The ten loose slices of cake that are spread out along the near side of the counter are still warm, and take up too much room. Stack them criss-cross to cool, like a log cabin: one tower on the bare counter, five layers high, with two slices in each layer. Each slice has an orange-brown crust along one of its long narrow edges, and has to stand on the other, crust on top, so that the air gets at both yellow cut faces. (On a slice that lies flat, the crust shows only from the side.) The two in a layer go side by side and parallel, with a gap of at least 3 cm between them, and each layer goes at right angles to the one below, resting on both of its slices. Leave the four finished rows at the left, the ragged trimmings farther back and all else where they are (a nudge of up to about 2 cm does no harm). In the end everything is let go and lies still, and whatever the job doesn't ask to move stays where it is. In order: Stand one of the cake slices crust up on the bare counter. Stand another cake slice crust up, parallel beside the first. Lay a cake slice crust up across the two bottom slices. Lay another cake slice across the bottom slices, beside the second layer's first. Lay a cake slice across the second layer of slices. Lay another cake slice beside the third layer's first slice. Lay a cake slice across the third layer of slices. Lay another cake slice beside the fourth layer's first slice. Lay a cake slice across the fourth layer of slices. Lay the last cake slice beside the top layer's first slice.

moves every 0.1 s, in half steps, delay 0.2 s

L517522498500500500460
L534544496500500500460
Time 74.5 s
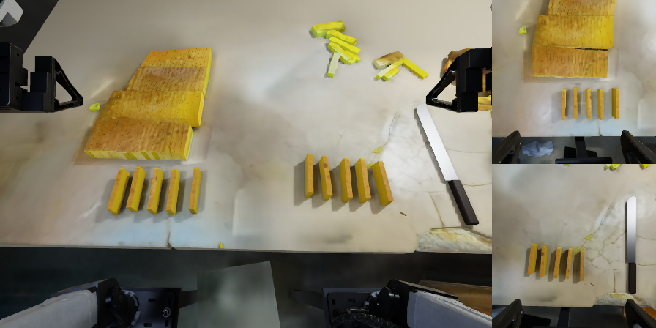C563 R578563307499588547600500502093 L432564307502590544600498499093

L555572491500500500461
L563578493504498502482
L570586497506494501491
L573592504508490502500
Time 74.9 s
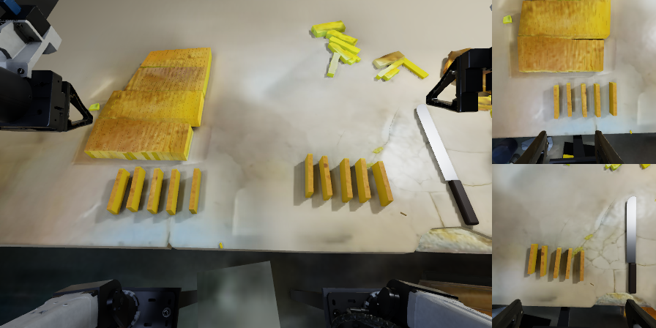C563 R578563307499588547600500502093 L440577304505592539600497495036

L573598508509488500500
L574598511511486501500
L570592513512484500500
L571588516514486499500
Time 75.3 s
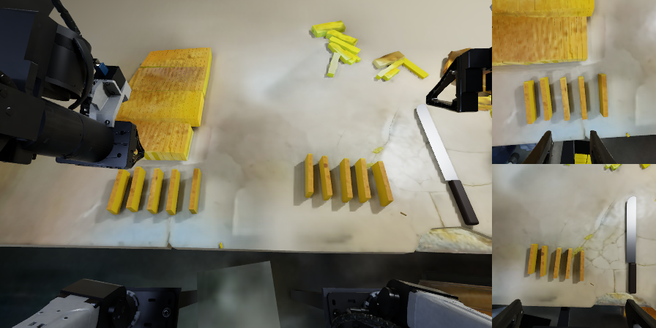C563 R578563307499588547600500502093 L454596300504594535600499492036

L562580520513484498500
L556578519513484498500
L543568521511486497500
L533562518511488497500
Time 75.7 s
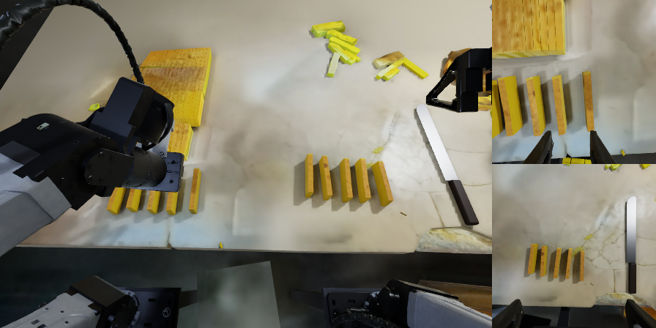C563 R578563307499588547600500502093 L466612299503593535600500493036

L516550520511488497500
L508542518510490499500
L503522515509492500500
L501508514507496499500
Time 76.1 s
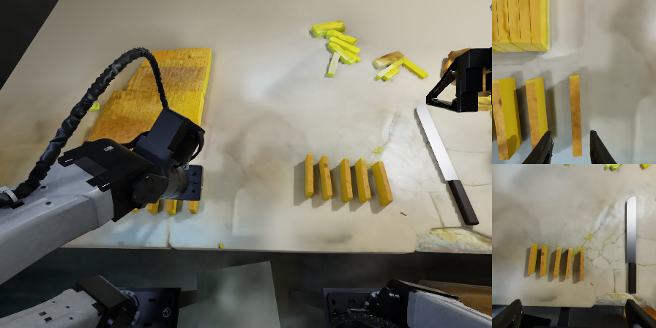C563 R578563307499588547600500502093 L470623299502593537600499496036

L499500511506496501500
L496500507
L495502502
L493502501
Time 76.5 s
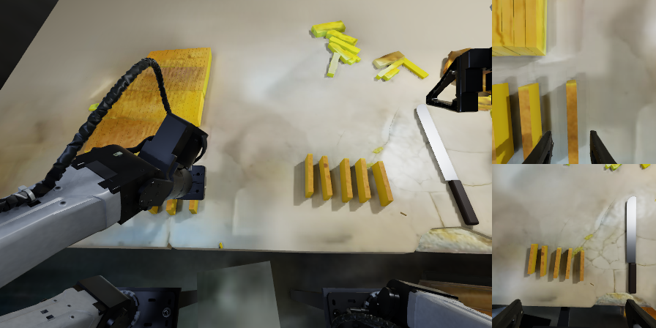C563 R578563307499588547600500502093 L471624301503592540600498497036

L493502501
L494502499
L494502499
L494502499
L494502499
L494504499
L494504499
L494504499
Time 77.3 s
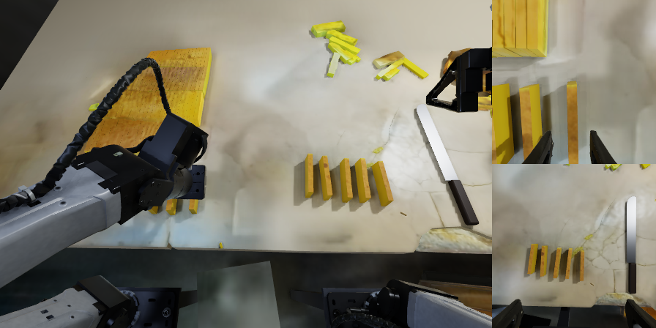C563 R578563307499588547600500502093 L470623301502592540600499497036

L496504498
L496502498
L496502498
L496504498
L496504498
L496504498
L496502498
L496502498
L496502498
hold
L498502499
L502520496
L506538494
L507552495
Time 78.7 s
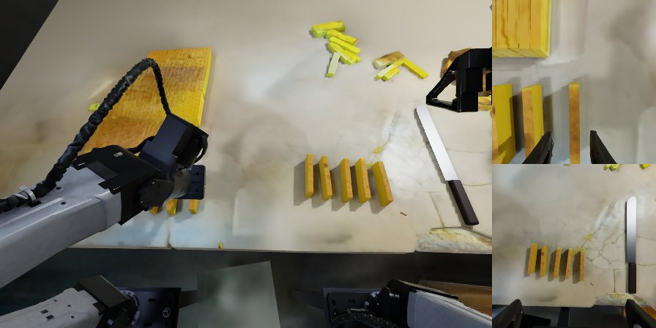C563 R578563307499588547600500502093 L470624301501591540600500498036

L507552499
L509542509505496496500
L508534514507498495500
L510518515507498495500
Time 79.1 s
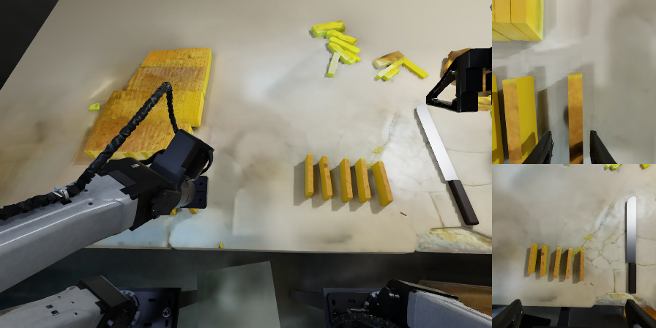C563 R578563307499588547600500502093 L470634298499593537600502498036

L508504514507500495500
L508494514506500497500
L506494510
L503496506
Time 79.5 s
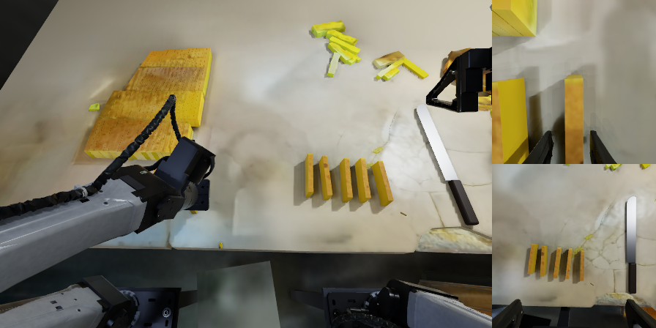C563 R578563307499588547600500502093 L470636300500592539600500499036

L503498504
L503498504
L503498504
L503498504
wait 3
R500500500500500500460 L502498501500500500471
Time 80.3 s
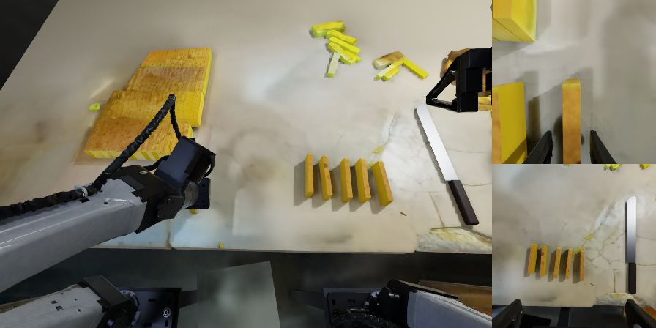C563 R578563307499588547600500502093 L471636300501592540600500499036

R500500500500500500460 L502498501500500500471
R500500500500500500461 L502498501501500498486
R500500500500500500481
R500500500500500500490
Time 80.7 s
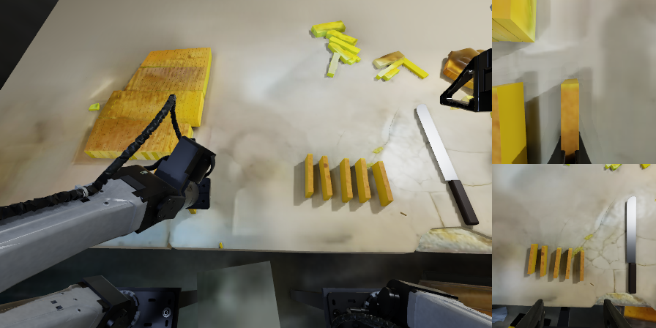C563 R578563307499588547600500502046 L471636300501592540600500499006

hold
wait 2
R483522502 L500468500
R468544505500502500500 L500440500
R446572507498506499500 L511398504
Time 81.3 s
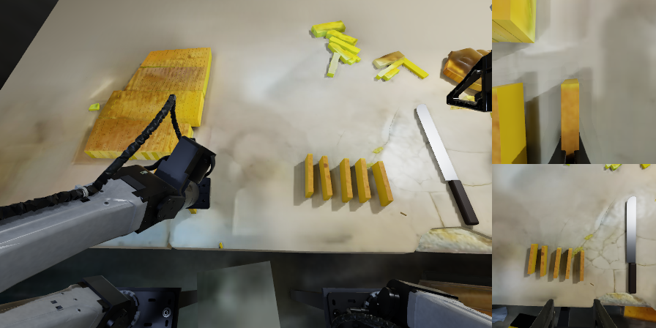C563 R578564307500589546600500501036 L471636300501592540600500499006

R439578512503510499500 L525368513
R432586520505516498500 L563406523
R431592526507520499500 L589460526494496503500
R428596531509522500500 L597520523489494508500
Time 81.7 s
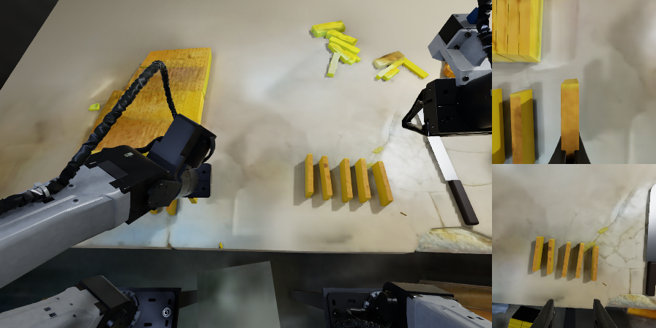C563 R566580306498592540600500504036 L476618305505589545600496498006

R429596534509526500500 L589546526491490509500
R431592538512526500500 L567546528497488505500
R431590539511526501500 L559538534504490500500
R440586538511524501500 L537534529506492497500
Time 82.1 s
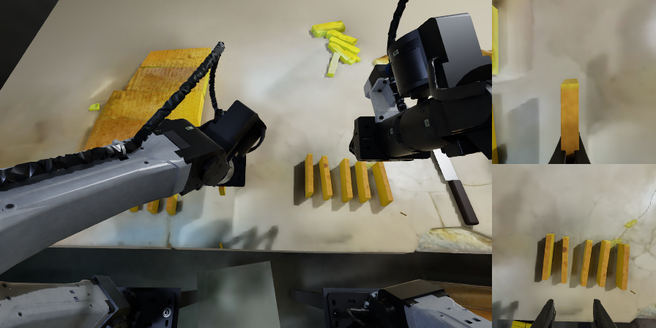C563 R552598307501593538600499500036 L492625307500593537600501497006

R447580535511522501500 L520534522506494497500
R460568531511518501500 L509518516506496497500
R469562527511514501500 L503510511
R483550523511512501500 L500506504
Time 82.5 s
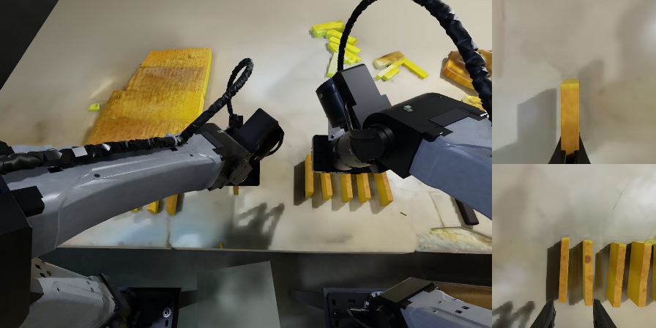C563 R542614309504593537600498494036 L497631310501592539600499500006

R492544519509508500500 L496506503
R499524515509506500500 L495506502
R500510513507506499500 L493508501
R500500512505504498500 L494508499
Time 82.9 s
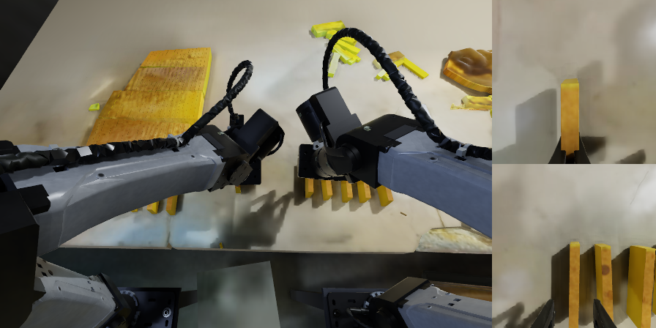C563 R540622311505592539600499491036 L497630311502591540600498500006

R502500508 L494508499
R503502504 L494508499
R503502504 L494508499
R504502502 L494508499
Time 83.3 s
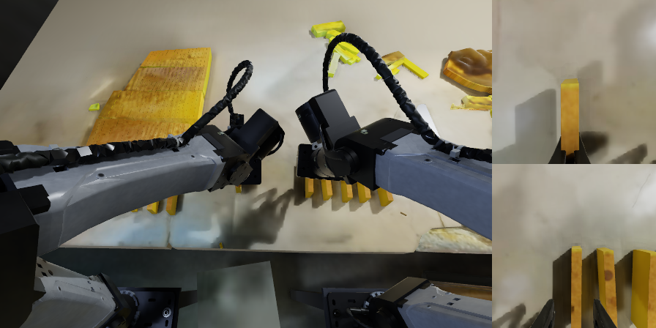C563 R540621312504591541600500490036 L497630311502591540600498500006

R504502502 L494506499
R504502502 L494504499
R504502502 L496502498
R504502502
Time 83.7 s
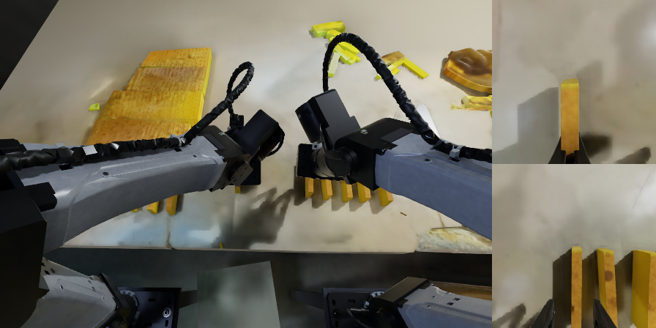C563 R540621312504591541600500490036 L497631311501591540600499501006

hold
hold
hold
hold
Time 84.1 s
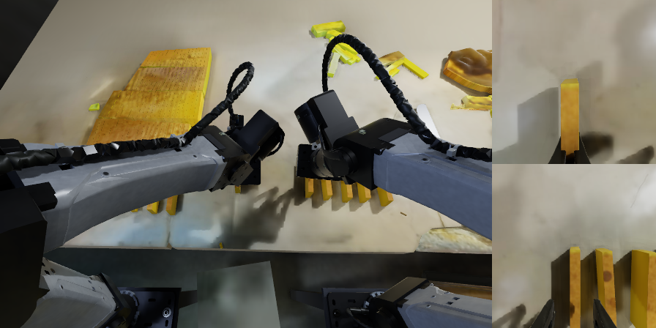C563 R541622312506591541599498489036 L497631311500591541600499501006

hold
hold
R500518500 L498508499
R502536496 L498516499
R503554495 L498522499
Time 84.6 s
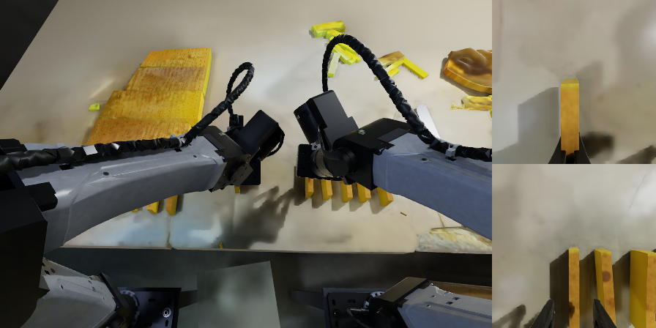C563 R541622312506591541599498489036 L496631311500591540600499501006

R502564492 L502522501
R500556500 L506518506
R497546505 L507512508
R496526507505500503500 L509506509
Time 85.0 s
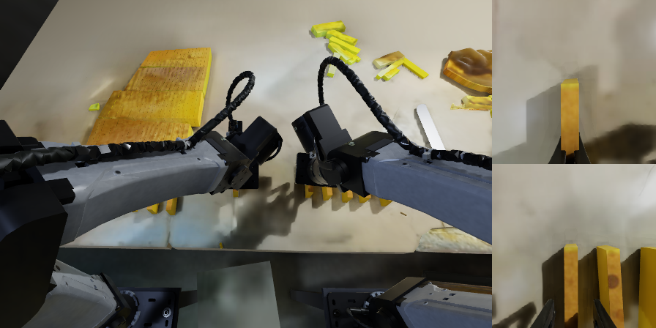C563 R541631310507592539599497489036 L495636310498592539600501501006

R496512507 L508502507
R497502505 L506500506
L505500503
R502504496 L505500503
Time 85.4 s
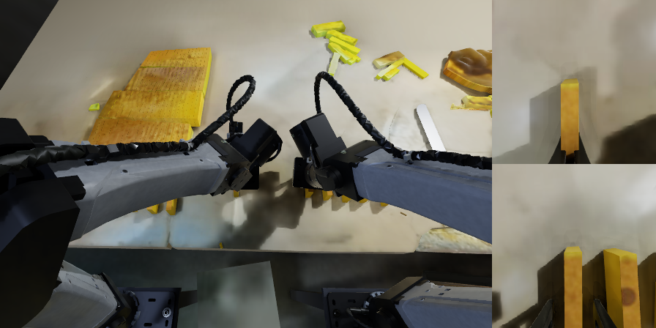C563 R541634312506591541599498489036 L496636311499592540600501501006

R502506496 L505500503
R503506495 L505500503
R503506495 L505500503
R503506495 L505500503
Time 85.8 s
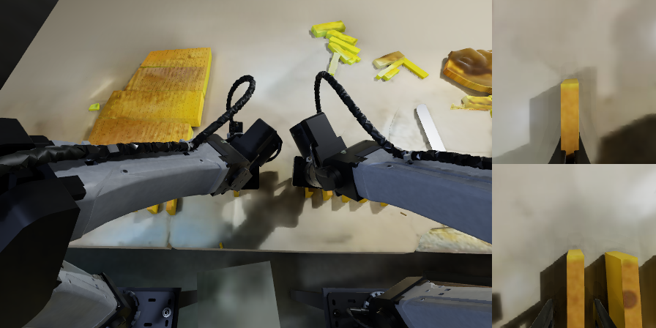C563 R541634312506591542599499489036 L496636311499592540600501501006

R504506493 L505500503
R504506493 L505500503
R504506493 L505500503
R504506493 L504500502
R504506493
R503506495
R502502496
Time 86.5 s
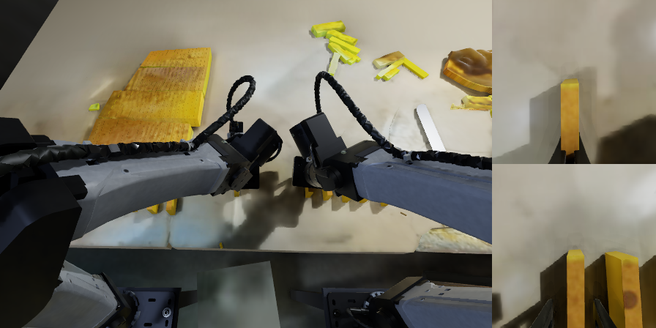C563 R541634312506591541599498489036 L496636311499592540600500501006

hold
hold
hold
R500500500500500500471 L501500498500500500530
R500500500500500500471 L501500498500500500530
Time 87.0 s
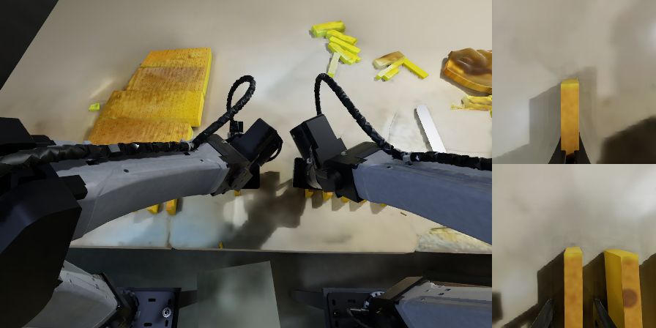C563 R541635311506591541599498489036 L496636311500591540600500501006

R500500500500500500486 L501500498500500500516
hold
hold
hold
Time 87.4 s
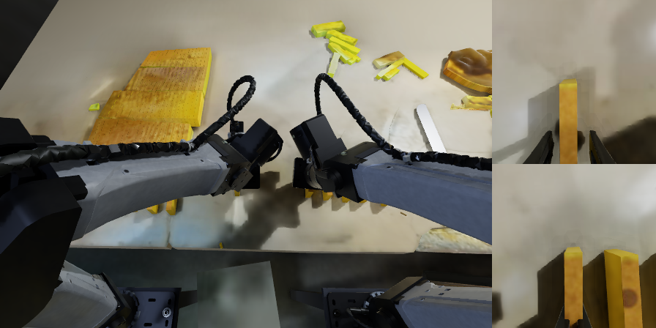C563 R541635311506591541599498489006 L497636311500591541600500501035

L498472499
L498444499
R500470500 L490402497
R500440500 L485362499
R488400500 L440366485
R474366506 L396396468
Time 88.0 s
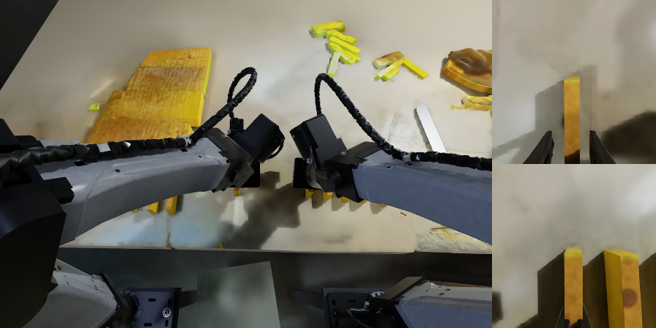C563 R541634311507591540599497489006 L496628311499592540600501501035

R431396505504494502500 L354450454495502504500
R399446497498490499500 L344488447492504507500
R391506486493488496500 L364508448492508507500
R397538492491492495500 L385510455494512503500
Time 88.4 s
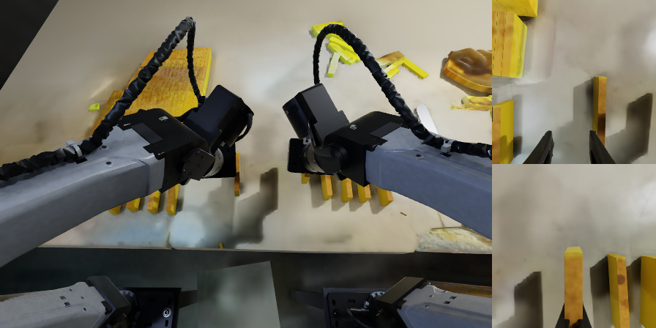C563 R530616314502589545600501494006 L478616307499590543600498505035

R424544502 L415516467497512501500
R434536512502502501500 L434522475498514499500
R455530519507504504500 L467530486501514498500
R471526523508504507500 L489532499502512496500
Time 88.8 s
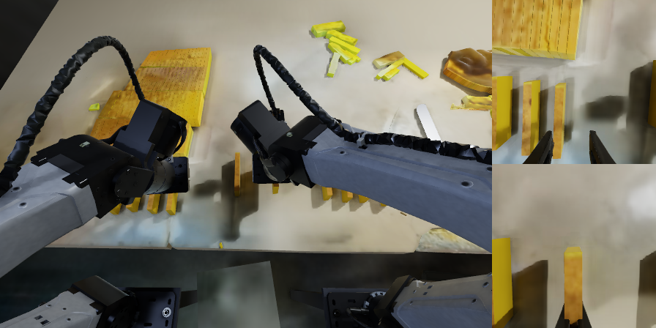C563 R516626310504592538600496501006 L460620300497592539600501506035

R484512521510504508500 L507516508506512494500
R491504516507502504500 L509500512507508495500
R499502511 L507492513507506495500
R500500509 L504492509505504496500
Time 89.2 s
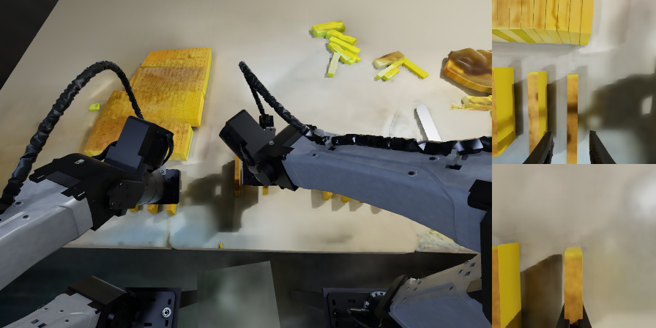C563 R513630312502591540600498500006 L458624299498593538600501502035

R501500507 L503494506504504497500
R502500505 L502494505
R502500505 L503494504
R502500505 L501494503
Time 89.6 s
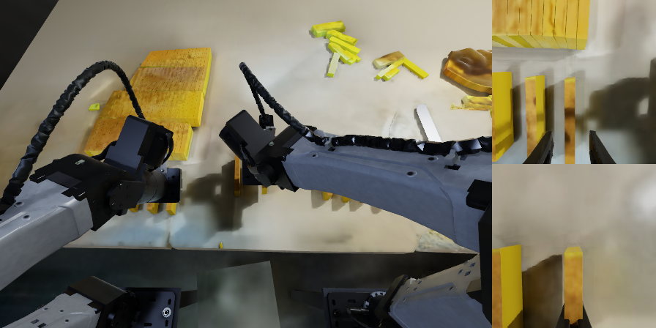C563 R513630312502591541600499500006 L458624299499592539600500502035

R502500505 L501494503
R502500505 L501494503
R502500505 L501494503
R500500504 L501494503
R498498504 L501494503
R498498504 L501494503
R498496504 L501496503
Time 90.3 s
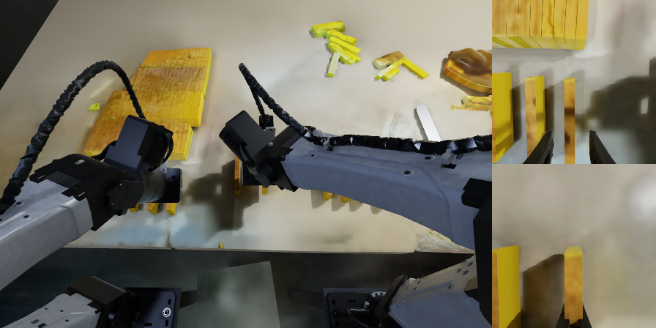C563 R513630312502591541600498499006 L458624299499592539600500501035

R498496504 L501496503
R496498503
R496498503
R496496503
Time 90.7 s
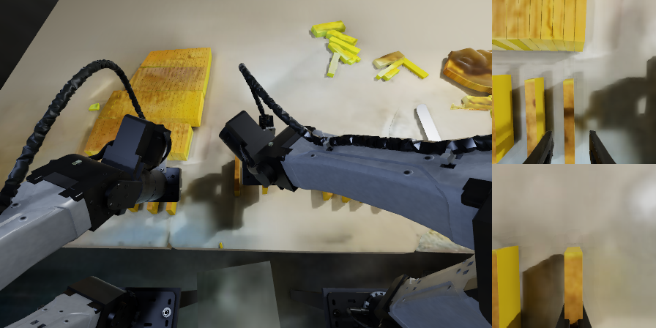C563 R513630312502591541600498499006 L458624300500592540600499500035

R498496504
R498496504
R498496504
R496496503
R496496503
R496496503
R496504503 L497518501
R496512503 L495536502
R499518502 L495552502500498500500
R500522500 L498558504
R504524497 L502552508
R504524497 L505544512
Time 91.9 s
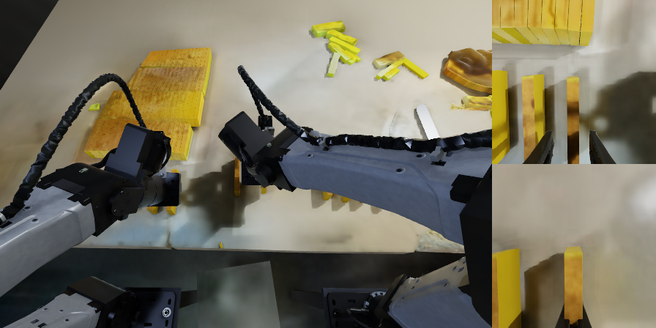C563 R512632313502591542600498499006 L457631298500592539600500501035

R504516497 L506524515
R502510496 L506510515
R502506496 L505502512
R502506496 L503502506
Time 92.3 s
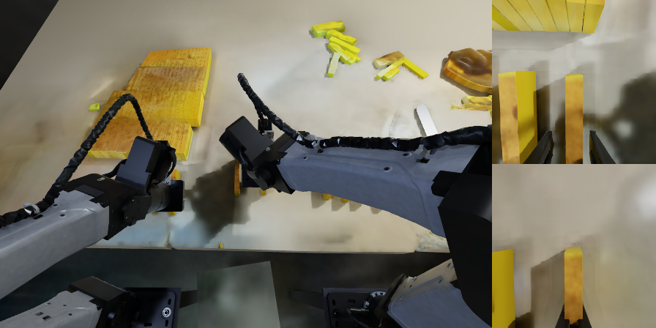C563 R512634313502591542600498499006 L457636299500592540600500501035

R505506496 L501504503
R506506494 L500506500
R506506494 L500506500
R506506494 L500506500
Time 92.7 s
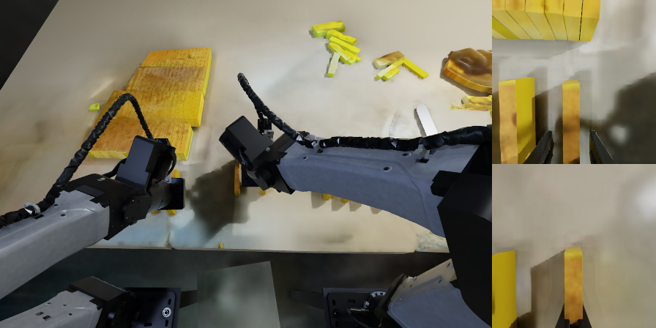C563 R512634313502591542600499499006 L458636300500591541600499501035

R506506494 L501506498
R506506494 L499506497
R505504496 L501504498
R502502496
R502502496
R502502496
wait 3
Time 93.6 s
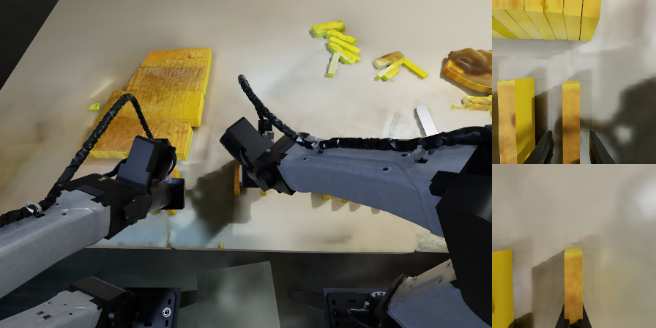C563 R512635313502591542600498499006 L457636300500591541600499501035

hold
hold
hold
R501502498500500500530 L500500500500500500472
R501500498500500500530 L500500500500500500472
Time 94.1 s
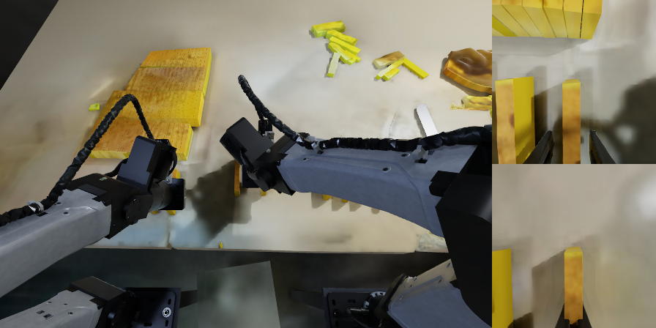C563 R512635313502591542600498499006 L457636300500592540600499501035

R500500500500500500517 L500498500500500500486
R499498502 L500498500
R499496502
R497496501
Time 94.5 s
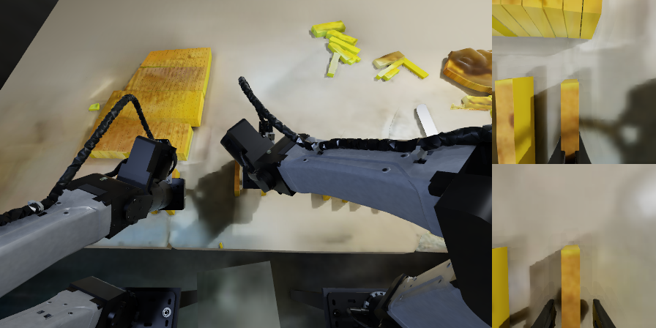C563 R513635312502591541600498499035 L457636300500592540600499501007

R497496501
R496468503 L500468500
R498440504 L502436501
R504400505 L514394508
R507362508504500505500 L527368513503504499500
R551368503506500506500 L550396513498530499500
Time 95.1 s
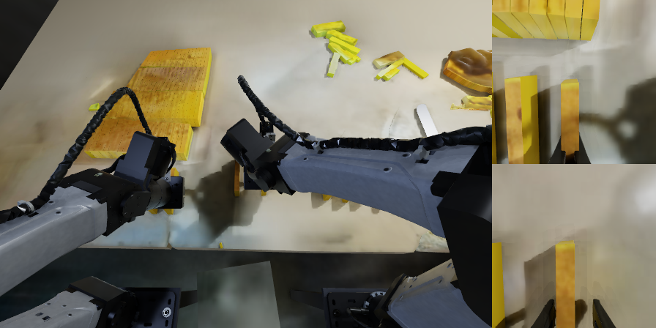C563 R514632311504592539600496499035 L458629301500591541600499501007

R599396495503502504500 L566436509494556503500
R637446484 L571482504490576506500
R642484473493498496500 L578502508492590507500
R620508472492494498500 L581502515496598503500
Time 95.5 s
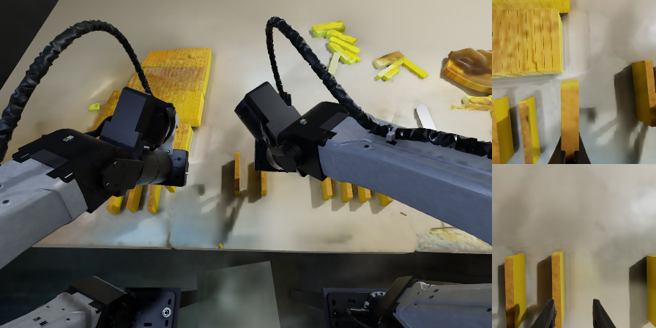C563 R526614314503589545600500494035 L467614306509591541598498482007

R600510480495490502500 L586494522501602498500
R572514489498488504500 L591488525505604496500
R552518497502486505500 L590490524505606496500
R518524505505486507500 L590492519503606495500
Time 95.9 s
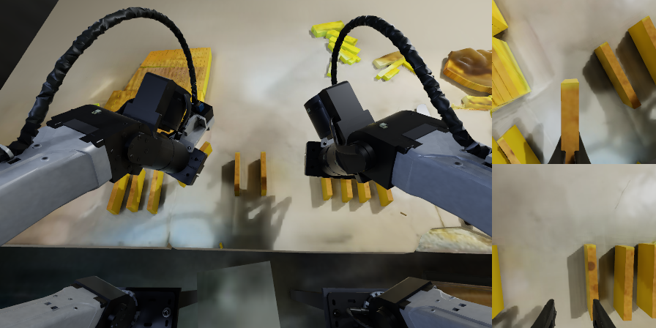C563 R548617309508592539599496490035 L477616310523593529581499441007

R497526510507488508500 L591494518503606495500
R485510515510490508500 L594498515501606494500
R483498518510492508500 L598500513499606493500
R483490518508494507500 L594512508499588493500
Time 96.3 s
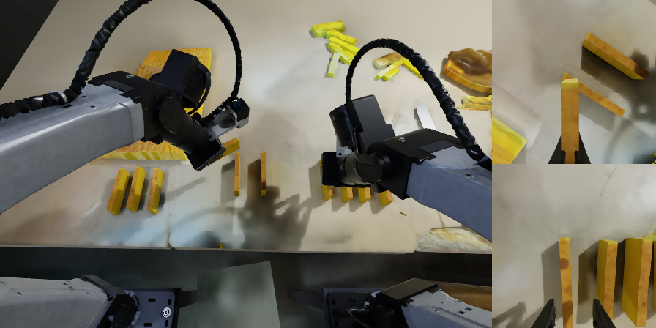C563 R552623307507592538600496494035 L490616316535593515543499410007

R485492515505494507500 L587522504497570494500
R487492511503494506500 L558536491496546495500
R487492511503494506500 L534540489496526495500
R488492509503496506500 L515528485497514494500
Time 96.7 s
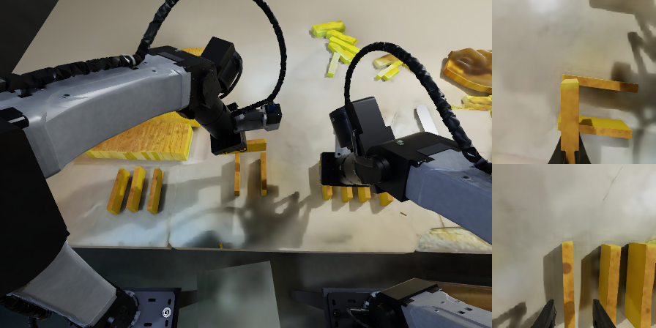C563 R552623308506592540600496495035 L503620320538592501508499400007

R488492509503496506500 L510516490498508492500
R488492509503496506500 L510510490497506494500
R488492509503496506500 L510506490497506494500
R488492509503496506500 L510506490495504493500
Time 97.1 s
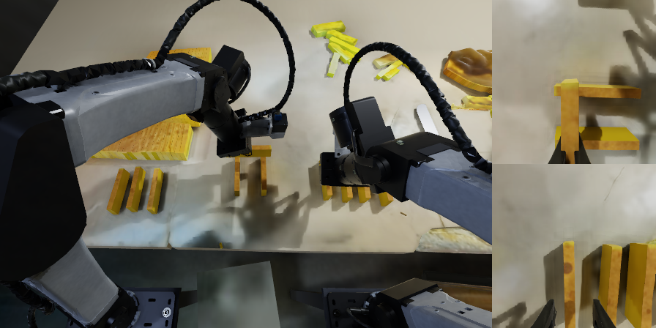C563 R552623308505592540600496495035 L504622320538592500503499400007

R490492510503496506500 L508506489494504494500
R490492510504498505500 L508506489494504494500
R492494510 L508506489494504494500
R495494509 L508506489494504494500
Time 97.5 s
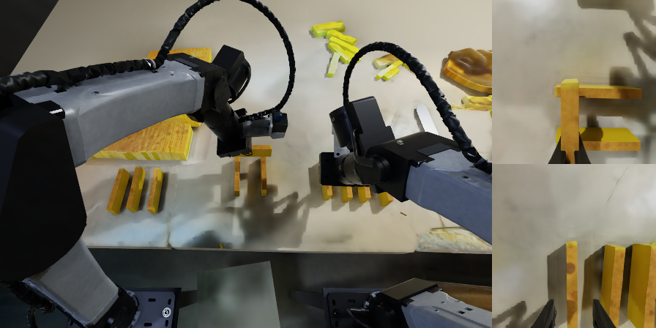C563 R551623308504592540600498496035 L504622320538592500503499400007

R496494507 L508506489494504494500
R496494507 L508506489494504494500
R495494504 L508506489494504494500
R497494505 L509506487494504494500
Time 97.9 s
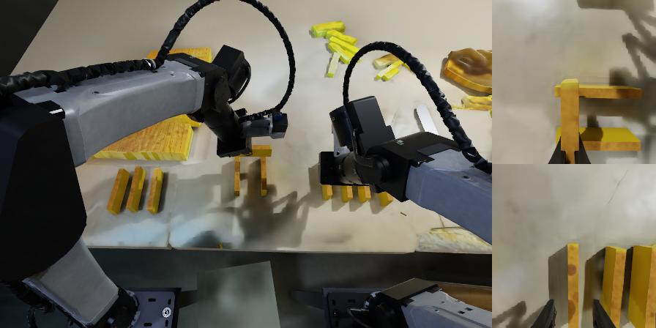C563 R551623309503591540600498496035 L504622320538592500502499400006

R495494504 L508508489496502495500
R495494504 L505508491
R497494505 L501508494
R497494505 L502504496
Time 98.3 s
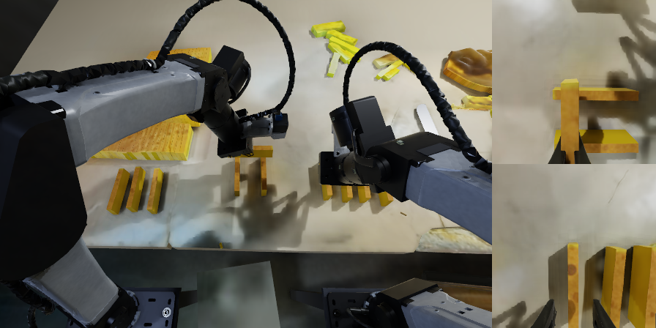C563 R551623309503591540600498496035 L505623319540592499502498400006

R495494504 L502504496
R495494504 L503504495
R495494504 L503504495
R497494505 L503504495
R497494505 L502504496
R497494505 L502504496
R495494504 L500504496
R495494504 L500504496
R499514506 L500512496
R500532509 L502518496
R500550504 L501524498
R502562501 L501528498
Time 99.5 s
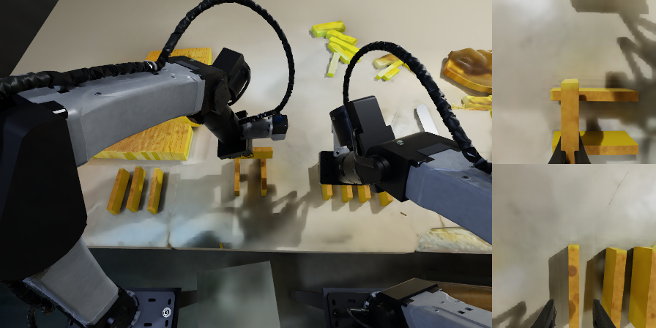C563 R550624310503591542600498496035 L505624319540591499501498400006

R500552504 L503526499
R499542511 L503522499
R498524512505500503500 L502514501
R499510511505500503500 L502508501
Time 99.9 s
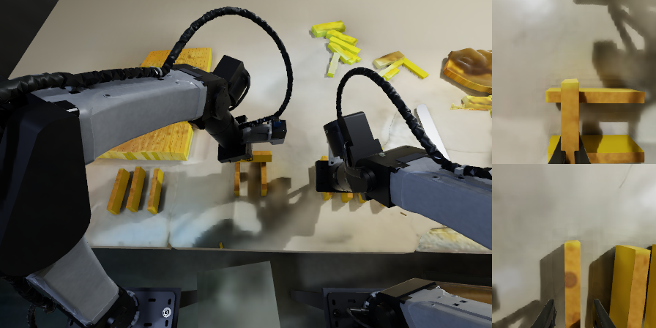C563 R551633308504592539600498496035 L504627319540592498501497400006

R499502506 L503506499
L502506496
R501504498 L501506498
R502504496 L500506496
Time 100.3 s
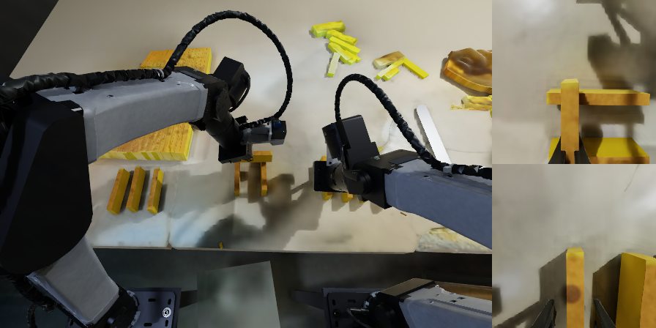C563 R550634310503591542600499496035 L505627319540591499501498400006

R502506496 L500504496
R502506496 L502504496
R502506496 L499504497
R503506495 L499504497
R503506495 L500504496
R503506495 L502504496
R503506495 L502504496
R503506495 L500504496
R503506495 L499504497
R503504495 L499504497
L502504496
L502504496
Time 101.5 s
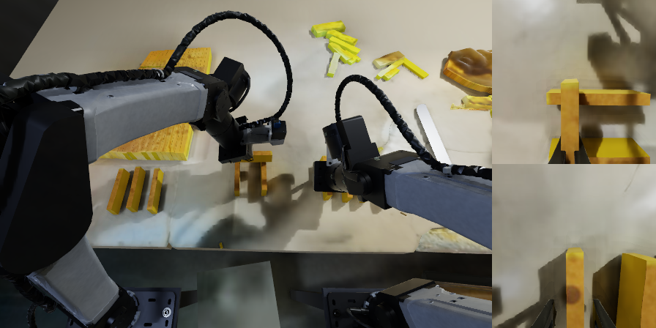C563 R551634310502591541600499496035 L505628319540591499501498400006

L502504496
L499504497
L499504497
L499504497
L502504496
L502504496
L502504496
R500500500500500500472 L499504497497500501530
R500500500500500500472 L499504497497500501530
R500500500500500500485 L499504497497500501516
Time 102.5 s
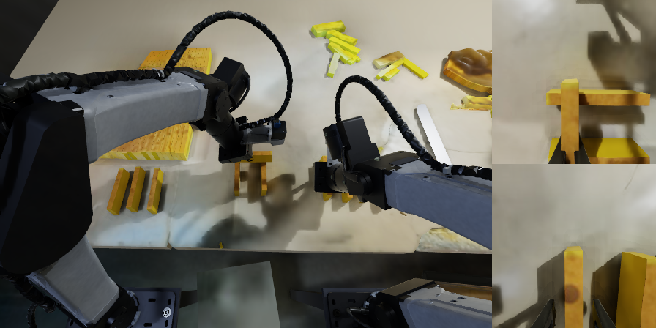C563 R551635310502591541600499496022 L505628319541591499501498400019

hold
hold
hold
hold
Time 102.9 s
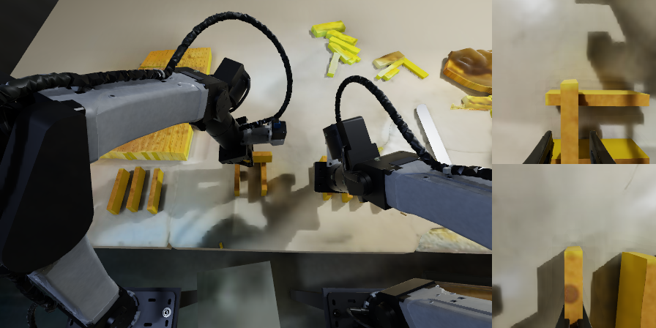C563 R551635310502591541600499496006 L505628319541591498501497400036

R500472500500500500508 L498474499
R500444500 L498444499
R499400502 L497400501
R495366509 L495368502
R479360505502476501500 L456368485503476499500
R467374489496452498500 L420378467503454499500
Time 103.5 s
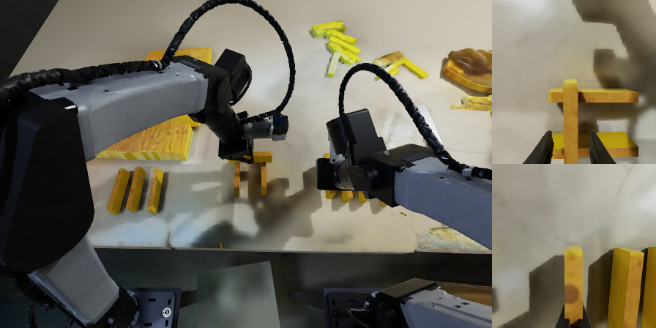C563 R550624311502590543600500496006 L505620320540592497501496400036

R446418473491430495500 L389418457500430500500
R428446470491418495500 L379456463499416502500
R414472469493412496500 L385492473498408504500
R407480474495408497500 L395504488500406504500
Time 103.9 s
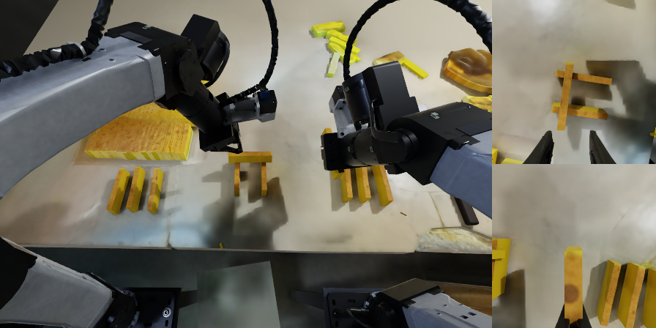C563 R545608311492590543598499521006 L493605313541591507525496403036

R407486483498406499500 L401502498505404503500
R406490488499406502500 L401498503510402503500
R404492488501406503500 L399500502511400504500
R402492487501404503500 L397502501511400504500
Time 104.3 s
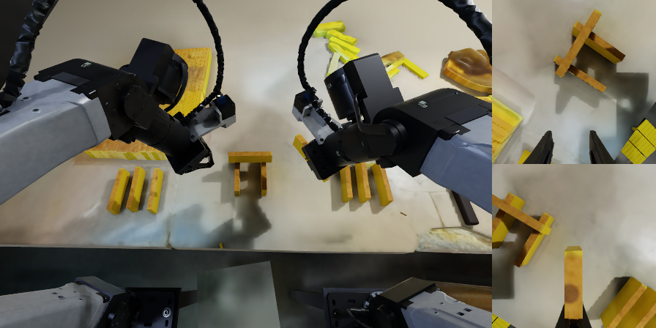C563 R532607308477592532579499561006 L478608307533593519563493423036

R400494486502404505500 L393508500511400504500
R399498484502404505500 L387514498511400504500
R399510481502406505500 L386520497511404504500
R398522478500408504500 L387526495512410507500
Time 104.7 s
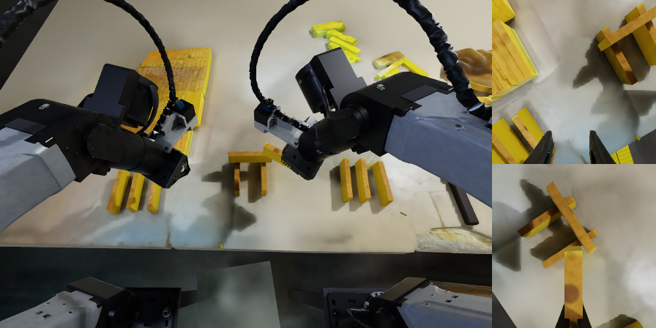C563 R519609307465592518545499589006 L464612303519593531591495459036

R419538481499430506500 L406534501512430507500
R445548484499450506500 L425540504513450505500
R469546490499470506500 L452536513515468506500
R477544492501482507500 L469530519515480506500
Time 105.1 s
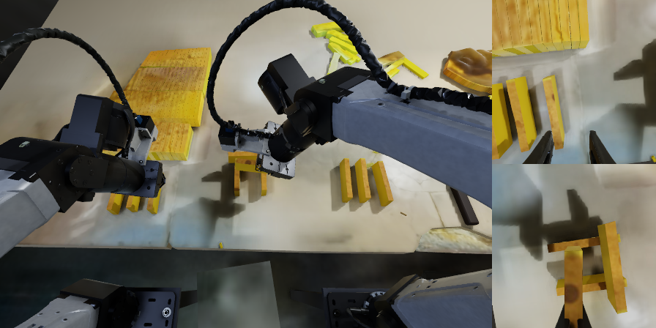C563 R507616305462592504509500600006 L451620298506594533600496492036

R482532490497488505500 L481508526518488505500
R484516491497492505500 L484496525518490505500
R483504493497494505500 L483490523515490506500
R484500491497496505500 L481490517511490506500
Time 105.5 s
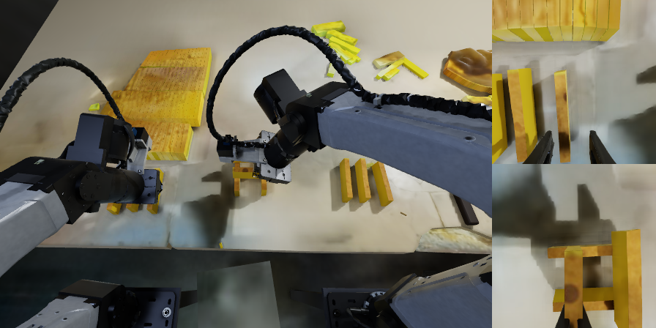C563 R506621305461592502504499600006 L449625299505593535600496497036

R485502490495496504500 L482490513510492508500
R486502488495496504500 L482492513508492507500
R487502486494496503500 L482492513508492507500
R488502484494496503500 L482492513508492507500
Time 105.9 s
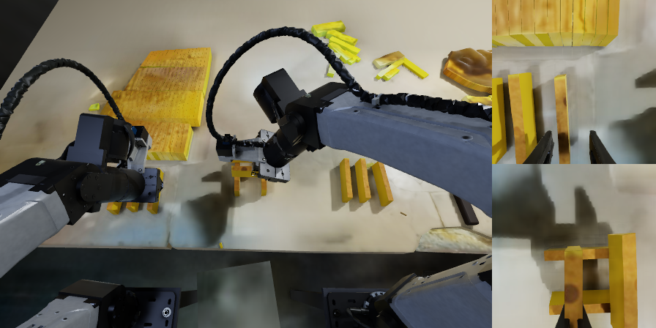C563 R506621306460592504503498600006 L449625299505593536600496497036

R488502484494496503500 L482490513510492508500
R488502484494496503500 L482490513510492508500
R488504484494496503500 L484492509509492505500
R488502484494496503500 L486492508507492504500
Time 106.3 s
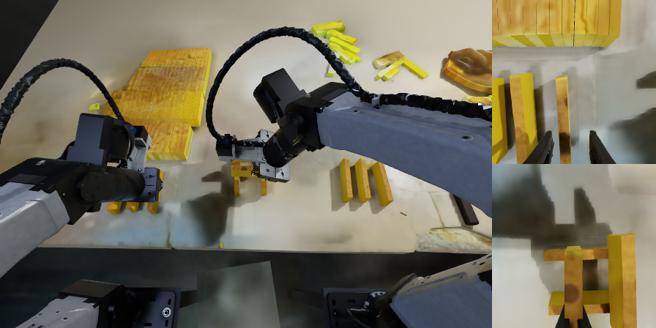C563 R506621306460592504503497600006 L449625300504593537600497498036

R488502484494496503500 L487492507507494504500
R488502484494496503500 L487492507507494504500
R488502484494496503500 L487492507507494504500
R488502484494496503500 L487492507507494504500
R492502486495496502500 L487492507507494504500
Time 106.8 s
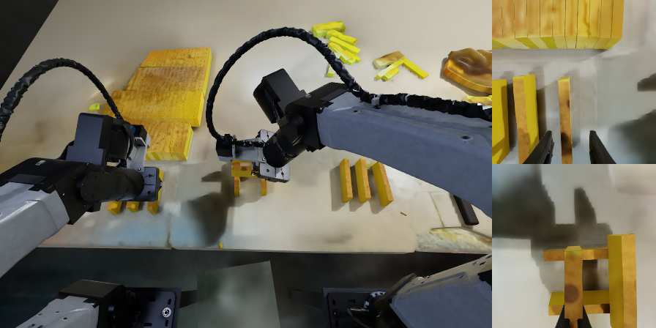C563 R506621305460591503503498600006 L448625300504593537600497498036

R496504491 L490492506507494504500
R498504495 L490494506505496503500
R500504496 L494496503
R502504496 L495498502
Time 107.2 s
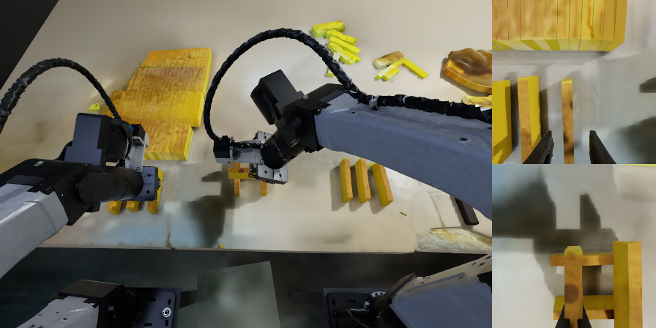C563 R504621304458591502502499600006 L448624300502592539600498499036

R502504496 L496498503
R502504496 L496498503
R502504496 L497498501
R502504496 L497498501
R502512496 L497516501
R502518496 L497534501503498504500
R502524496 L497550501
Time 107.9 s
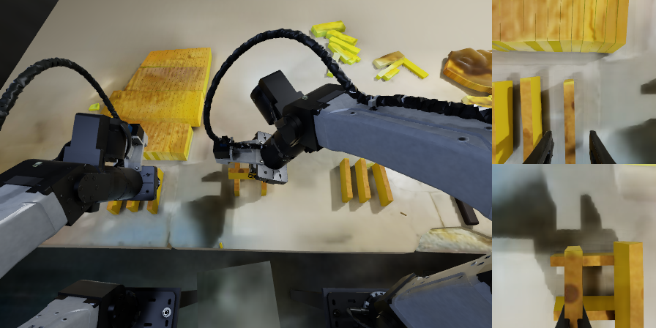C563 R504621304459591501501499600006 L447624301502592539600497500036

R500524500 L497554505
R498520504 L499546511
R496516507 L501536514506498501500
R496510507 L502518517507498499500
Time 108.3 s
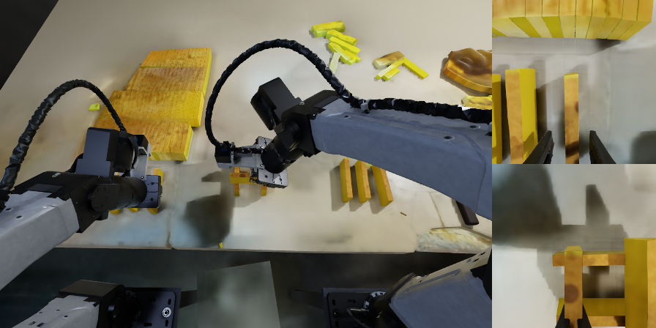C563 R505625303460592499501501600006 L446634298501593537600499501036

R496504507 L503506515507498499500
R497502505 L502500513
R498502504 L501500507
R498502504
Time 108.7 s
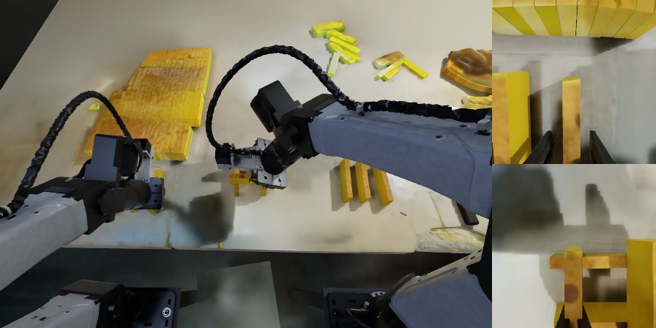C563 R505626303459591500501501600006 L447636300501592540600498501036

hold
hold
hold
hold
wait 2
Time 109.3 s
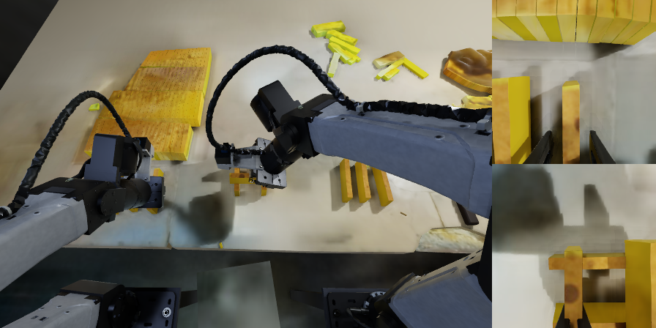C563 R504626304459591500501500600006 L447636301501591541600498502036

hold
hold
hold
R500500500500500500530 L500500500499500502472
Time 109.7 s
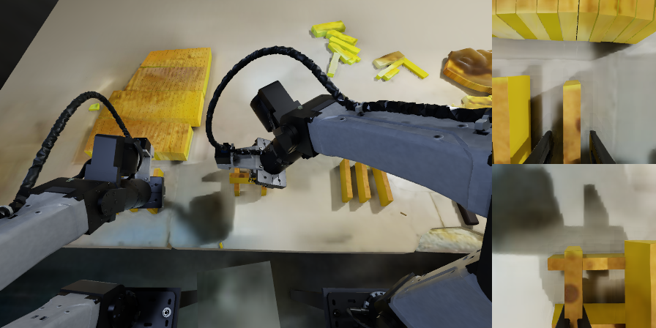C563 R504626304459591501501500600006 L447636300501592540600498502036

R500500500500500500530 L500500500500500500472
R500500500500500500517 L500500500500500500486
hold
hold
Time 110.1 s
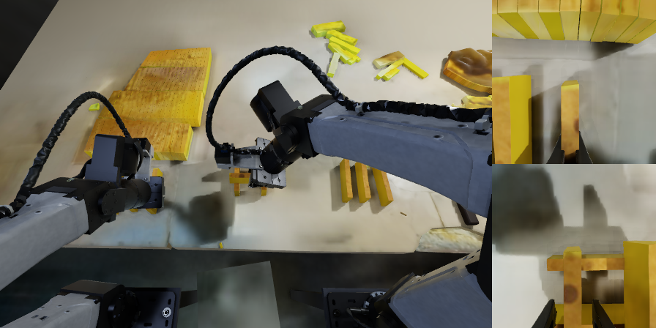C563 R504626304459591501501500600035 L446636300500592540600499502007

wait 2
R501472498 L502470501
R501442498 L502442501
R511400501 L510400503
R519362506 L516368509
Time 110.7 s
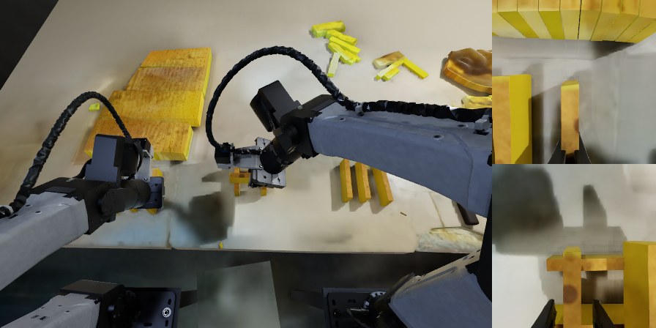C563 R505626303459591500501501600035 L446635300500592539600499502007

R558374507504526502500 L558376511
R595406502502554501500 L591402504495500502500
R615456494496576500500 L621442500489498503500
R613490493493588496500 L624466506489492503500
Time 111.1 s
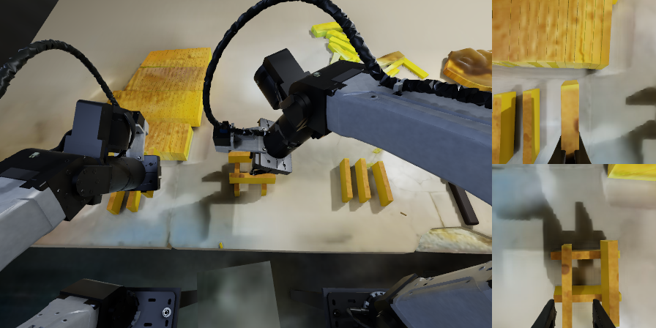C563 R509609306457590506509497600035 L456614305503589545600498498007

R599506502496592495500 L619476515494486503500
R593504514499596497500 L617474523497484501500
R589498526505598498500 L608472527502484501500
R587494532510600499500 L598474529502486501500
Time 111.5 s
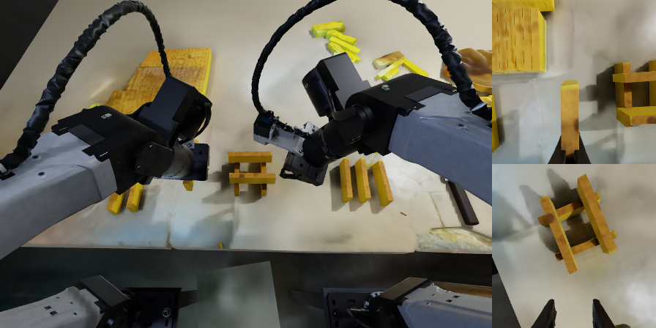C563 R525610302464592516548503588035 L479612307503592539600499495007

R587494532511600497500 L577490522504488502500
R591496529511602497500 L561504517503490504500
R597496530511604497500 L531520510503490504500
R603496529511604497500 L513526509504492502500
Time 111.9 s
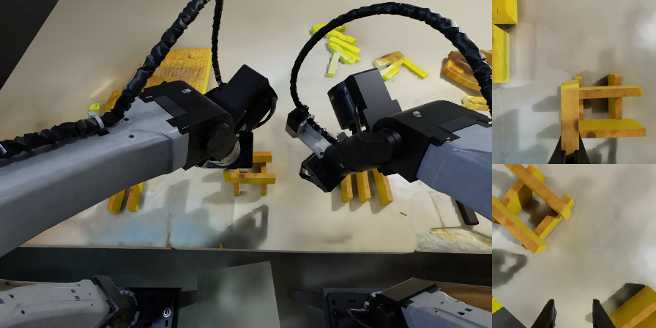C563 R537613304477593529581502558035 L495611310502592539600499498007

R610500528511602497500 L501514510504494500500
R614502526514600496500 L498506508
R606512524514580496500 L497500505
R593518521514560496500 L497500505
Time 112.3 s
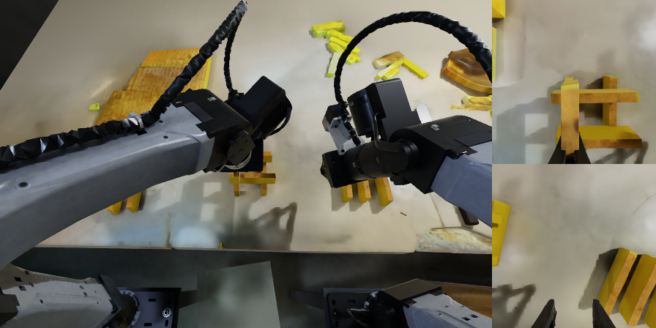C563 R551616306494593535599501515035 L497615311501592539600499500007

R563522523514538496500 L495500504
R536524522514522496500 L494502503
R520512522515512494500 L495502502
R515500522512510495500 L495502502
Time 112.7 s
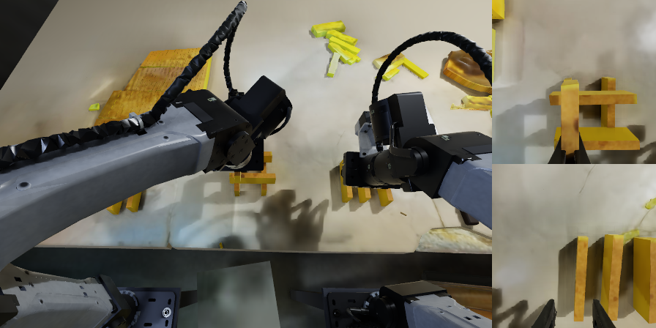C563 R561622306502593536600501492035 L498614311502592540600498500007

R514486524513508493500 L495502502
R515484522512508495500 L493502501
R515484518510508494500 L493502501
R515484518510508494500 L493502501
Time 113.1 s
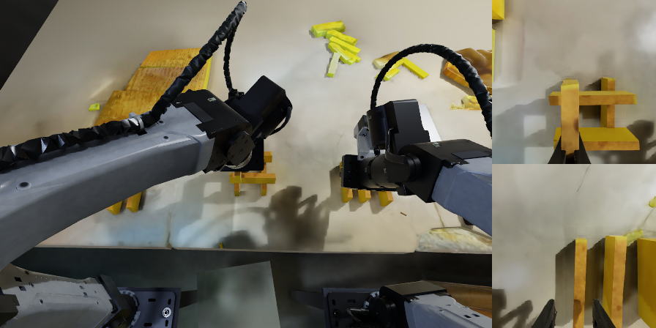C563 R561624306502593537600501492035 L498614311502592540600498500007

R515486515510508494500 L492500502
R515486515510508494500 L494500503
R515486515510508494500 L495502502
R516486513508508493500 L496502500
R516486513507508495500 L496502500
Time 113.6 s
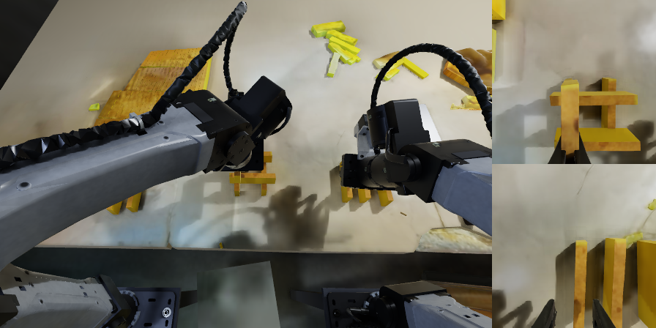C563 R561624307502593538600501492035 L497614311501592540600498500007

R517486511507508495500 L496502500
R516486513507508495500 L495502502
R514486512507508495500 L495502502
R514486512507508495500 L496502500
R514486512507508495500
R514486512507508495500
R514486512507508495500 L496502500
R514486512507506495500 L496502500
R509488512507504495500
R508488511506504497500
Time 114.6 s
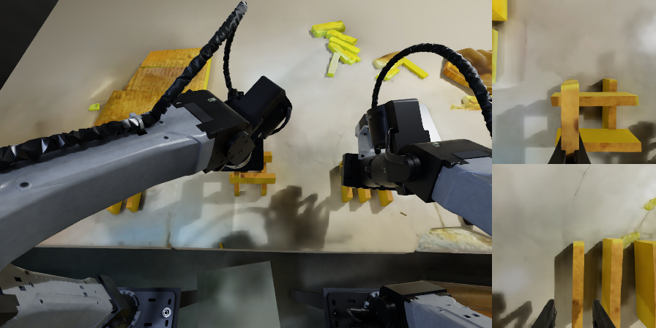C563 R562624307504592538599500490035 L497614311501591541600499501007

R504488509505502498500
R502488508505502498500
R502488508
R502488508
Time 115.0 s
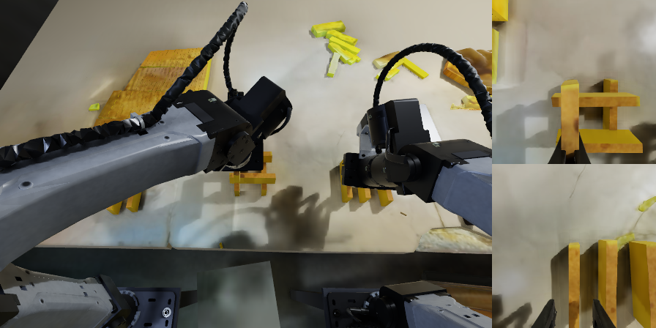C563 R563623307505592539599499489035 L497615311500591541600499501007

R502488508
R501488510
R501508507 L500506500
R501526507 L502514501
R500546504 L502522501
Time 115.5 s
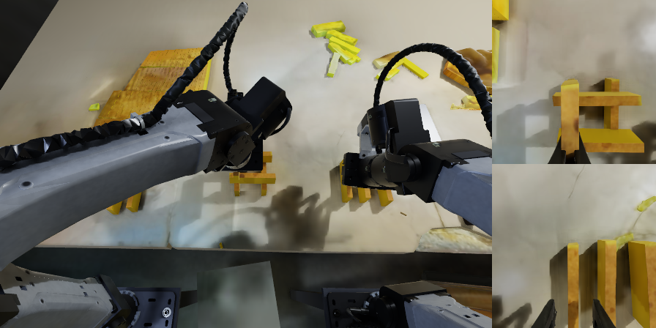C563 R563623308506592539599499489035 L497615311500591540600500501007

R502558501 L504524502
R502552505 L504520505
R500542512506500501500 L508514507
R500522513509500500500 L509506509
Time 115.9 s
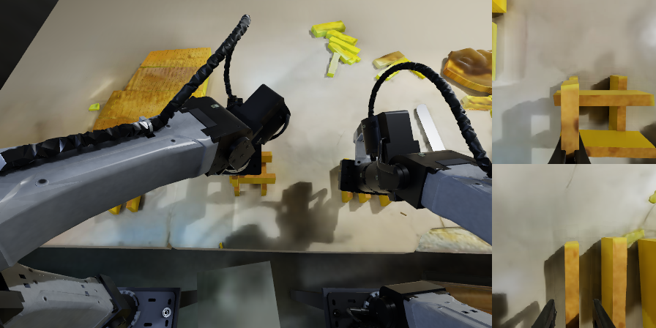C563 R563632306506592538599498488035 L496619310498592539600502501007

R500510513506500501500 L509502509
R499500511 L508500507
R501500507 L506500506
L504500505
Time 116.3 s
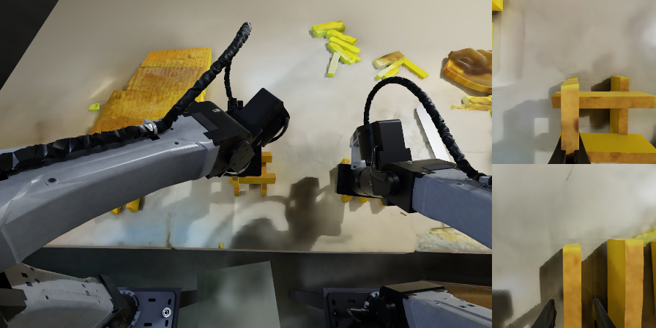C563 R563634307506591540599499488035 L496620311499592539600501501007

L504500505
L504500505
L505500503
L504498505
L505500503
L504500505
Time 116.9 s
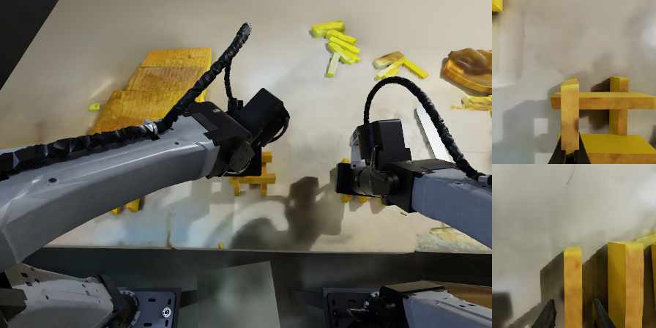C563 R563634308506591541599499488035 L496620311499592540600501501007

L505500503
L504500505
L504498505
L504500505
L504500505
L505500503
L505500503
L505500503
L504500505
L504498505
L503500504
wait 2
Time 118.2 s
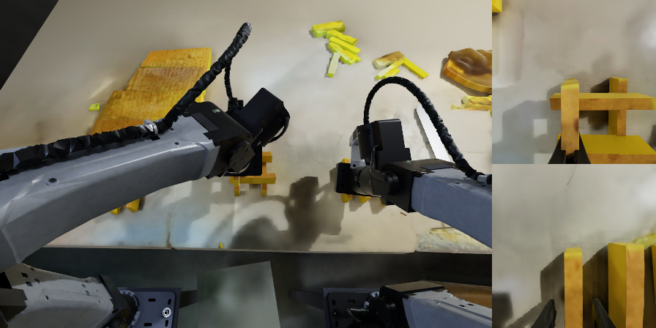C563 R563634308506591541599499488035 L496620311499592540600500501007

hold
hold
R500500500500500500472 L502498501500500500529
R500500500500500500472 L502498501500500500529
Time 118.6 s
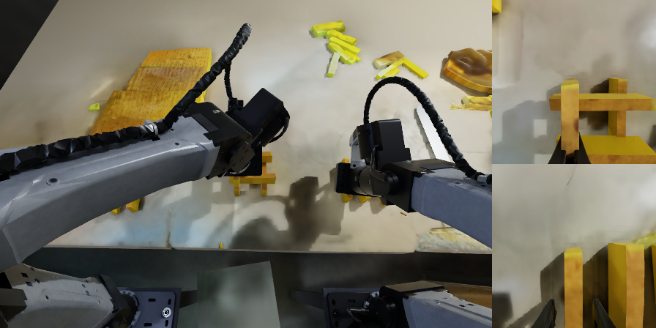C563 R563634308506591541599499488035 L496620311499592540600500501007

R500500500500500500486 L502498501500500500517
hold
hold
hold
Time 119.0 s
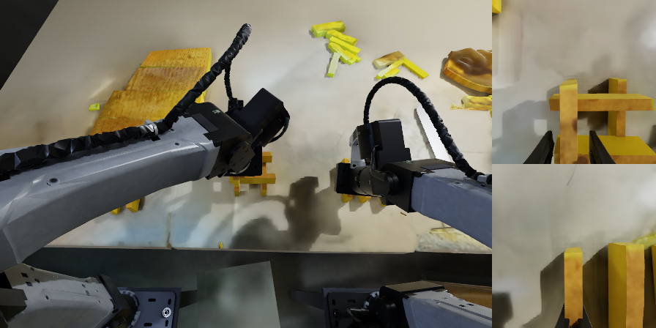C563 R563634308506591541599499488007 L496620311499592540600500501035

R500472500 L502470501
R500442500 L502440501
R493402501 L491400500
R484370505 L479374497
R444376502501498498500 L425400482
R408400493496496498500 L377434471
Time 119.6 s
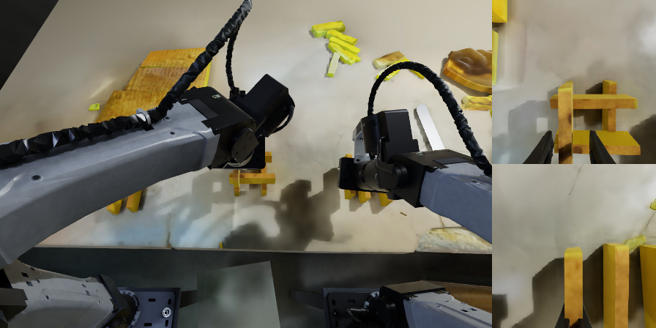C563 R562623310505590543599500489007 L498610313500591541600500501035

R379440484490496497500 L340486463
R377466487490502497500 L339522460494506503500
R380480494491506495500 L358540463493510501500
R383480502496506495500 L371540473497514496500
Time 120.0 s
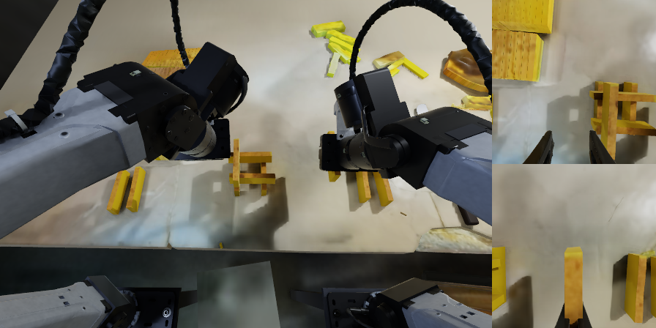C563 R541610311499590543600501499007 L475604309496591541600501507035

R395476509502508496500 L383534481503516495500
R405476512504508497500 L388530484506518494500
R426492510505510496500 L405528491508520493500
R441504509505510496500 L416528495508522493500
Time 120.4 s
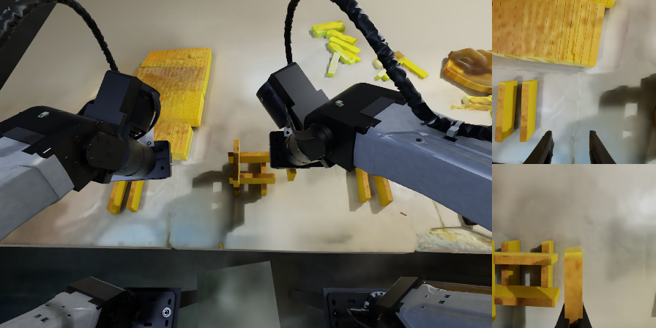C563 R520609312498592540600501503007 L450612303494593537599502510035

R469520506503510495500 L441530500508524493500
R490526506505510496500 L458534502510524494500
R499512511507508499500 L486534508512522495500
R502504508507508499500 L502534513512520495500
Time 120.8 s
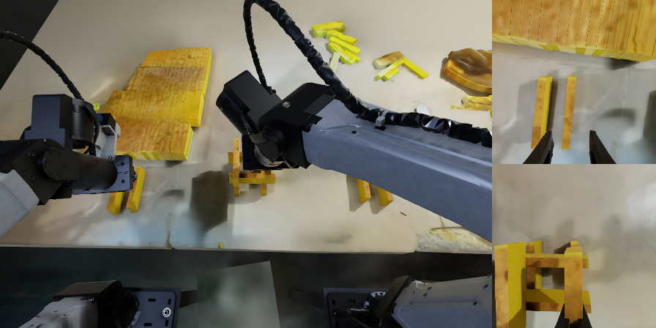C563 R512613312500592538600499502007 L434619300496593535600501509035

R506502506506506497500 L513518518512516495500
R507500504505506496500 L510504519510512494500
R507500504505504496500 L509494516510508494500
R508502502505504496500 L509492512509506496500
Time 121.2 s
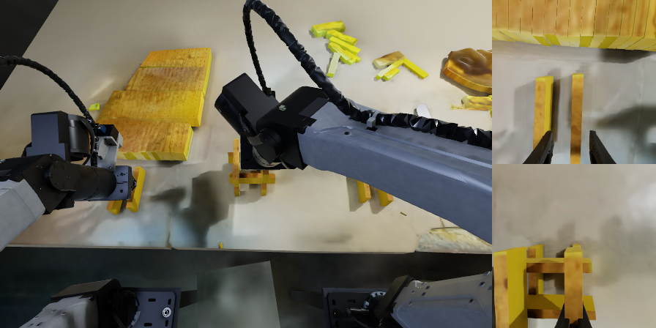C563 R512613313499592540600500501007 L434625300498593537600501504035

R508502502505504496500 L509492509507506495500
R508502502505504496500 L508494507507504495500
R508500502503504495500 L508494507506504494500
R508500502503504495500 L509494505506504494500
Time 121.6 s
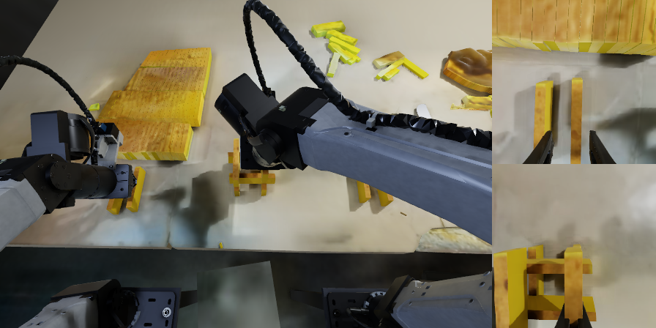C563 R512613313499592540600501501007 L434625301498593538600501503035

R509500500503504495500 L509494505506506494500
R509500500503504495500 L509494505506506494500
R509500500503504495500 L509494505506504494500
R509500500503504495500 L509494505505504496500
R509500500503504495500 L509494505505504496500
R507500499503504495500 L509494505505504496500
R505500498 L509494505505504496500
R504502497 L509494505505504496500
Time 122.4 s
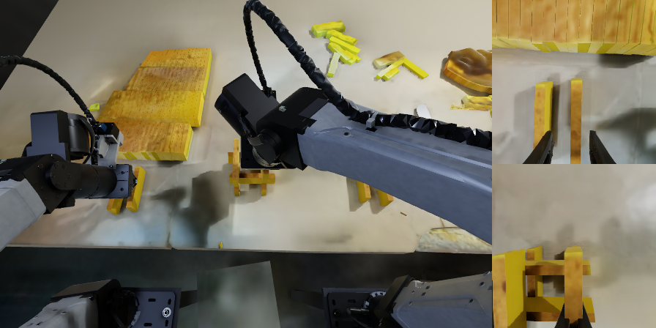C563 R512613313501591541600500499007 L434625301498592538600501503035

R504502497 L509494505505504496500
R502502496 L507494504505504496500
R502502496 L504494505504504497500
R502502496 L501496503
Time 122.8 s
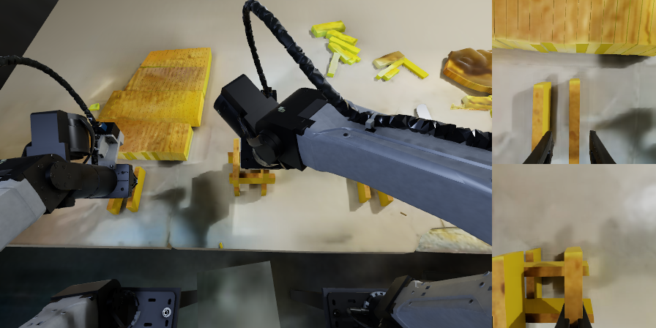C563 R512613313501591542600499499007 L434624302500592539600499502035

R502502496
R502502496
R502502496
R502502496
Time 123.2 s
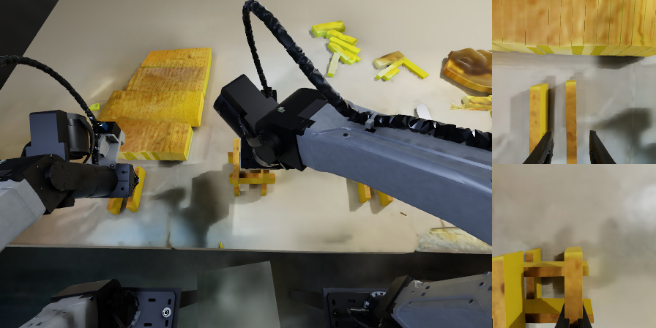C563 R512613313502591542600499499007 L435624302501592539600499501035

hold
hold
hold
hold
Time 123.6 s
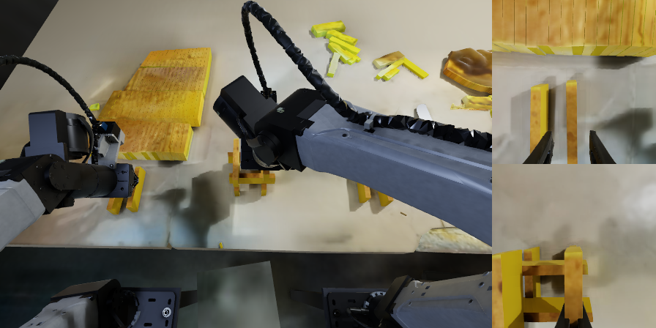C563 R512613313502591542600498499007 L435624302501592539600499501035

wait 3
R500508500 L501518498
R500516500 L501536498
R500522500 L502554496
R498524504 L503560499
R494520506 L502554505
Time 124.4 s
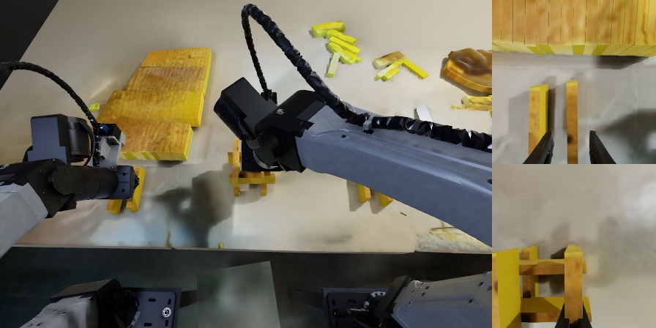C563 R513615312503591540600497499007 L435628301501592540600499501035

R492516510 L500546509
R492510510504500505500 L500528512
R492504510504500505500 L500514509
R493502508 L501506507
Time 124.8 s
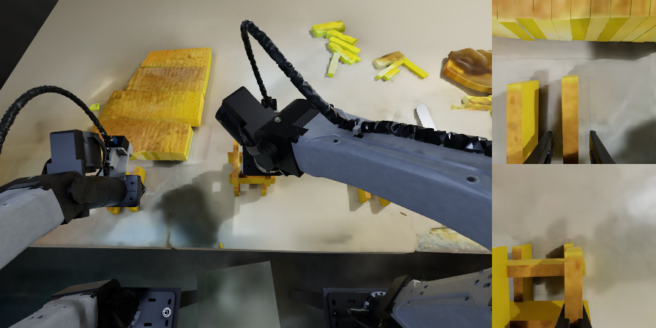C563 R513618312504591540600497499007 L435636301501592539600499501035

R494500506 L501506503
R494500506 L501508498
R495500504 L502508496
R495500504 L502508496
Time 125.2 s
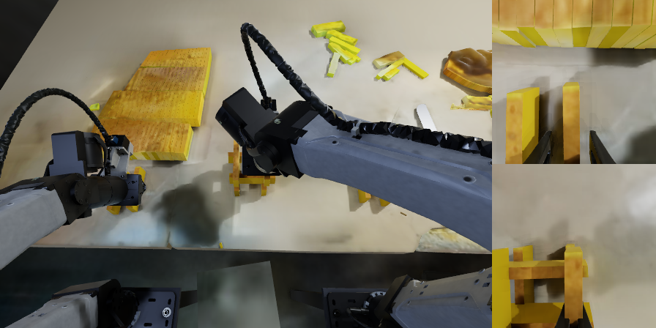C563 R513618312503591541600497499007 L435635302501591541600499501035

R495500504 L503510495
R495500504 L503510495
R495500504 L503510495
R495500504 L503510495
R495498504 L503510495
L503508495
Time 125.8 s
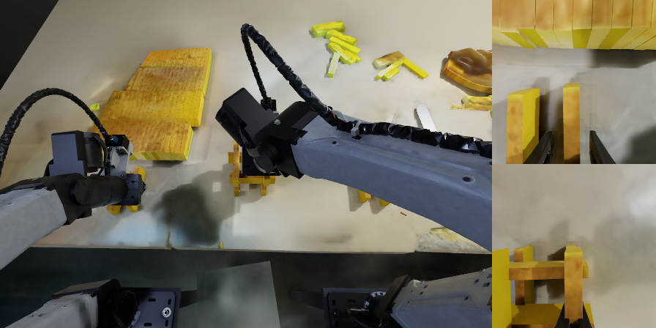C563 R513618312503591541600498499007 L435635302501591541600499501035

L503508495
L503508495
L503508495
L503508495
L503508495
L502506496
L501504498
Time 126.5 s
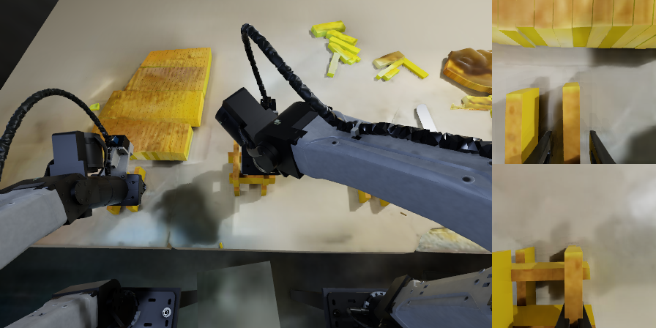C563 R513618313502591542600498499007 L435636302501591541600499501035

hold
hold
hold
R500500500500500500529 L500500500500498500471
R500500500500500500530 L500500500500498500471
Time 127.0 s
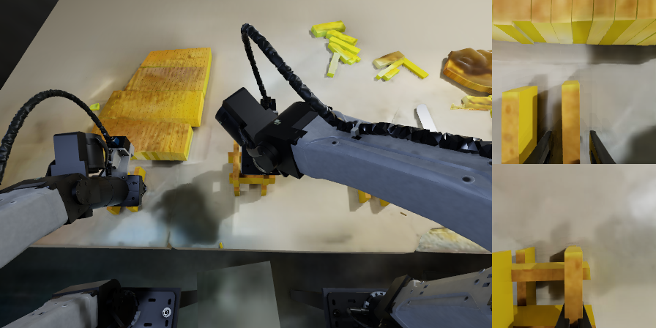C563 R513618313502591542600498499007 L435636302501592540600499501035

R500500500500500500517 L500500500500498500486
hold
hold
hold
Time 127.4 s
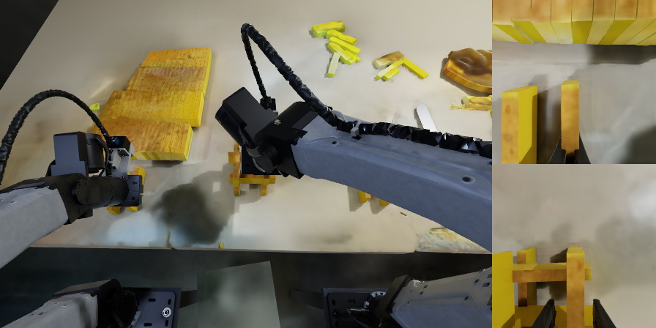C563 R512618313502591542600498499035 L435636302501592540600499501006

hold
R501472498 L498470499
R501444498 L498442499
R510404499 L506398501
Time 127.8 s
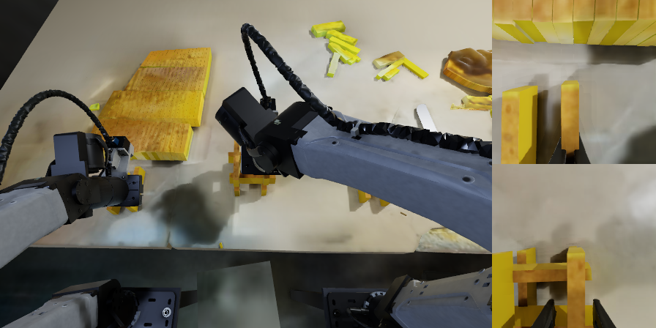C563 R513618313502591542600498499035 L435636301501592540600498502006

R520376497 L513366509
R571398487 L552366513500524500500
R619432478498502499500 L586388506496548500500
R657486472493504496500 L607424500490568501500
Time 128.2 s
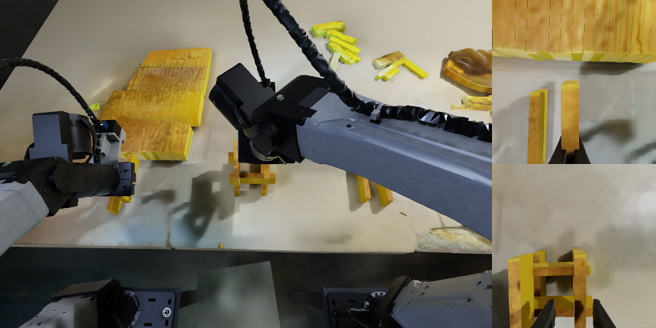C563 R512604315500590544600501498035 L437618306501590544600499499006

R660526467491502495500 L615446499488580500500
R645546468490496497500 L612462504490586501500
R633544477496494500500 L612464509493590501500
R620534488503492504500 L612462511498592499500
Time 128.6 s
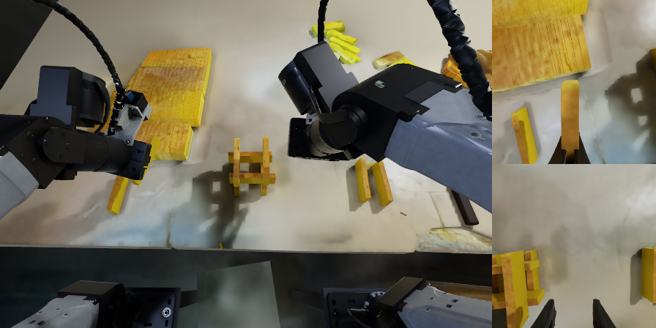C563 R540605311507591540599497489035 L454608308515591538594499465006

R612530495506490506500 L611460513501596498500
R595530497506488506500 L614464512502596496500
R584530500507486504500 L614466512502598496500
R560534503507484504500 L621472512500598496500
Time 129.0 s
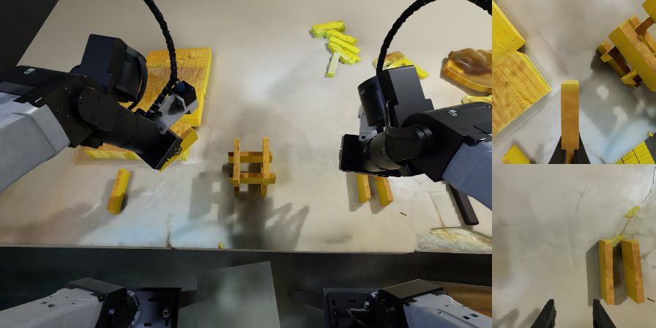C563 R564612308510592537598497483035 L470604313529592526569499428006

R545536504509484505500 L624474511500598496500
R517536507509484505500 L623478508498590495500
R500536509509484505500 L619482504498584495500
R489522512509486505500 L599496497497562494500
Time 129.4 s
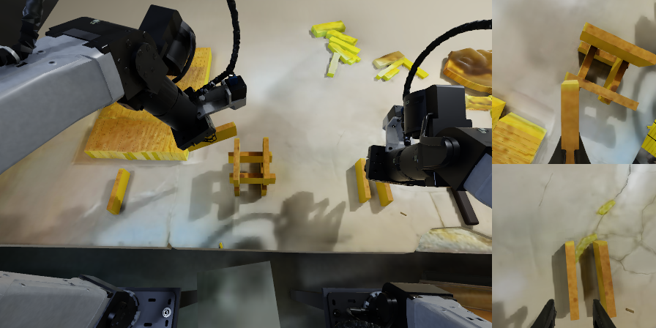C563 R575619306509592537599497484035 L490602318537592511530499405006

R490510510507490504500 L583508493496544495500
R490500510507492504500 L548522487496526495500
R492498507505494503500 L526528489496516495500
R492500502504494505500 L514516492498510495500
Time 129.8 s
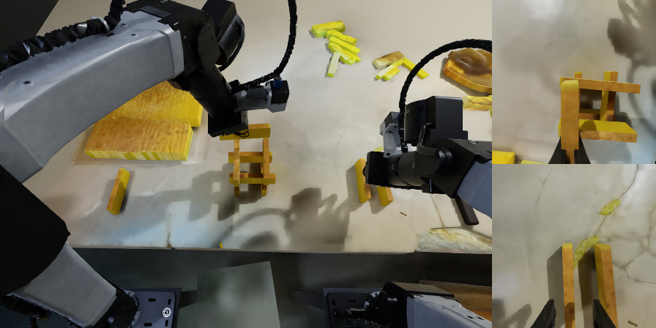C563 R574622308508592539599497487035 L503605320538592500506498400006

R493502501503494504500 L509508491497508494500
R491502500503494504500 L510500494498508495500
R491502500503494504500 L508498493498508495500
R492502498502496505500 L509498491497508494500
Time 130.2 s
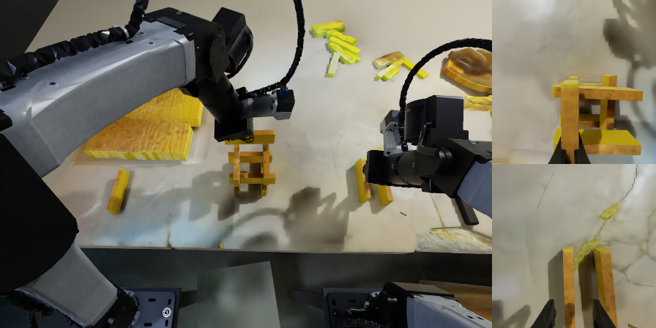C563 R574622308508591540599497487035 L504607320538592500504498400006

R492502498502496505500 L507498492497506494500
R492502498502496505500 L508498490497506494500
R492502498502494505500 L508500490496506495500
R492502498500494504500 L508498490496506495500
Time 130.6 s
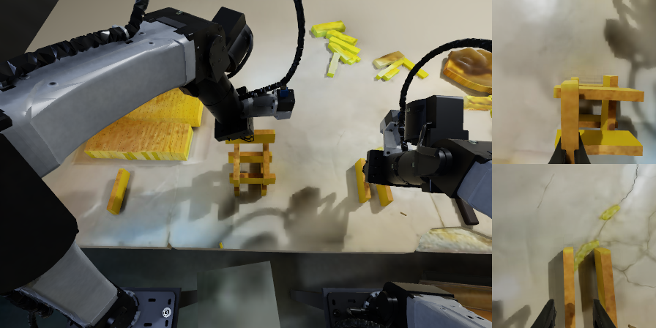C563 R574622308508591540599497488035 L504607320538592500504499400006

R492502498501496503500 L508496490496506495500
R492502498 L508496490496506495500
R492502498 L508496490496506495500
R495502497 L508496490496506495500
R495502497 L508496490496506495500
R495502497 L507496492496506495500
R495502497502496505500 L506498494497504496500
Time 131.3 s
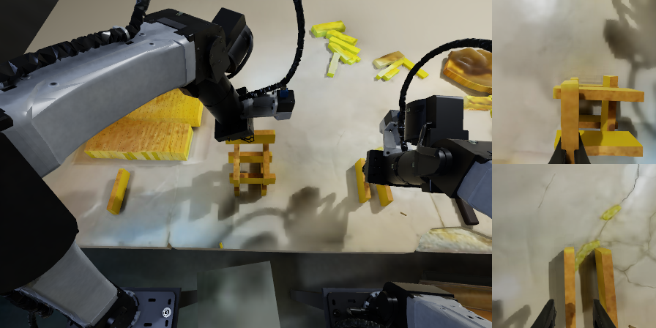C563 R574622308507591540599497488035 L505607320539592500503498400006

R492502498502496505500 L504498497
R494502499 L503496499
R494500499
R494500499
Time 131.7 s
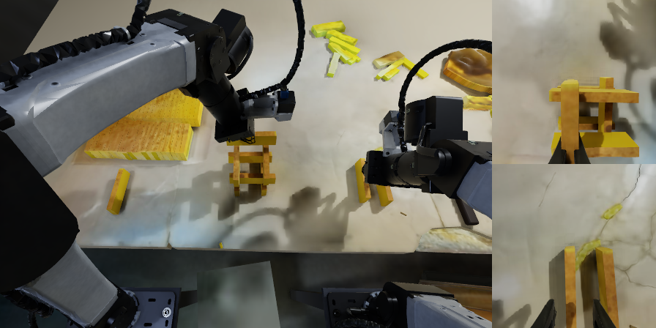C563 R574622308507591540599498488035 L505607319540592498502497400006

R494500499 L503498499498502499508
R494500499
R496500500
R496500500 L502496501
L502494501
L502494501
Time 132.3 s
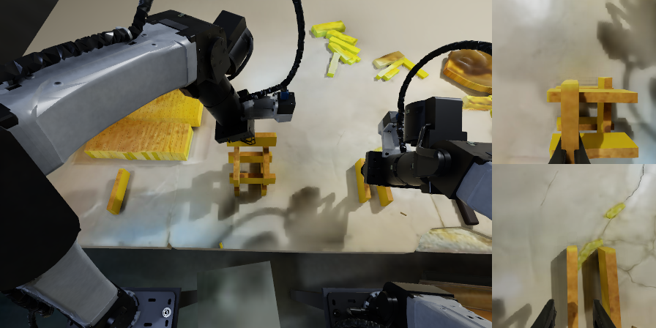C563 R573622308505591540599499489035 L505608318540592497501496400006

hold
hold
hold
R500496500
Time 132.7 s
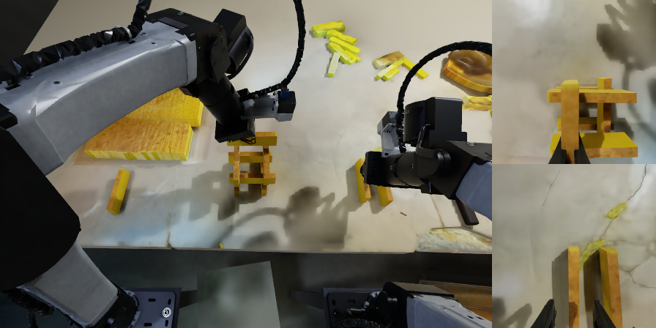C563 R573623308505591540599499490035 L505607318540591497501496400006

R502496501
R500516500 L499508502
R500536500 L499516502
R500552500 L500522500
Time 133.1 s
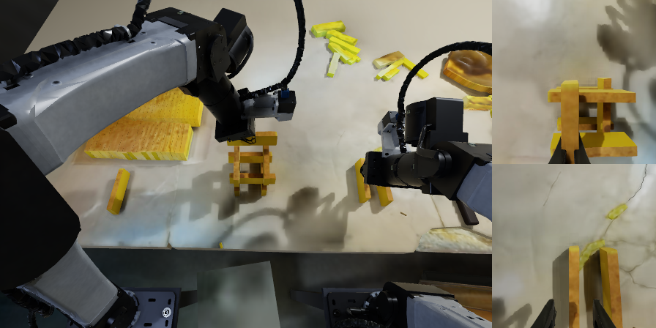C563 R573623308505591541599499490035 L506607319540591497501496400006

R500558504 L500530500
R501550510 L498534499
R500542512 L498532499
R501524514 L498524499
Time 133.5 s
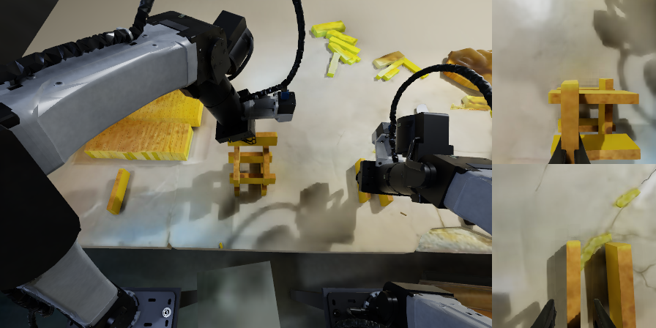C563 R573632306505592539599499490035 L506609319541591497501497400006

R501512514 L498520499
R500502512 L498516499
R501502507 L498514499
R501504503 L497514496
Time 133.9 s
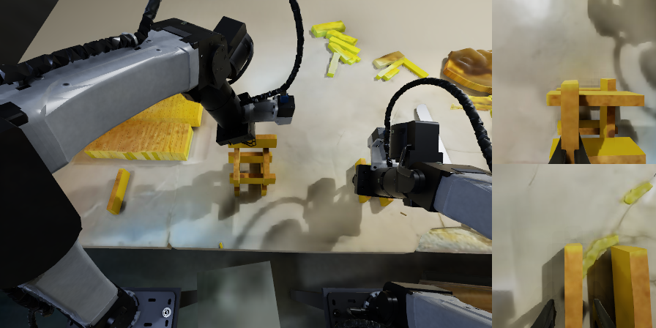C563 R573634307505591542599499490035 L506610319541591498501497400006

R499504502 L497516496
R500506500 L497516496
R500506500 L497516496
R500506500 L497516496
R500506500 L496516495
R500506500 L497512496
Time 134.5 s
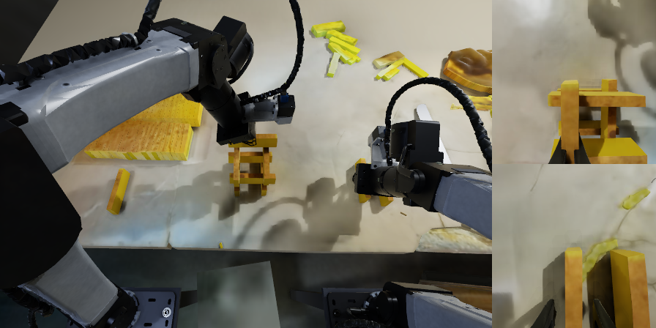C563 R573634308505591542599500490035 L506610319541591498501497400006

R500504500 L496510498
L498508499
L498508499
L498508499
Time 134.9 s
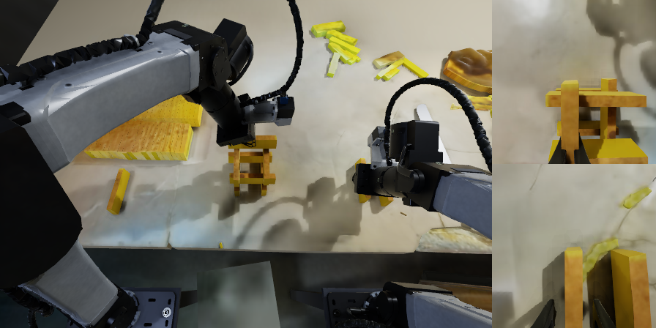C563 R573634308505591542599499490035 L506611319541591497501497400006

L498508499
L498508499
L496508498
L498508499
L496508498
L498506499
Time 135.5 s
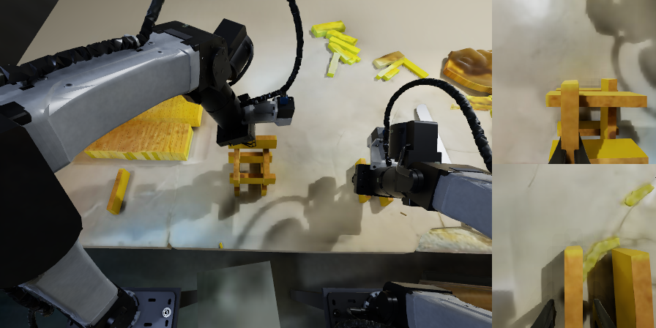C563 R573635308505591541599499490035 L506611319541591497501497400006

L497506496
L496506498
L497506496
L498506499
R499498502501500498472 L498506499500500500530
R499498502501500498472 L498506499500500500530
R500498500500500500485 L497506496500500500517
R502498501 L497506496
L497506496
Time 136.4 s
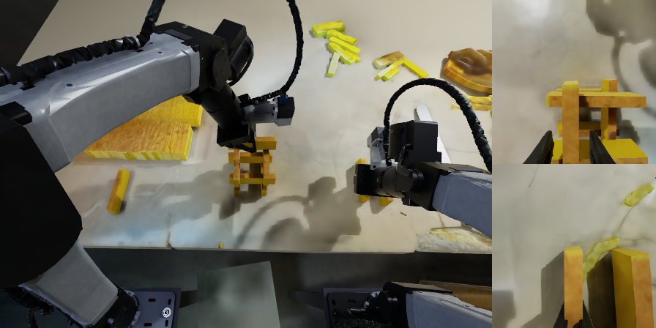C563 R573635308505591541599499490007 L506611319541591497501497400035

L496504498
L496504498
R500468500 L496474498
R500440500 L496444498
R491398500 L484402496
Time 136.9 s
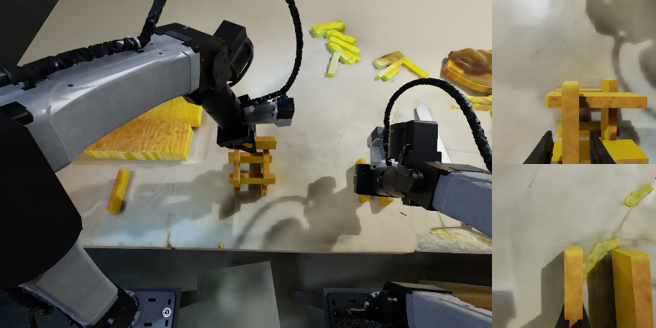C563 R573634308505591540599499490006 L506611319541591497500497400035

R481372497 L472376494
R447380485496474498508 L418414475496478503500
R413404471492448498500 L369458460494454503500
R397442459486428497500 L341504449493432505500
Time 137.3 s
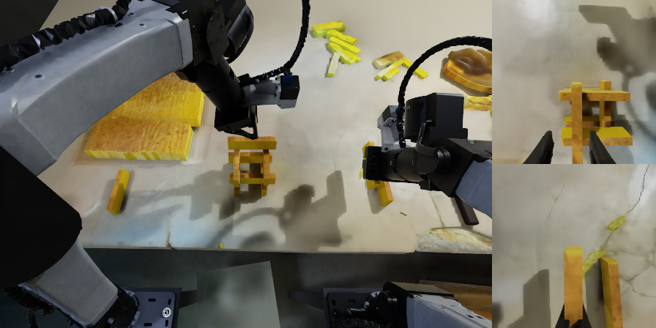C563 R570614312503588547600500493006 L505596321543590501501500400035

R392462459486418497500 L343516457498418504500
R396470466490412497500 L361522479505412503500
R396474473494410499500 L370528492508408502500
R398480478494408499500 L372528501509404505500
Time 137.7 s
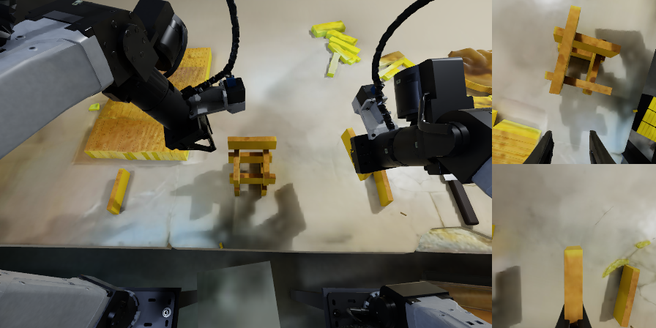C563 R554605309488590542595498531006 L479600310539591508536493407035

R397482480496406500500 L372528501509404505500
R395482479497404501500 L370526500511402506500
R393482478497404501500 L365528497511402506500
R388484475497404501500 L361532492508404507500
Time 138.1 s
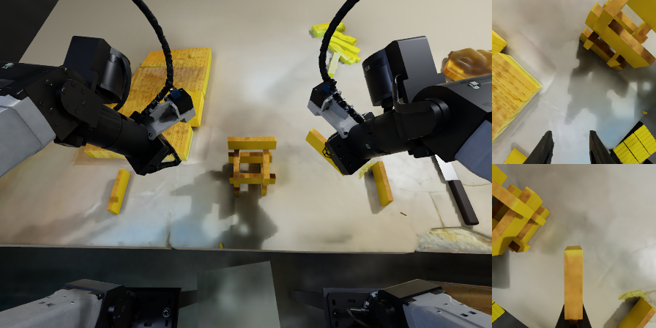C563 R538601308472591531572498569006 L460606306531592524573494432035

R386486474496404503500 L354532491508406507500
R384492471496408503500 L362534490508416507500
R384496471496414503500 L372534489507426508500
R400510470496434503500 L396538493507448508500
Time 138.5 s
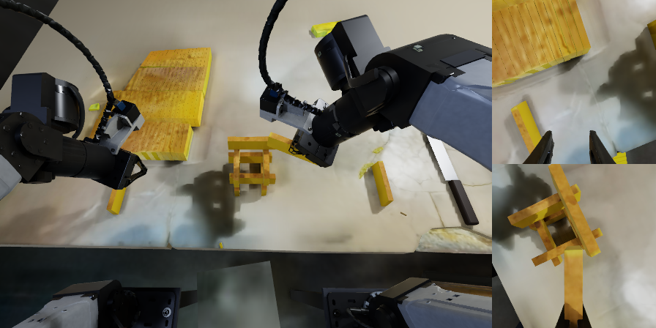C563 R520599308462591515532498595006 L440613302516592535596494473035

R415520472495454502500 L412540498509464509500
R453534474495474502500 L442540502509480509500
R476540482496486503500 L465542506507490508500
R490528490497492505500 L481526510507496508500
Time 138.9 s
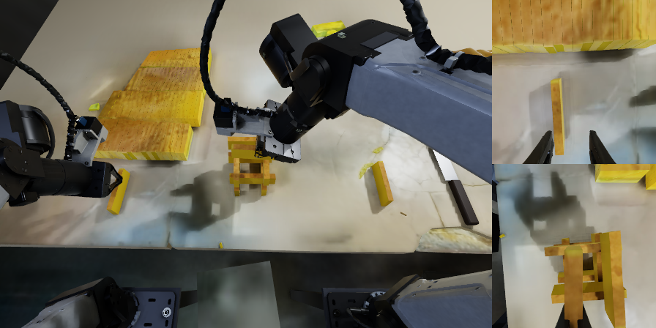C563 R506602305461592503504499600006 L427621300507592537600494496035

R495522488495496504500 L483510511507496508500
R495514488495496504500 L484498509507496508500
R496512486495496502500 L485496507505496507500
R499514486493496501500 L487498502503496506500
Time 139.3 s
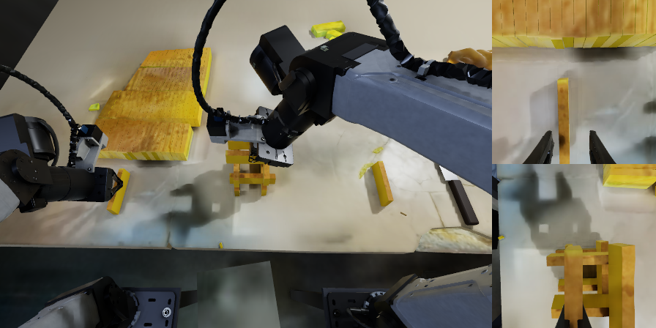C563 R504604306459591503503497600006 L426624300506592539600495496035

R500514484493496501500 L486500501503496506500
R500514484493498501500 L486498501503496506500
R500514484493498501500 L487500500503496506500
R500514484493498501500 L487500500502496505500
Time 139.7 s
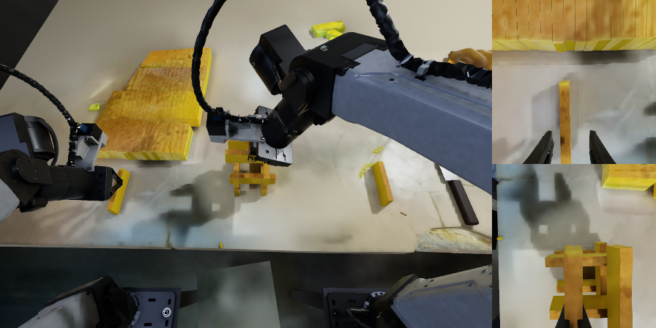C563 R504604306459591504502497600006 L426624301506592539600495496035

R500514484493498501500 L487500500502496505500
R500514484493498501500 L487500500502496505500
R501514485493498501500 L488500498502496505500
R501514485493498501500 L488500498502496505500
R500510487493498501500 L489500499502498505500
R500508488495498502500 L489500499502498505500
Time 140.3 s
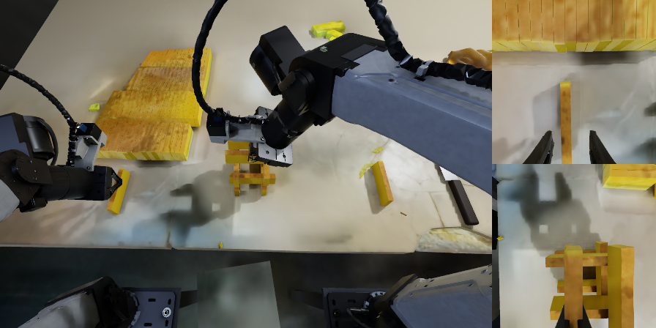C563 R504604305459591503502498600006 L426624301506592540600496496035

R500508488495498502500 L489500499502498505500
R500508488495498502500 L491500500502498505500
R498510487495498502500 L492500498502496505500
R498510487495498502500 L492500498502496505500
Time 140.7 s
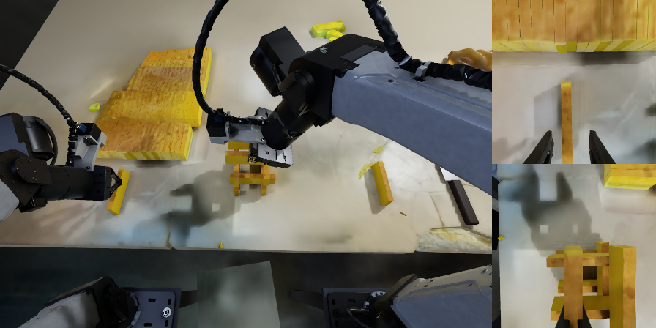C563 R504604305459591503502498600006 L426624301506592540600496496035

R500508488 L492500498502496505500
R499506493 L491500500502496505500
R499504493 L491498500502496505500
R499504493 L491498500502496505500
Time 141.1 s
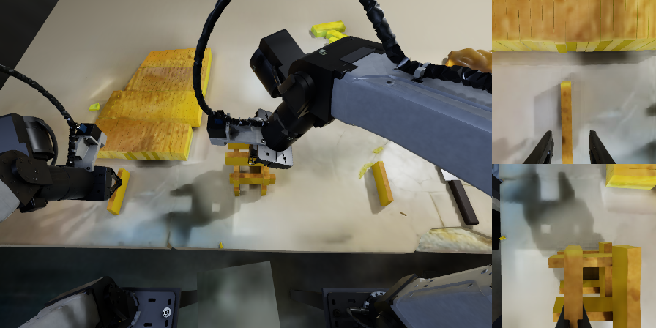C563 R504605305459591502502499600006 L426624301506592540600496496035

R499504493 L492500498502496505500
R499504493 L492498498502496505500
R501504494 L492498498502496505500
R501504494 L491498500502496505500
R500504496 L491498500502496505500
R500504496 L492498498502496505500
R500502496 L492498498502496505500
R500510496 L490516497502496505500
R502518496 L490534497502496505500
R501524498 L490550497500496504500
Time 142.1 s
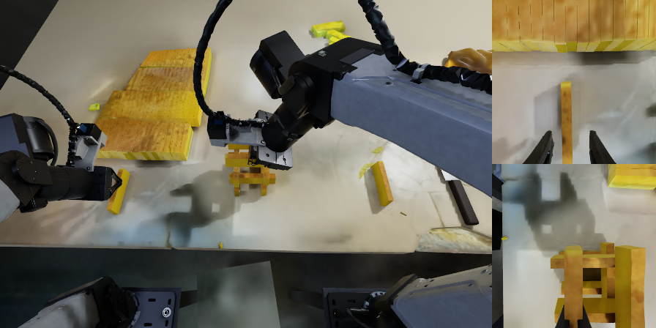C563 R504605304459591501502500600006 L426624301505592540600496496035

R500524500 L488556500502496505500
R497520501 L485546506503496506500
R497518501 L485538510507496508500
R497514501 L483518514507496508500
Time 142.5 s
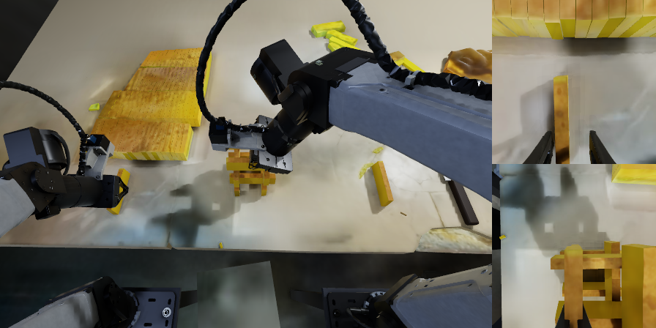C563 R504609304459591500502500600006 L427634299507593537600494496035

R497508501 L483506511507496508500
R497506501 L484498509507496508500
R500504500 L485498506505496507500
R500504500 L488500500502496505500
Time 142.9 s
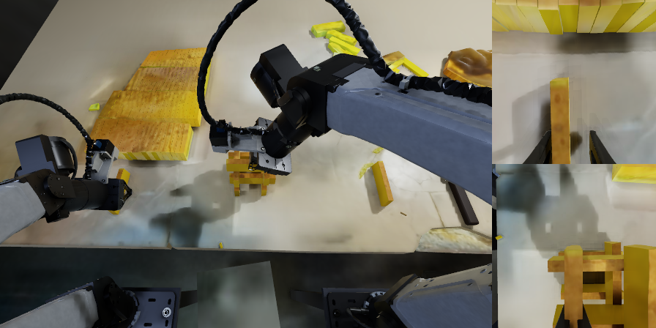C563 R504610304458591501502500600006 L426636300506592539600496496035

R501506498 L489500499502496505500
R499506497 L489500499502496505500
R499506497 L489500499502496505500
R499506497 L489500499
R501506498 L490500497
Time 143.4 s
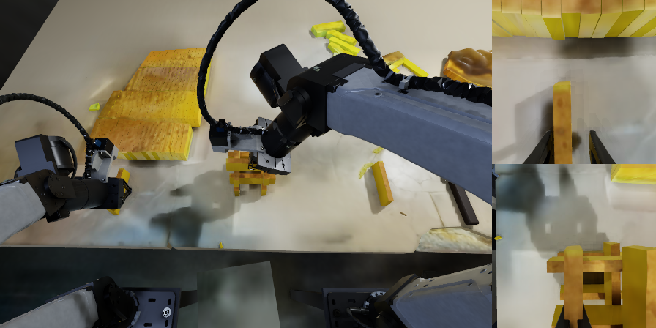C563 R504610304458591501502500600006 L426636301505592540600496496035

R501504498 L490500497
R501504498 L490500497
L489498499
L489498499
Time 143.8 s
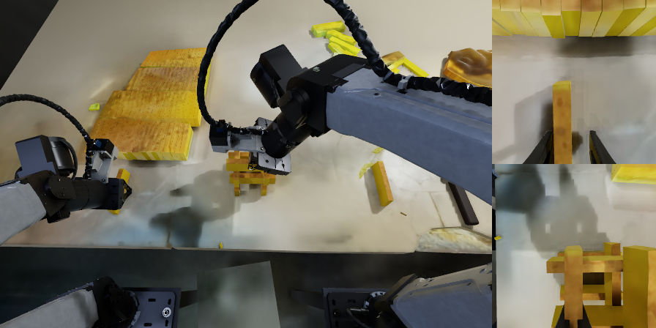C563 R504610304458591501502500600006 L426637300505592540600496496035

L489498499
L491498500
L491498500
L491498500
L492498498
L491498500
L492498498
L494498499
L494498499
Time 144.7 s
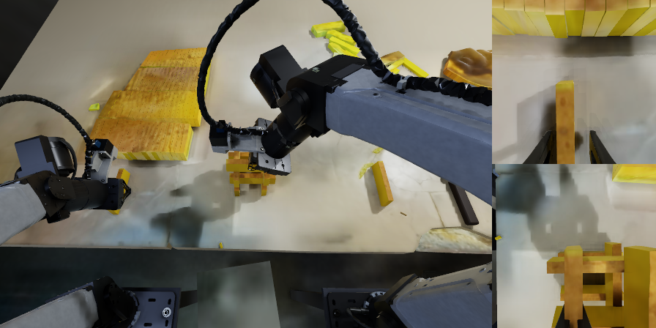C563 R504610304458591500501500600006 L425637300504592540600497496035

L494498499
L494496499
L494496499
L496496500
L496496500
L497496501
R500500500500500500530 L497496501501500503471
R500500500500500500530 L497496501501500503471
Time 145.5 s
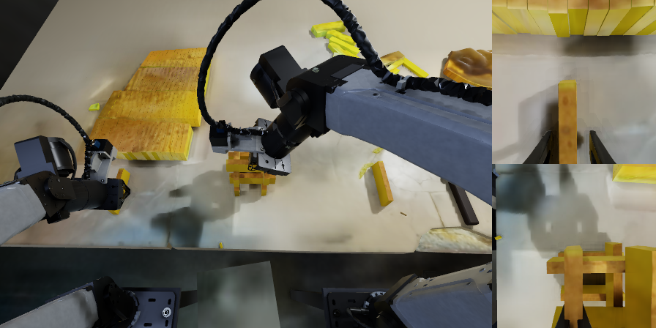C563 R504610304458591500501500600006 L425637300504592540600497497035

R500500500500500500517 L497496501501500503486
L497496501
L497496501
hold
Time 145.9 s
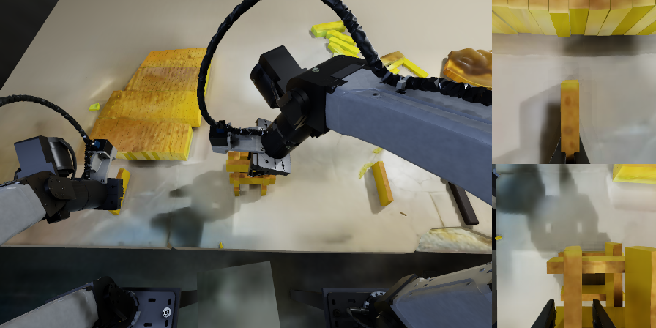C563 R504610304458591500501500600035 L425637300503592540600498497006

R500470500 L497466501
R500440500 L499436502
R512398502 L506394506
R528370504 L511368508
R579404498500524500500 L553370504
R628448490496548498500 L590386494491498495500
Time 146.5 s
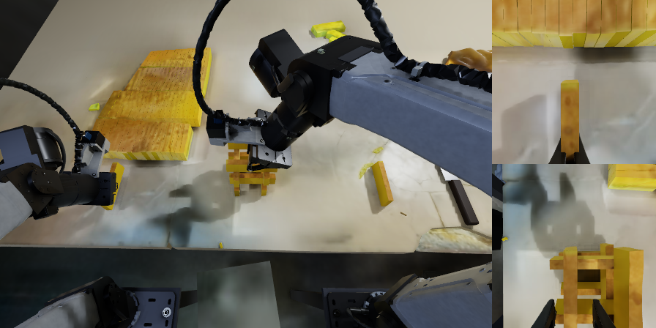C563 R504600306457590502501499600035 L424623302501590544600501497006

R655496483495570497500 L624414490486494492500
R649518486497580496500 L627428492486486492500
R631528499500586496500 L627438497489480496500
R622526514506590497500 L623442504490476497500
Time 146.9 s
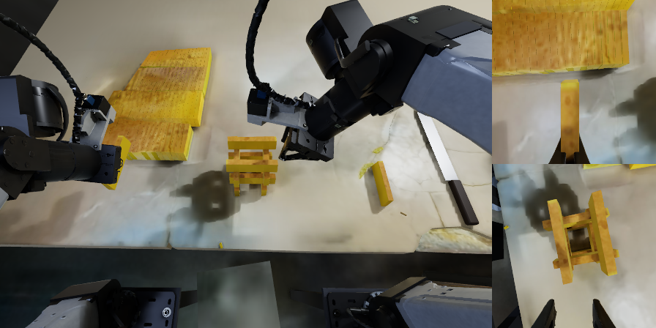C563 R525597303460591510529503596035 L442606305505590543599500489006

R619522524508592498500 L624452511493472501500
R620520527511594497500 L623456517495472502500
R622520528512596495500 L622464519497472501500
R624522524510596494500 L619470520499472502500
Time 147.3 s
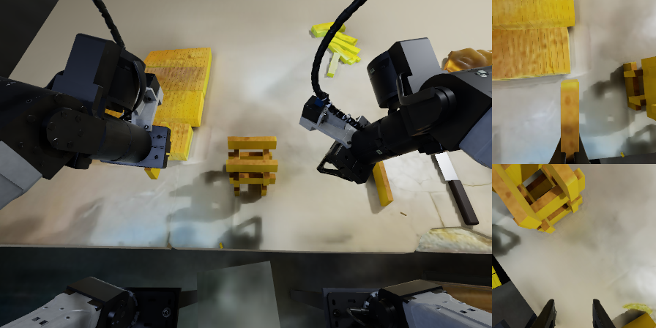C563 R544604303469592524568504573035 L467597307506591540599498489006

R632524525510596494500 L609478518501474503500
R639524526510596494500 L600484518501478503500
R635526524511586492500 L578500515501480503500
R629526523511576492500 L563512514503482504500
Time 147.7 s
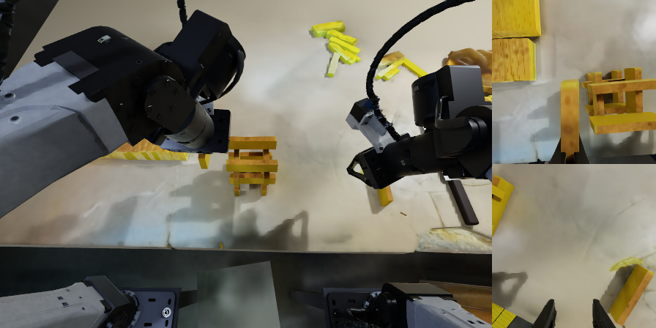C563 R564611303484593534594504534035 L489594310504592539600498494006

R607528522512554491500 L535526508503486504500
R590534522511538492500 L514534508503488504500
R557538520509522491500 L502522508504490502500
R536536517509512491500 L499516506505492503500
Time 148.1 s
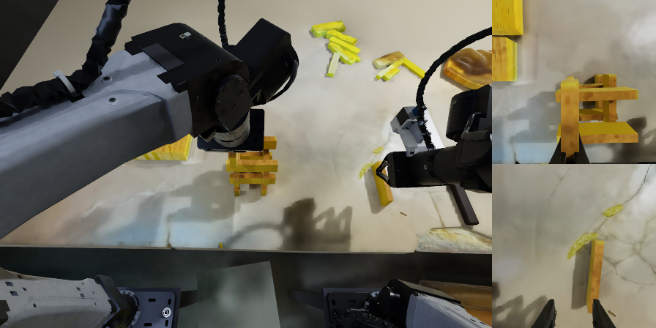C563 R580617304496593537600503503035 L497597311502592539600498498006

R522516519511506492500 L499508506504494505500
R519500520512504491500 L499506506503496504500
R516490520511504492500 L497506505503496504500
R516490516509504491500 L498506504503496504500
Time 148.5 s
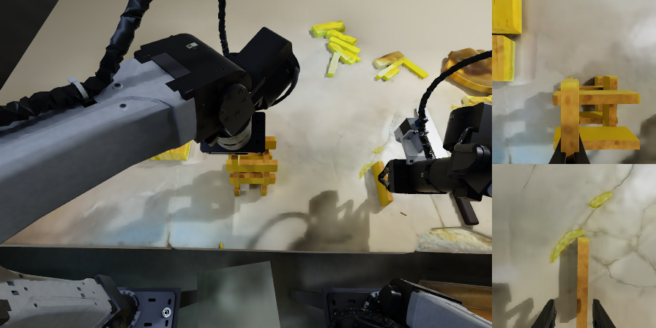C563 R583623304498593538600503499035 L497598311502592539600498499006

R514492512507504492500 L501506503
R513492509506504494500 L499506502
R513492509504504493500 L496506503502496505500
R512492507504504493500 L496506503502496505500
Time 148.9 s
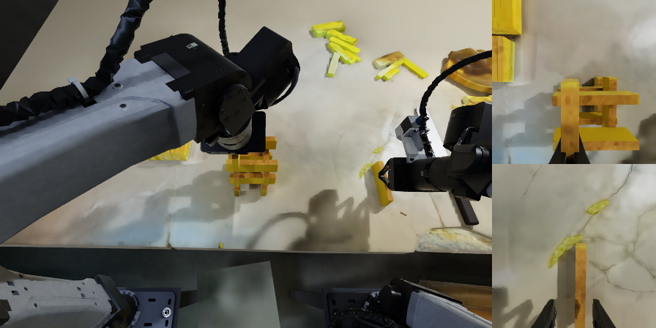C563 R583623305498592540600502499035 L497598311502592539600498499006

R512492507504504493500 L496506503502496505500
R514492508504504493500 L496506503502496505500
R514492508504504493500 L496506503502496505500
R514492508504504493500 L496506503
R512492507504504493500 L499506502
R512492507504504493500
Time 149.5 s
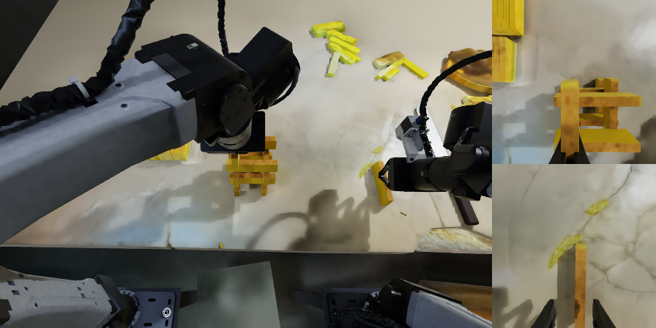C563 R583623305498592540600502499035 L497599312500592540600499501006

R512492507504504493500
R512492507505504496500
R511492508505504496500
R510492508505504496500
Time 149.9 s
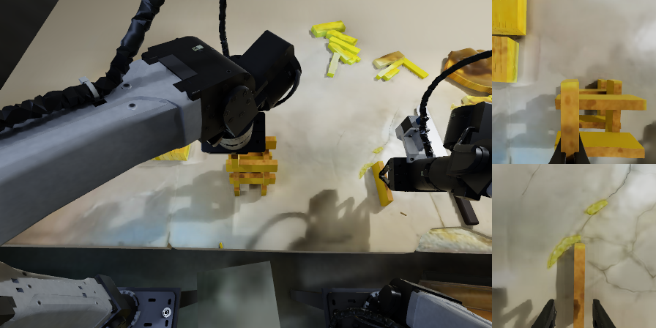C563 R583623306499592540600501499035 L497599312499592540600501501006

R510492508505504496500
R510492508505504496500
R510492508503504495500
R511492506503504495500
R509492505503504495500
R509492505505504496500
R508492507
R508512507 L500504500
R506530506 L500512500
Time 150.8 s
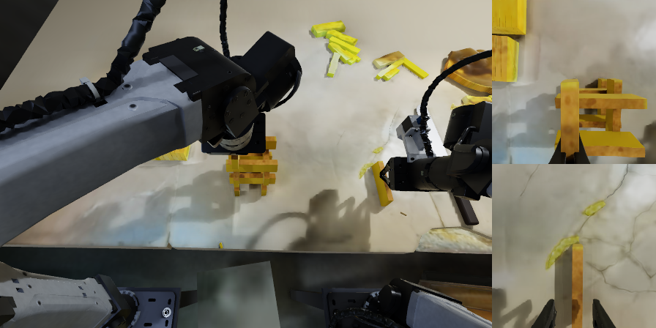C563 R584623306500592540600501499035 L497599312499592540600501501006

R505548503 L502520501
R506554506 L500526500
R509544512 L500528500
R512534516507502495500 L502526501
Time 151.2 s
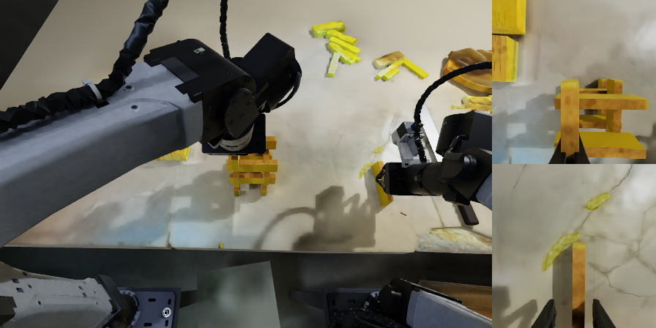C563 R583630304499592539600501498035 L497601311499592540600501501006

R511516517507502495500 L504518502
R509504516507502495500 L504512502
R508496514506502497500 L502508501
R509496509 L500508500
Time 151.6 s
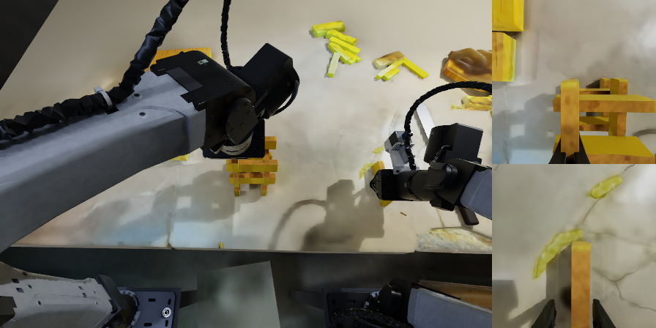C563 R584635305500592540600501498035 L497603311499592540600501501006

R507498504 L500508500
R505500503 L500510500
R505500503 L500510500
R505500503 L500510500
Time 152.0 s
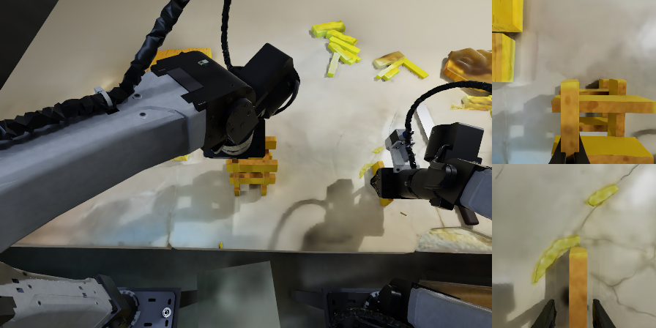C563 R584635306500591541600500498035 L497603312499592540600500501006

R504500502 L498510499
R504500502 L498510499
R504500502 L498508499
R504500502 L500504500
R504500502 L500504500
R504500500
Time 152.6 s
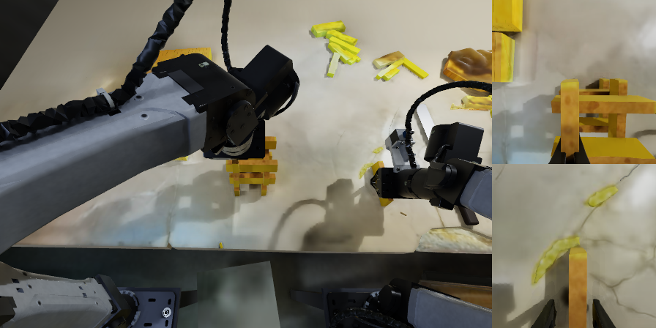C563 R584635306500591541600500498035 L497603312499592540600501501006

hold
hold
hold
hold
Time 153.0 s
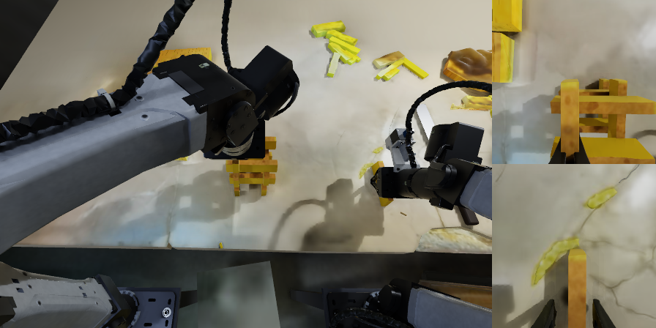C563 R584635306500591542600500498035 L497604312499592540600501501006

hold
hold
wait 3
R500500500500500500472 L500500500501500498530
R500500500500500500472 L500500500500500500530
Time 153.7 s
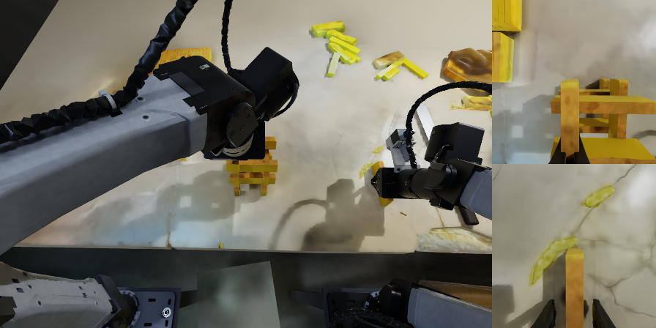C563 R584635306501591541600500498035 L497604312499592540600501501006

R500500500500500500486 L500498500500500500517
hold
hold
hold
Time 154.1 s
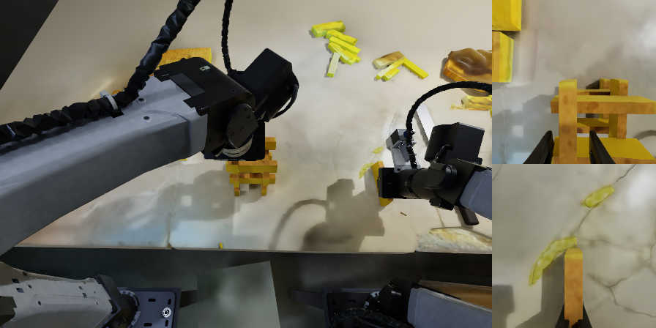C563 R584635306501591541600500498007 L497604312499592540600501501035

hold
R500470500 L500464500
R499440502 L500432500
R493398501 L489390499
R487364507 L473370495
R451358505 L417402477495500504500
R415372497 L367440464492502507500
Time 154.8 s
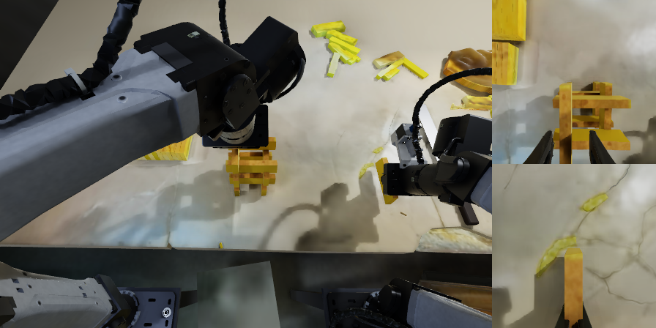C563 R585623307502590543600499496007 L498590313502590543600497501035

R380400487490498501500 L326482455489502508500
R372416480489504503500 L325496452493506505500
R371426482490510501500 L353510456495512502500
R376428489494514499500 L378518465496516500500
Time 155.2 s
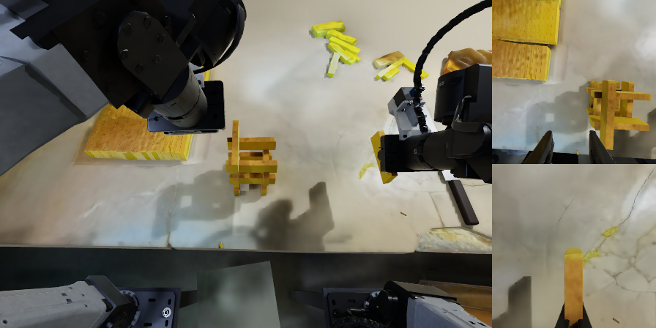C563 R567606310499590543600500504007 L474582309498591542600499507035

R375436495496516498500 L406518476496518500500
R375446500496518498500 L422514485499518497500
R378458502499518497500 L444510490502518496500
R381460505501518498500 L456508492505518496500
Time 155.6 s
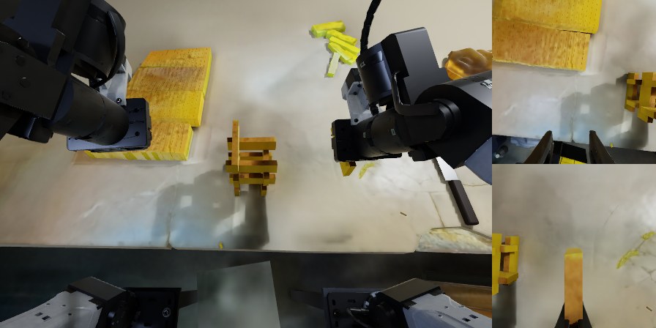C563 R542596310497591541600500507007 L453585304496592538600501508035

R392468505502518496500 L483500498505518496500
R401472505504516497500 L499496502505516496500
R422488505504514497500 L509494505505514496500
R438500505504512497500 L509496505505510496500
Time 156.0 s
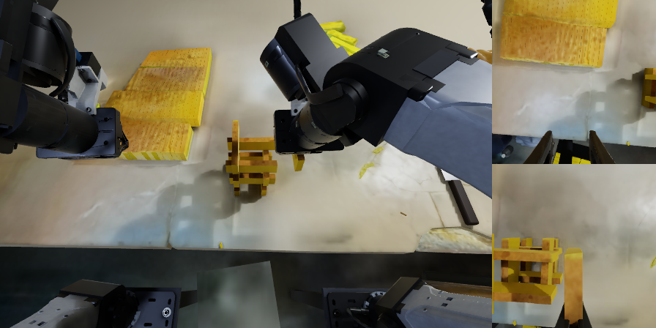C563 R520593311498592540600500504007 L446587302497592538600501505035

R468516505505510496500 L507496504505506496500
R486522504505508496500 L506494506505504496500
R497510505505506498500 L505496503505504496500
R502504505505502498500 L505496503505504496500
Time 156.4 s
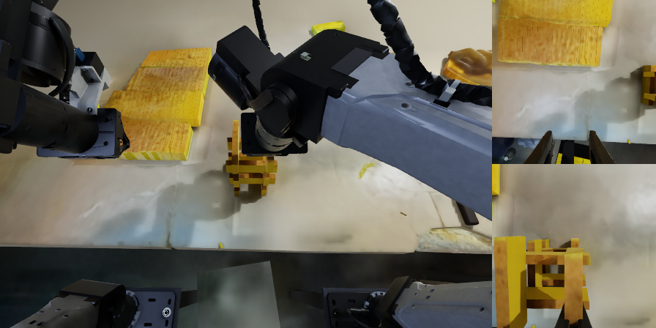C563 R512597310500592539600499500007 L446587303498592538600501503035

R499498506505500498500 L505496503505504496500
R500496504505500498500 L505496503505504496500
R501494503506500497500 L505496503505504496500
R501494503 L504496502504504497500
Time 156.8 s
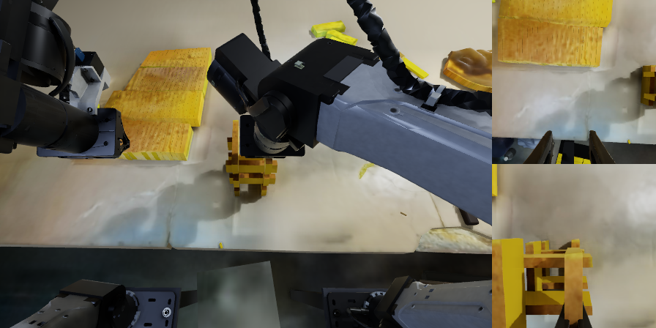C563 R512598311500592540600500499007 L447587303499592538600501502035

R501494503 L504496502
R501494503
R502494501
R502494501
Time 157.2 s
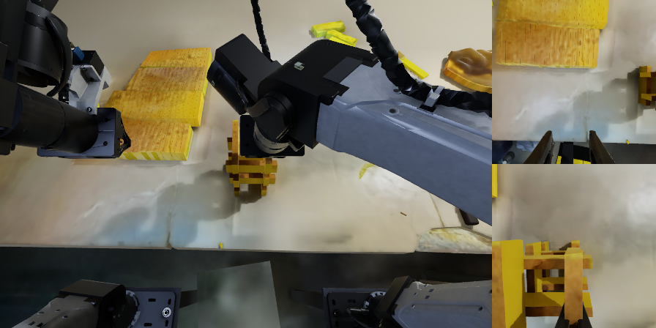C563 R512598311501592540600500499007 L447586303500592540600500501035

R502494501
R502492501
R502492501
R502492501
R502492501
R502492501
R500494500
R500494500
R500494500
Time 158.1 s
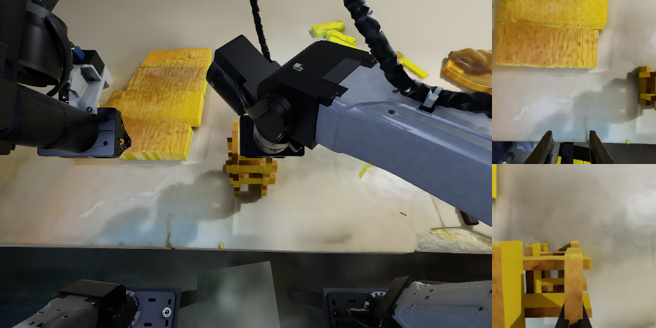C563 R512598311502591541600499499007 L447586303500592540600499501035

R502496501
R500496500
R500496500
R500496500
R500496500
R500496500
R500504500
R500510500
R500518500
R500522500
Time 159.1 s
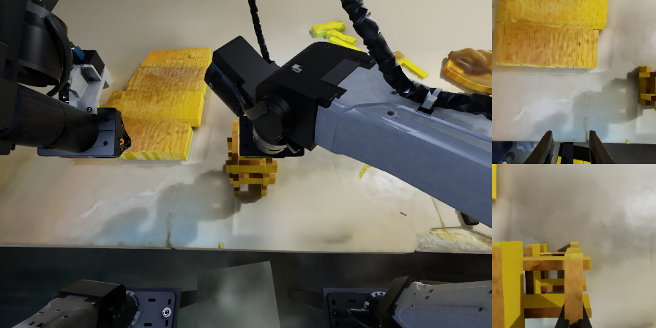C563 R512598311502591542600498499007 L447586303500592540600499501035

R497518501
R496514503
R495506504
R496502503
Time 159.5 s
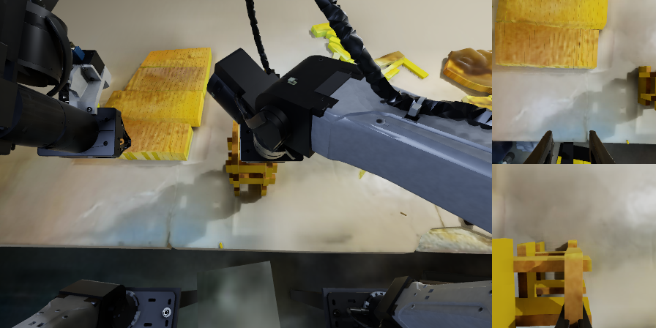C563 R513602311503591541600497499007 L447586303500592540600499501035

hold
hold
hold
hold
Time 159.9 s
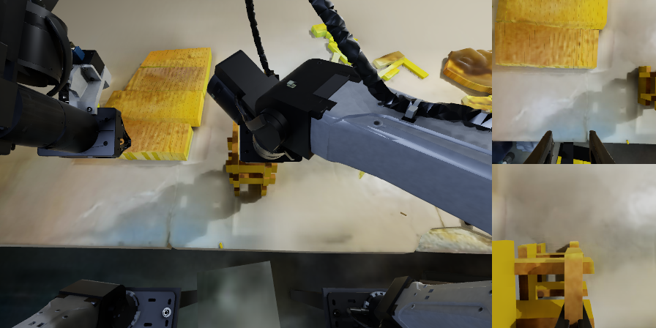C563 R512602311502591542600498499007 L447586303500592540600499501035

R500502500499500502529
R500500500499500502529
R500500500500500500517
hold
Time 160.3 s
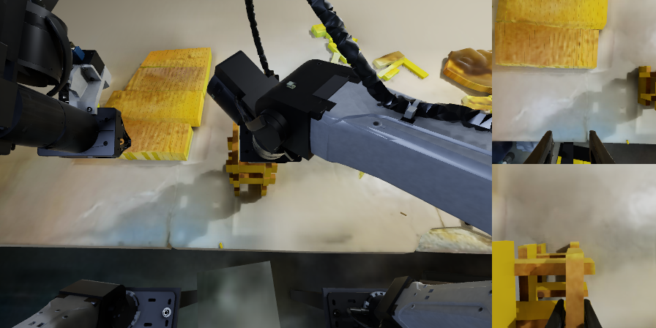C563 R512602311502591542600498499034 L447586303500592540600499501035

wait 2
R501472498
R501442498
R509400496
R519372494
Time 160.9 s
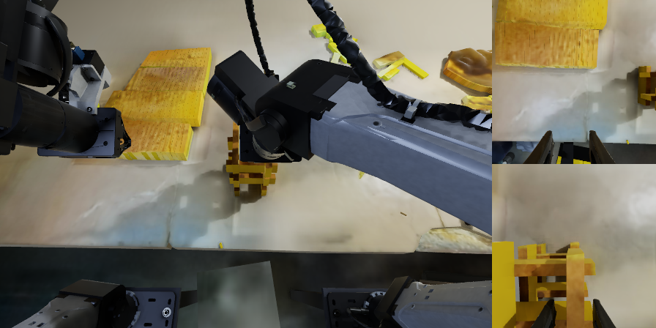C563 R512600311502591542600498499035 L447586303500592540600499501035

R569400478
R616436463492500493500
R641480454490498492500
R635504453488496493500
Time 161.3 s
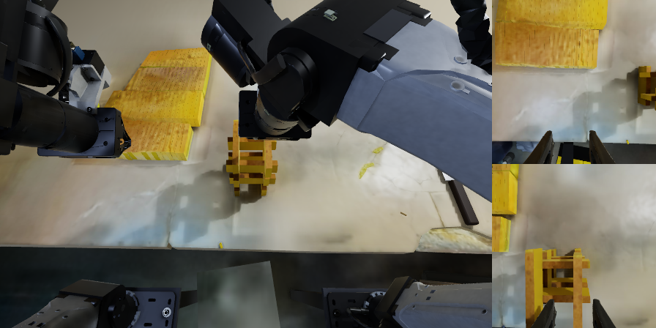C563 R517582312500589546600502497035 L447586303500592540600499501035

R602520460489490496500
R580522471489488499500
R556518476491488500500
R544510483495488502500
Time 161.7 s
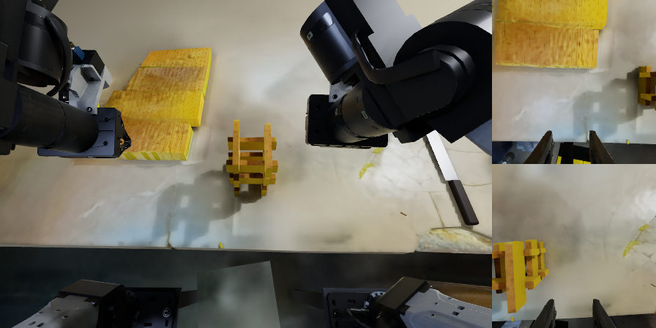C563 R539583306505590543600498494035 L447586303500592540600499501035

R519504490498488504500
R505504496498490504500
R493502501497492505500
R490502501497494505500
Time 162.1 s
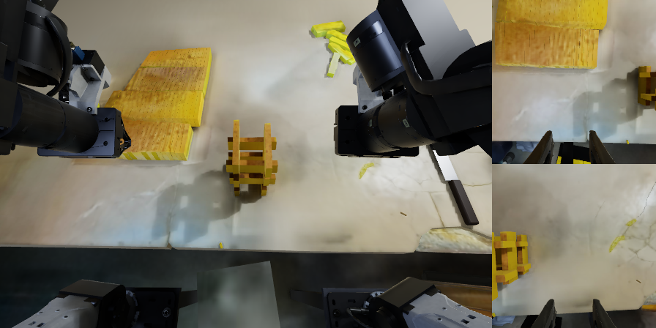C563 R546584304505590542600497496035 L447586303500592540600499501035

R493502501497494505500
R493502501497496505500
R493502501498496504500
R493502501498496504500
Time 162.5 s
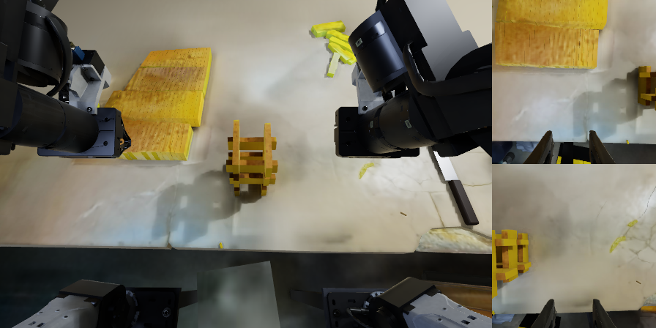C563 R545584304504591542600497498035 L447586303500592540600499501035

R495502502498496504500
R495502502
R495502502498496504500
R495502502498496504500
R495502502
R495502502
R495502502
R495502502
R496502500
R497502501
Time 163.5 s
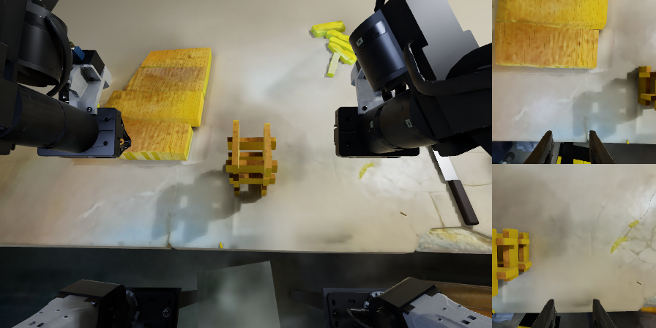C563 R545584304503591542600498499035 L447586303500592540600499501035

hold
hold
hold
hold
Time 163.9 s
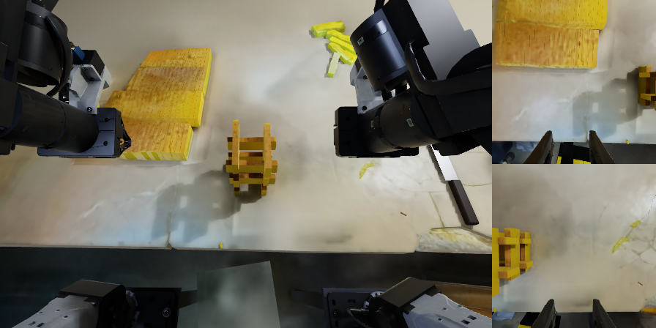C563 R545584304502591542600498499035 L447586303500592540600499501035

hold
hold
hold
hold
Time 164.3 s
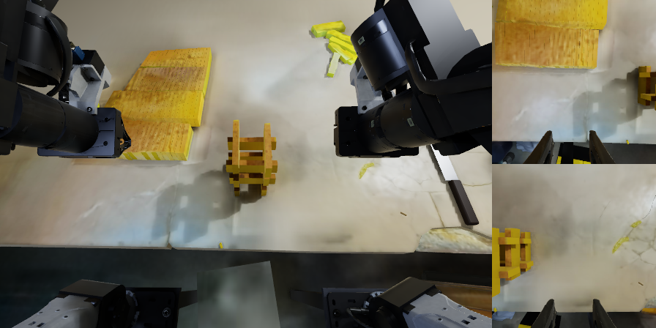C563 R545584304502591542600499499035 L447586303500592540600499501035

hold
hold
hold
hold
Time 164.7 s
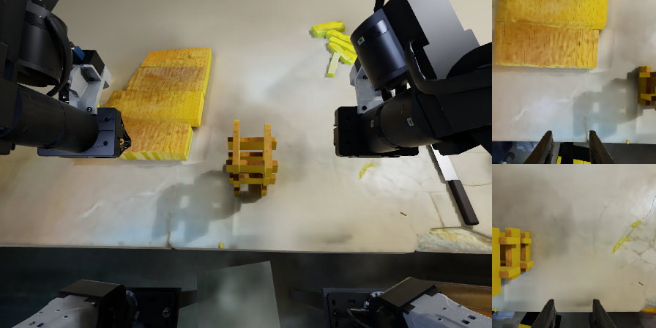C563 R545584304502591541600499499035 L447586303500592540600499501035

hold
hold
hold
hold
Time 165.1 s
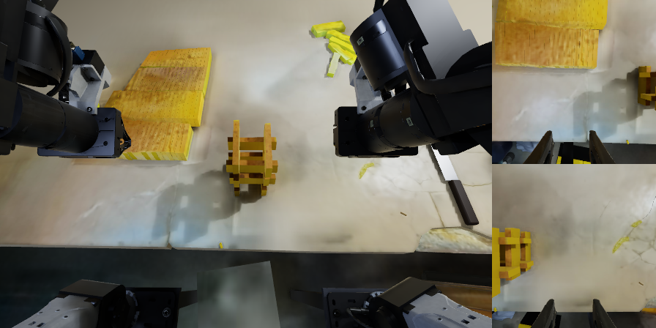C563 R545584304502591541600498499035 L447586303500592540600499501035

done
